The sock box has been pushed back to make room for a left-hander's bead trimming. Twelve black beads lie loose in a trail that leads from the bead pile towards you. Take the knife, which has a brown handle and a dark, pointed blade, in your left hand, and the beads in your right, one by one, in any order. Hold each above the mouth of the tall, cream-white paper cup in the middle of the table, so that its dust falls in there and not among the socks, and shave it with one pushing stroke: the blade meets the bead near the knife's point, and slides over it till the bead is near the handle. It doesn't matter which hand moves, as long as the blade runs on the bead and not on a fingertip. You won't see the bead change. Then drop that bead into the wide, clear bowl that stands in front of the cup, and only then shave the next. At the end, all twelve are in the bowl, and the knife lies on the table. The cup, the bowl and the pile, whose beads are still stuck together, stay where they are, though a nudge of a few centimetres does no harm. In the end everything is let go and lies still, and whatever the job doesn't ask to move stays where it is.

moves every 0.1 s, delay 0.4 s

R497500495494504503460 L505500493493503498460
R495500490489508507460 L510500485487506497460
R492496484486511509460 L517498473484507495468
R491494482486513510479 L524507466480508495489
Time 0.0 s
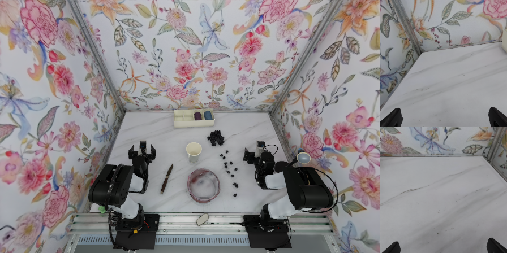C551 R594706374510536593600496491093 L431694372480514597595527515093

R494501480485513508488 L526522466476508495494
R494507473483513508500 L525529463474507496500
R493507469483514508500 L522526460474506496500
R491501469485514508500 L522519459477505497500
R491498468485514507500 L520515458477504497500
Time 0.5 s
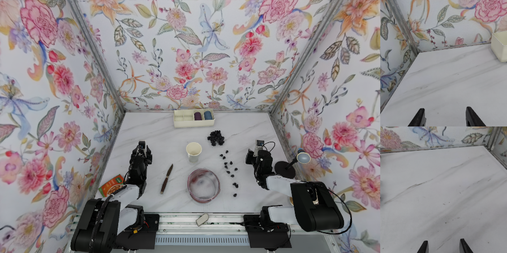C551 R590704369512546588599502485034 L435687364486520597597525508043

R492498466485515507500 L519516456477504497500
R493499466485515506500 L516515457478502498500
R493499464485515506500 L515513455478502498500
R494498463485516506500 L515511455479501498500
R494496464486516506500 L512507456481500498500
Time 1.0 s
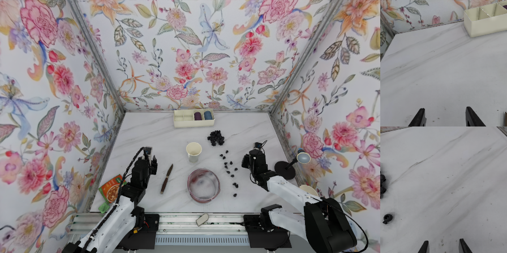C551 R583705359515563576596508475033 L446689351500541591598520491043

R494495463486516506500 L512510457481500498500
R493494461485517506500 L510514458481499499500
R495495463486515505500 L508515462483498499500
R495496463486515504500 L502527477483498499500
R494498461485515504500 L496536491484498499500
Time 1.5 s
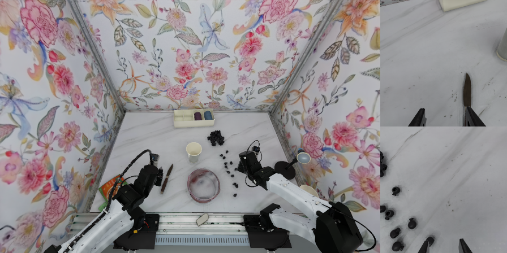C551 R575704347516577562592511463033 L457690335512560579596512476043

R493498462485514504500 L495541499484499498500
R490496459483515506500 L501532498488503498500
R489496455482516506500 L507516497494506498500
R492497462484514505500 L509503499499506497500
R492498460483514504500 L506502499500504499500
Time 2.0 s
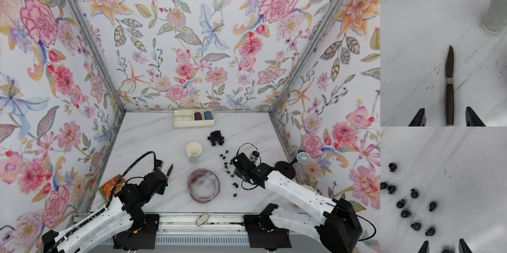C551 R568702335515587547585513450033 L460698326514575565596505473043

R491499457482515505500 L503503498
R492498462484512504500 L501504498
R495507467484513504500 L500504498
R498515471484513503500 L500502499
R497520473484511503500
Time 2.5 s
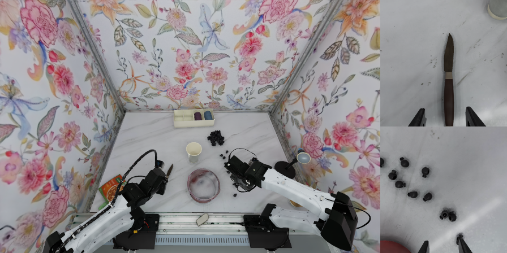C551 R561701323510595530577511437033 L461703326517579559596501471043

R501517478488508501500
R504517484490506500500
R504516489491506500500
R506517491491505500500
R507516492491505500500
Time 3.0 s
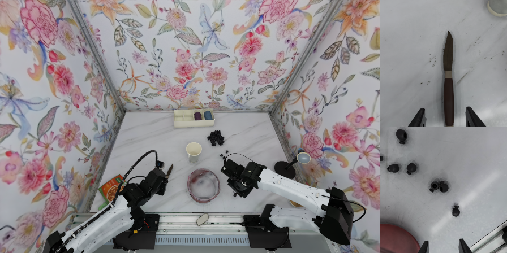C551 R555705314504599514567507426033 L461704326517579558595501470043

R507513493492504500500
R506512493493503499500
R507512492493502499500
R508513492493502498500
R508511492493502498500
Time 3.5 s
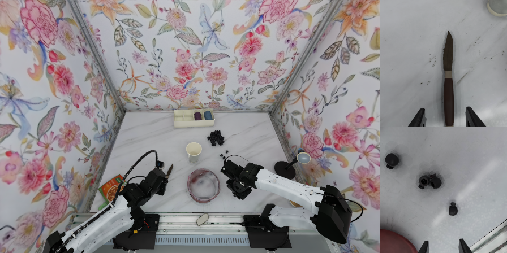C551 R554710312500600506563505422033 L461704326517579559595501470043

R508508492494501497500
R508505492495500497500
R509503492496499496500
R510503492496499496500
R510503492496500496500
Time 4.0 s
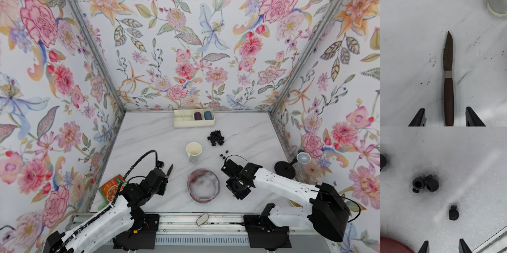C551 R554713312497600502559503420033 L461704326517579559595501470043

R510503492496500496500
R508502493496500496500
R506501495497500497500
R503500497
R501499499
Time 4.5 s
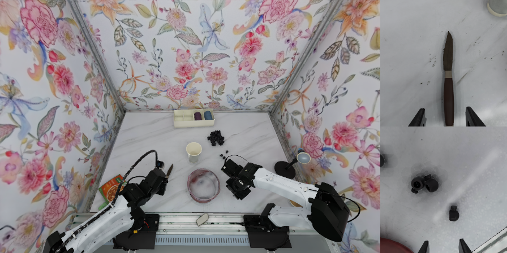C551 R554714311497600501559502420033 L461704326517579559595501470043

hold
hold
hold
hold
L502513503
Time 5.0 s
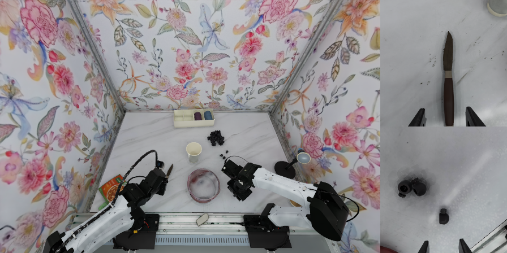C551 R556714310500600497559498420033 L461704326517579559595501470043

L505526506
R501511502 L507539508
R504522503 L509543511500499499500
R504526502 L510529512502499497500
R501523503 L511516512504499495500
R496514505503499503500 L510504511506499494500
R495509506503499503500 L507500508505499495500
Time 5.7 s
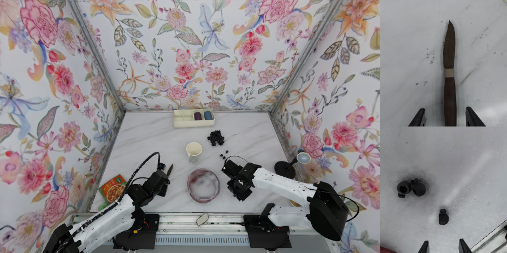C551 R557715310501600497559497419033 L461714326515581556595503470043

R496506504502499502500 L503501504502499497500
R497505503 L501502502
R499504502 L500504500500499500494
R499503501 L499504499499499500494
R500503501 L499504499
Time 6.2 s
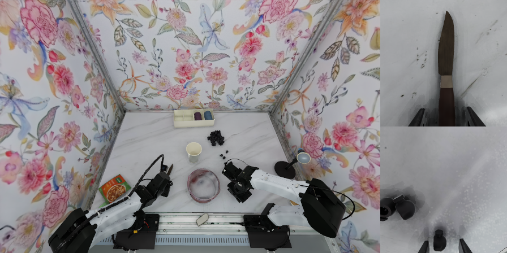C551 R558722309501600497559497419033 L464720328516580557595502470043

R500503501 L499503498
R500503500 L499502499
L499501499
R500501500501500500493 L499501500500500500491
R500500500501500500493 L500501500500500500491
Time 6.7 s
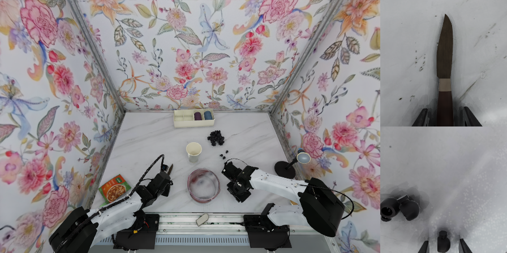C551 R557722310500600497559498420033 L464721329517580558595502470037

L500500500500500500495
hold
hold
hold
R500499501500500500482 L500499500500500500472
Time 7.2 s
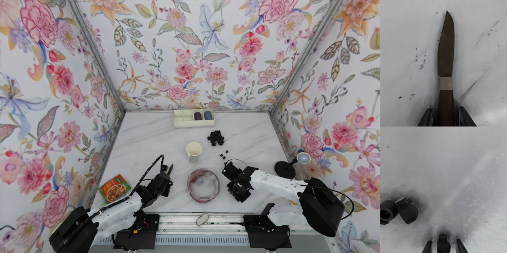C551 R557723310500600498559498420026 L464721329517580558596501471029

R500499501500500500482 L500500500500500500472
R500499501500500500492 L500500500500501500485
L500500500500500500485
L500500500500500500485
hold
R499485502504499503500 L501488500497504495490
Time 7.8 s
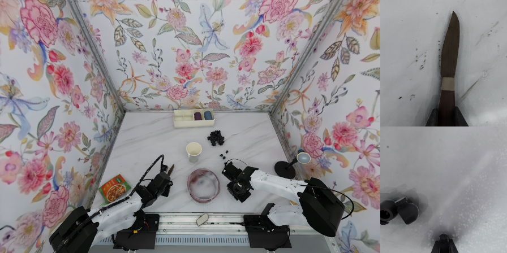C551 R558723310500600498559498420011 L464721329517580558596501471017

R498471503508498507500 L502477500493508489490
R491454512511498509500 L505456502491511485490
R485444521512497510500 L511440501489516483490
R479443531511497509500 L516434495487520483490
R477446535511497508500 L516435490485521482490
R474453540511497508500 L519439488484522482490
R470459544511496508500 L521442489483522481490
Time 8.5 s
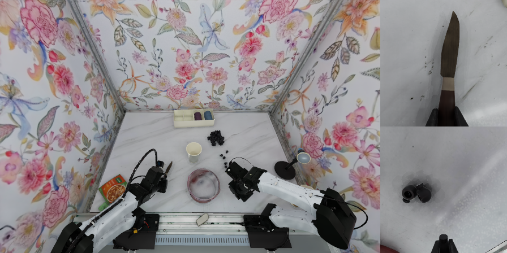C551 R556714312492599506560510421011 L462713331525580555595490471017

R471468543510497508500 L528456497485521481490
R470472542511497508500 L534467504488519482490
R469474541511497509500 L537476509489516482490
R467474543512497510500 L537483516491514483490
R466473546512497511500 L538487523493513482490
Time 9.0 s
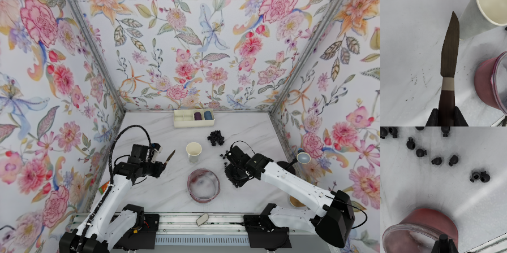C551 R546695326481596519560527425011 L465686336549579538585466460017

R466473546513497512500 L540492525494513482490
R464472546513496512500 L540492527495512482490
R464471546513496512500 L539489528497512481490
R463470547513496513500 L538487528497511481490
R464470548514497513500 L528486518499509484490
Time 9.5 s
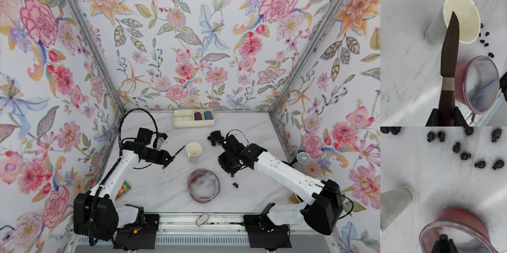C551 R537689339474593528560538429011 L475683344565574517573446457017

R465470546514497513500 L519486507500507488490
R466471543513497512500 L512485499502505491490
R471473537512497511500 L510485498502504493490
R474480532511497510500 L509486499502504493490
R477486528511497509500 L509487498502504494490
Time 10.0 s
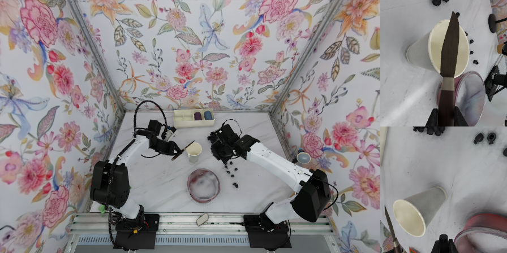C551 R527683353466587536557550435011 L485686355575565506561434457017

R478489527510497509500 L508489498502504495490
R479489526510498509500 L505492498501503496490
R481488523509498509500 L503496499
R483489522509498508500
R484490520509498508500
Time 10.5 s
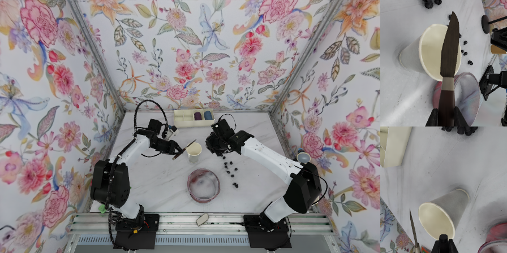C551 R520680362460582541555557439011 L487684355578562504557431455017

R484492520508498507500
R485493519508498507500 L499502500
R487495516506498506500 L499502500
R490493514506498505500 L499502500
R492493512505499504500
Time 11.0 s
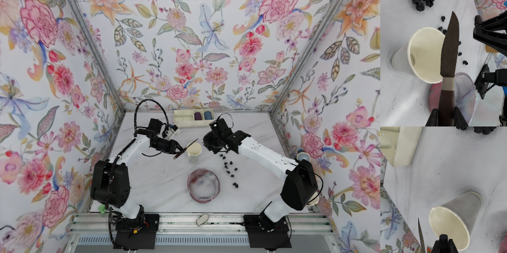C551 R516680366456578545553563443011 L489682355581559503553430453017

R492493511505499504500 L499502500
R492493510505499504500
R492493510505499504500
R493493509505499504500
R495494507503499503500
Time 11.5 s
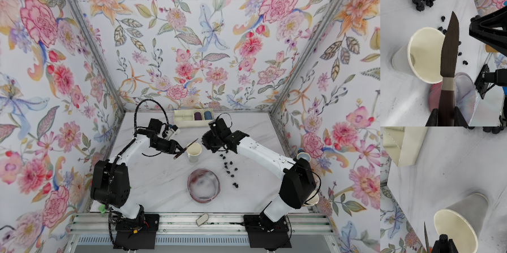C551 R515681368454576546552565444011 L489682355581559503553430453017

R497496504502499502500
R499498502
hold
hold
hold
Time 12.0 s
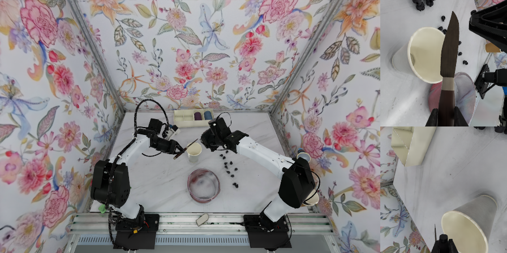C551 R513679371452573548551568447011 L489682355581559503553430453017

hold
R499501503 L500500500
R498502505 L500500500500499501490
R497503508
R496501509 L500500499499498501490
R495497511
R494494511
R494492509503500502500
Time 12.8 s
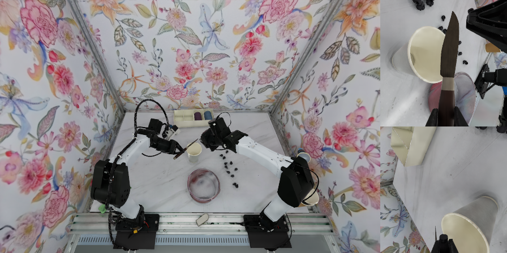C551 R513681371452574548551568447011 L489682355581559503553430453017

R495492506
R497492504 L501498499
R497492503 L501498499
R497493502 L500498499
R498493502
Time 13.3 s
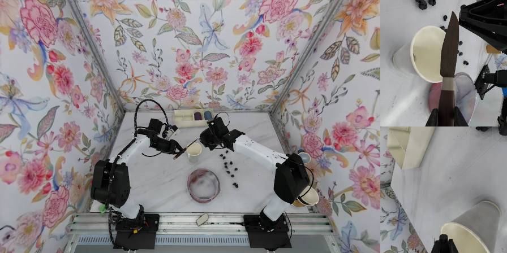C551 R512683374452574547551567447011 L488682355580560503555429455017

R498495501
R499497500
hold
hold
hold
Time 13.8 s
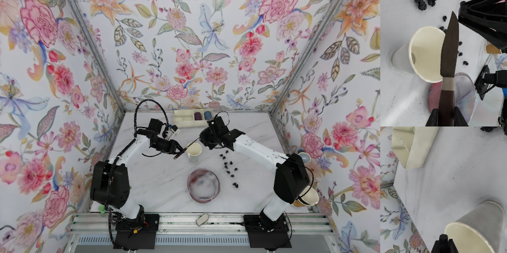C551 R512681375452573549550569448011 L489682355580560504555430455017

R495499496500498500500
R490499492500497500500
R484499487500495500500
R479500481499494500500
R476501478499493500500
R477501478499493500500
R479502478499493499500
R479503478499493499500
R481503478499493499500
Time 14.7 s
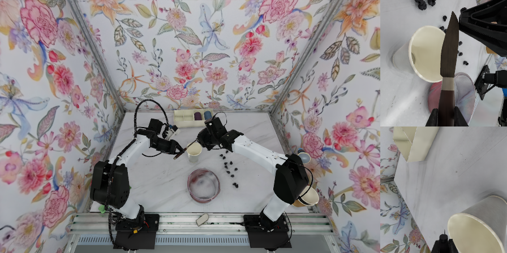C551 R507680372449572547552569450011 L489682355580560504555430455017

R484504480499494499500
R491493485501496501500
R496482488503498503500
R505487483498501498500
R512492475493505493500
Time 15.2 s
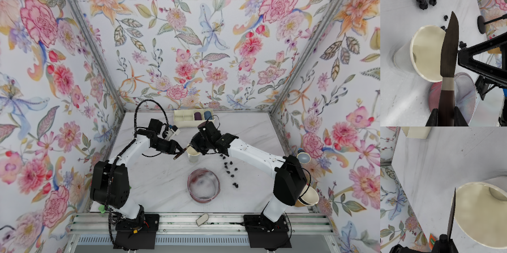C551 R499680364445572542556570456011 L488682355579561504556430455017

R520500465488508488500
R527508459484510485500
R527510467487509487500
R530514467486510486500
R531517465486511485500
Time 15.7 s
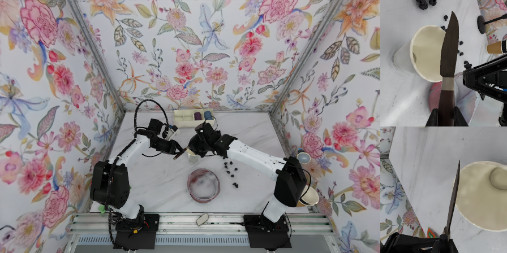C551 R497679359445574539559567455011 L488682355579561504555430455017

R526512471489509488500
R527515469488510487500
R529520468487511485500
R526517473489509487500
R527524471487510485500
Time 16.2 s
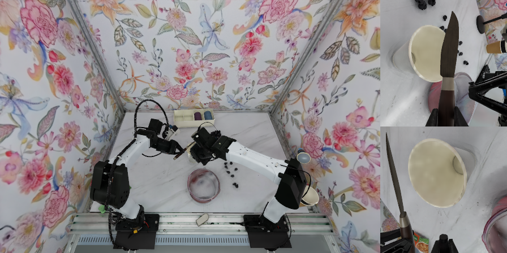C551 R502684347460587530564550441011 L489682355580560504555430455017

R529531471485511483500
R526529475487509484500
R527538473485509481500
R529543471484510480500
R527537474486508482500
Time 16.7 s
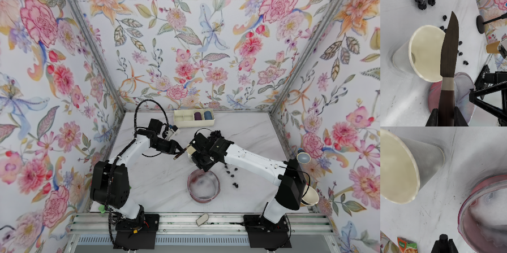C551 R507688339470593522563536431011 L489682355580560504555430455017

R527538473485509481500
R529539472482510479500
R527537474484508481500
R523530478488506485500
R519515482493504490522
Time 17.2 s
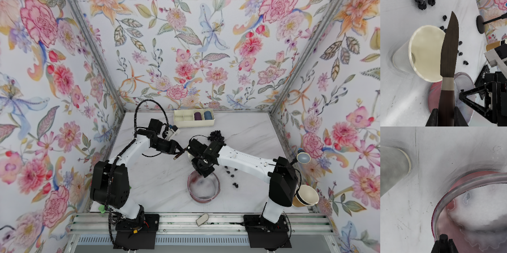C551 R510698334483598511561519423011 L489682355580560504555430455017

R519510484494503491522
R519510484494503491513
R519510485494502491500
R519510485494502491500
R519510485495502491500
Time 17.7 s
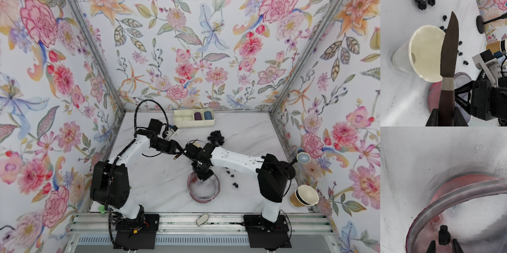C551 R512706331493600503557506418026 L489682355580560504555430455017

R526493487495507492500
R530474492496511493500
R536465501498513496500
R540459507500513499500
R544460512501513501500
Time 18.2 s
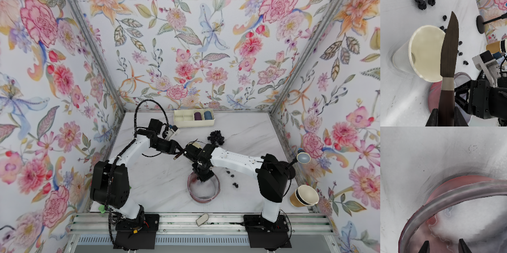C551 R513707329495600501556503417032 L489682355580560504555430455017

R547472510501512500500
R549485508500511499500
R551494506499510498500
R537496504499506498500
R535496505500505499500
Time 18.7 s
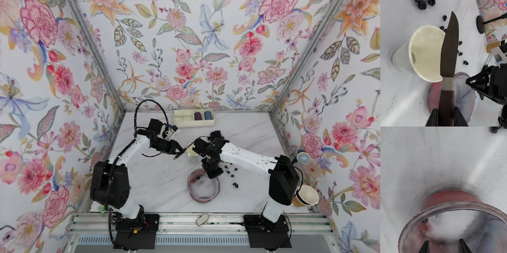C551 R526698331498600499543499410032 L489682355580560504555430455017

R538497506500505500500
R546498508501507500500
R535496507502504500500
R528505506502503501500
R526516507502504501500
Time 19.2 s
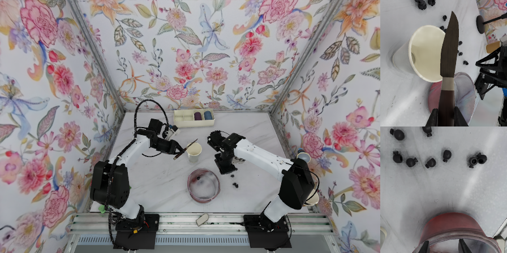C551 R541697334500600497530497405032 L489682355580560504555430455017

R529523508502506500500
R521515509503505501500
R509513509504503502500
R503513508505502502500
R502515505504503501500
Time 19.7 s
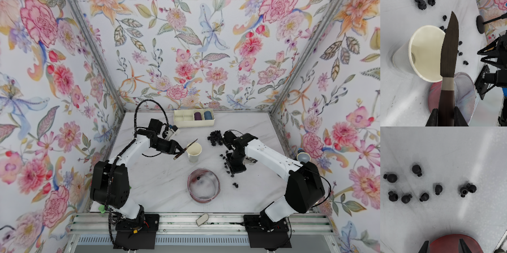C551 R555701335500600495519495402032 L489682355580560504555430455017

R502514505503504501500
R502511506503504501500
R502510506503504501500
R503511504502504500500
R503511503501504500500
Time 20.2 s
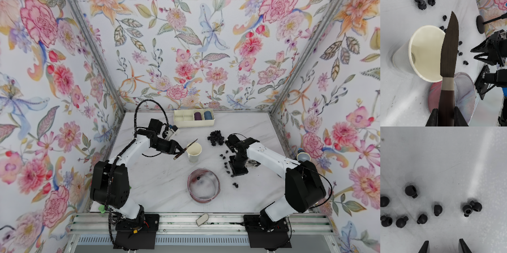C551 R558709336500600496514496401032 L489682355580560504555430455017

R504511503501504500500
R504510503500504499500
R504507503500503499500
R503505503
R504503502
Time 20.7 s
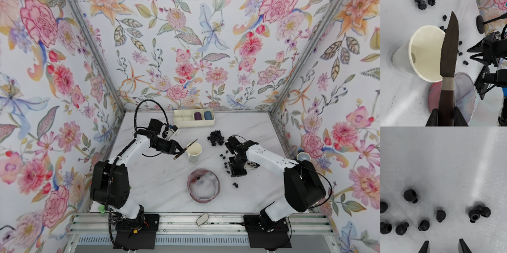C551 R558712337499600498511498401032 L489682355580560504555430455017

R504502501
R505502501
R505502500
R504502500
R503502500
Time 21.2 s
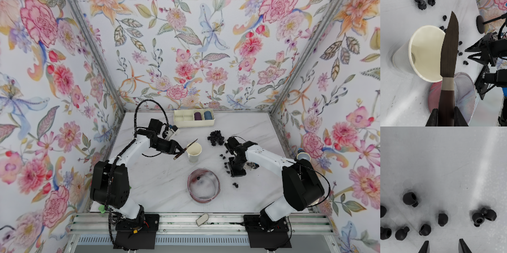C551 R558714337498600498510498400032 L489682355580560504555430455017

R502501501
hold
hold
hold
hold
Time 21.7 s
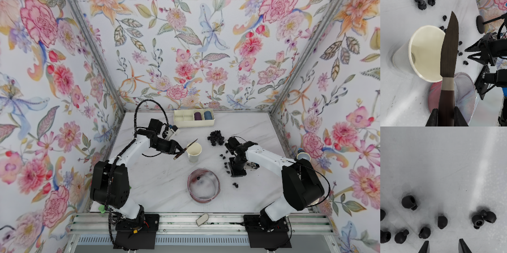C551 R559715337499600498509498400032 L489682355580560504555430455017

hold
R501508500
R501517500
R501521500
R500519502
R498511505
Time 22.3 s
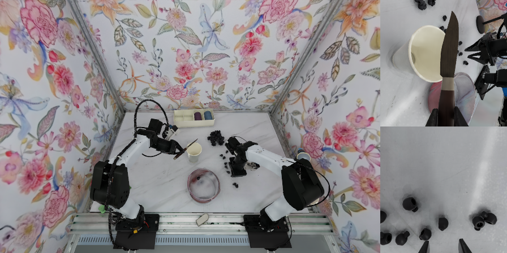C551 R559715337499600498508498400032 L489682355580560504555430454017

R498506505503500502500
R498502504
R499501502
R498500502501499501493
R499499501500499501493
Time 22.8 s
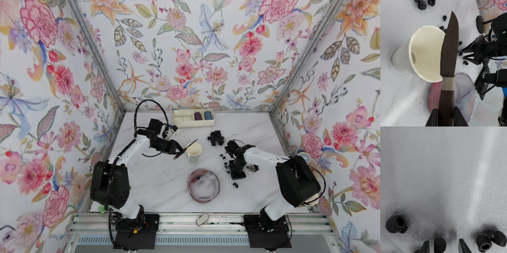C551 R560722337500600497508497400032 L489682355580560504555430454017

hold
hold
hold
hold
R498499500500499500483
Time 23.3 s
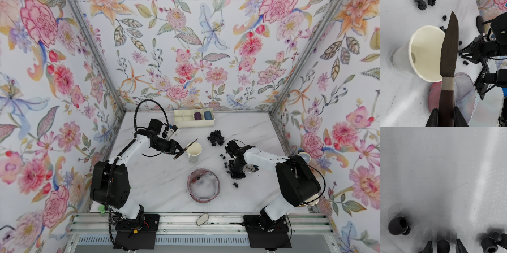C551 R560722337499600498507498400026 L489682355580560504555430454017

R498499500500499500483
R498499500500500500492
hold
hold
hold
R498486501505495503500
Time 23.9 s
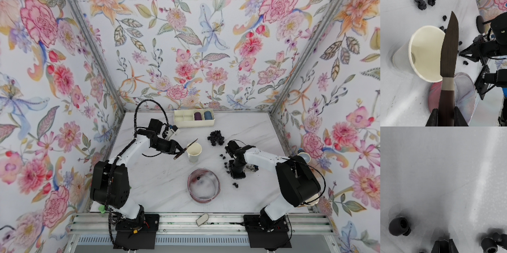C551 R560722337499600498508498400011 L489682355580560504555430454017

R498472502510491505500
R490453508515487507500
R484442511517485508500
R475442517517483507500
R468442523517482508500
R462448528517482508500
R458452531518483508500
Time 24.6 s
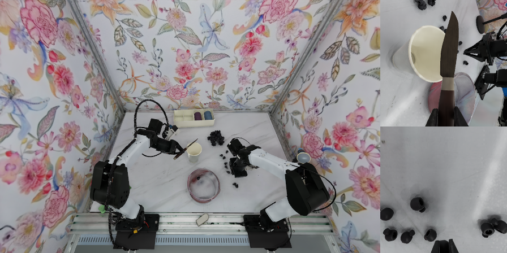C551 R559714339494599508514509401011 L489682355580560504555430454017

R458460531517484508500
R459468531515486507500
R461474531515488507500
R459473533516488508500
R458471534517488509500
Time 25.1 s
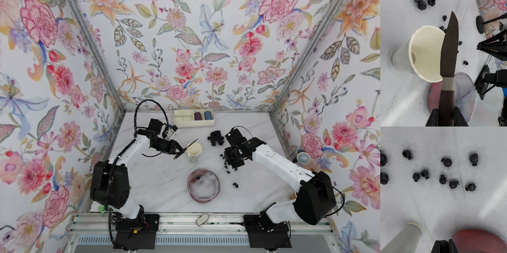C551 R546694348482595526532530410011 L489682355580560504555430454017

R457469536517488509500
R456468537518487510500
R456468535518488510500
R459470532517488509500
R465472527515490508500
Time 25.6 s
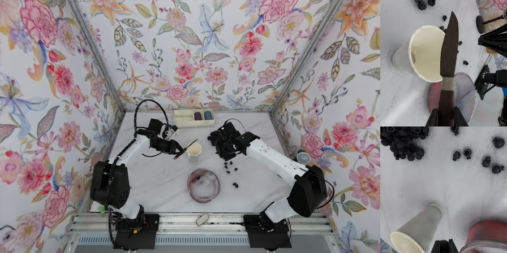C551 R534687357473590534543542420011 L489682355580560504555430454017

R469479526515491508500
R472484523514492508500
R474487522513493508500
R476488520513493508500
R478489518512494507500
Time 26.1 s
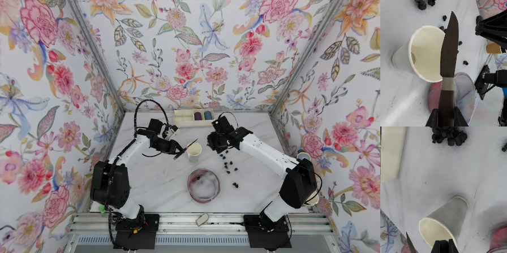C551 R523682366464584540549554431011 L489682355580560504555430454017

R480489516511494507500
R481493514510495506500
R482494514509495506500
R482495513509495506500
R485494511508496505500
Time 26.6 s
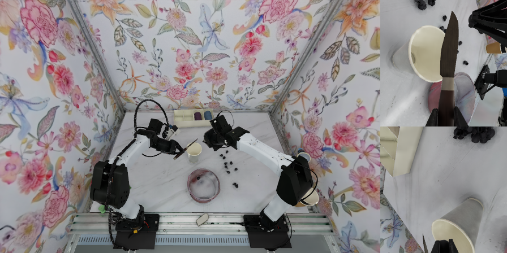C551 R518681371458579544550561438011 L489682355580560504555430454017

R487493509507496504500
R489491507507497504500
R489491507507497504500
R490491507507498504500
R490491507506498504500
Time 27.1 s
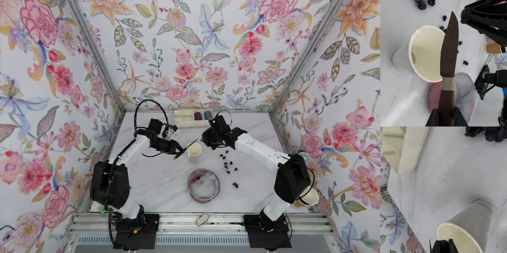C551 R516682373455577545551564442011 L489682355580560504555430454017

R491492506505498504500
R493493505504499503500
R496496503503499502500
R498498501
hold
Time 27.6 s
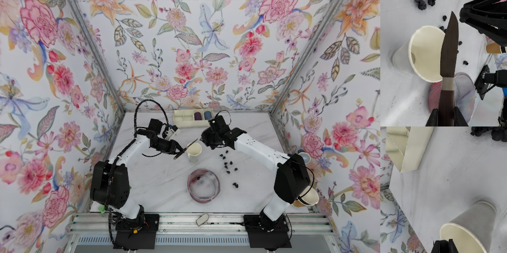C551 R514682374454575547551566445011 L489682355580560504555430454017

hold
hold
hold
R496500496500499500500
R491500492500497500500
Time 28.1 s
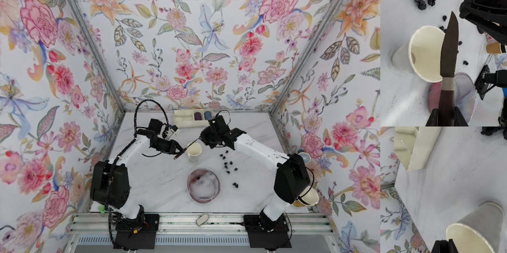C551 R513681375452573549550569448011 L489682355580560504555430454017

R484500486500495500500
R481499483500494500500
R479500481500494500500
R477500479500493500500
R478500479499493501500
R480499480499493501500 L501498500
R482500481499494501500 L502498500
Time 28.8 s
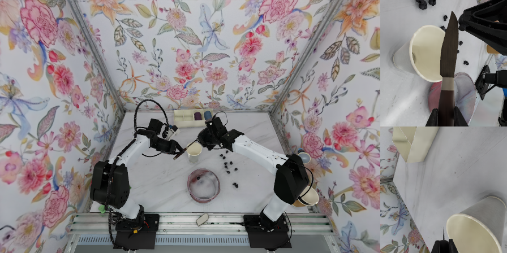C551 R508681372450573547553569450011 L488682355580561504555430455017

R484500482500495500500 L501499500
R490489487502496502500 L501499500
R496478491503498504500
R505483485500496498500
R511488475497493491500
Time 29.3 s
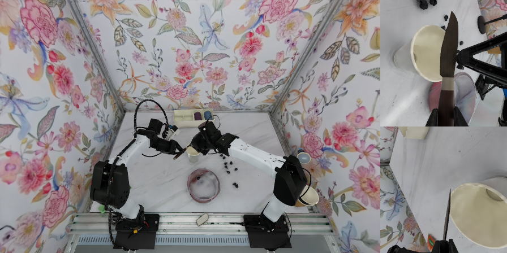C551 R500680364445573542558569456011 L488682355579561504556430455017

R516495463495491486500
R520498457493490483500
R519495466495492487500
R521498467495493486500
R522501466495493485500
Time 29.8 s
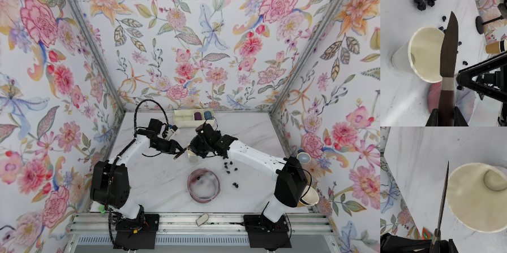C551 R498681358446576537563565458011 L489682355580560504554430454017

R519499471496494487500
R520503470495493486500
R523507471495493484500
R520505476496495486500
R521511474495494484500
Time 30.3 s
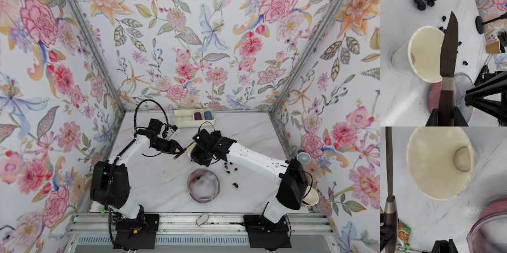C551 R503686343457588523579548462011 L489682355580560504554430454017

R522519473494494482500
R521518478495495483500
R522527477493494481500
R524534477492493478500
R523531480493495480500
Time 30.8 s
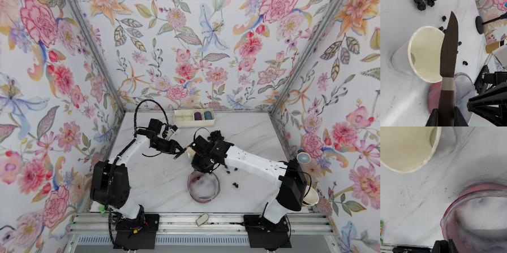C551 R506690333469594514588534468011 L489682355580560504554430454017

R524534478492493478500
R526534479492493477500
R523529484493494480500
R521523489495497485500
R519511494498499490522
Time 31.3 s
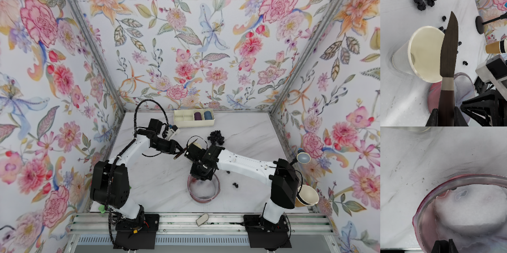C551 R509699326483598505595517475011 L489682355580560504554430454017

R518505495499500492522
R516503496499501493513
R514501496499501493500
R514500497499501493500
R514500497499501493500
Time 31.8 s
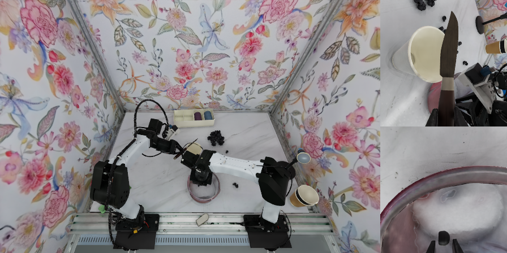C551 R511708322495600499598504481026 L489682355580560504554430454017

R518486500499493494500
R521472503499486495500
R529460511499479497500
R536451520500476500500
R544460524501476501500
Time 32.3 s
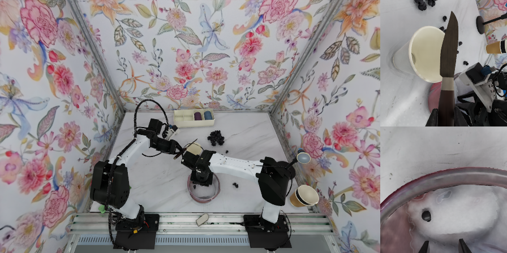C551 R513708321498600499598502482032 L489682355580560504555430454017

R546473522501476501500
R541485517500478500500
R541495515499478499500
R541497516499478499500
R539497516500479500500
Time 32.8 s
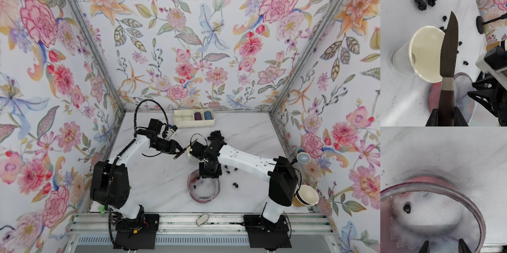C551 R524698327501600498600499504032 L489682355580560504555430454017

R538496518500478501500
R538498518501477501500
R535500517501479502500
R530511515501478502500
R522519513501478502500
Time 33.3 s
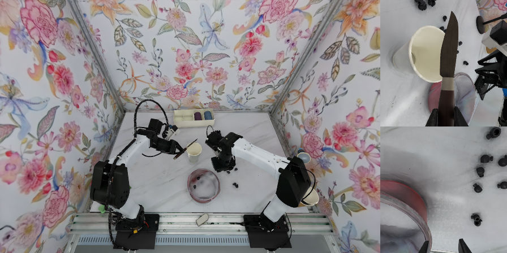C551 R541697335503600498596498526032 L489682355580560504555430454017

R517523512502479503500
R509515511502485503500
R503514510503487503500
R499514508503489503500
R500518504501491502500
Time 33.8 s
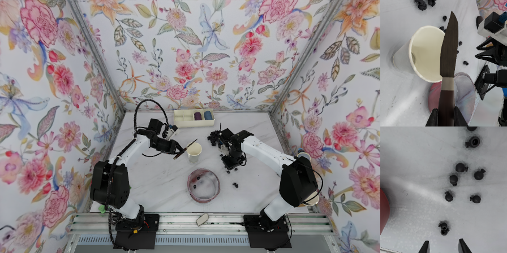C551 R554702340504600496588498548032 L489682355580560504555430454017

R500517503500493502500
R499514505501494502500
R500513504500495502500
R500512504500496502500
R501512503499497501500
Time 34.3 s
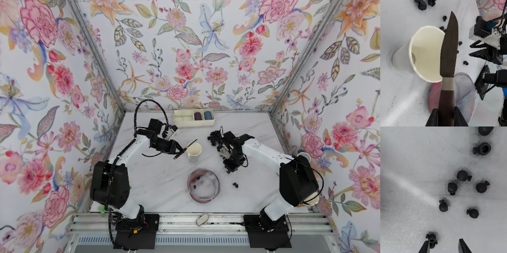C551 R556708342503600498579499561032 L489682355580560504555430454017

R501512502499497501500
R501510501
R501507501
R501505502
R501504501
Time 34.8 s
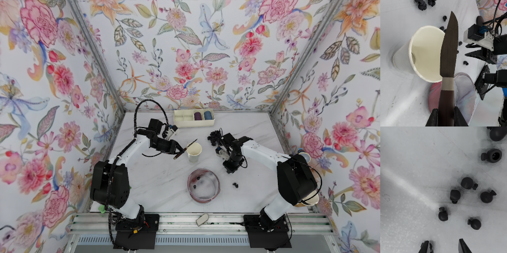C551 R556712342503600499575498567032 L489682355580560504555430454017

R502504500
R501503500
hold
hold
hold
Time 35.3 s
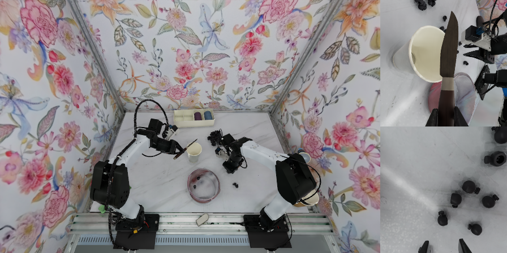C551 R556714343503600500573498568032 L489682355580560504555430454017

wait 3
R497509500
R496518500
R496522499
R496520500
R496512501
R496507502
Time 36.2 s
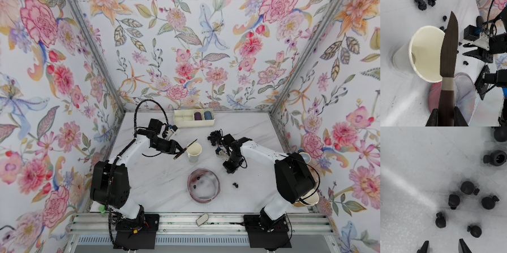C551 R557715343503600499574499567032 L489682355580560504555430454017

R496504501
R497503500
R497502499500500501493
R498502498500500500493
R498501498
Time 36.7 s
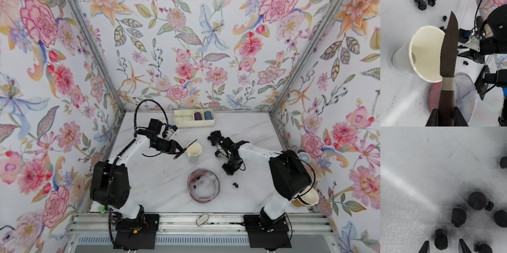C551 R557722343503600499574499567032 L489682355580560504555430454017

R498501498
R499501498
R499501498
R499501498500500500483
R499500499500500500483
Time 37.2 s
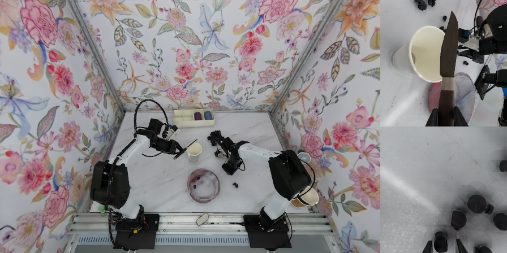C551 R556722343502600499574499567026 L489682355580560504555430454017

R499500500500500500492
hold
hold
hold
R499492501500507504500
R499486501500514509500
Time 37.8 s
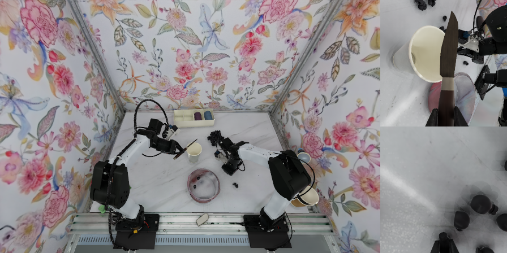C551 R556722343503600499574499568012 L489682355580560504555430454017

R497474502501520512500
R496463504502523514500
R492455506502525515500
R488452508501525516500
R484451513501525516500
R482451514501525516500
R480453515501526516500
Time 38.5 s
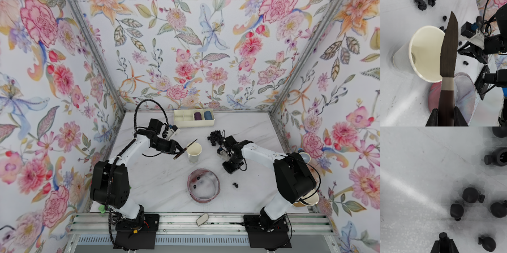C551 R555717343493600500584506554012 L489682355580560504555430454017

R478454516501526516500
R476456519502526517500
R473456521502526517500
R471457524503526517500
R467457526504526518500
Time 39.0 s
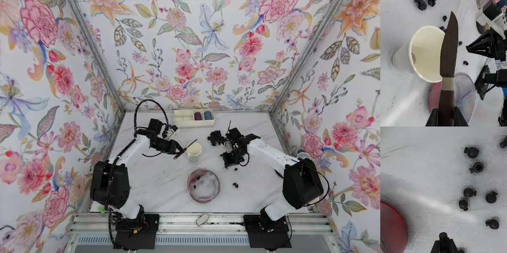C551 R548704347477597504594521527012 L489682355580560504555430454017

R465459529505526518500
R464461530505526518500
R464462533506526518500
R463464535506526518500
R464465536506526518500
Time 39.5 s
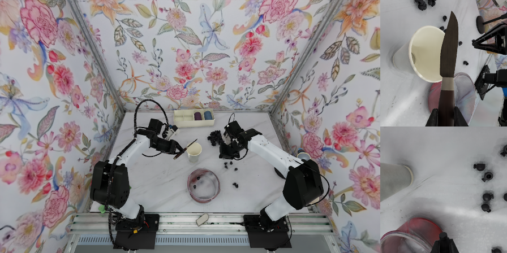C551 R539694353465593512593535496012 L489682355580560504555430454017

R466465537506526517500
R475469532507520514500
R477471532507519513500
R479475531508518512500
R478476531508517511500
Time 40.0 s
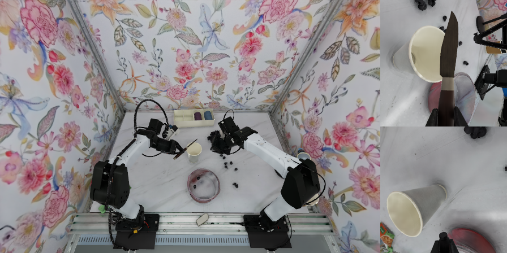C551 R526686360456586524581550470012 L489682355580560504555430454017

R481476528509514510500
R485477527509512509500
R487479526509511509500
R488481525509510509500
R488483523509510508500
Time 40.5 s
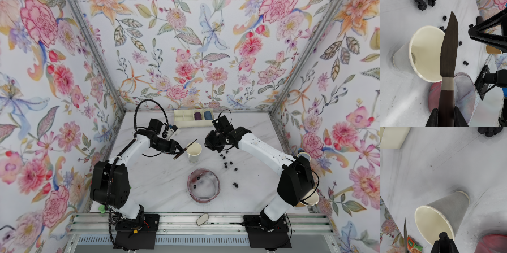C551 R518684366453582533568557453012 L489682355580560504555430454017

R489484521509509508500
R490487520509509507500
R492489518508508506500
R495491516507506505500
R496490514507504504500
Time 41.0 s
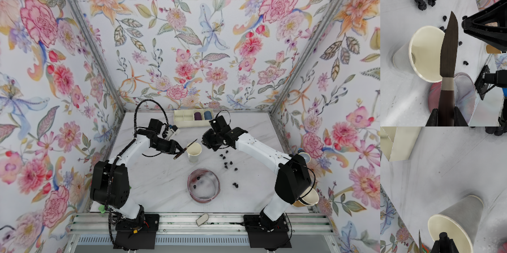C551 R515683370453579539558562447012 L489682355580560504555430454017

R497489512507503503500
R498489512507502502500
R498489511507502502500
R498489510506501502500
R498491509506501502500
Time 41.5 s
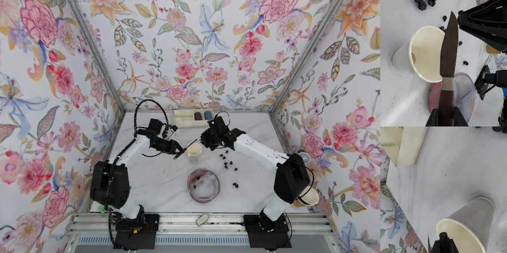C551 R513683372452576544552565444012 L489682355580560504555430454017

R499493506504501501500
R500495504
R500496502
R500497500
R500498500
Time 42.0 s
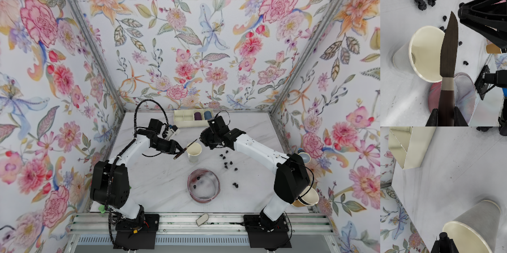C551 R513682374452574547550568446012 L489682355580560504555430454017

R500498499
R500498499
R500498500
R500498499
R500498499
R500498500
R500498500
R500498500
R495498495500498500500
R490498491500496500500
R483498486500494500500
R479498482500493500500
R478498480500493501500
R478498479500492501500
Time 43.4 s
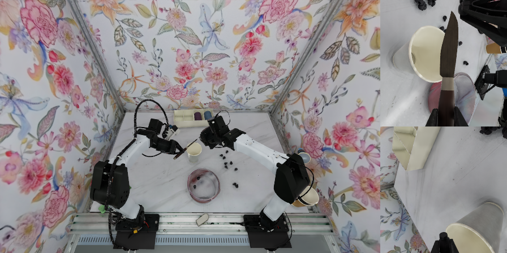C551 R512681375452573549550568447012 L489682355580560504555430454017

R476498477500491501500 L501498500
R476498476499491501500 L501498500
R479498478499492501500 L502497500
R481498480499493501500 L502497500
R489487485501495503500 L502497500
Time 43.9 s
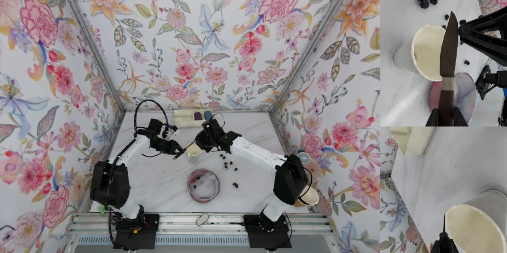C551 R505681369449573546555568452012 L488683355579561504556430456017

R494476488503496505500 L502497500
R505482480497500499500 L502498500
R514491470491503493500
R521503462486505488500
R527510460484508485500
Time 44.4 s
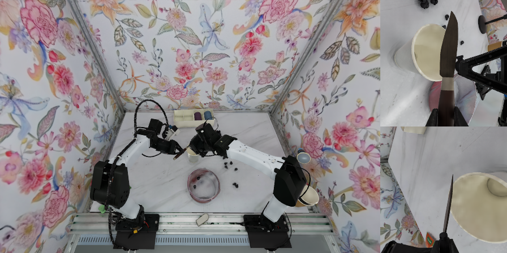C551 R498681362445573542558569457012 L488682355579561504556430456017

R528511466486508486500
R529514467486509486500
R530516467486509485500
R527514469488509486500
R528519469487509485500
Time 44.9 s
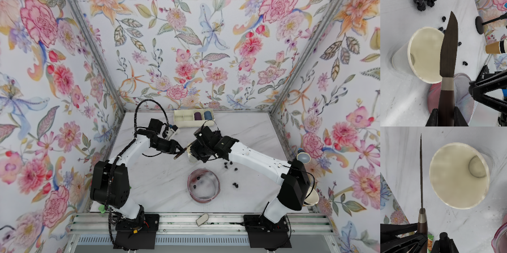C551 R501681350453582533564558450012 L489682355580559504554430454017

R529524469486510485500
R528525472487509485500
R528533471485509483500
R529541470484509481500
R528542472484509481500
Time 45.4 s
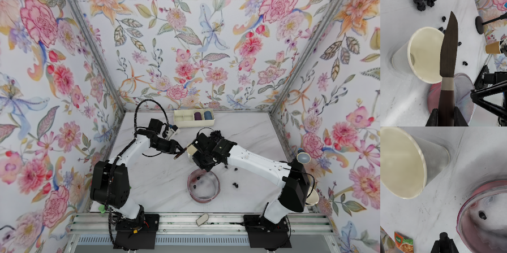C551 R507687339468592524568540439012 L489682355580559504554430454017

R529548472482510479500
R528548472481510477500
R525539476483508481500
R521531480487506485500
R518521484491505490500
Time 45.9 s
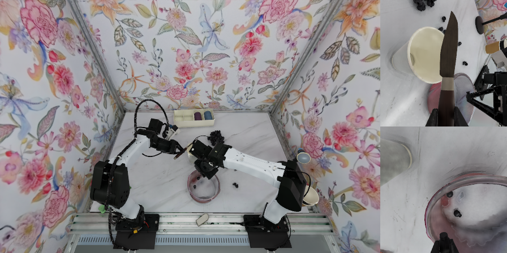C551 R513695331482598513568522430012 L489682355580559504554430454017

R517516486493504492521
R516515487493503492521
R513512489494503493513
R512511489494503493500
R512511489494503493500
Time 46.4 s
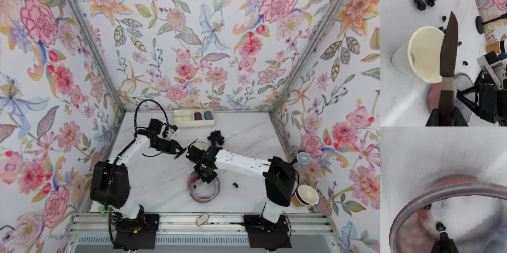C551 R516705327494600503565506424016 L489682355580560504555430454017

R512511489494503493500
R519494493495503494500
R524475498496503495500
R536463509497504497500
R544453520500504500500
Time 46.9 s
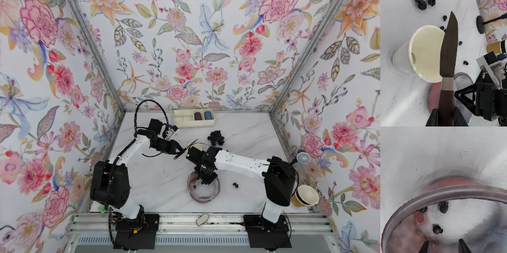C551 R516706326495600502564505424032 L489682355580560504555430455017

R549460524501503501500
R548472521
R544485518501498500500
R543492517
R545495517500497499500
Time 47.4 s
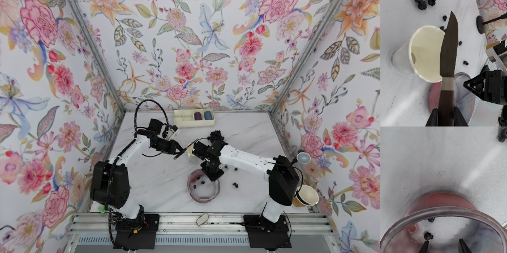C551 R527701329500600497559497419032 L489682355580560504555430455017

R543494518501497500500
R543494518
R543495517501497500500
R542496518502497500500
R538507516502497500500
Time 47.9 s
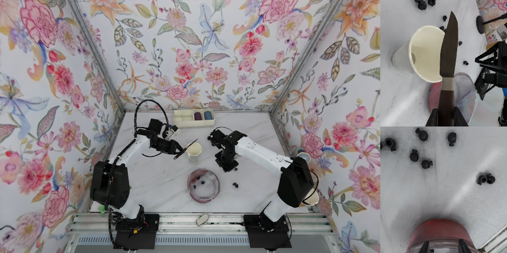C551 R544697337500600497555497417032 L489682355580560504555430455017

R533516514502497501500
R527521513503497501500
R517513513504497501500
R508513512504497501500
R503515509504497501500
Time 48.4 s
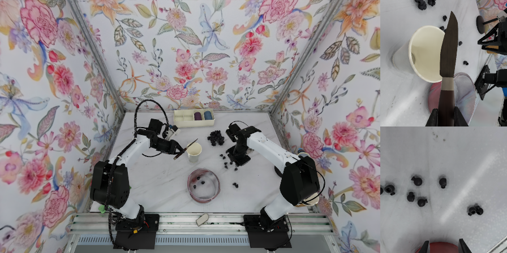C551 R560699344500600495553495415032 L489682355580560504555430455017

R503519506503498500500
R503518505
R503514507
R503511508
R503510507
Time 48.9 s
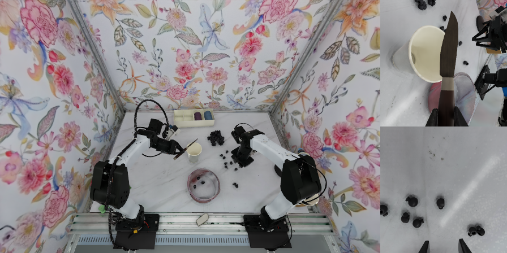C551 R565706346500600496554497416032 L489682355580560504555430455017

R504510506502500500500
R504510505
R504509504
R504506504
R504503504
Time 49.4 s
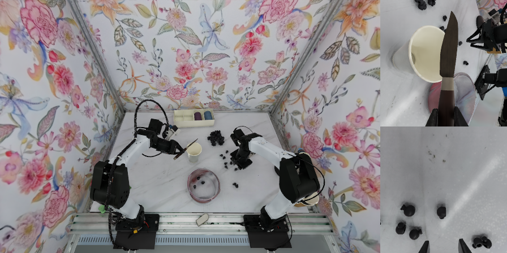C551 R565712346499600497554498416032 L489682355580560504555430455017

R504502504
R504501503
R504501503
R505501502
R504501502
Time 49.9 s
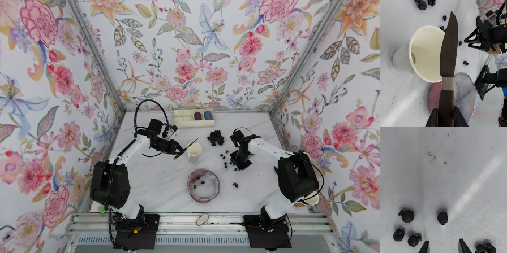C551 R565714346499600498554498416032 L489682355580560504555430455017

R503501501
hold
hold
hold
R502509501
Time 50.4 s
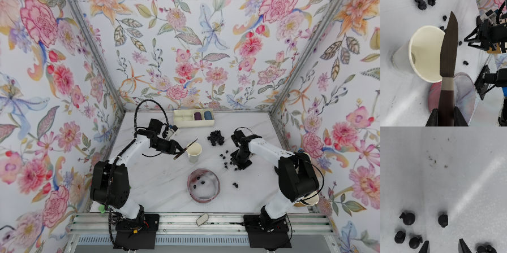C551 R565714347499600498554499416032 L489682355580560504555430455017

R504518501
R503521501
R501519503
R498510506
R498506506
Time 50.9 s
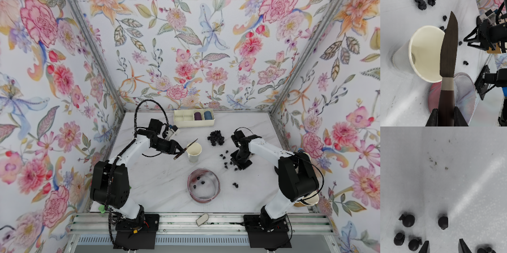C551 R566716347499600498554498416032 L489682355580560504555430455017

R499502504
R499501502
R500501501500500500493
R500500501500500500493
hold
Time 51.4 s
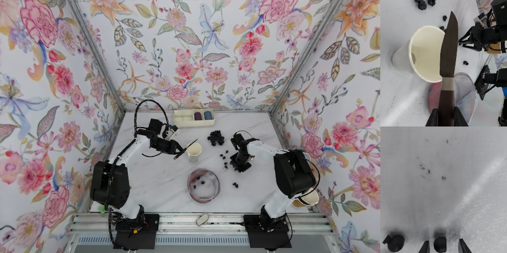C551 R567722347500600497554498416032 L489682355580560504555430455017

hold
hold
hold
R499499501500501500483
R499499501500501500483
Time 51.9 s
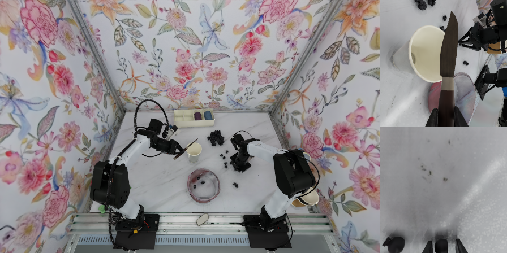C551 R567722347500600497554498416026 L489682355580560504555430455017

R499499501500500500492
hold
hold
hold
R498485502505499504500
R497471503509498507500
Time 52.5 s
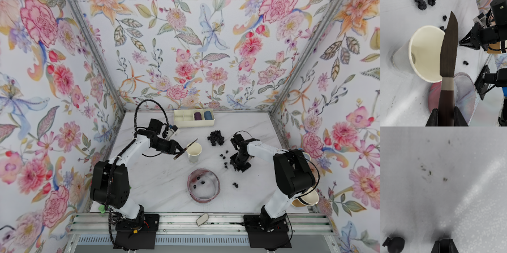C551 R567722347500600497554498416011 L489682355580560504555430455017

R488452507513496511500
R480439508515495513500
R468438511515494514500
R460439514515494514500
R450446516514493514500
R446450517514494514500
R448458518513496514500
R452465518512497513500
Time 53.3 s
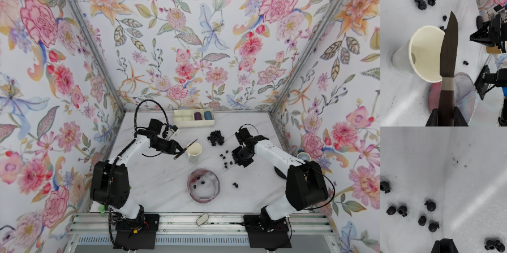C551 R562705352489598514556517419011 L489682355580560504555430455017

R455470520512498513500
R454472522512498513500
R452472524513498513500
R451471525513497513500
R450469526514497513500
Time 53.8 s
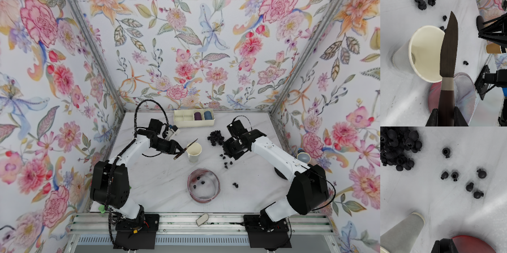C551 R545691357476593526559535427011 L489682355580560504555430455017

R452469525514497513500
R455470524514498513500
R463473521513498511500
R469480520512499511500
R473485520512499510500
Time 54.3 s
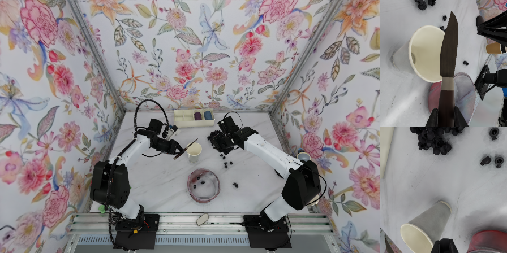C551 R530685364467588535557548434011 L489682355580560504555430455017

R475488519511499509500
R476490517510498508500
R479492514509498508500
R481492513509498508500
R482492512508498507500
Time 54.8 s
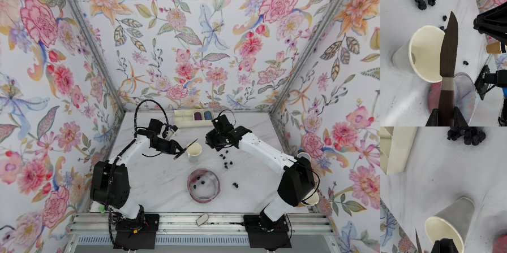C551 R521681369460582541554558439011 L489682355580560504555430455017

R482494510507498507500
R482496509507498506500
R484494507507498506500
R486493505506498506500
R488493504505498505500
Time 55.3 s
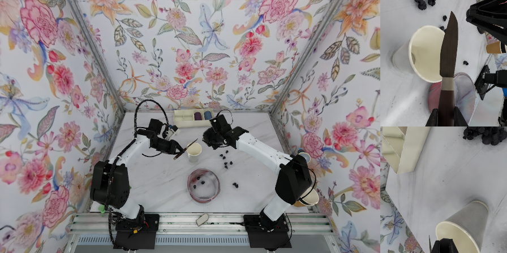C551 R517682373457578545553563442011 L489682355580560504555430455017

R490493503505498505500
R490494503504498504500
R490494503504498504500
R491493502504498504500
R493494502503499503500
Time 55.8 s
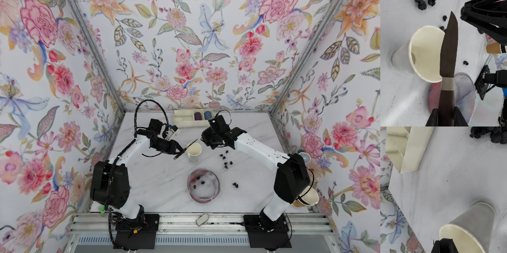C551 R515682374455576547552565444011 L489682355580560504555430455017

R496496501502499502500
R497496501
R499497500
hold
hold
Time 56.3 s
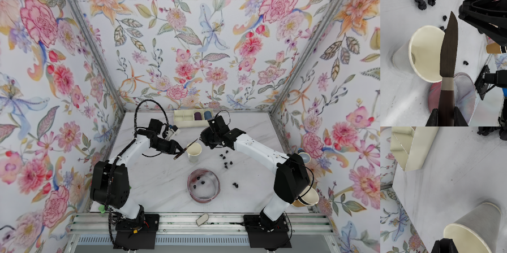C551 R513681375453574548551568447011 L489682355580560504555430455017

hold
R496499495500499500500
R491499491500497500500
R485499486500495500500
R482499483500494500500
R481499481500494500500
R478499479500493500500
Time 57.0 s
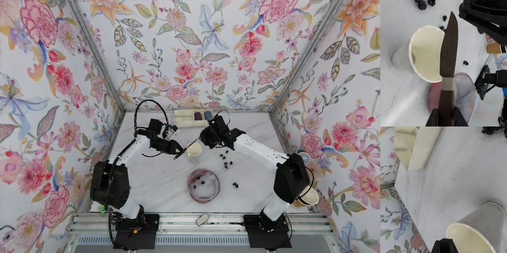C551 R512681375451573549551569448011 L489682355580560504555430455017

R479499478499493500500
R481499479499493501500 L501498500
R483499481499494501500 L501497500
R486499484500495500500 L501497500
R492488488502497502500 L501498501
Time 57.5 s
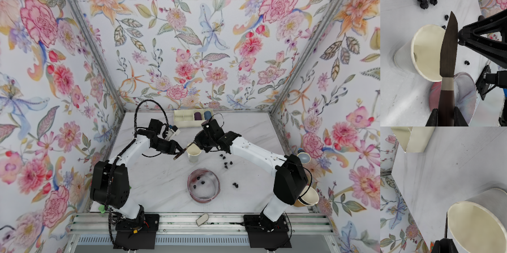C551 R504681368448573545555569453011 L488683355579561504556430455017

R498477491504498504500 L501498501
R507483484500497497500 L501498501
R514490474496495490500
R519502464492494483500
R522508460491493480500
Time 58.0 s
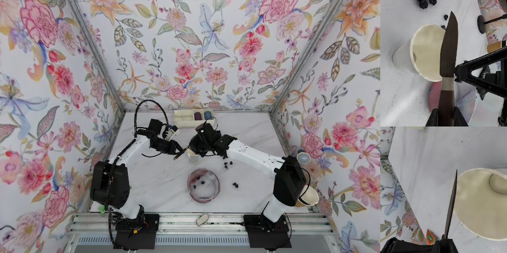C551 R497680361444573540558569457011 L488682354580561504555430455017

R522506467493494482500
R525510468493494481500
R526512469493494481500
R523510474494495483500
R523515473493495482500
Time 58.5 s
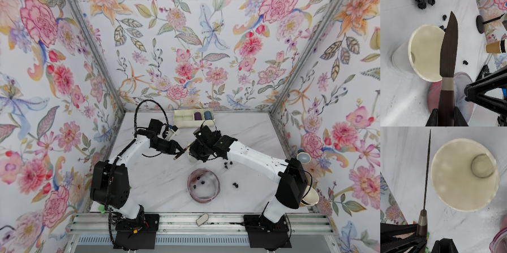C551 R499682350451582530569557456011 L489682354580560503555430455017

R523521473492494480500
R521521477493495481500
R521529477492494479500
R522533478491494478500
R520529481492495480500
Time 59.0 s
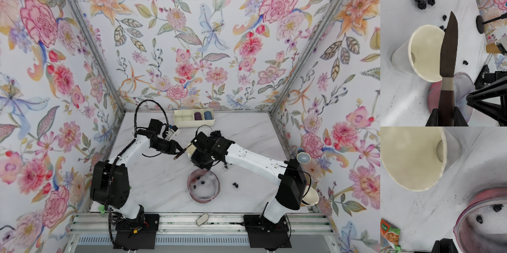C551 R505688339465592518581539457011 L489682354580560503555430455017

R521532481491494478500
R522534481490493476500
R519529486492494480500
R517521491495496485500
R515507496498498491522
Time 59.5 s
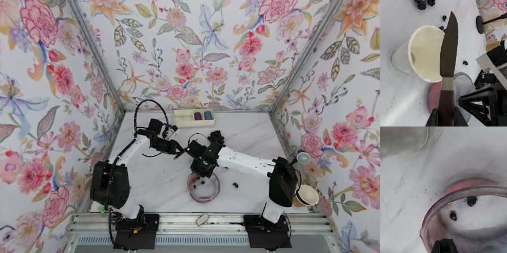C551 R509699330482598506590519460011 L489682355580560504555430455017

R514502497499499492522
R514502497498499493513
R513502497498499493500
R513502497498499493500
R513502497498499493500
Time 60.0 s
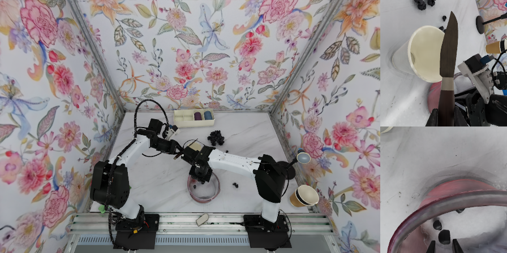C551 R511708327495600499593505464026 L489682355580560504555430455017

R519484502498493493500
R523467507499487494500
R529462515500484497500
R537465520500484498500
R543468520500484498500
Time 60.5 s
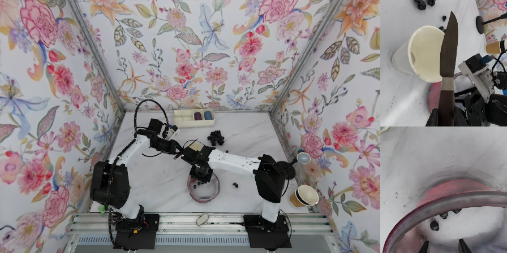C551 R512708326497600499594502465032 L489682355580560504555430455017

R531474513500487499500
R529480514501486501500
R531487517501486501500
R538490522501485502500
R533493515500488501500
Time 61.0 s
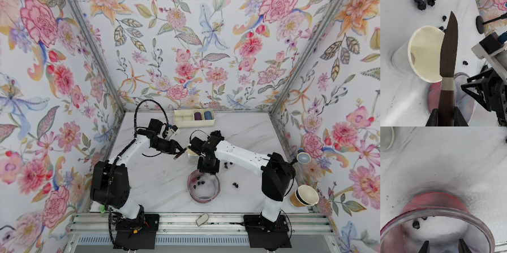C551 R523699333502600497598497480032 L489682355580560504555430455017

R532495514500487501500
R532495515500485501500
R538496518501484501500
R531495515501488501500
R527504513501486501500
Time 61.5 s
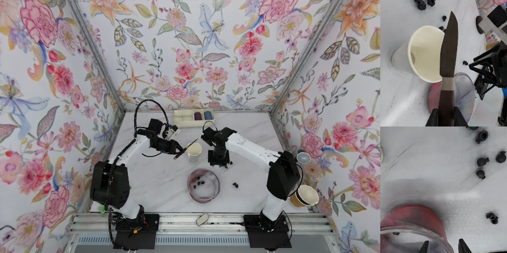C551 R535697341502600497600498494032 L489682355580560504555430455017

R524513513501485502500
R525520514501484502500
R520515513502488503500
R509516510503489503500
R501518505503490503500
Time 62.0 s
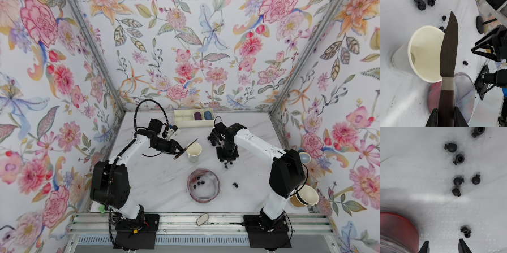C551 R547698348503600496600497509032 L489682355580560504555430455017

R500519503502491502500
R499517503502493502500
R499515504502495502500
R500515503501496501500
R500514502500497501500
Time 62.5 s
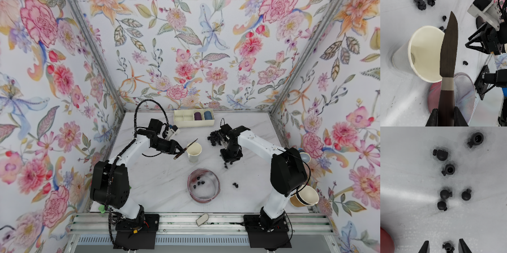C551 R553706350503600497597498523032 L489682355580560504555430455017

R501514501500497501500
R501514500
R502513500499498501500
R502510500
R502507501
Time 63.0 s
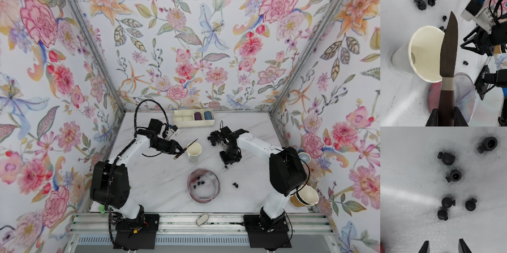C551 R553711351502600498596498529032 L489682355580560504555430455017

R502506499
R502505499
R502505498
R502505498
R502504498
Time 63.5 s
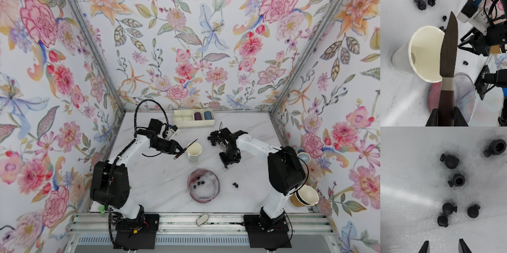C551 R553713352502600499595498532032 L489682355580560504555430455017

R501503499
hold
hold
hold
hold
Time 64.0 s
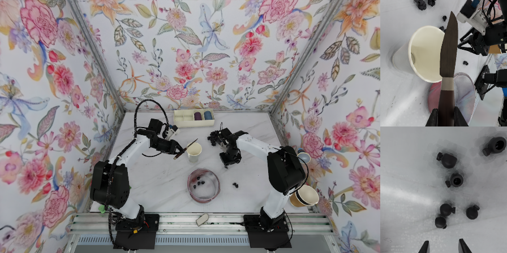C551 R554714351502600498595498532032 L489682355580560504555430455017

R497509499
R495518500
R495521500
R496519501
R496510503
R496505504
R496502503
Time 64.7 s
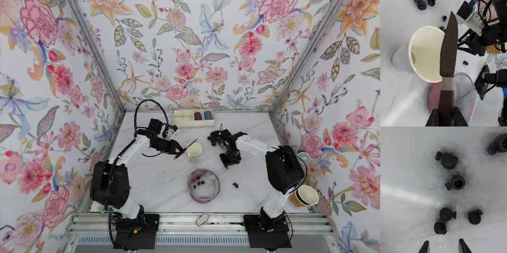C551 R554718351503600497595499532032 L489682355580560504555430455017

R496502502
R497501500501500500493
R497501500500500500493
R498500499
R498500500
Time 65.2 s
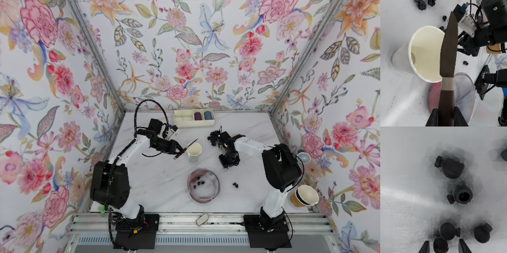C551 R554722352502600498595499532032 L489682355580560504555430455017

R498499500
R498499500
R498499500501500500483
R498499500501500500483
R499499501501500500492
hold
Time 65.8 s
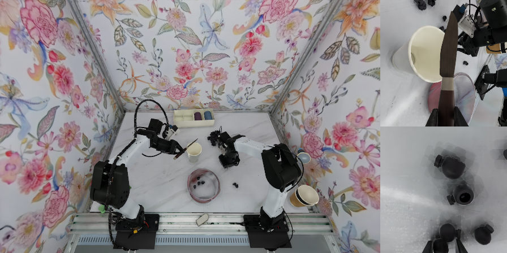C551 R554722352502600498595499532026 L489682355580560504555430455017

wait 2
R500491500501507504504
R499483501502513509500
R497470502503517513500
R494457504505520516500
R489450507506521517500
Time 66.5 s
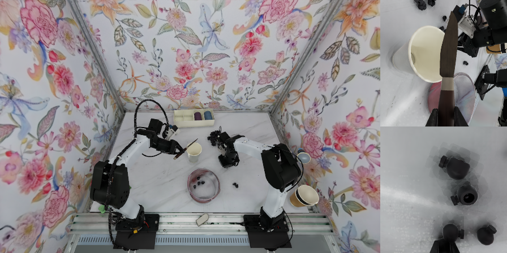C551 R553722352502600498595499532013 L489682355580560504555430455017

R486449506504522517500
R481449509503522518500
R478448513504523518500
R474449516505523518500
R471450517505523518500
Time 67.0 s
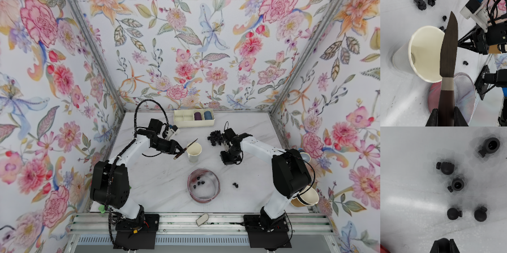C551 R551712352488599504599511512013 L489682355580560504555430455017

R468453519505522519500
R463454519506522519500
R460455522507522520500
R458453526509522520500
R458452529510523521500
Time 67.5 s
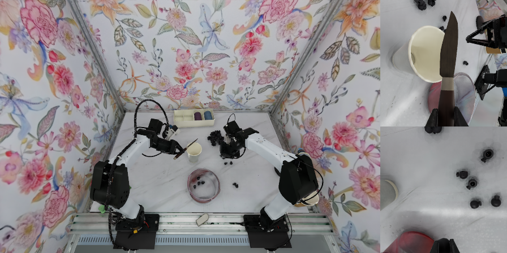C551 R543698357473595512595529486013 L489682355580560504555430455017

R458452531510523521500
R461457531510522519500
R466463530510520517500
R471470529509517514500
R478477526508513511500
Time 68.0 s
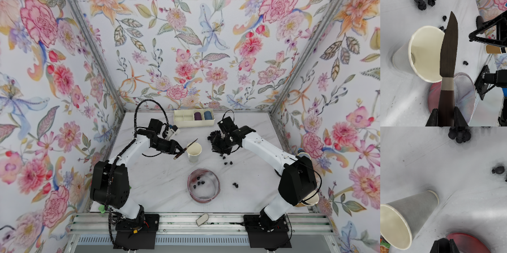C551 R529689362461589523581545463013 L489682355580560504555430455017

R482482526508511510500
R485484524508510510500
R486486523509509509500
R486489520508508508500
R488493518507507507500
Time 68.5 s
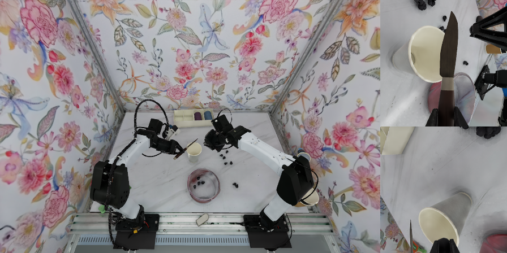C551 R518682367455582535565557450013 L489682355580560504555430455017

R489497516506507506500
R490498516506507506500
R491496514506505505500
R493493513507503504500
R495492512507502503500
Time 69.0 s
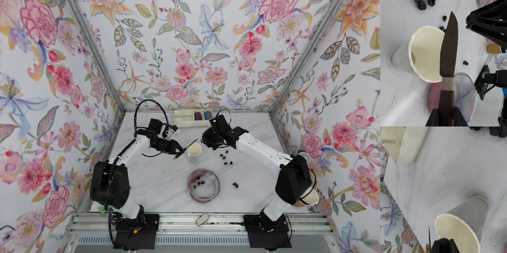C551 R515681371453577542556563446013 L489682355580560504555430455017

R496492511506501502500
R496493509506501502500
R496492509506501502500
R497493508505501502500
R498495505503500501500
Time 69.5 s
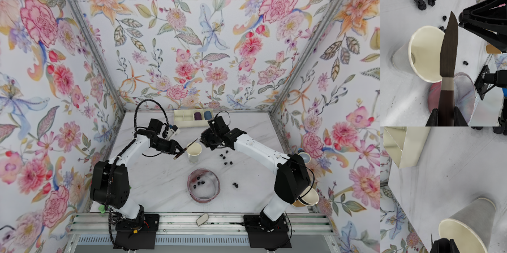C551 R513682373452576545552565445013 L489682355580560504555430455017

R499498503
hold
hold
hold
hold
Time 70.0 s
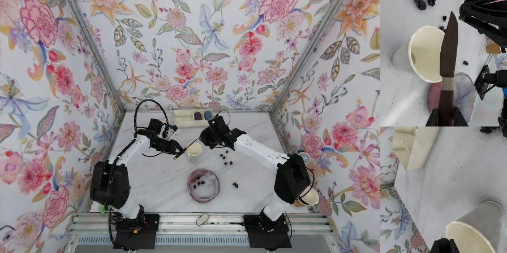C551 R512681375452573549550569447013 L489682355580560504555430455017

R495499496500498500500
R491499492500497500500
R484499486500495500500
R480499482500493500500
R479499481500493500500
R479499480500493500500
R476499477500492501500
R476499477499491501500
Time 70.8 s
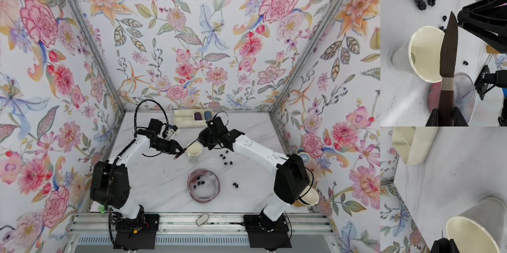C551 R509681373450573547552569449013 L489682355580560504555430455017

R479499478499492501500 L501498500
R482499481499493501500 L501498499
R489488485501495503500 L501498499
R494477488503496505500 L501498500
R503483479497500499500
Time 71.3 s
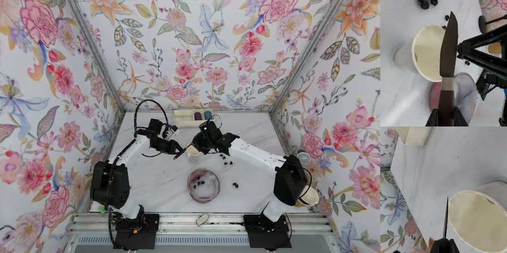C551 R501681365447573544556569454013 L488682355579561504556431455017

R510489466492502493500
R517495456487504489500
R523498454486507487500
R526497462488508488500
R527502462488508487500 L499501501
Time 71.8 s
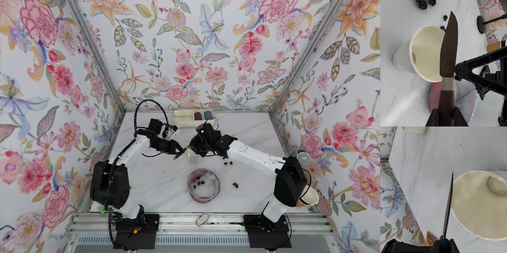C551 R498681360446574540559567455013 L489682355580560504555430455017

R528506462487509487500
R526505465488508488500
R526509465488509487500 L499502500
R527514465487509486500 L499502500
R525515468488509486500 L499502500
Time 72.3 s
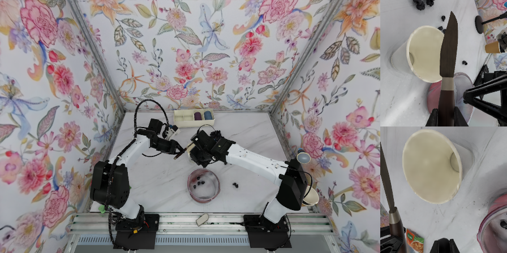C551 R502685345460587529567549444013 L489682355580559503554429454017

R526523468486509485500 L499502500
R527532468485509482500 L499502500
R527535470485508482500 L499502500
R527540469483508480500 L499502500
R527541469482509479500 L499502500
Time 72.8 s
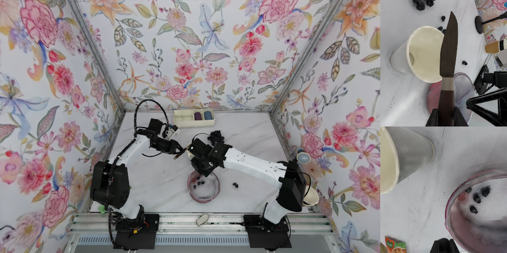C551 R507690333473594520568533434013 L489681355580559503554429454017

R524532473484508482500 L499502500
R521523478488506487500
R519514483491504491500
R517508486493503493520
R515506488494503494520
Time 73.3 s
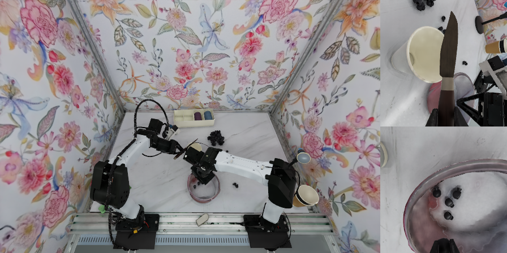C551 R511703326491599507566511426013 L489682355580559504554430454017

R514504489495503494513
R514504489495502494500
R514504489495502494500
R514504489495502494500
R518488495495503494500
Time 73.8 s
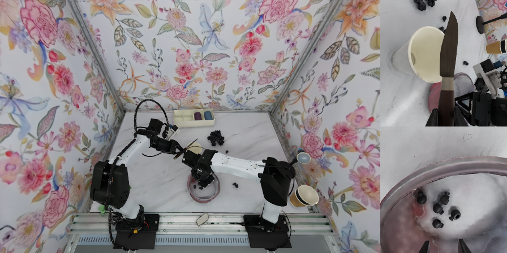C551 R512707324495600502565505424032 L489682355580560504555430454017

R521471501496503495500
R528460517498504497500
R533453531500504500500
R539463535
R540473532500500500500
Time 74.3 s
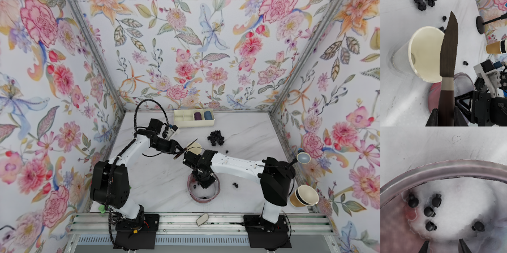C551 R515707322499600499564500423032 L489682355580560504555430454017

R535482527
R533486529501497501500
R531487531502497502500
R530487532502497502500
R530488532502497502500
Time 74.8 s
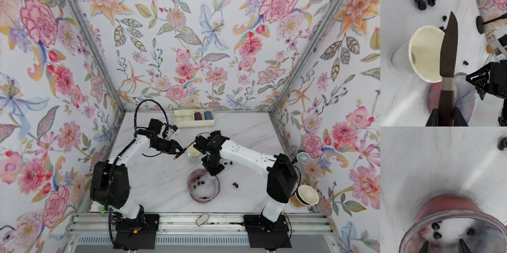C551 R527699333501600497557497418032 L489682355580560504555430454017

R530490533502497502500
R529493532502497501500
R526507529
R522517525500497500500
R518523523
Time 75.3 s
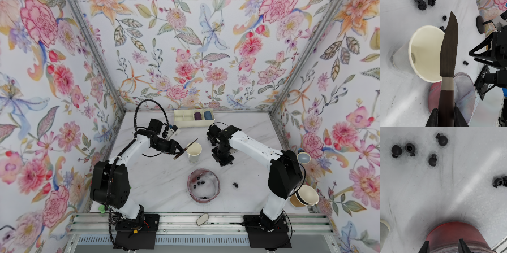C551 R540698345500600497554497416032 L489682355580560504555430455017

R512519516
R507519511502498501500
R502517508503498501500
R502518506
R502515507
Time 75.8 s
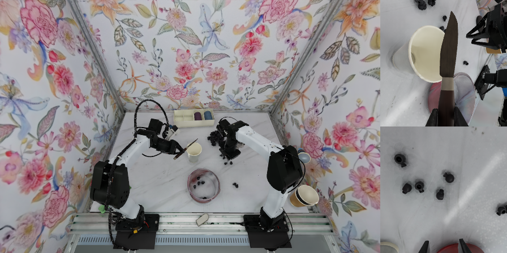C551 R550702355500600496553496416032 L489682355580560504555430455017

R501513507
R502511507502500501500
R502511506
R503510505
R503510505
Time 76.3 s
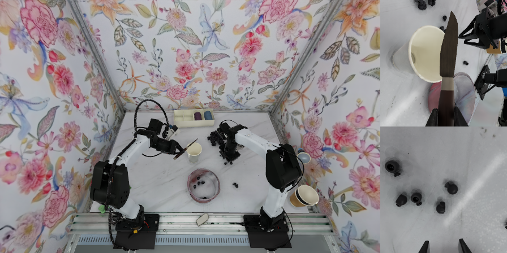C551 R551709355500600497554497416032 L489682355580560504555430455017

R503509505
R503506505
R503504504
R503502504
R503501503
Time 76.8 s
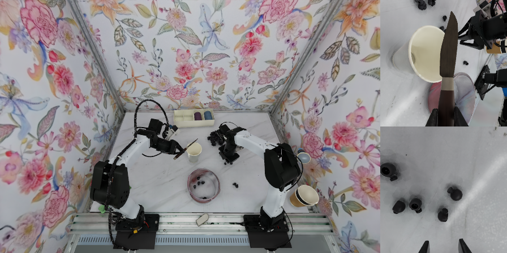C551 R551713356500600497554498416032 L489682355580560504555430455017

R503501503
R503501502
R503501502
R502501501
hold
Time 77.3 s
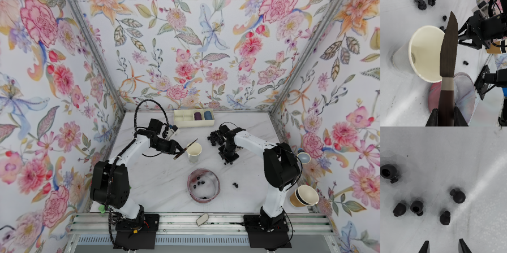C551 R551714356499600498554499416032 L489682355580560504555430455017

hold
hold
hold
R501509499
R503518499
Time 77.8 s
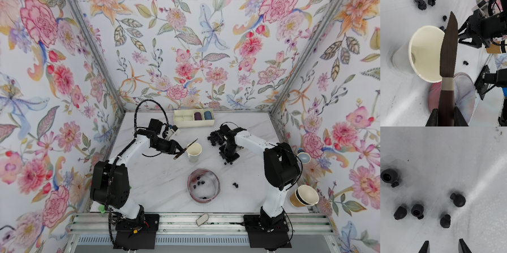C551 R551714357499600498554499416032 L489682355580560504555430455017

R503521499
R501519502
R498511505
R498505506
R498502504
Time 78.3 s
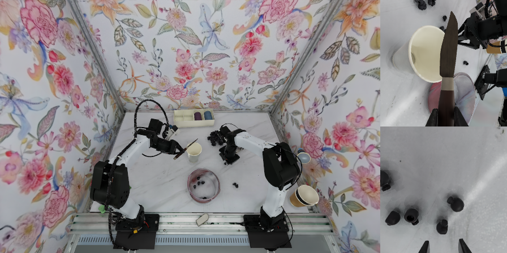C551 R552718356500600497554497416032 L489682355580560504555430455017

R499501502
R499501501500500500493
R500500501500500500493
hold
R499499501
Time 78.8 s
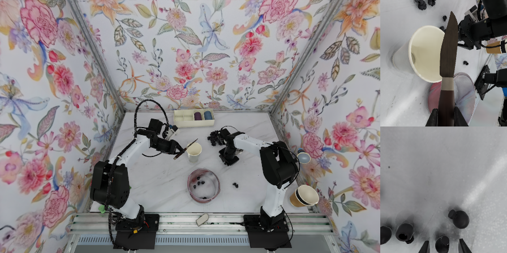C551 R552722356500600498554498416032 L489682355580560504555430455017

R499498501
R499498501
R499498501500501500483
R499498501500501500483
R499498501500501500492
R499498501
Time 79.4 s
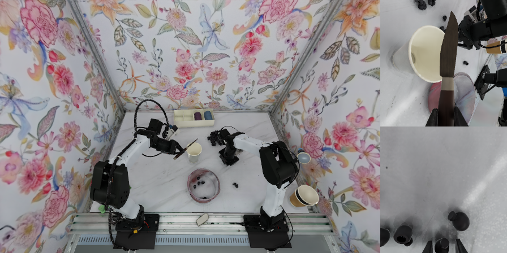C551 R552723356500600497554498416026 L489682355580560504555430455017

R499498501
R499498501
R499486502505499504505
R498473502510497508500
R492454504515496512500
R486438507519494514500
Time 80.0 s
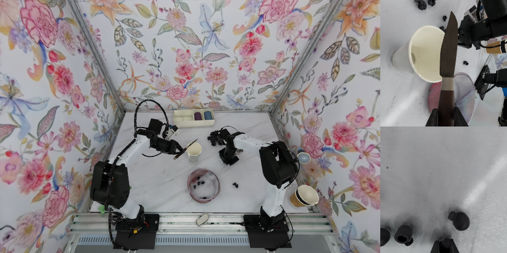C551 R552722356500600498554498416012 L489682355580560504555430455017

R476434511520493515500
R470438511518493514500
R461442514518493514500
R453443516519492515500
R448446518520493516500
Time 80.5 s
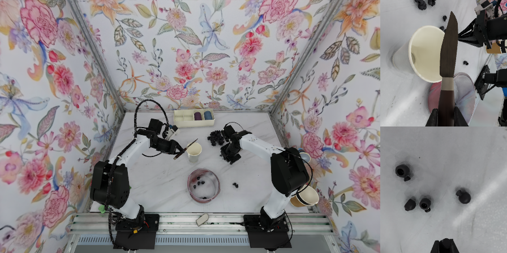C551 R550710358490599510555514418012 L489682355580560504555430455017

R444446523521494517500
R441446526523495518500
R439445528523495519500
R450461527520496516500
R462475525517498513500
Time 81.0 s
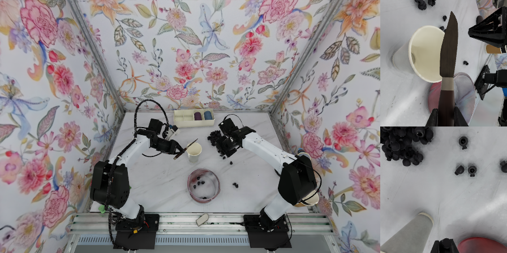C551 R537693362475593525558536427012 L489682355580560504555430455017

R472488522513499510500
R477491518511499509500
R480493515510498508500
R482494513510498507500
R483496512509498507500
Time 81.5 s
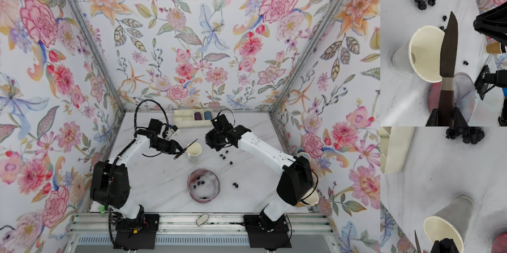C551 R520681369460583540555556438012 L489682355580560504555430455017

R482497511509498506500
R483496510508498506500
R485494508507498506500
R489494506507498505500
R490494505506498505500
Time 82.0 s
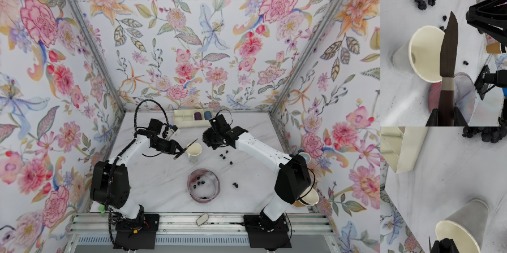C551 R516682373456578544552562442012 L489682355580560504555430455017

R491494504506498504500
R491492504506498504500
R492492504505498504500
R494492503504499503500
R496493503504499502500
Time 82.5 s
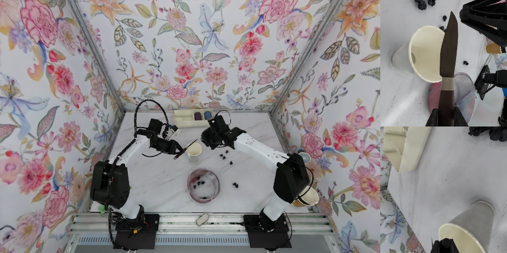C551 R514682374455576546552564443012 L489682355580560504555430455017

R498495501
R500496500
R501496500
R501496500
R501496500
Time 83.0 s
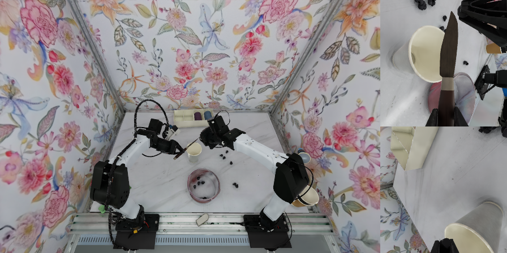C551 R512682375452573548550568446012 L489682355580560504555430455017

R501496500
R501496500
R501496500
R501496500
R501497500
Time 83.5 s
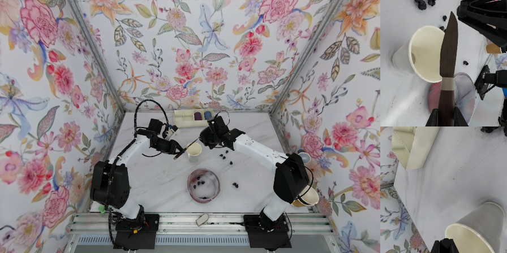C551 R512682375451573548550568447012 L489682355580560504555430455017

R501498500
hold
hold
hold
R496500496499499500500
R491500492499498500500
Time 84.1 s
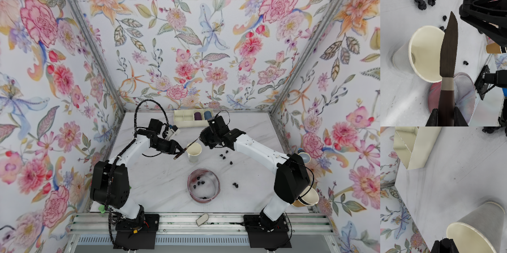C551 R512681375451572549550569448012 L489682355580560504555430455017

R485500486499496500500
R481500483499494500500
R480500482499494500500
R480500481499494500500
R478500479499493501500
R478499478499493501500
R480500480499493501500 L501498500
R482500482499494501500 L501498500
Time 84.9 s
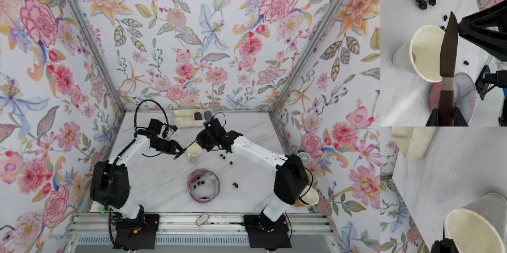C551 R506681370449573546554569451012 L488682355580560504555430455017

R490489487500496503500 L501498500
R495478490502497505500
R506484483498498498500
R513496473492498491500
R518511465487498484500
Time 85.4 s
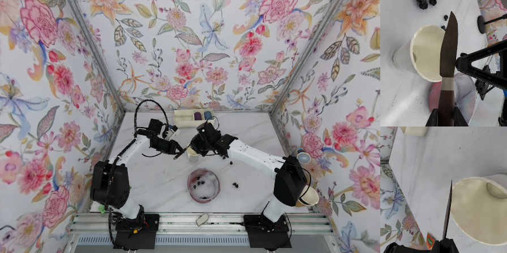C551 R499681362446573542558569456012 L488682355580561504555430455017

R523521461485498481500
R523522467487499483500
R525524467487500482500
R525525467487501482500
R522522471489501484500
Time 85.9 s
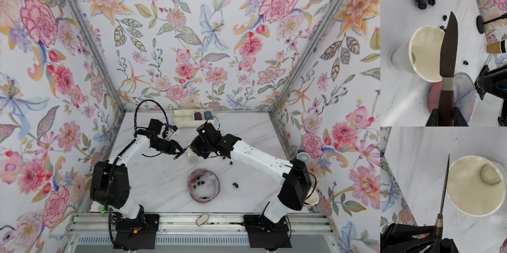C551 R501677354448577537563563456012 L489682355580560504555430455017

R522526471488501483500
R523531471487502482500
R522531474487502483500
R522540474486502481500
R524549474484502478500
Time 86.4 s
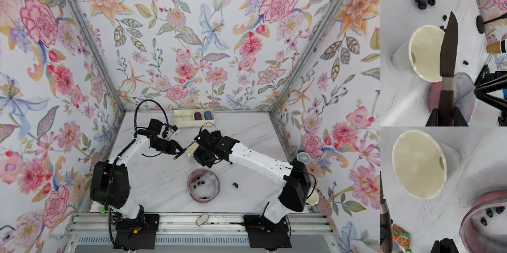C551 R507684342464590524576544451012 L489682355580560504555430455017

R522550476485502479500
R524554474483502476500
R525554474483502474500
R522543479486503478500
R518534485490503484500
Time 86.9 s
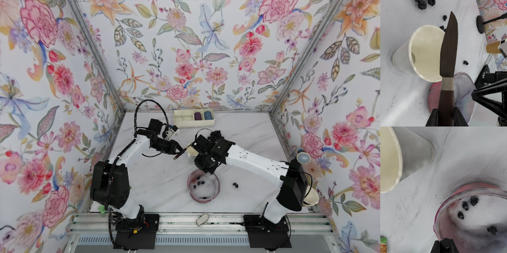C551 R512691334477596514582527449012 L489682355580560504555430455017

R515523491494504490500
R514519492495503492521
R514518492495503492521
R513516493495503492513
R512515493495503492500
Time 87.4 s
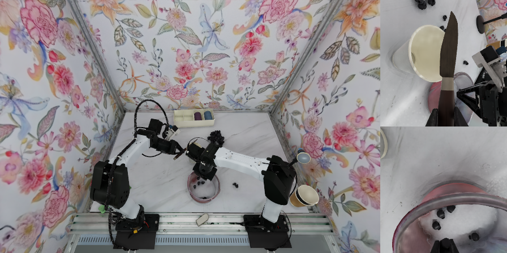C551 R515704329493600502585507448012 L489682355580560504555430455017

R512515493495503492500
R512515493495503492500
R516498498496500493500
R521479503496497494500
R532465514498493496500
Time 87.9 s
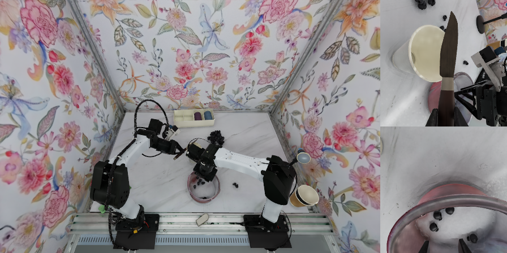C551 R516705328494600502585506448032 L489682355580560504555430455017

R540457527499491499500
R546466529500490500500
R545475526500489500500
R540484521500488500500
R538489521500487500500
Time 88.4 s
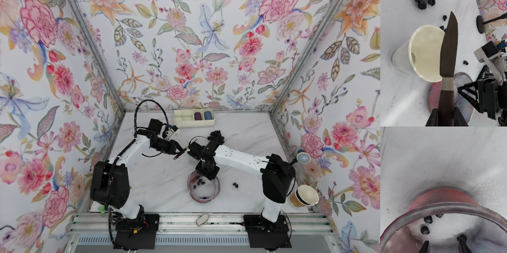C551 R521703330501600498585498448032 L489682355580560504555430455017

R539492522500487500500
R539492522501488501500
R539494522501488501500
R538495522501488501500
R537495522501488501500
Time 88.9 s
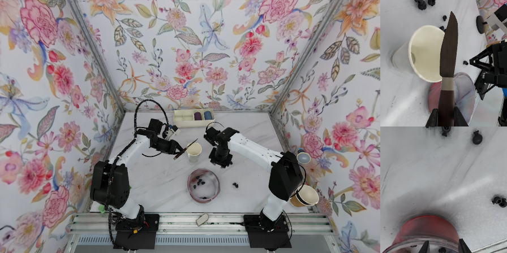C551 R538697342501600497589498454032 L489682355580560504555430455017

R533506521501488501500
R528516519501488501500
R522524517501488501500
R514521512500490501500
R506521510501491501500
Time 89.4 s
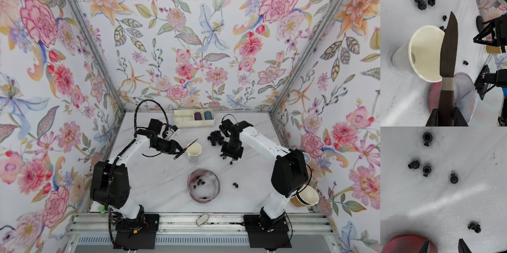C551 R554697352501600497592498461032 L489682355580560504555430455017

R501519507501493501500
R500520505501494501500
R501519505501495501500
R501516505501496501500
R501513505501497501500
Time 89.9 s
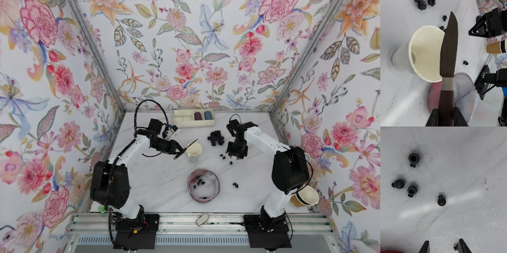C551 R561704356501600497595498470032 L489682355580560504555430455017

R501512505501497501500
R501512504
R502512503
R502511503500498501500
R502508502
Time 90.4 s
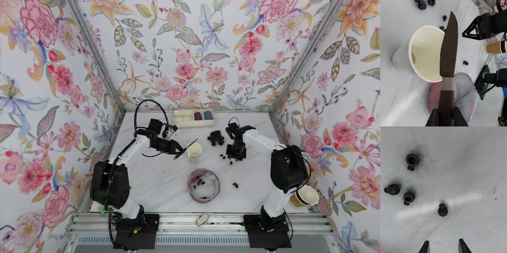C551 R561710356501600497597498474032 L489682355580560504555430455017

R502505502
R502504502
R502503502
R502503501
R501503500
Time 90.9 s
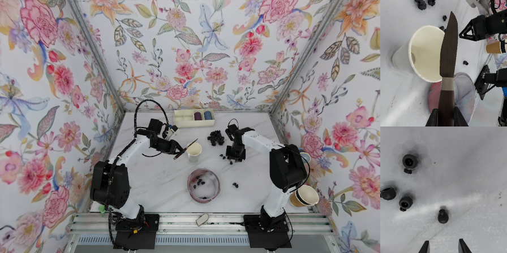C551 R561713356501600498597498476032 L489682355580560504555430455017

R500502499
hold
hold
hold
R499509502
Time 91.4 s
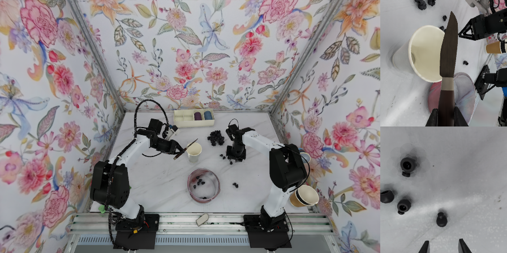C551 R562714357501600498597498476032 L489682355580560504555430455017

R499518504
R499521504
R499519503
R498511504
R498506505
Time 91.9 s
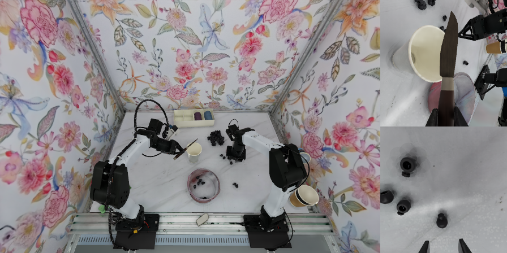C551 R562715357501600497597499477032 L489682355580560504555430455017

R498503504
R499501503
R500500501500500500493
R500500500500500500493
hold
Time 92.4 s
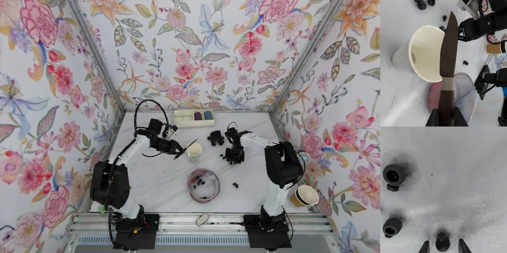C551 R562722358501600497597498477032 L489682355580560504555430455017

hold
hold
hold
R500500500500500500483
R500500500500500500483
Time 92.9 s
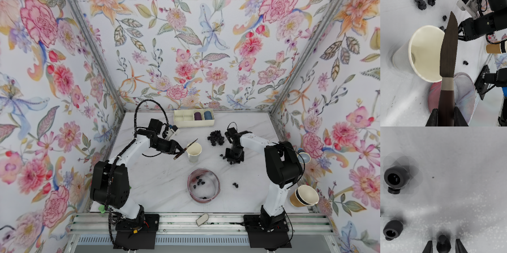C551 R562722358501600497597499477026 L489682355580560504555430455017

R500500500500500500492
hold
hold
hold
R498485501504504505505
R497470502507509511500
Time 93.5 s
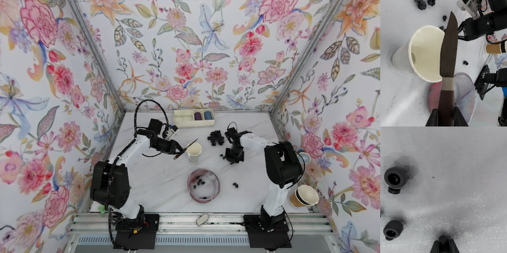C551 R562722358501600497597499477013 L489682355580560504555430455017

R488449504510513516500
R479431508513515519500
R465427510513516520500
R457429512512516521500
R447436514511517521500
R440441513511517522500
R443448514510516520500
R448452516511515519500
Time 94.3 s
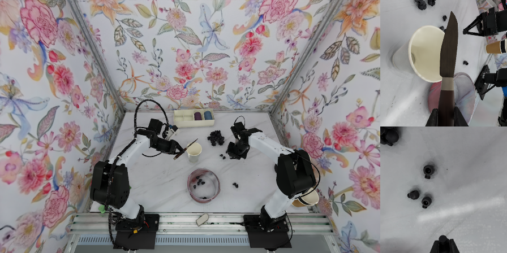C551 R557706360484598510591518464013 L489682355580560504555430455017

R451453519512515519500
R464460517511511515500
R463459518512511515500
R462457520513511515500
R458456520514511516500
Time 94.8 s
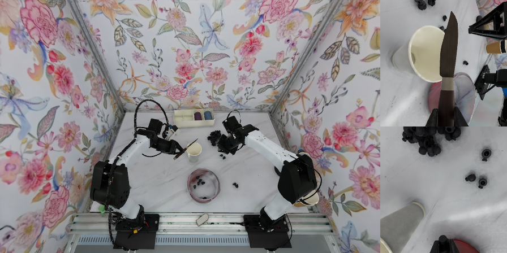C551 R538693363469593521579538452013 L489682355580560504555430455017

R462458519513510515500
R469468522512510513500
R474475523512509512500
R476480523511508511500
R477484520510507510500
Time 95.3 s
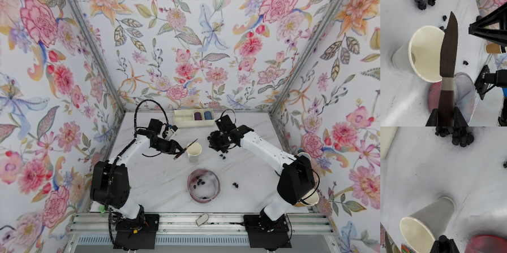C551 R525686366460586531568550447013 L489682355580560504555430455017

R480487517509506509500
R482489515508505508500
R484490514508505507500
R484491513507504506500
R484492512507504506500
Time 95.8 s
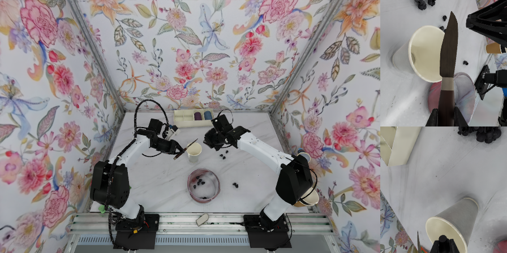C551 R518683370455580540558560445013 L489682355580560504555430455017

R487491510507503506500
R489490509506503505500
R491488508506502504500
R491487508506502504500
R491487507506501504500
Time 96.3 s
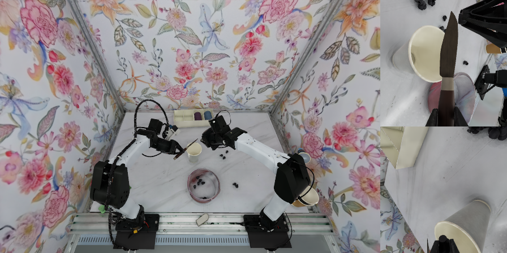C551 R515683373453577544554564445013 L489682355580560504555430455017

R491487507506501504500
R493489506505501503500
R496491504504501502500
R498494503
R499495502
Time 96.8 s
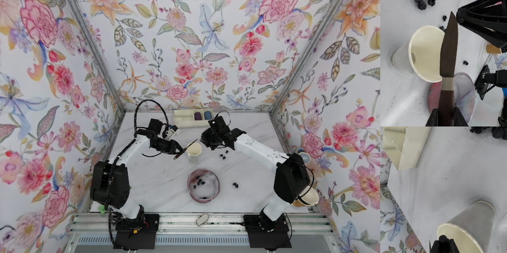C551 R514683374453575546552566445013 L489682355580560504555430455017

R500497500
R500497499
R500498499
R500498499
R500498499
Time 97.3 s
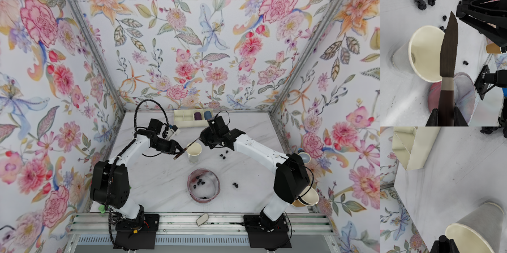C551 R512681375452573549550569447013 L489682355580560504555430455017

R500498499
R500498500
R500498500
R500498500
R501498500
R500498500
R496498496500498500500
R491498492500497500500
R484498486500495500500
R480498482500494500500
R478498480499492501500
R475498476499491501500
R473498474498490502500 L502498500
R475498475499491502500 L502497500
R478498477499492502500 L503497500
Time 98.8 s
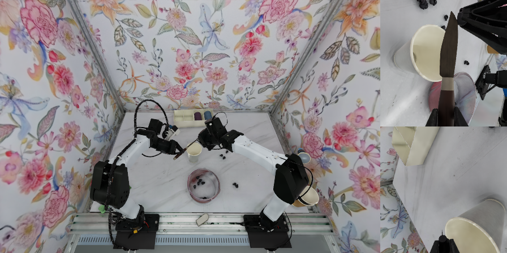C551 R509681373452573549553568449013 L488682355579561504556430455017

R480498479498492502500 L503497500
R486487483500494504500 L503497500
R492477486502495505500 L503498499
R500483477497497499500 L502498500
R507493468491500492500
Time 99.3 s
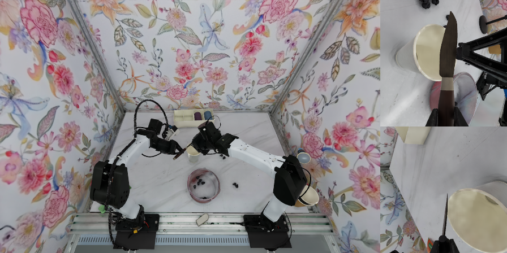C551 R501681365448573544557568455013 L488683355579562504557431456017

R514506460486502486500 L499503499
R520515457484504483500 L498503499499498503490
R523518464486505484500 L498503499499498503490
R525521465486506483500 L497503500499498503490
R525521466486506483500 L497503500499498503490
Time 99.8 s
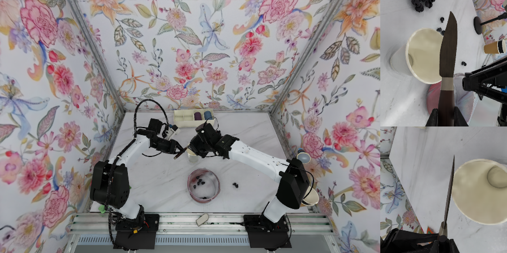C551 R498677357446574539560567456013 L489681355581558504553429454017

R522518470488505485500 L497503500499498503490
R522523470487505483500 L497503500499498502490
R522529470486506482500 L498502500
R520530473487505483500
R520538473486505481500
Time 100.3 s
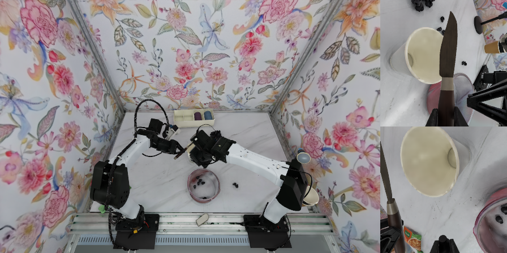C551 R502684343461588527568547445013 L489681355581559504554430454017

R521544473485505479500
R521541476486505480500
R522544476484505478500
R523546475482506476500
R520536479485505480500
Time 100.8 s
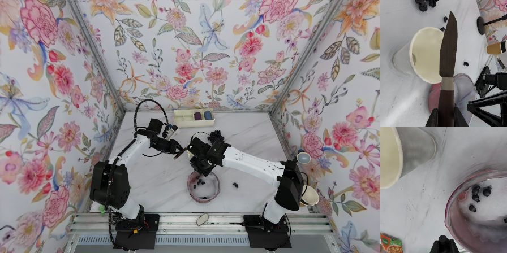C551 R506691333475595516572530437013 L489682355580560505555430455017

R517527483489503485500
R515517488493502491500
R514512490494502493520
R513512490494502493520
R514512490494502492513
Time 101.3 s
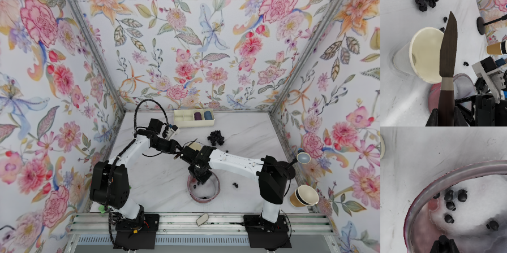C551 R509705327493600503573507432013 L489682355580560505555430455017

R514512490494501492500
R514512490494501492500
R514512490494501492500
R519494497495501493500
R522475505496500494500
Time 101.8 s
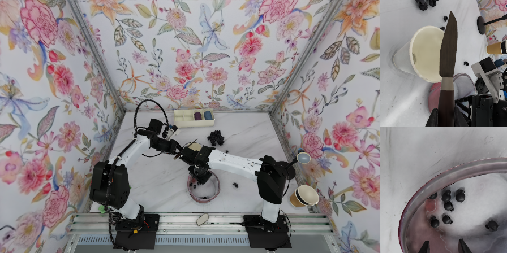C551 R509705327494600503572506431032 L489682355580560504556430455017

R526466517498499496500
R527464528
R533469531
R526476520499497499500
R524480521500496500500
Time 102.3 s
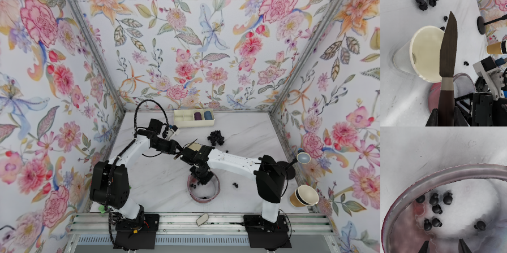C551 R512704326500600498571499430032 L489682355580560504556430455017

R525485525501495501500
R529488531501495501500
R524488527502496502500
R523489527502495502500
R523490529502494501500
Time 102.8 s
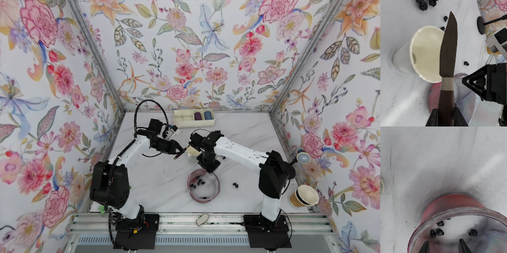C551 R522698336502600496570496429032 L489682355580560504556430455017

R526490534502494501500
R522492529501496501500
R523497528500495500500
R524499528500495499500
R527498533500495500500
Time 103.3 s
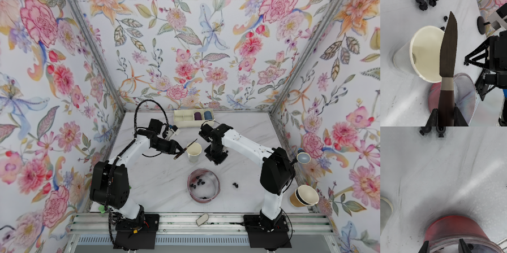C551 R532697347500600497571497429032 L489682355580560504556430455017

R524497527500496500500
R524497527500496500500
R524497528500495500500
R527498534500495500500
R524498527500496500500
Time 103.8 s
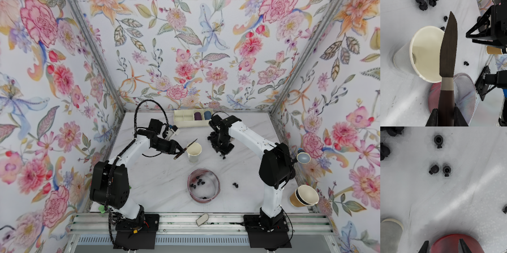C551 R542696360500600497571498430032 L489682355580560504556430455017

R523507523500496499500
R521515521499495499500
R521520525500495500500
R517516524501496500500
R511516519503497501500
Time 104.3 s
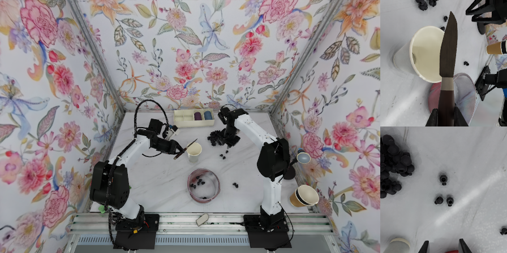C551 R551697371500600498571499430032 L489682355580560504556430455017

R504514514504496501500
R502516510504497501500
R502519506502497500500
R502517505502497500500
R502514507502498500500
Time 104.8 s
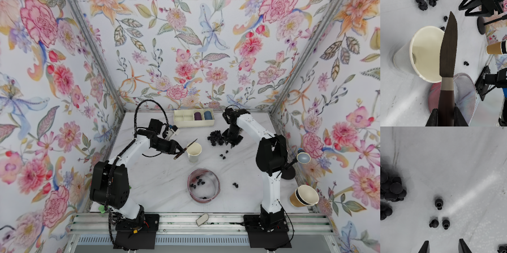C551 R558704376500600495573496431032 L489682355580560504556430455017

R502513506
R502513505
R503514504
R503514503
R503511503
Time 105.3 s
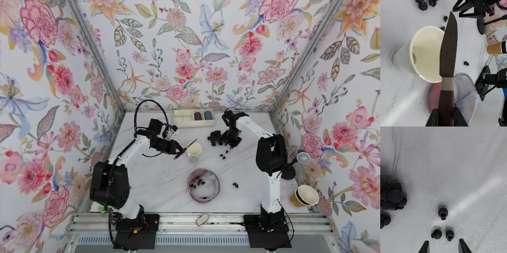C551 R557710377500600497574498433032 L489682355580560504556430455017

R503508503
R503505503
R504504503
R504504502
R504504502
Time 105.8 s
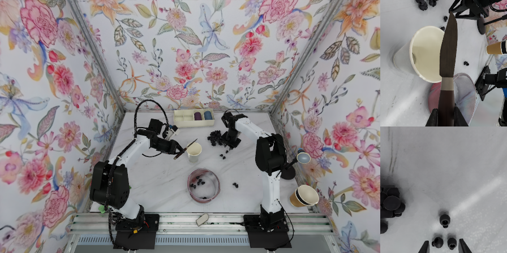C551 R557713378500600497574498433032 L489682355580560504556430455017

R504504502
R504503501
R503501501
hold
hold
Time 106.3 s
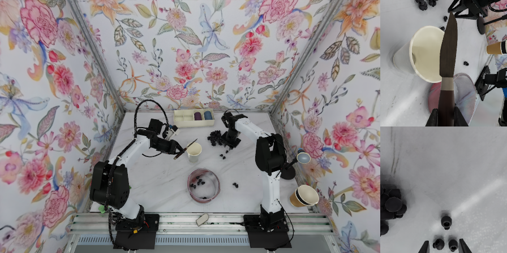C551 R557714378500600497574499433032 L489682355580560504555430455017

hold
R500509498
R500518497
R500521497
R499518501
R497511504
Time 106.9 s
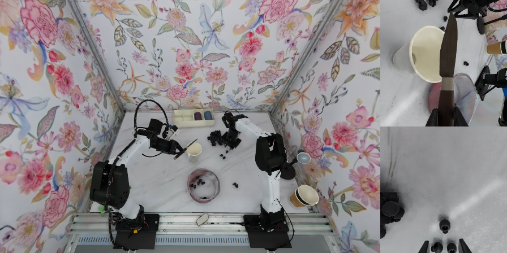C551 R558715378500600497575498434032 L489682355580560504555430455017

R498507504
R498503503
R498502502
R499501500500500500493
R499501500500500500493
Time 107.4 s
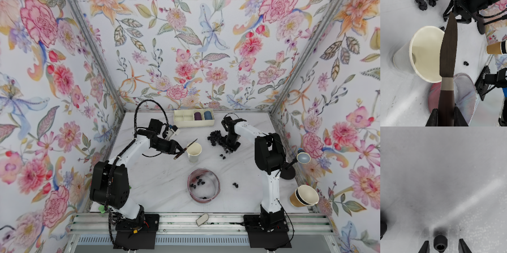C551 R559721377500600496575497434032 L489682355580560504555430455017

hold
hold
hold
hold
R499500499500500500483
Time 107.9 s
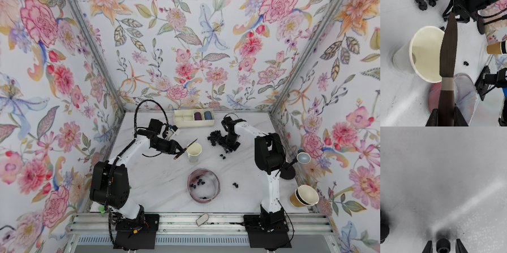C551 R558722378500600497575498434026 L489682355580560504555430455017

R499500499500500500483
R499500499500500500492
hold
hold
hold
R499486500505501505504
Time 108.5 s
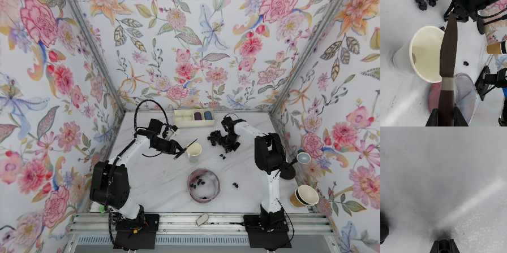C551 R558722378500600497575498434013 L489682355580560504555430455017

R498472501509501510500
R489452499513502514500
R481432502516502517500
R468422505519502519500
R460423502519502520500
R450434496517502520500
R443442492516502520500
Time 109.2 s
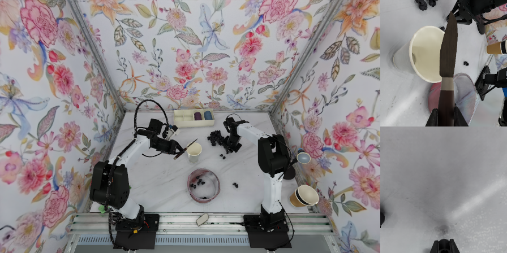C551 R558718375495600501574504433013 L489682355580560504555430455017

R438447492517503520500
R437448494518504521500
R441450497517504520500
R449453501516504519500
R458457504515504517500
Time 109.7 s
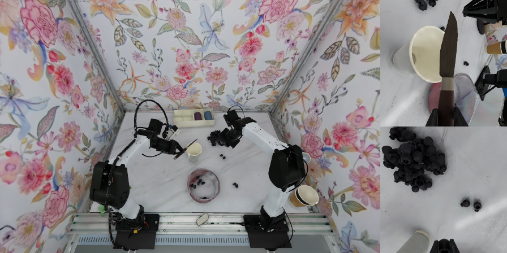C551 R544695374478595522570531436013 L489682355580560504555430455017

R468463504513504515500
R472469507513503513500
R476474511513503512500
R478476513512502512500
R480477513512502511500
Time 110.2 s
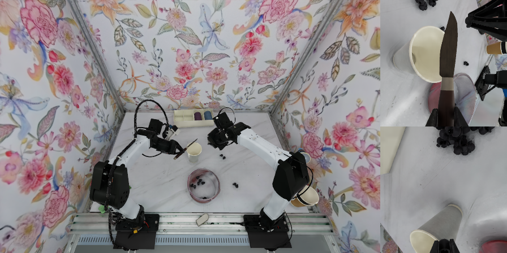C551 R524686370464587534562550440013 L489682355580560504555430455017

R481477512511501511500
R482478510511501510500
R483479510510501509500
R483479510510501509500
R483479510510500509500
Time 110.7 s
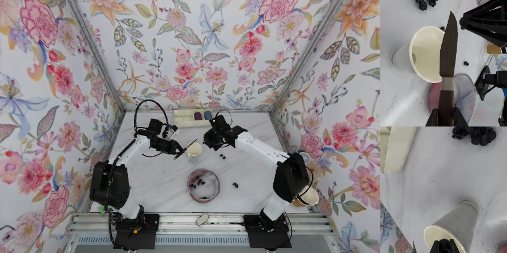C551 R518685372459582540557558441013 L489682355580560504555430455017

R486480509509500508500
R489481508508500507500
R490480507507500506500
R491481506506500505500
R491481505506499505500
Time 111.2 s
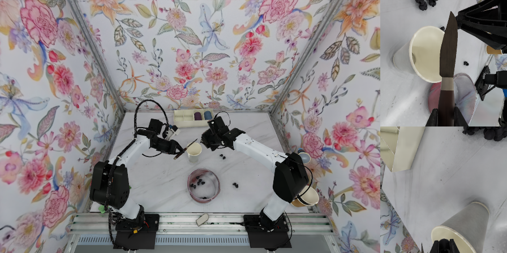C551 R515685373456578544554562443013 L489682355580560504555430455017

R491481505506499505500
R492482505506499505500
R494484504505500504500
R497486503504500503500
R498488501502500502500
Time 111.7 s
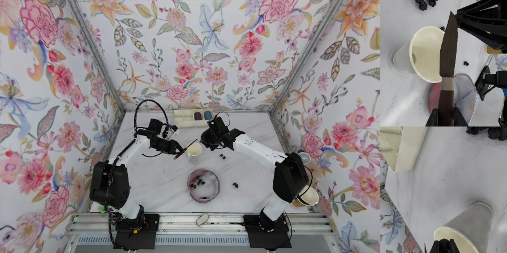C551 R514685374455577545553564444013 L489682355580560504555430455017

R500490501
R500491501
R500493501
R500496500
hold
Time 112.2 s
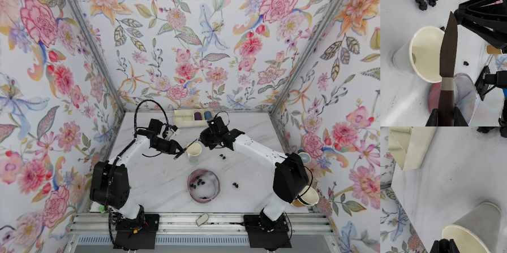C551 R512683375453574548551567446013 L489682355580560504555430455017

R501502499
R501502499
R501502499
R501502499
R501502499
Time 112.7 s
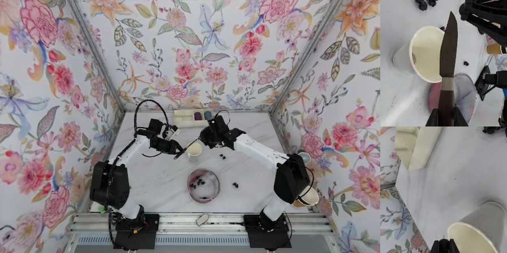C551 R512680375452572549550569448013 L489682355580560504555430455017

R501502499
hold
hold
hold
R501502501
R501502502
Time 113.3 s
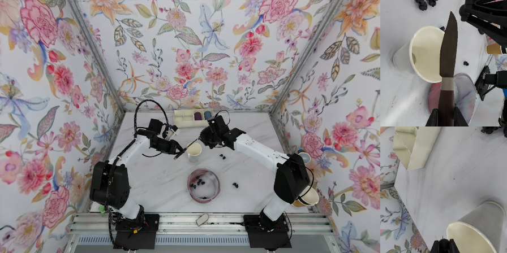C551 R512680375452573549550568447013 L489682355580560504555430455017

R501502502
R500502501
R499502501
R499502501
R500502501
R500502501
R500502501
R500502501
R500502501
R500502501
R500502501
R500502501
R500502501
R501502502
R501502502
R501502502
R500502502
R500502501
R499502501
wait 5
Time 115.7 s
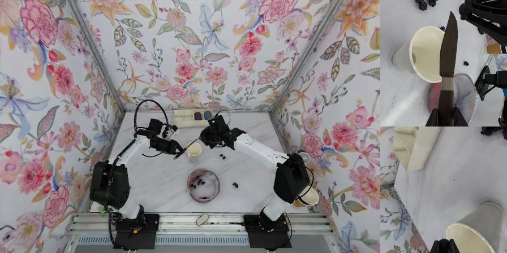C551 R513681376452573549551568447013 L489682355580560504555430455017

R495500496500498501500
R490499492500497501500
R484500486500495500500
R480501481500494500500
R476501477500492500500
R476501477500492500500
R474501474500491500500
R472501471499490501500 L501498500
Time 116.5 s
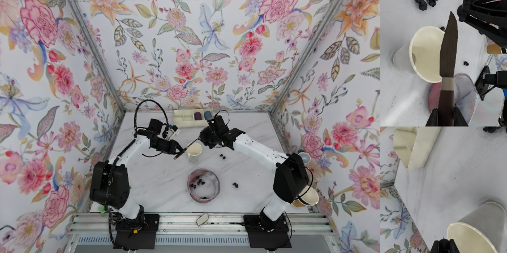C551 R511681374451573548551569448013 L489682355580560504555430455017

R475501473499491501500 L502497500
R478501475499492501500 L502497500
R485491479501494502500 L502497500
R491480482502495504500 L502497500
R501485476499493498500 L502497500
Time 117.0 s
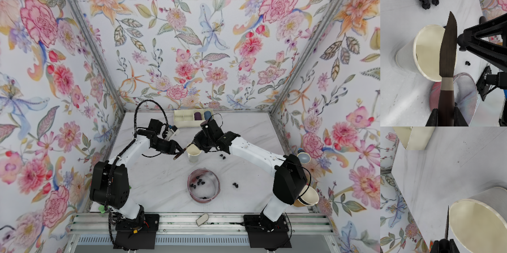C551 R503681368448573545556569454013 L488683355579562505557431456017

R508490466496490491500 L502497500
R515497456493488486500
R522502451492488483500
R522502458493490485500 L498502500
R525505457493491484500 L498502500
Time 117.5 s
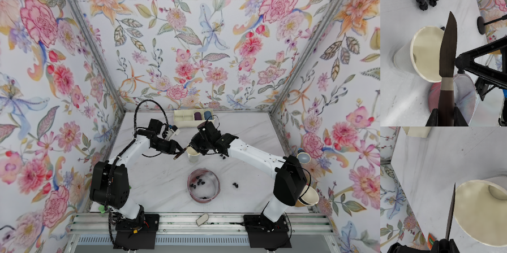C551 R499680363446573541559568457013 L489682355580560504555430455017

R526508456493490483500 L498502500
R523506462494492485500 L498502500
R526511462494492484500 L498502500
R529516461493492482500 L498502500
R527515466494493484500 L498502500
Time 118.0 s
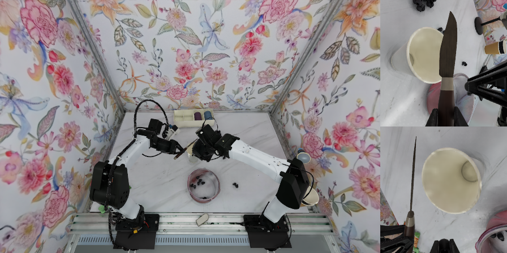C551 R504683350454584528575554460013 L489681355581559504554429454017

R529521463493492482500
R532528462492492480500
R529525466493493481500
R529530467492492480500
R530535468491492478500
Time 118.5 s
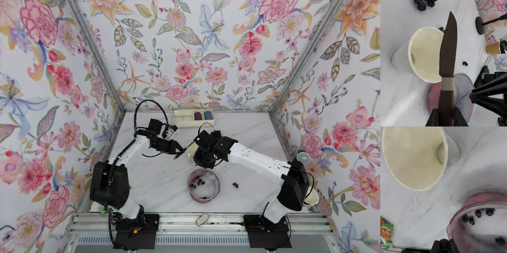C551 R508687339465592517585539466013 L489682355580560504555430455017

R529535471491493479500
R530540470490492476500
R530540470490491475500
R527536475492493479500
R526530480494495483500
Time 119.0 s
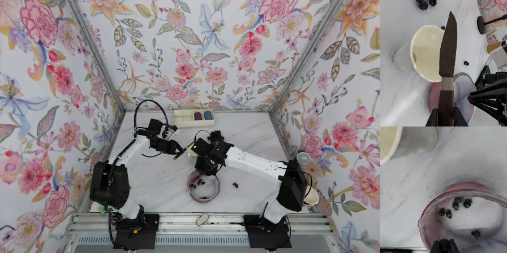C551 R513695330478597509593523473013 L488682355580560504556430455017

R524518486496498488520
R520510489497499490520
R518508490497499491513
R518507490497499491500
R518507490497500491500
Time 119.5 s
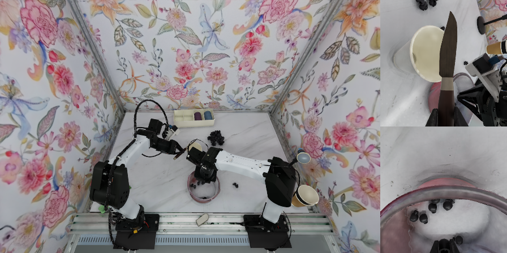C551 R516706325494600500598506480016 L488682355580560504556430455017

R518507489497500491500
R521496490498492492500
R522483491498485493500
R527469495499478496500
R532457498500475499500
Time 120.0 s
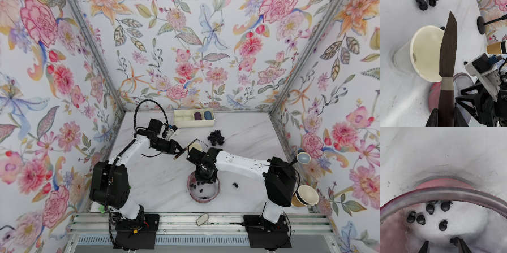C551 R517707324495600500598505480032 L488682355580560504556430455017

R538457501501474502500
R544464503501475502500
R537477501501480501500
R541490497499479499500
R542496496499477499500
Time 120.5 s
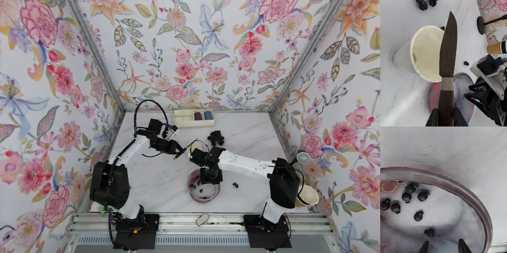C551 R526702322503600497600497501032 L488682355580560504556430455017

R536496497500481500500
R537494498500480501500
R538495499501478502500
R534497499500481501500
R534502498500479501500
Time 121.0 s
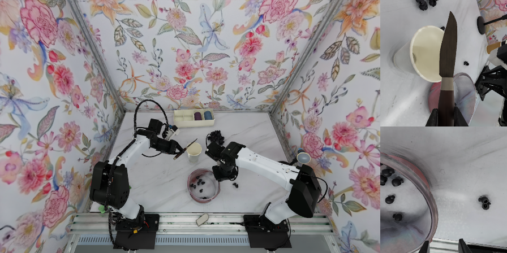C551 R541697323503600498597498525032 L488682355580560504556430455017

R534508499500477501500
R529509498500481501500
R519515500501480503500
R510519502503480504500
R508523503502481503500
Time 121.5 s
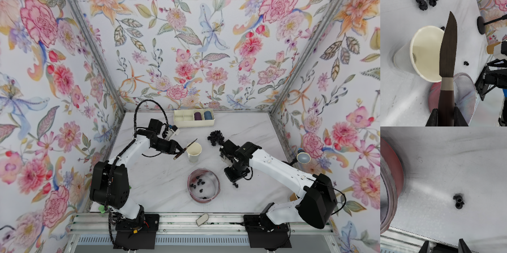C551 R555697323503600498589498545032 L488682355580560504556430455017

R503514504503486504500
R498511507504488504500
R497511506504490504500
R498512504502492503500
R498510503502493503500
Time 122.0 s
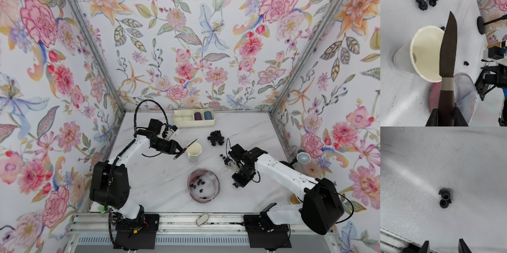C551 R564706321505600495577499564032 L488682355580560504556430455017

R498509504502494503500
R499509502501495502500
R499509502501496502500
R499509502500496502500
R499508502500496502500
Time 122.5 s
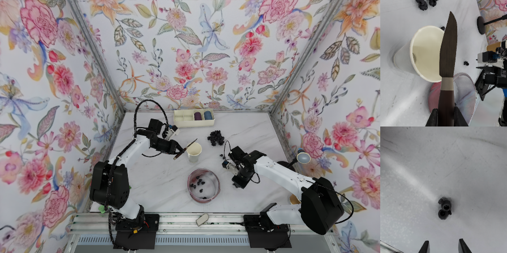C551 R564711322503600498568499573032 L488682355580560504556430455017

R499505502
R499502501
hold
hold
hold
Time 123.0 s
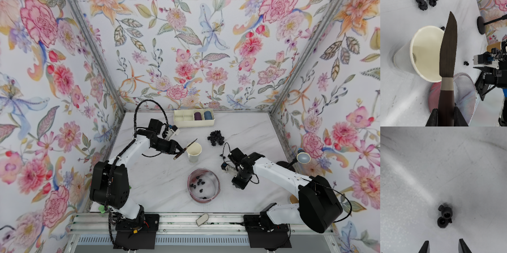C551 R564714323503600499564499577032 L488682355580560504556430455017

hold
hold
hold
R499510498
R499520497
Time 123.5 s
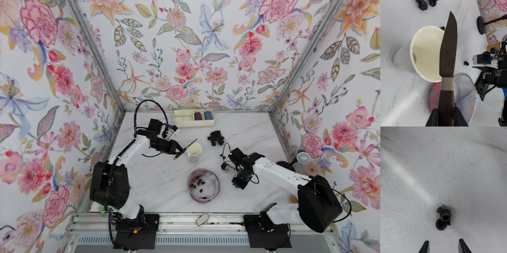C551 R564715323503600499563499578032 L488682355580560504556430455017

R498523498
R497520501
R495513505
R495508505
R496504503
R497503501
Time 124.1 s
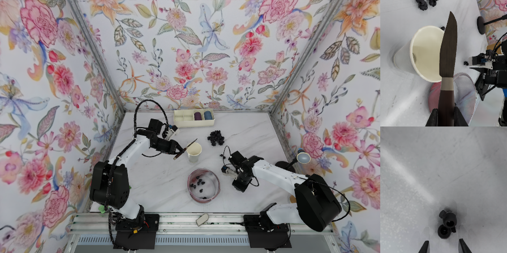C551 R565720321504600498563499578032 L488682355580560504556430455017

R498503500500501500493
R498502499499501500493
R499502498
R499502499
hold
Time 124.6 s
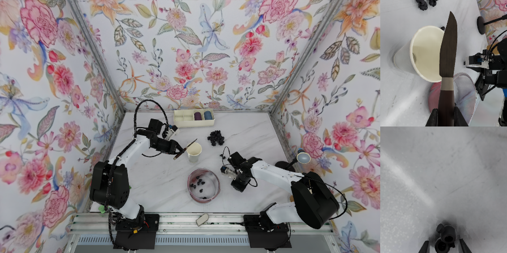C551 R565722323502600500563498578031 L488682355580560504556430455017

hold
R499500500500501500483
R499499500500500500483
R500499500500500500491
R500499500500500500491
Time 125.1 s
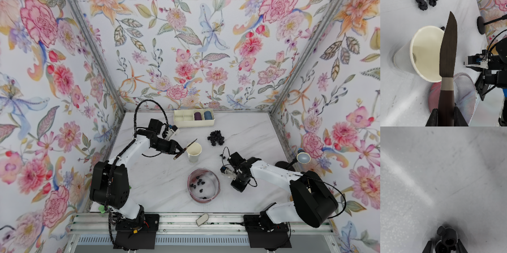C551 R564723323502600499563499577026 L488682355580560504556430455017

R500499500500500500491
R499491500500507504490
R499483500500514508490
R495470503500519511490
R492460507500522513490
R486455513500523513490
R483455515499524514490
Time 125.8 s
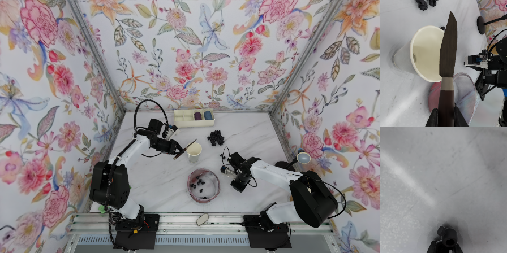C551 R564723322501600499566500575018 L488682355580560504556430455017

R481457516498525514490
R479458518498525514490
R476460521499525514490
R474463524499525514490
R472468527498526514490
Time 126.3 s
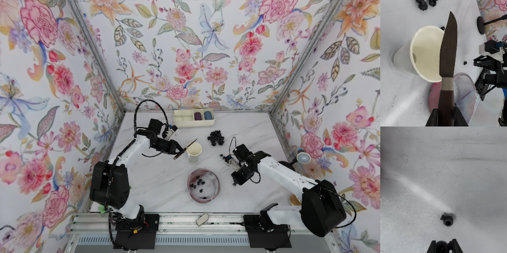C551 R560710327486599502583511555018 L488682355580560504556430455017

R470471529498526514490
R478479522499519511490
R475478525501518512490
R471476529502519513490
R475478527503515511490
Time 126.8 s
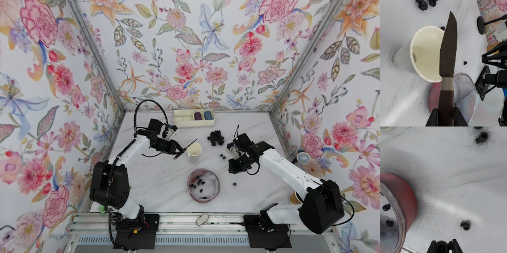C551 R551697335472596507593525527018 L488682355580560504555430455017

R472477531504517512490
R470476533504519513490
R473479529505515511490
R471476533505516512490
R469474536505519514490
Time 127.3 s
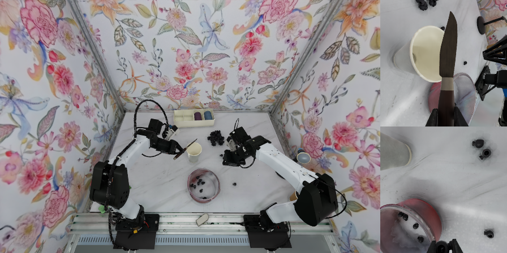C551 R544692342464593511593535504018 L488682355580560504555430455017

R474476532506515512490
R472474535506517513490
R470472537506519513490
R474474534507515511490
R472473536507517512490
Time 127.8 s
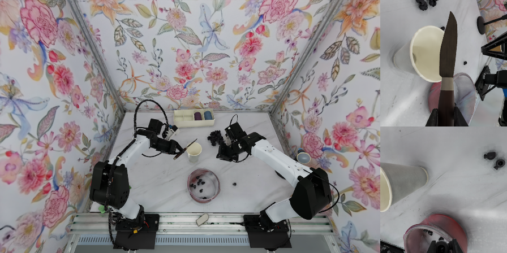C551 R535689350458589518588544485018 L488682355580560504555430455017

R473472538507520512490
R476473535508517510490
R476475535508517511490
R478477534508516510490
R477477535508516510490
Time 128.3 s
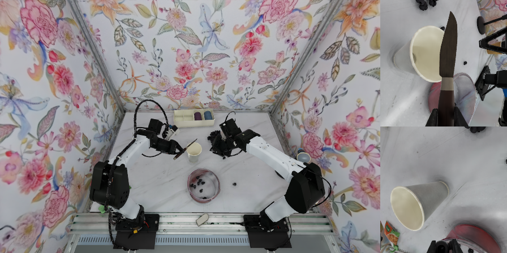C551 R527685358454585526579553467018 L488682355580560504555430455017

R479477531508513509490
R483480528509512509490
R486483525509511508490
R487485524509510508490
R488488522508509507490
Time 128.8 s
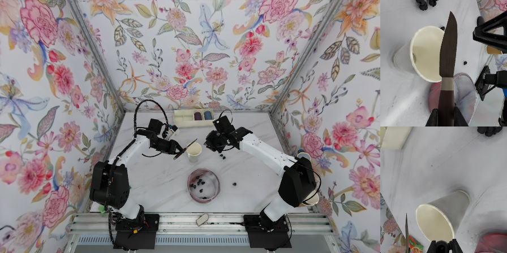C551 R519683366453581534567558453018 L488682355580560504555430455017

R489490521508508506490
R489492519508508506490
R489493518508508506490
R492492516507506505490
R494492514507504503490
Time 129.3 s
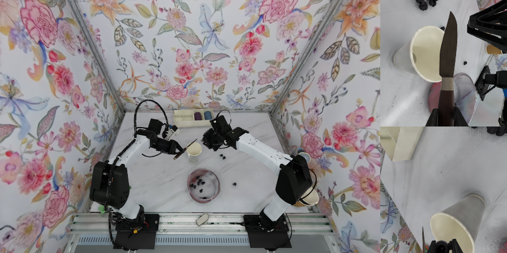C551 R515682370452578540558562447018 L488682355580560504555430455017

R496491513507503503490
R496490512507502502490
R496490511507502502490
R497491511507502502490
R497492509506501502490
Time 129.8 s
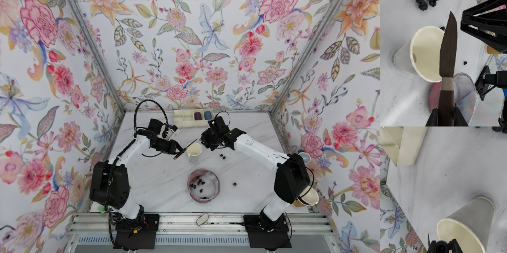C551 R513683372452576543552565444018 L488682355580560504555430455017

R497494506504501501490
R498497503
R499498501
hold
hold
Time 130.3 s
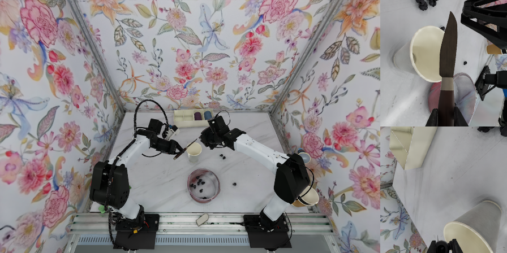C551 R513681375452573548550568446018 L488682355580560504555430455017

hold
R498502500
R496504500
R495506500
R496504500
R498502500
hold
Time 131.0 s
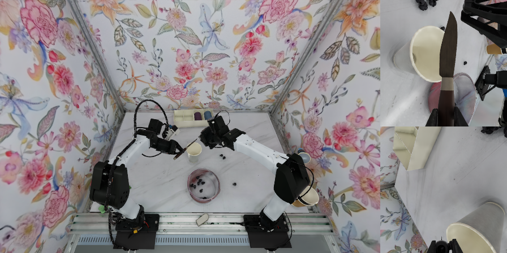C551 R512681375452573549550569447018 L488682355580560504555430455017

hold
hold
hold
R500502499
R500502499
R500502499
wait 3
R496500496500498500490
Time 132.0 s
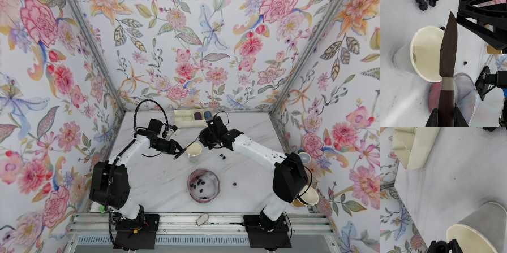C551 R511682375452573549550569447018 L488682355580560504555430455017

R491500492500497500490
R484500486500495500490
R480500483500493500490
R480500481500493500490
R476499477499491501490
R473499473499490502490
R471499471498489502490 L502498500
R474499474498490502490 L503497500502502498490
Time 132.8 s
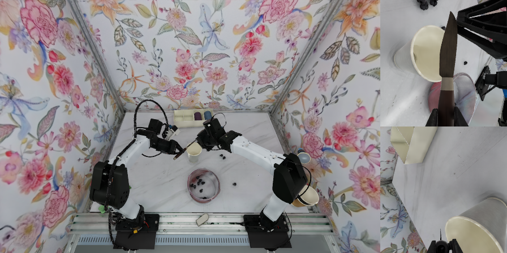C551 R508682372452573548552568449018 L488682355579561504556430456017

R477499475498490502490 L503497500502502498490
R484488480500492504490 L503497500502502498490
R489477483501493506490 L504497499501502498490
R497482477496497501490 L503497499
R503486468491500497490 L503497499
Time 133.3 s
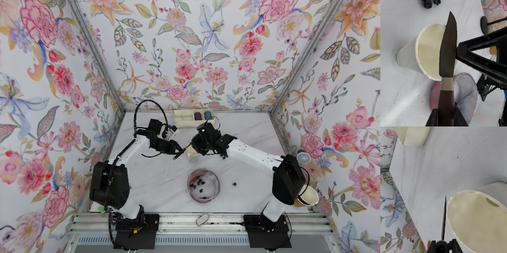C551 R500683365449573545557568454018 L488683355578562505558431457017

R512494459486503492490
R521499456484506488490
R527505454482508486490 L497503502
R530506456483510485490 L496505502499498503490
R531507461484511485490 L495505501499498504490
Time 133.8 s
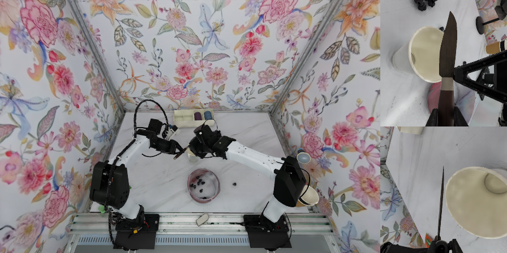C551 R498682359449575542559566453018 L489682355580559504554430454017

R532510463484512485490 L495506501498498504490
R530514465484512484490 L495506501498498504490
R529520467484512483490 L496505500498498503490
R527527469483511482490 L496506500498498503490
R526534471482511481490 L497505500
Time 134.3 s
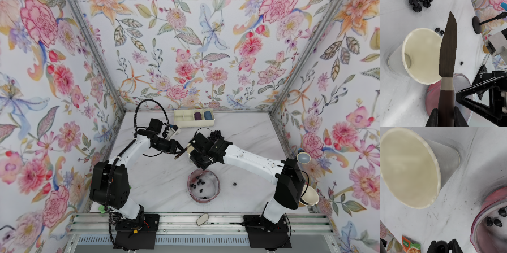C551 R504689343466590526564543436018 L490681355581558504553429453017

R525535473481511480490 L498504499
R524533474481511480490 L499502499
R519524479485508485490 L500502499
R514513485490506491490
R510501489494503495515
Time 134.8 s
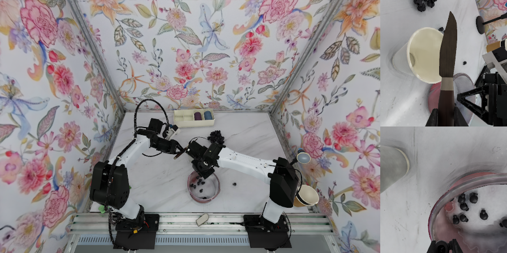C551 R510700332485598512561519423018 L489681355580560504555431453017

R510498491495502496515
R510498491495501496512
R510498491495501496500
R510498491495501496500
R510498491495501496500
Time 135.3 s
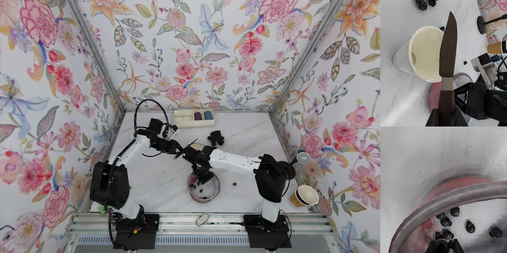C551 R513709329497600502557504418026 L489682355579561504556431455017

R518481492496505496500
R524464493497509497500
R533458496498511498500
R540455499500512501500
R546461499500512500500
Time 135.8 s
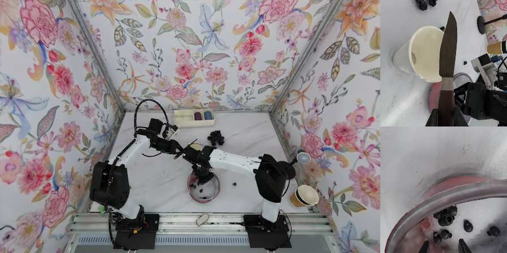C551 R514709328498600500556501417032 L489682355579561504556430455017

R551477496499511499500
R554491493498510497500
R555499493497509497500
R539498495498506498500
R537498496499505499500
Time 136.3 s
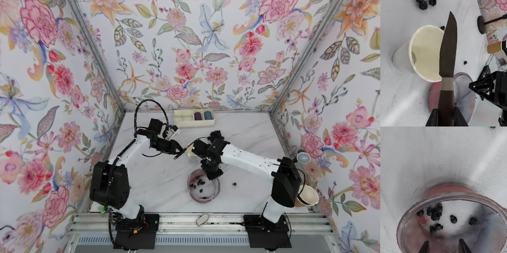C551 R524696328497600500545501411032 L489682355579561504556430455017

R539499496500504500500
R548500496500506500500
R535498498501504500500
R529508498501503500500
R528520497500503499500
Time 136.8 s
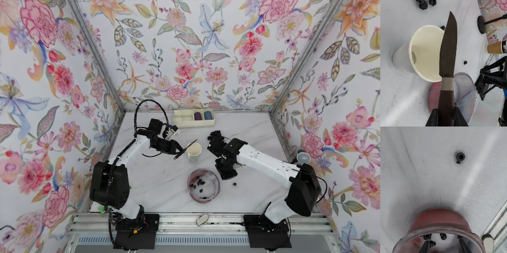C551 R541696326500600498533498406032 L489682355579561504556430455017

R532527497500505499500
R523517501502503501500
R510515505503502502500
R503516505504501502500
R502519503503502501500
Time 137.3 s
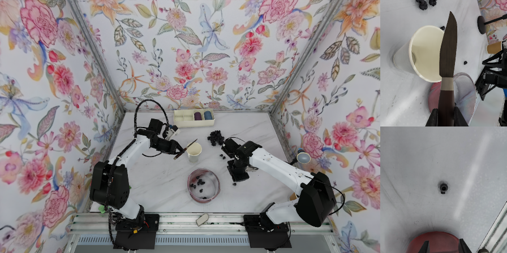C551 R555700325500600496524496403032 L489682355579561504556430455017

R502518503502502501500
R501514504502503501500
R502512504502503500500
R503512502501503500500
R503512501500503500500
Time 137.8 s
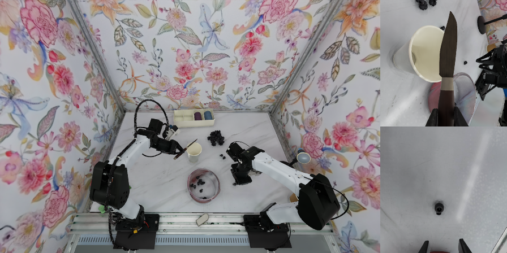C551 R559708324500600497520497402032 L489682355579561504556430455017

R503512501500504499500
R503512501500504499500
R504509501500503499500
R504506500
R504504500
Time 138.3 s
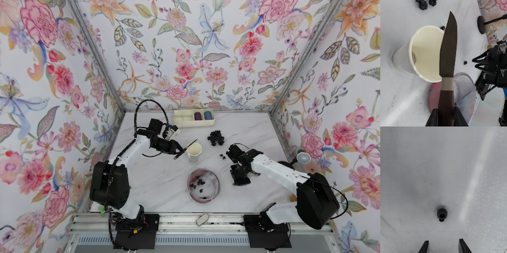C551 R559712325499600499518499402032 L489682355579561504556430455017

R504504499
R505504499
R505503499
R504503499
R503502500
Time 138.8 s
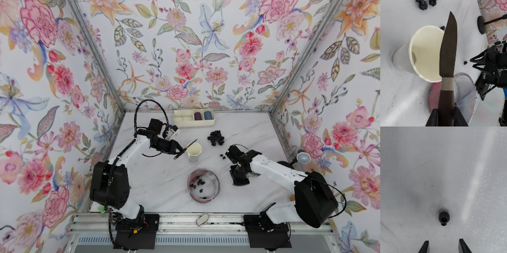C551 R559714326498600499516499401032 L489682355579561504556430455017

R502501500
hold
hold
hold
R502509501
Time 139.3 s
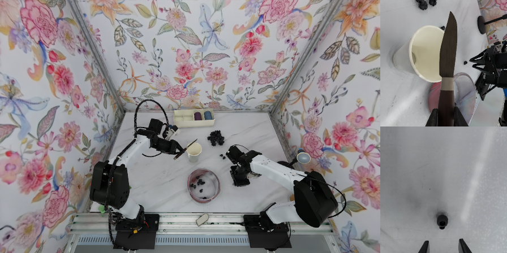C551 R559714325499600498515498401032 L489682355579561504556430455017

R503518502
R502521501
R500518503
R497510505502499502500
R497506505502499502500
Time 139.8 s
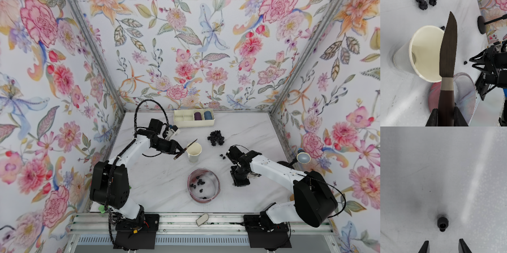C551 R560716325500600498515498401032 L489682355579561504556430455017

R497503504
R497502502
R498501501500498501493
R499501500500498501493
hold
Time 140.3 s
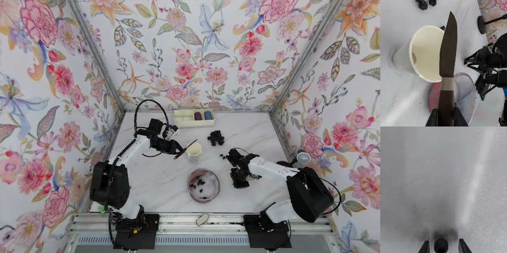C551 R561722325500600498513498401032 L489682355579561504556430455017

hold
hold
hold
R498499500500499500483
R498500500500499500483
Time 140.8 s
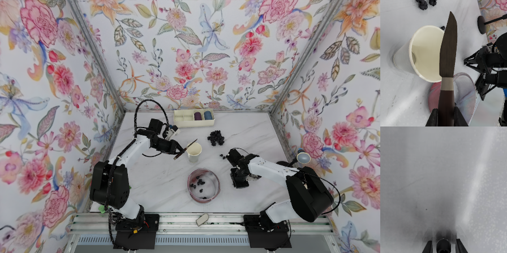C551 R561722326499600498513498401026 L489682355579561504556430455017

R499500500500500500492
hold
hold
hold
R497484501505496503504
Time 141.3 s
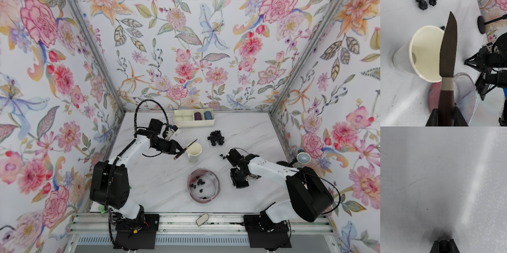C551 R561722326499600498515499401013 L489682355579561504556430455017

R496468503510492506500
R488449512515488508500
R481438518516486508500
R471437528516485508500
R466440533516485507500
R467453531514486506500
R468463529513487505500
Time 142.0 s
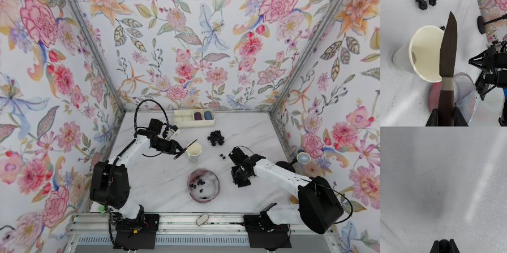C551 R559713328494599509521510403013 L489682355579561504556430455017

R470472529511489505500
R477478523510492504500
R473475528512492506500
R468473531513491507500
R462470538515490508500
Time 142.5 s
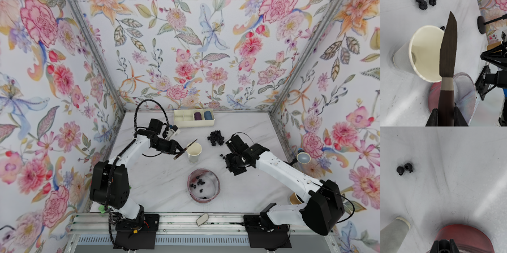C551 R548695339483596523535528410013 L489682355579561504556430455017

R468474532513492508500
R467474532514492508500
R465472533514491509500
R459469539516490510500
R466471533515491509500
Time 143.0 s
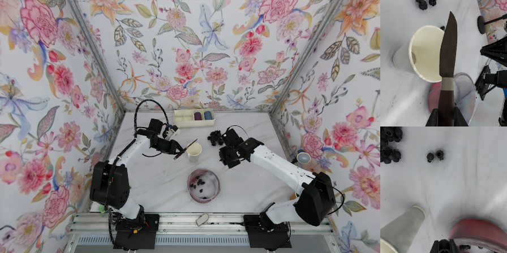C551 R539691348478593529542536417013 L489682355579561504556430455017

R466470532515491509500
R464468533515491509500
R461466536516490510500
R464469533515491509500
R469476528514492509500
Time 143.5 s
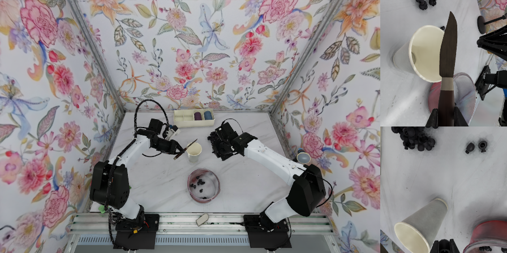C551 R530687358470589536547546424013 L489682355579561504556430455017

R471480525514493509500
R473483523513493508500
R475483521513493508500
R477484519512494508500
R479483518511495508500
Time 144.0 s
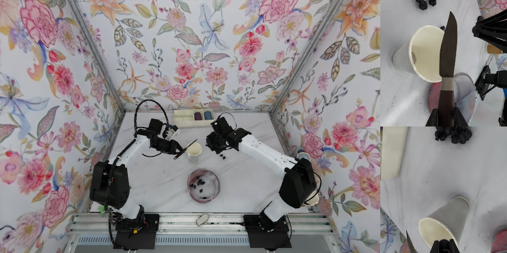C551 R522683367463584541550555433013 L489682355579561504556430455017

R481484517511495507500
R482486515510496506500
R482486515510496506500
R484486514509496506500
R486486511508497506500
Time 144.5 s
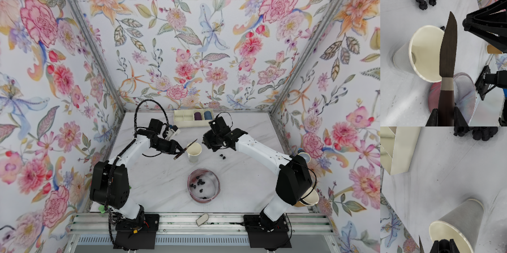C551 R517684371458579544551561439013 L489682355579561504556430455017

R488485509507497505500
R489485508507498505500
R490485508507498505500
R490485508507498505500
R491487507506498504500
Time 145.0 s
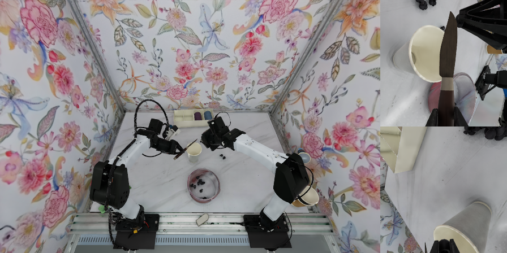C551 R515685373456577545552563443013 L489682355579561504556430455017

R493490504504499503500
R496493502502499502500
R498494501
R499496501
R500496501
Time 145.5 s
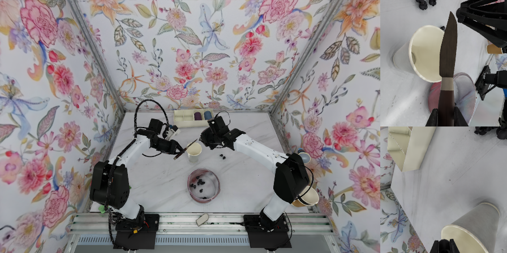C551 R513682375453574548551567446013 L489682355579561504556430455017

R500496501
R500496501
R500496501
R500497501
hold
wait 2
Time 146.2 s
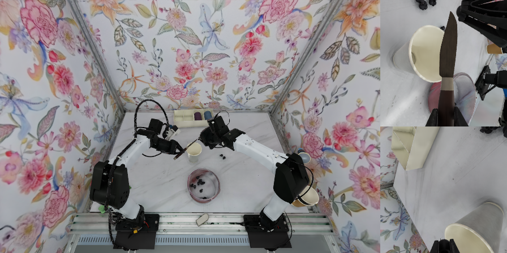C551 R512681375452573548550568447013 L489682355579561504556430455017

R502501499
R501501499
hold
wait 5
R496500496500499500500
R491500493500498500500
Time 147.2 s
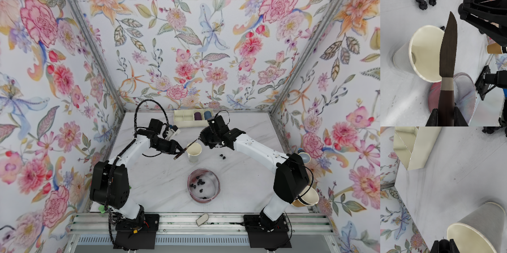C551 R512681375452573549550569447013 L489682355579561504556430455017

R484500487501495500500
R479500482500494500500
R477500480500493500500
R477500479500493500500
R475500477500492501500
R476500477500492501500 L501498500
R478500479500493501500 L501498500
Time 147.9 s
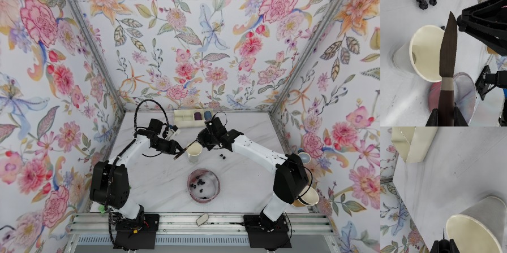C551 R508681372451573547553568449013 L489682355579561504556430455017

R480500480500493501500 L502497500
R486489484501495503500 L502497500
R492478487503496505500 L502497500
R500483480500494499500 L501498500
R506489470497491492500
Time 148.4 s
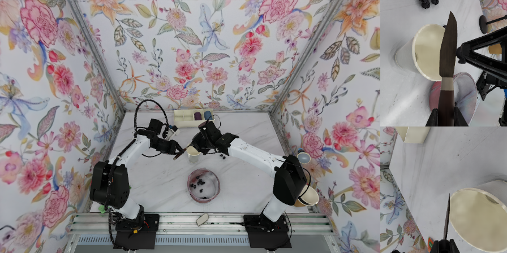C551 R501681365447573543557568454013 L488683355579562504557431456017

R512498461495489486500
R518506456493488483500 L499502500
R518508463494491485500 L498502500
R519511463494491484500 L498502500
R520513462494491484500 L499502500
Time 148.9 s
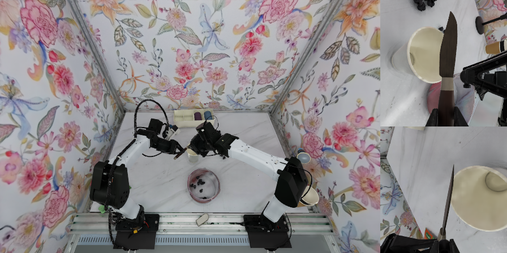C551 R499678359446575538562566457013 L489682355580560504555430454017

R518510468495493486500 L499502500
R520514468495492485500 L498502500
R522518467495492483500 L498502500
R519516472496493485500 L499502500
R520523471495492483500
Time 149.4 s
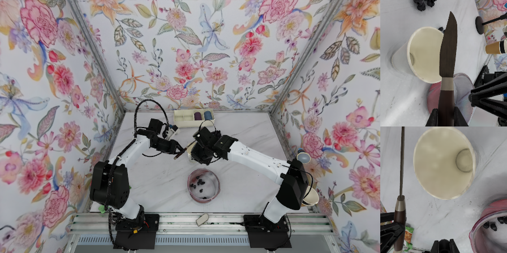C551 R503683344457587524578549461013 L489682355580560504555430454017

R523530470493492481500
R521529475494493483500
R522538473492493480500
R525547473491492477500
R523544476492493479500
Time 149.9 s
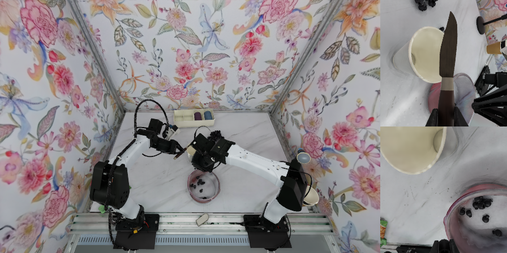C551 R506687334468594515588535467013 L489682355580560504555430454017

R525545476492492477500
R525543476492491476500
R522539481493493479500
R520534486495495484500
R518521492497498489520
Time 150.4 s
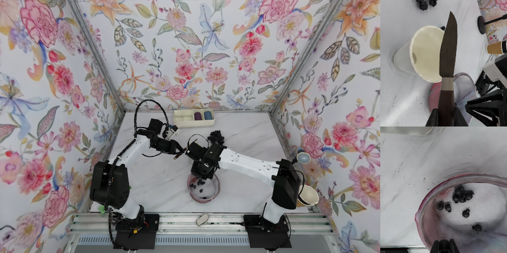C551 R509697326483598505595518474013 L489682355579561504556430455017

R518514494498499492520
R517513494498499492513
R517513494498499492500
R516512494498500492500
R516512494498500492500
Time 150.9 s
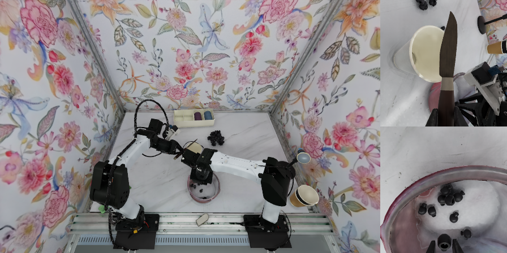C551 R511705322495600499598505480026 L489682355579561504556430455017

R517497499499492493500
R517482505499484494500
R520468517499477496500
R521458529500474499500
R526466536500473500500
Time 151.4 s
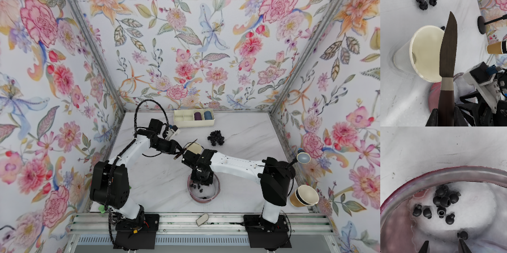C551 R513707322497600499598502481032 L489682355579561504556430455017

R530477535500473499500
R527486527500476498500
R524489528500476499500
R522491531500476501500
R519493530500478501500
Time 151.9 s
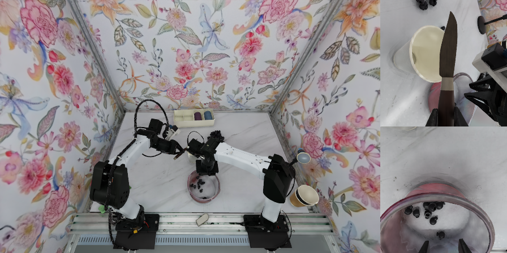C551 R520698331501600498600499506032 L489682355579561504556430455017

R520497532500478500500
R520498533500476500500
R518497531500478501500
R521497534500478501500
R521496534500477501500
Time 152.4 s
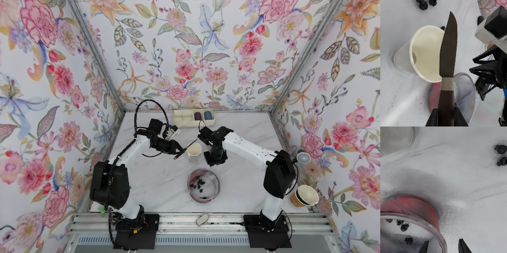C551 R531696343502600499595499530032 L489682355579561504556430455017

R518497530499479501500
R519500531499478500500
R520502532499476500500
R518503529499479501500
R517513524499478501500
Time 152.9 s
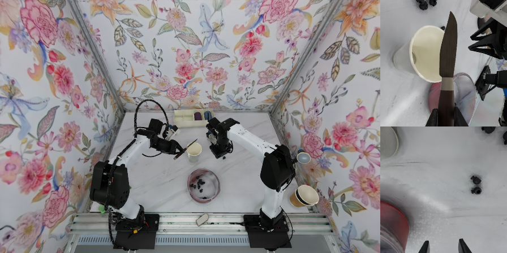C551 R540696356502600499585499552032 L489682355579561504556430455017

R512520518499479501500
R508525517500479501500
R504520512500485501500
R502520507500488501500
R500518504500490502500
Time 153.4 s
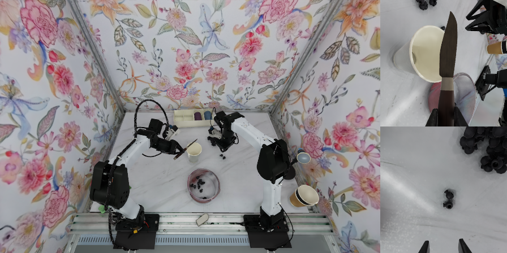C551 R549699368503600499570499571032 L489682355579561504556430455017

R500519503500491502500
R500517503500492502500
R500515504500493502500
R500514504500495502500
R500513503500495502500
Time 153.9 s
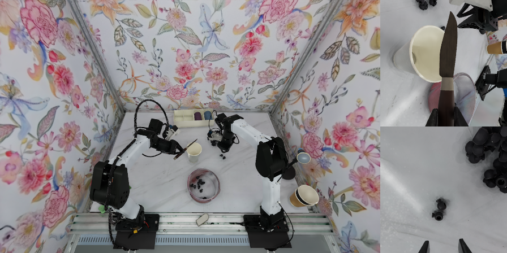C551 R551707371504600499556499583032 L489682355579561504556430455017

R500513502499496501500
R500513501499496501500
R500511501499497501500
R500508500
R500505501
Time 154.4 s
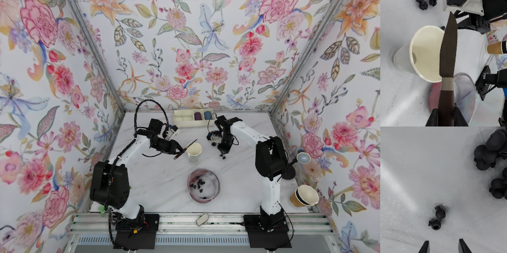C551 R551711371503600500549498587032 L489682355579561504556430455017

R500504500
R501504500
R501504500
R501504499
R500503499
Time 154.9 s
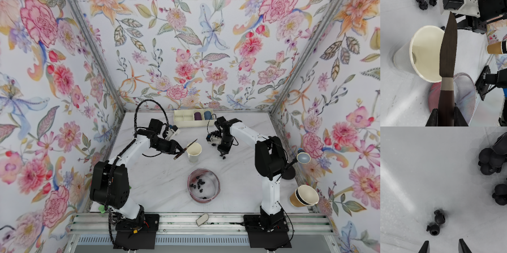C551 R551713372503600501545498589032 L489682355579561504556430455017

hold
hold
hold
hold
hold
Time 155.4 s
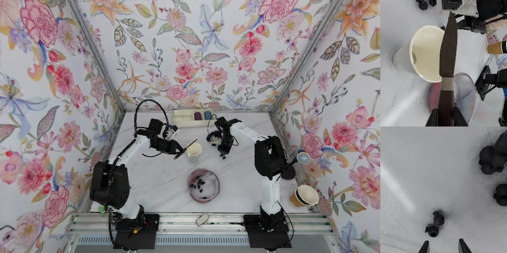C551 R551714372503600500546498589032 L489682355579561504556430455017

hold
hold
R497509500
R494518499
R494521499
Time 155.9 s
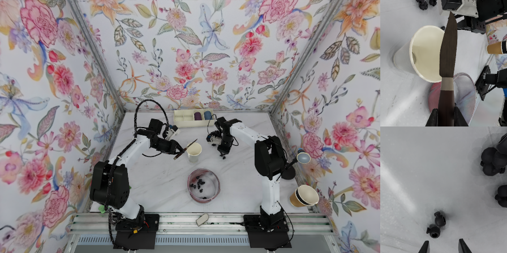C551 R551714372502600500546499589032 L489682355579561504556430455017

R494519500
R495511503
R495505503
R495502502
R495501501
R496500500501501500493
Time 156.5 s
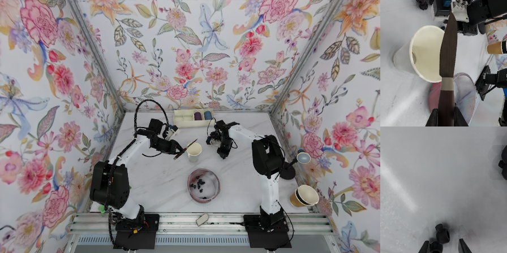C551 R551721371503600498546501589032 L489682355579561504556430455017

R496500500500501500493
R496500499
R496500499
R496498500
R497498500
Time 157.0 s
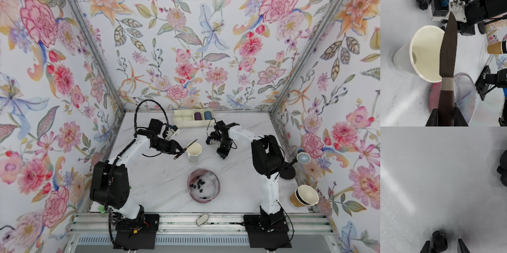C551 R551722372503600499546499589028 L489682355579561504556430455017

R498498500501500500483
R499498501501500500483
R499498501501500500492
R500498501
R500498501
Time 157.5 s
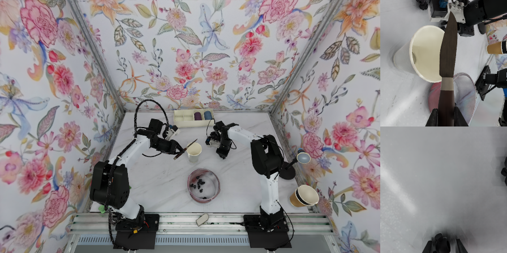C551 R550723371503600499546500589021 L489682355579561504556430455017

R500498501
R500493501500507504504
R499489501500514508500
R499482501499521511500
R499475502499524513500
R499466502500526514500
R497461501500527514500
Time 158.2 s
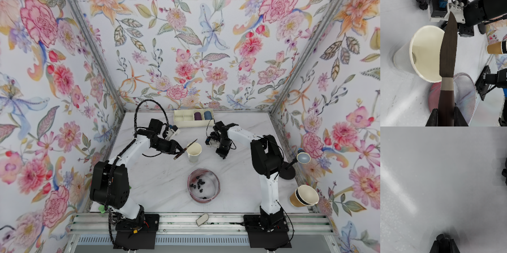C551 R549723371502600498548501587014 L489682355579561504556430455017

R493458499500527515500
R491459498499527515500
R491460499498527515500
R491461499498527515500
R489461500498527515500
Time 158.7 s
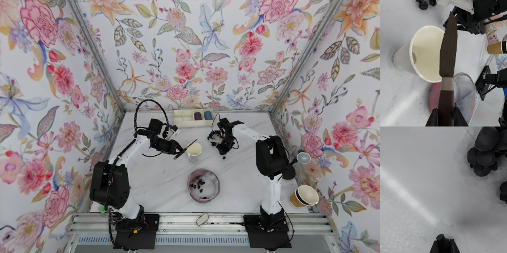C551 R548716371488599499570509571014 L489682355579561504556430455017

R487459501499527515500
R484460501500528515500
R482461502500528516500
R480463503501528516500
R477466502500527516500
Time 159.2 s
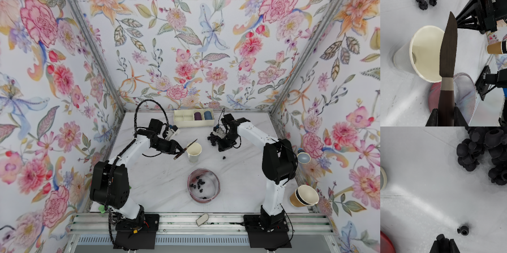C551 R543705370474596502586523545014 L489682355579561504556430455017

R474468503501526516500
R473468504501526516500
R473468505502527516500
R472467507503527517500
R472467507503528517500
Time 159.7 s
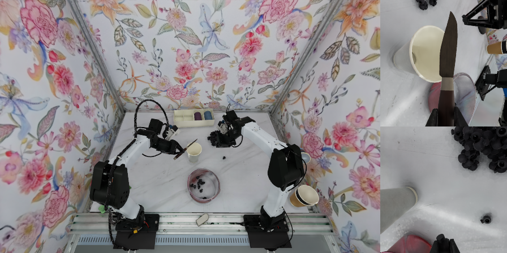C551 R537695370462592510592536513014 L489682355579561504556430455017

R473466509504528516500
R474466511504529516500
R475466513505529515500
R478472516505527515500
R481477518505524513500
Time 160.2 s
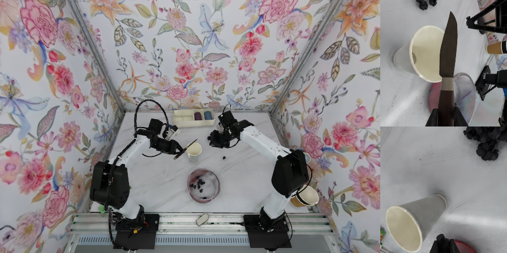C551 R527688368454586520586549484014 L489682355579561504556430455017

R486482518506521512500
R489483517507517510500
R492486517507515509500
R493486517507514509500
R494488517507513509500
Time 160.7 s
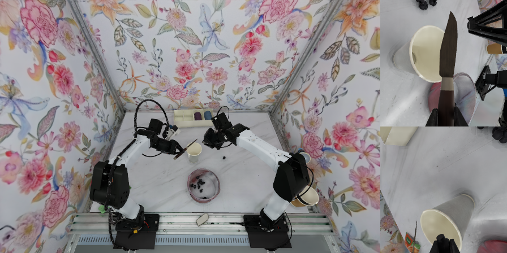C551 R517683369451581532570558459014 L489682355579561504556430455017

R493490516507513508500
R493490516507512508500
R494488515508509507500
R497488514507506505500
R499488513507504504500
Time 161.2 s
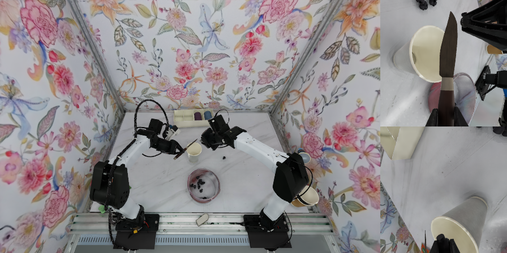C551 R514684371452578539559562448014 L489682355579561504556430455017

R498487511507503503500
R498487511507502503500
R498488511507502503500
R498489509507501502500
R499491507505501502500
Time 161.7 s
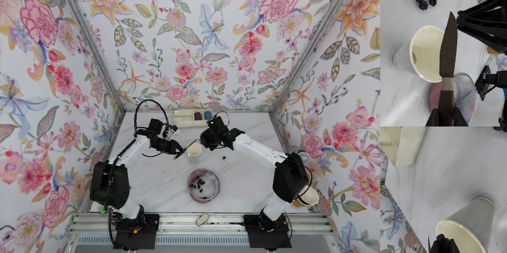C551 R513684372452577543553564444014 L489682355579561504556430455017

R500494504503501501500
R501495501
R501497500
R501497499
R501497499
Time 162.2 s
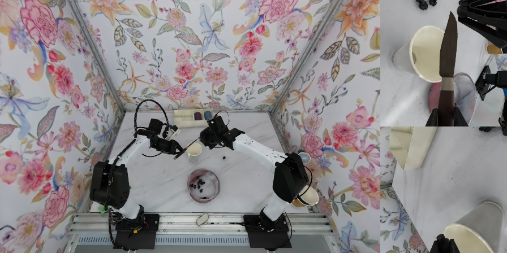C551 R512682375452574548550568446014 L489682355579561504556430455017

R501497499
R501498499
hold
hold
hold
hold
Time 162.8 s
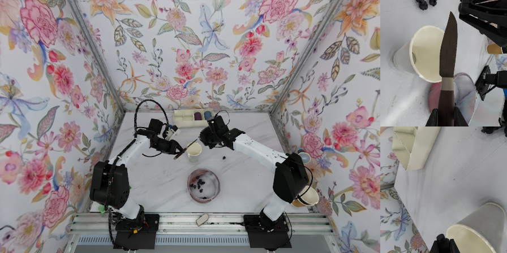C551 R512681376452573549550569447014 L489682355579561504556430455017

hold
R499502499
R498503498
R498503498
R498503499
R498501499
R498500499
R498500499
R498500499
R498500500
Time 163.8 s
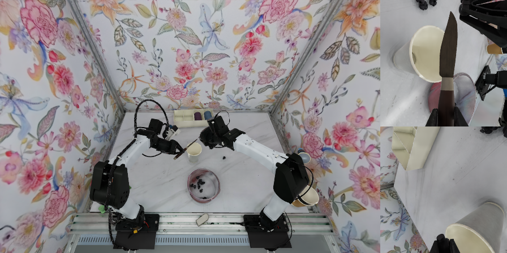C551 R512681375452573549550568447014 L489682355579561504556430455017

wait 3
R494500497501498500500
R490500493501497500500
R484500487500495500500
R481500484500494500500
R480500483500493500500
R479500481500493501500
R476500478499491501500
R476500477499491501500
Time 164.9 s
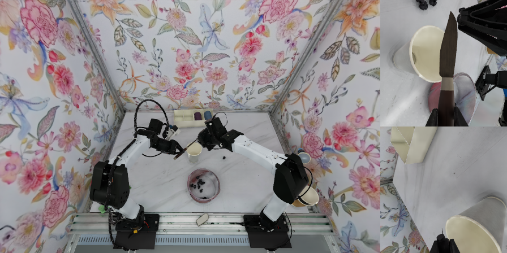C551 R508681372451573547552568449014 L489682355579561504556430455017

R478500479499492501500 L501498500
R480501480499492501500 L501497500
R487490485501494503500 L501498500
R493479489503496505500 L501498500
R503484480497498499500 L501498500
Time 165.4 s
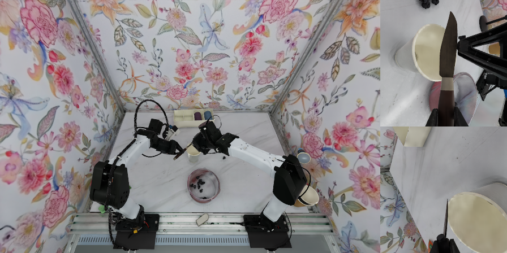C551 R501681366448573544556568454014 L488683355578562504557431456017

R512493471491501492500
R520507463486503486500
R525514461484504483500 L498501500
R526513467487504485500 L498501500
R527514468487505485500 L499501500
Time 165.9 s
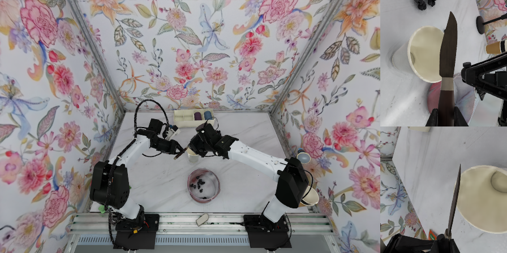C551 R498678359445572541558569457014 L489682355580560504555430455017

R527515468487506484500
R524515471488505486500
R524520471487505484500
R525524471486505483500
R523525473487505484500
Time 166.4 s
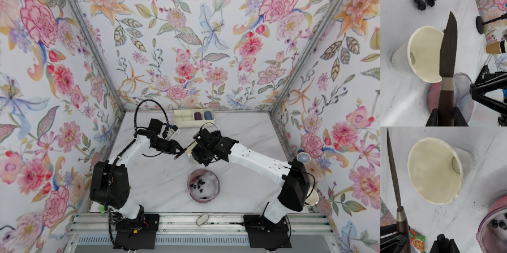C551 R504683346459586530567550445014 L489682355580560504555430455017

R523532473486505482500
R524541474484506480500
R524543476485505480500
R525547475483505478500
R526548474481505477500
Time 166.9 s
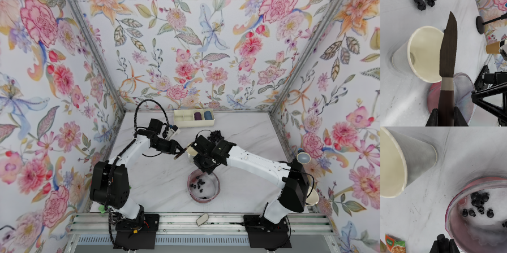C551 R509689335472594520570534437014 L489682355580560504555430455017

R523539478484504480500
R519530483488503485500
R515520486492502490500
R514516488493502492519
R514515489493501492520
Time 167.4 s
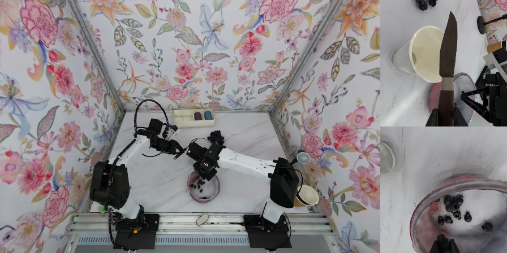C551 R513701329490599507571512430014 L489682355579561504556430455017

R512513490493501493513
R511512491494501493500
R511512491494501493500
R511512491494501493500
R515495497494501493500
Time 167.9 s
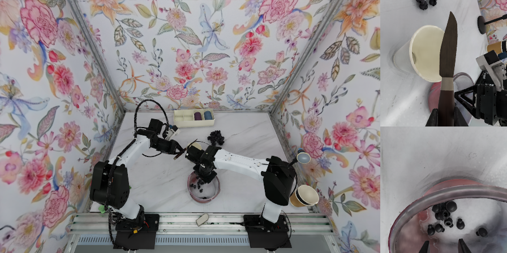C551 R515705327495600503570506429032 L489682355579561504556430455017

R519476504495500495500
R525462520497500497500
R531456535
R536468538
R537480535499496499500
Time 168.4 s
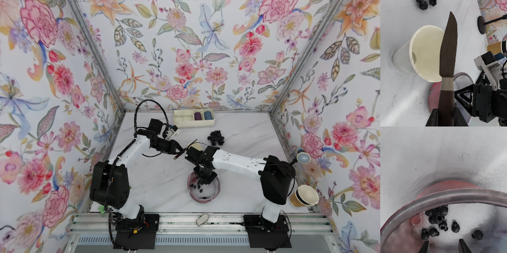C551 R517707326499600499570500428032 L489682355579561504556430455017

R533488530499494499500
R530491532500494500500
R528492535501494500500
R527495536500495500500
R527497536500495500500
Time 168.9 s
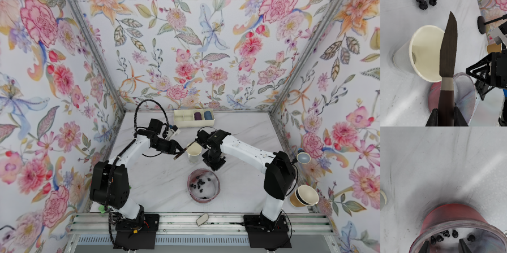C551 R528697339500600497566498425032 L489682355579561504556430455017

R528498536500495500500
R528497535500495500500
R525507533500495500500
R522516529500495500500
R518522524501495500500
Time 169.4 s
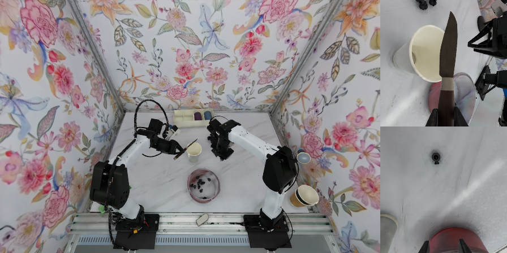C551 R540697353500600497567498426032 L489682355579561504556430455017

R511516520502495501500
R506517513502496501500
R503518508502497501500
R502521505
R502519506
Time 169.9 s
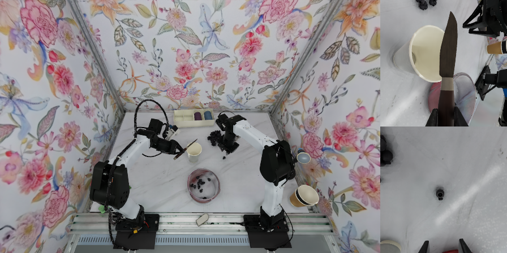C551 R549702364500600496568497427032 L489682355579561504556430455017

R501515508
R502512508
R502511506
R503511505
R503511505
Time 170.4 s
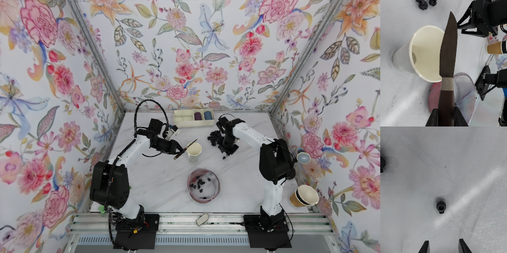C551 R550709365500600496569497428032 L489682355579561504556430455017

R503511505
R503508505
R503505504
R503502504
R503502503
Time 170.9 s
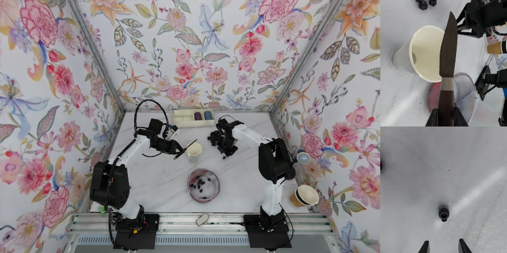C551 R550713365500600497569498428032 L489682355579561504556430455017

R504502503
R504502503
R503502502
R502502501
hold
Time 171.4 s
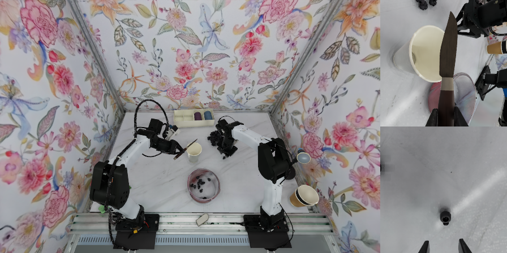C551 R550714366500600498569499428032 L489682355579561504556430455017

hold
hold
hold
R502509501
R504518501
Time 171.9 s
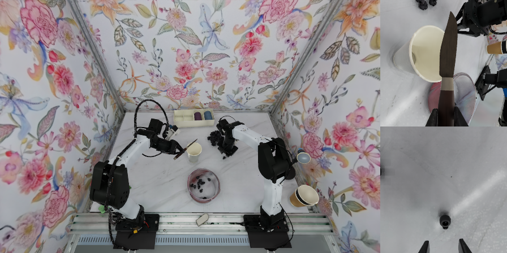C551 R551714366500600498570499429032 L489682355579561504556430455017

R504522501
R502519502
R499511505
R497505505
R498502504
R498501502
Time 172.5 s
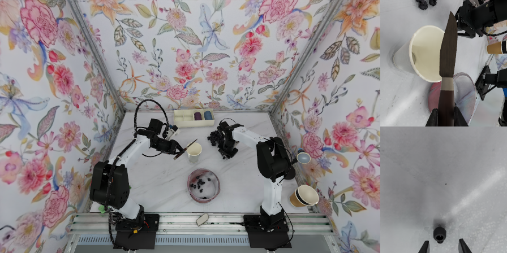C551 R552720365500600496570497428032 L489682355579561504556430455017

R499501501500500500493
R499500501500500500493
hold
hold
R499498501
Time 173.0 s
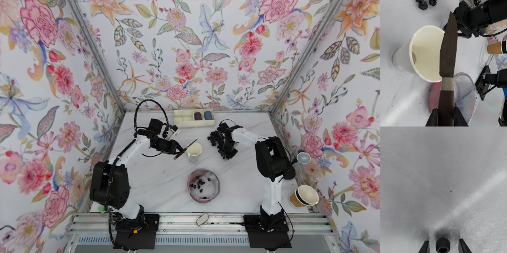C551 R552722366500600497570498429031 L489682355579561504556430455017

R499498501
R499498501501500500483
R499498501500500500483
R499498501500500500492
hold
hold
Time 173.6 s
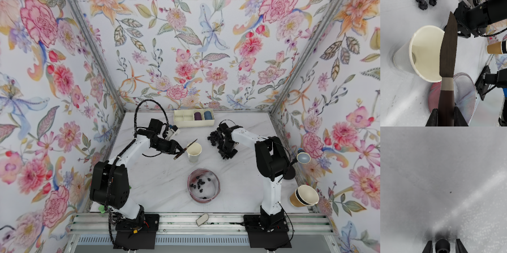C551 R552722366500600497570498429022 L489682355579561504556430455017

hold
R498483501506500505504
R497468500511500510500
R490446501516500515500
R482427505520500518500
R469424509521500520500
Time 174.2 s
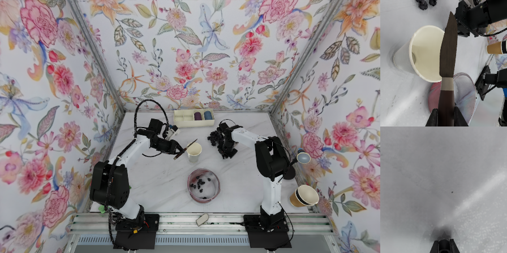C551 R552722367500600497570498429013 L489682355579561504556430455017

R461431507520500520500
R448439508519501520500
R438440510521501521500
R433439513522502522500
R432438515523503523500
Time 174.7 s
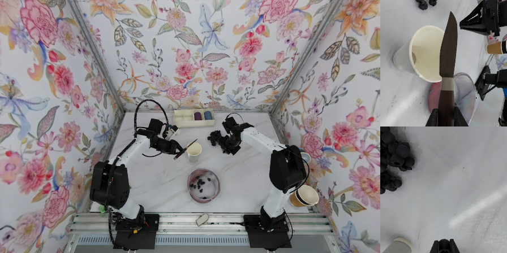C551 R548703367484598515568522430013 L489682355579561504556430455017

R445451519521504521500
R459463521518504518500
R473472521516504515500
R480478519514503512500
R484484515512503510500
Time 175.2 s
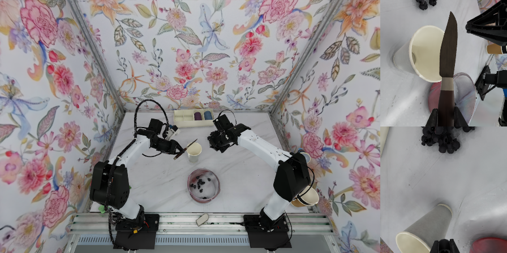C551 R526688367466589531564546438013 L489682355579561504556430455017

R485486512510502509500
R485488511510501508500
R485488511510501508500
R485490510509501507500
R488491509508501506500
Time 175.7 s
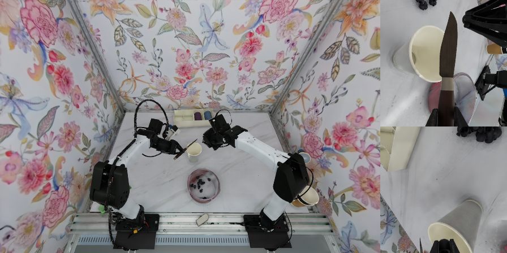C551 R517684372457581541556559442013 L489682355579561504556430455017

R490491508507501505500
R493493508506501504500
R494494507506501504500
R494494506505501504500
R495495506505501504500
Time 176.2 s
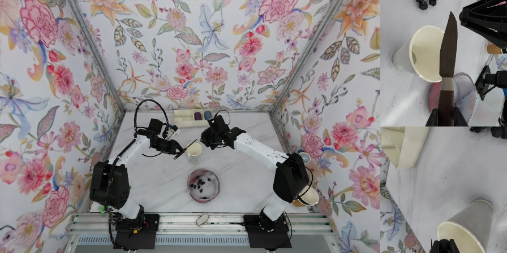C551 R514683373454577544553564445013 L489682355579561504556430455017

R495494505505501503500
R496493504504501503500
R497493503503501502500
R499494502
R500496501
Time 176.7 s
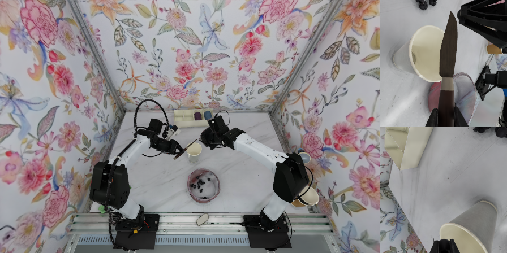C551 R513683374453575546552566445013 L489682355579561504556430455017

R501497500
R501497499
R501497499
R500497499
R500497499
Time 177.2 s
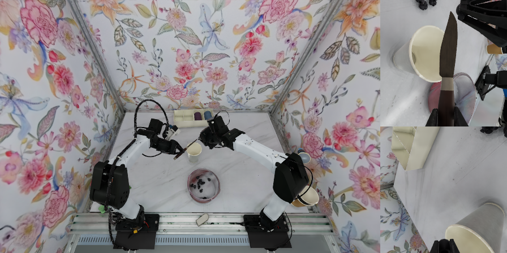C551 R512682376452573549550568447013 L489682355579561504556430455017

R501498499
R501498499
R500498499
R500498499
R500498499
R500498499
R500498499
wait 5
R495499497500498500500
R490499493501497500500
R483499488501495500500
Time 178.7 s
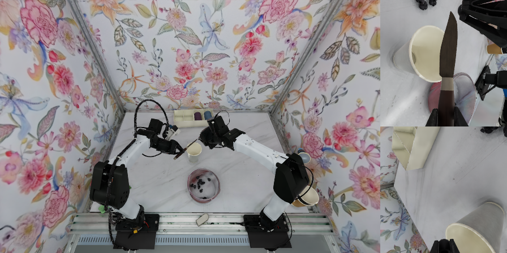C551 R512681375452573548550568447013 L489682355579561504556430455017

R480499484501494500500
R479499483501493501500
R477499481500492501500
R475499478499491502500
R476500479499491502500
R478500480499492502500 L501498501
R480500482499493501500 L501498501
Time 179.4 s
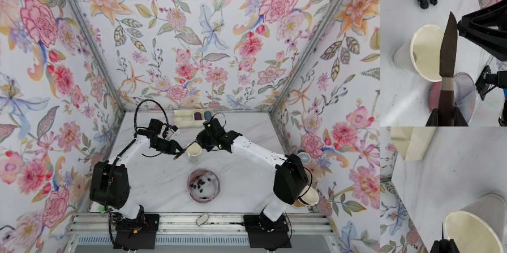C551 R507681370451573547554568450013 L488682355579561504557430456017

R487489486501494503500
R492478490503496505500
R501484482498497499500
R508495472492499492500
R513509464488500485500 L492501495503496505490
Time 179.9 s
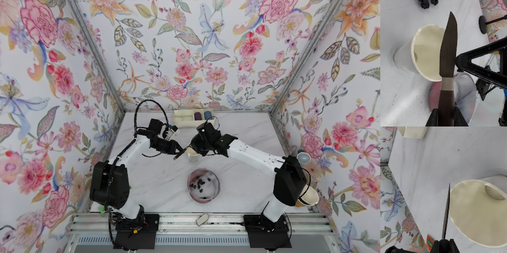C551 R499681363447573542558568455013 L488682355579562504557431456017

R519519460486501482500 L485502488506493510490
R520520467487502484500 L482503486506492512490
R522521470488502484500 L474507480505489515490
R521520472489503484500 L467513478503488517490
R519520472489502485500 L464518475502487518490
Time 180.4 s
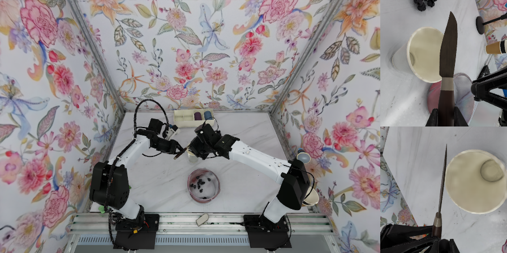C551 R499678353449578536563563454013 L488681354580560506556431453017

R518524472489502484500 L460517473502486518490
R518529474488502483500 L458518472502485519490
R517531476488502483500 L457520473501485518490
R517538477487503482500 L457529475501484519490
R517544477486503480500 L457538476501484519490
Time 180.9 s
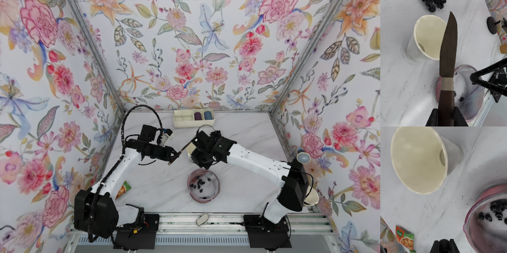C551 R505684340464590524573543447013 L481677345571567520566445449017

R517543478486502481500 L461542479500485519490
R517544479486502480500 L467547487501484519490
R517543480486502480500 L474551494502483519490
R516541481486502480500 L479553499503484518490
R513533485489502485500 L481551506506483517490
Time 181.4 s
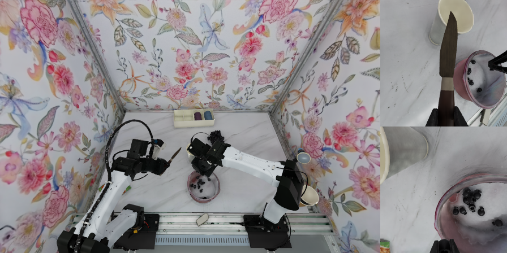C551 R509693331479597513577525442013 L470680333557574536579461453017

R511524490492502489500 L481547512509481517490
R510518493494502493500 L482544514511481516490
R509517493494501493522 L482542515512480516490
R509517493494501493522 L482541517514479515490
R509517493494501493514 L483533517513480512490
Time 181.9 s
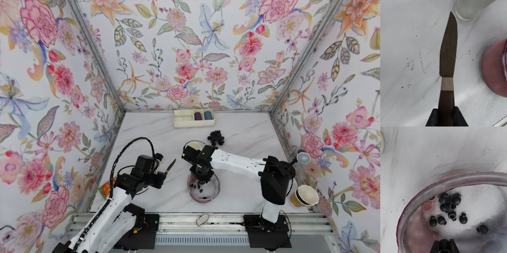C551 R511704327494600503579506439013 L465698327539582542589478459017

R515503493494499493500 L484527517511482508490
R521489494494497493500 L485522518510485505490
R522488494495497493500 L488514516509488503490
R529480495495496495500 L489509512507490503490
R538476497496495495500 L490504510507492502490
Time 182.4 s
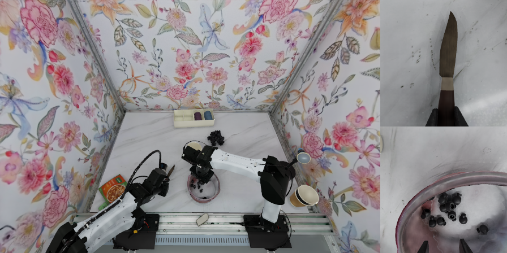C551 R511704327495600503579506439034 L464715326522583551594496466017

R543477498496495495500 L489504508506492502490
R549485496495494494500 L487506505504492504527
R554495494494493493500 L486506504503492504527
R556504493493493492500 L486506504503493505521
R556506493493493492500 L486505503502493505500
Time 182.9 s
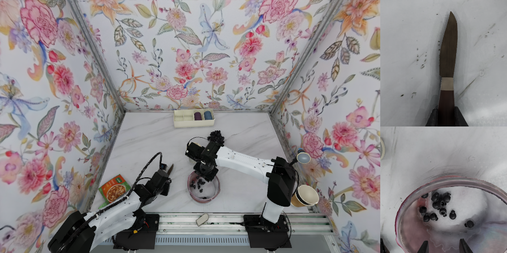C551 R517696327495600503581505441034 L464719328519581555596497471017

R554506494494492493500 L485504502502493505500
R551506493494492494500 L486502501502494505500
R552505493494492494500 L487494501501494505500
R552505493493492495500 L487485500501494505500
R550506493493492495500 L487479500500495505500
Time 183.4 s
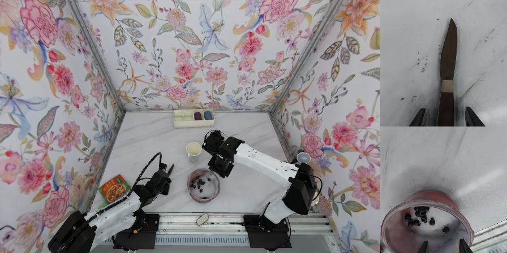C551 R534691328496600503583505445034 L464719329519580557596497472042

R550506492493491495500 L483469501501495504500
R547506490492490495500 L477468499499495505500
R544507490492490495500 L474471497498496506500
R531508489492491496500 L478483495496497507500
R519509488492493496500 L479490493495499508500
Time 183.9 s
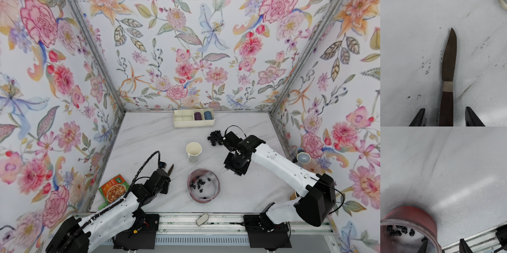C551 R552689330497600505585505448034 L464713330519578559596497473042

R510509487492494497500 L478494493495499507500
R508509488492496497500 L478491495497498506500
R508509488492498497500 L481490497498499505500
R507509488492499497500 L485492497499500505500
R507509489492500497500 L486493498499500504500
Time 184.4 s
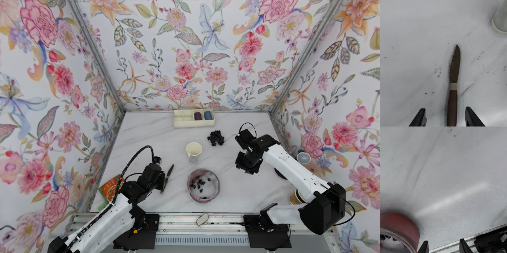C551 R563688331498600505589504454034 L459702331518578560597497476042

R506508490493500497500 L487495498498500504500
R504506493494500498500 L487493498499499504500
R501505496496500499500 L488492499500499504500
R500504498 L490493499500499504500
R499502500 L491496499499498504500
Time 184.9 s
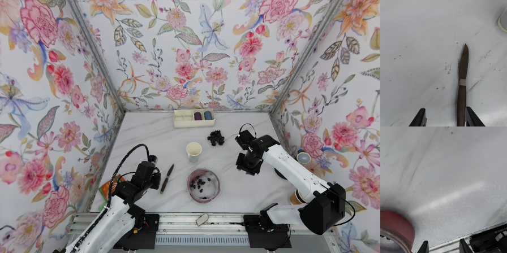C551 R565689329499600502590502456034 L454698330516578560597498476042

L492498500499498503500
L492499500499498503500
L492500500500498503500
L493499500500498503500
L494499501500498503500
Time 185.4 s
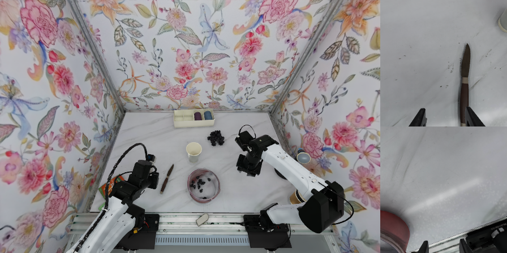C551 R565690328501600498590498456034 L453696330516579560597499475042

L495499501500498502500
L496499501
L497501501
L498501501
hold
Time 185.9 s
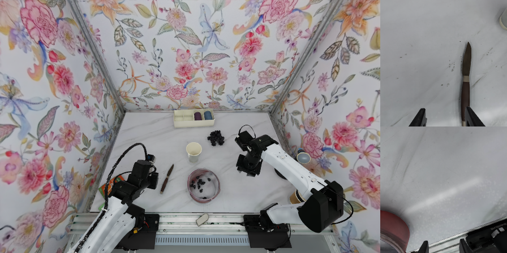C551 R565691328501600497590498456034 L452695329516579559597499475042

hold
hold
hold
hold
hold
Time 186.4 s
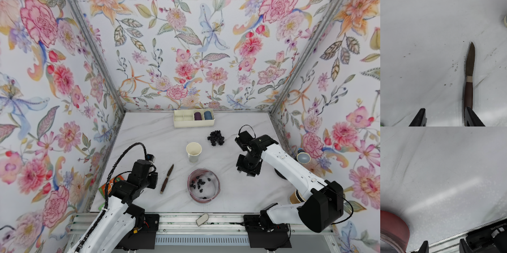C551 R565691328501600497590498456034 L451696330514580559597501477042

hold
hold
hold
hold
hold
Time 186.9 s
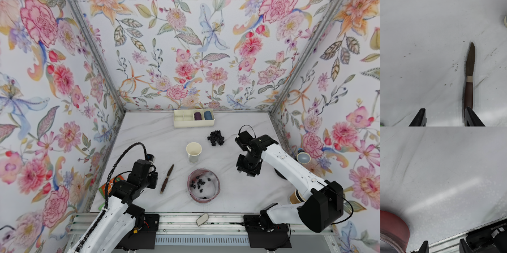C551 R565691328501600497590498456034 L451696330513580559597501477042

hold
hold
hold
hold
hold
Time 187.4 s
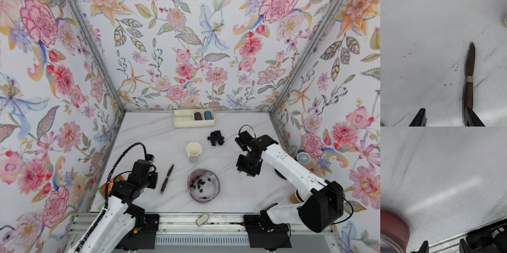C551 R565691328501600497590498456034 L451696330513580559597501477042

done
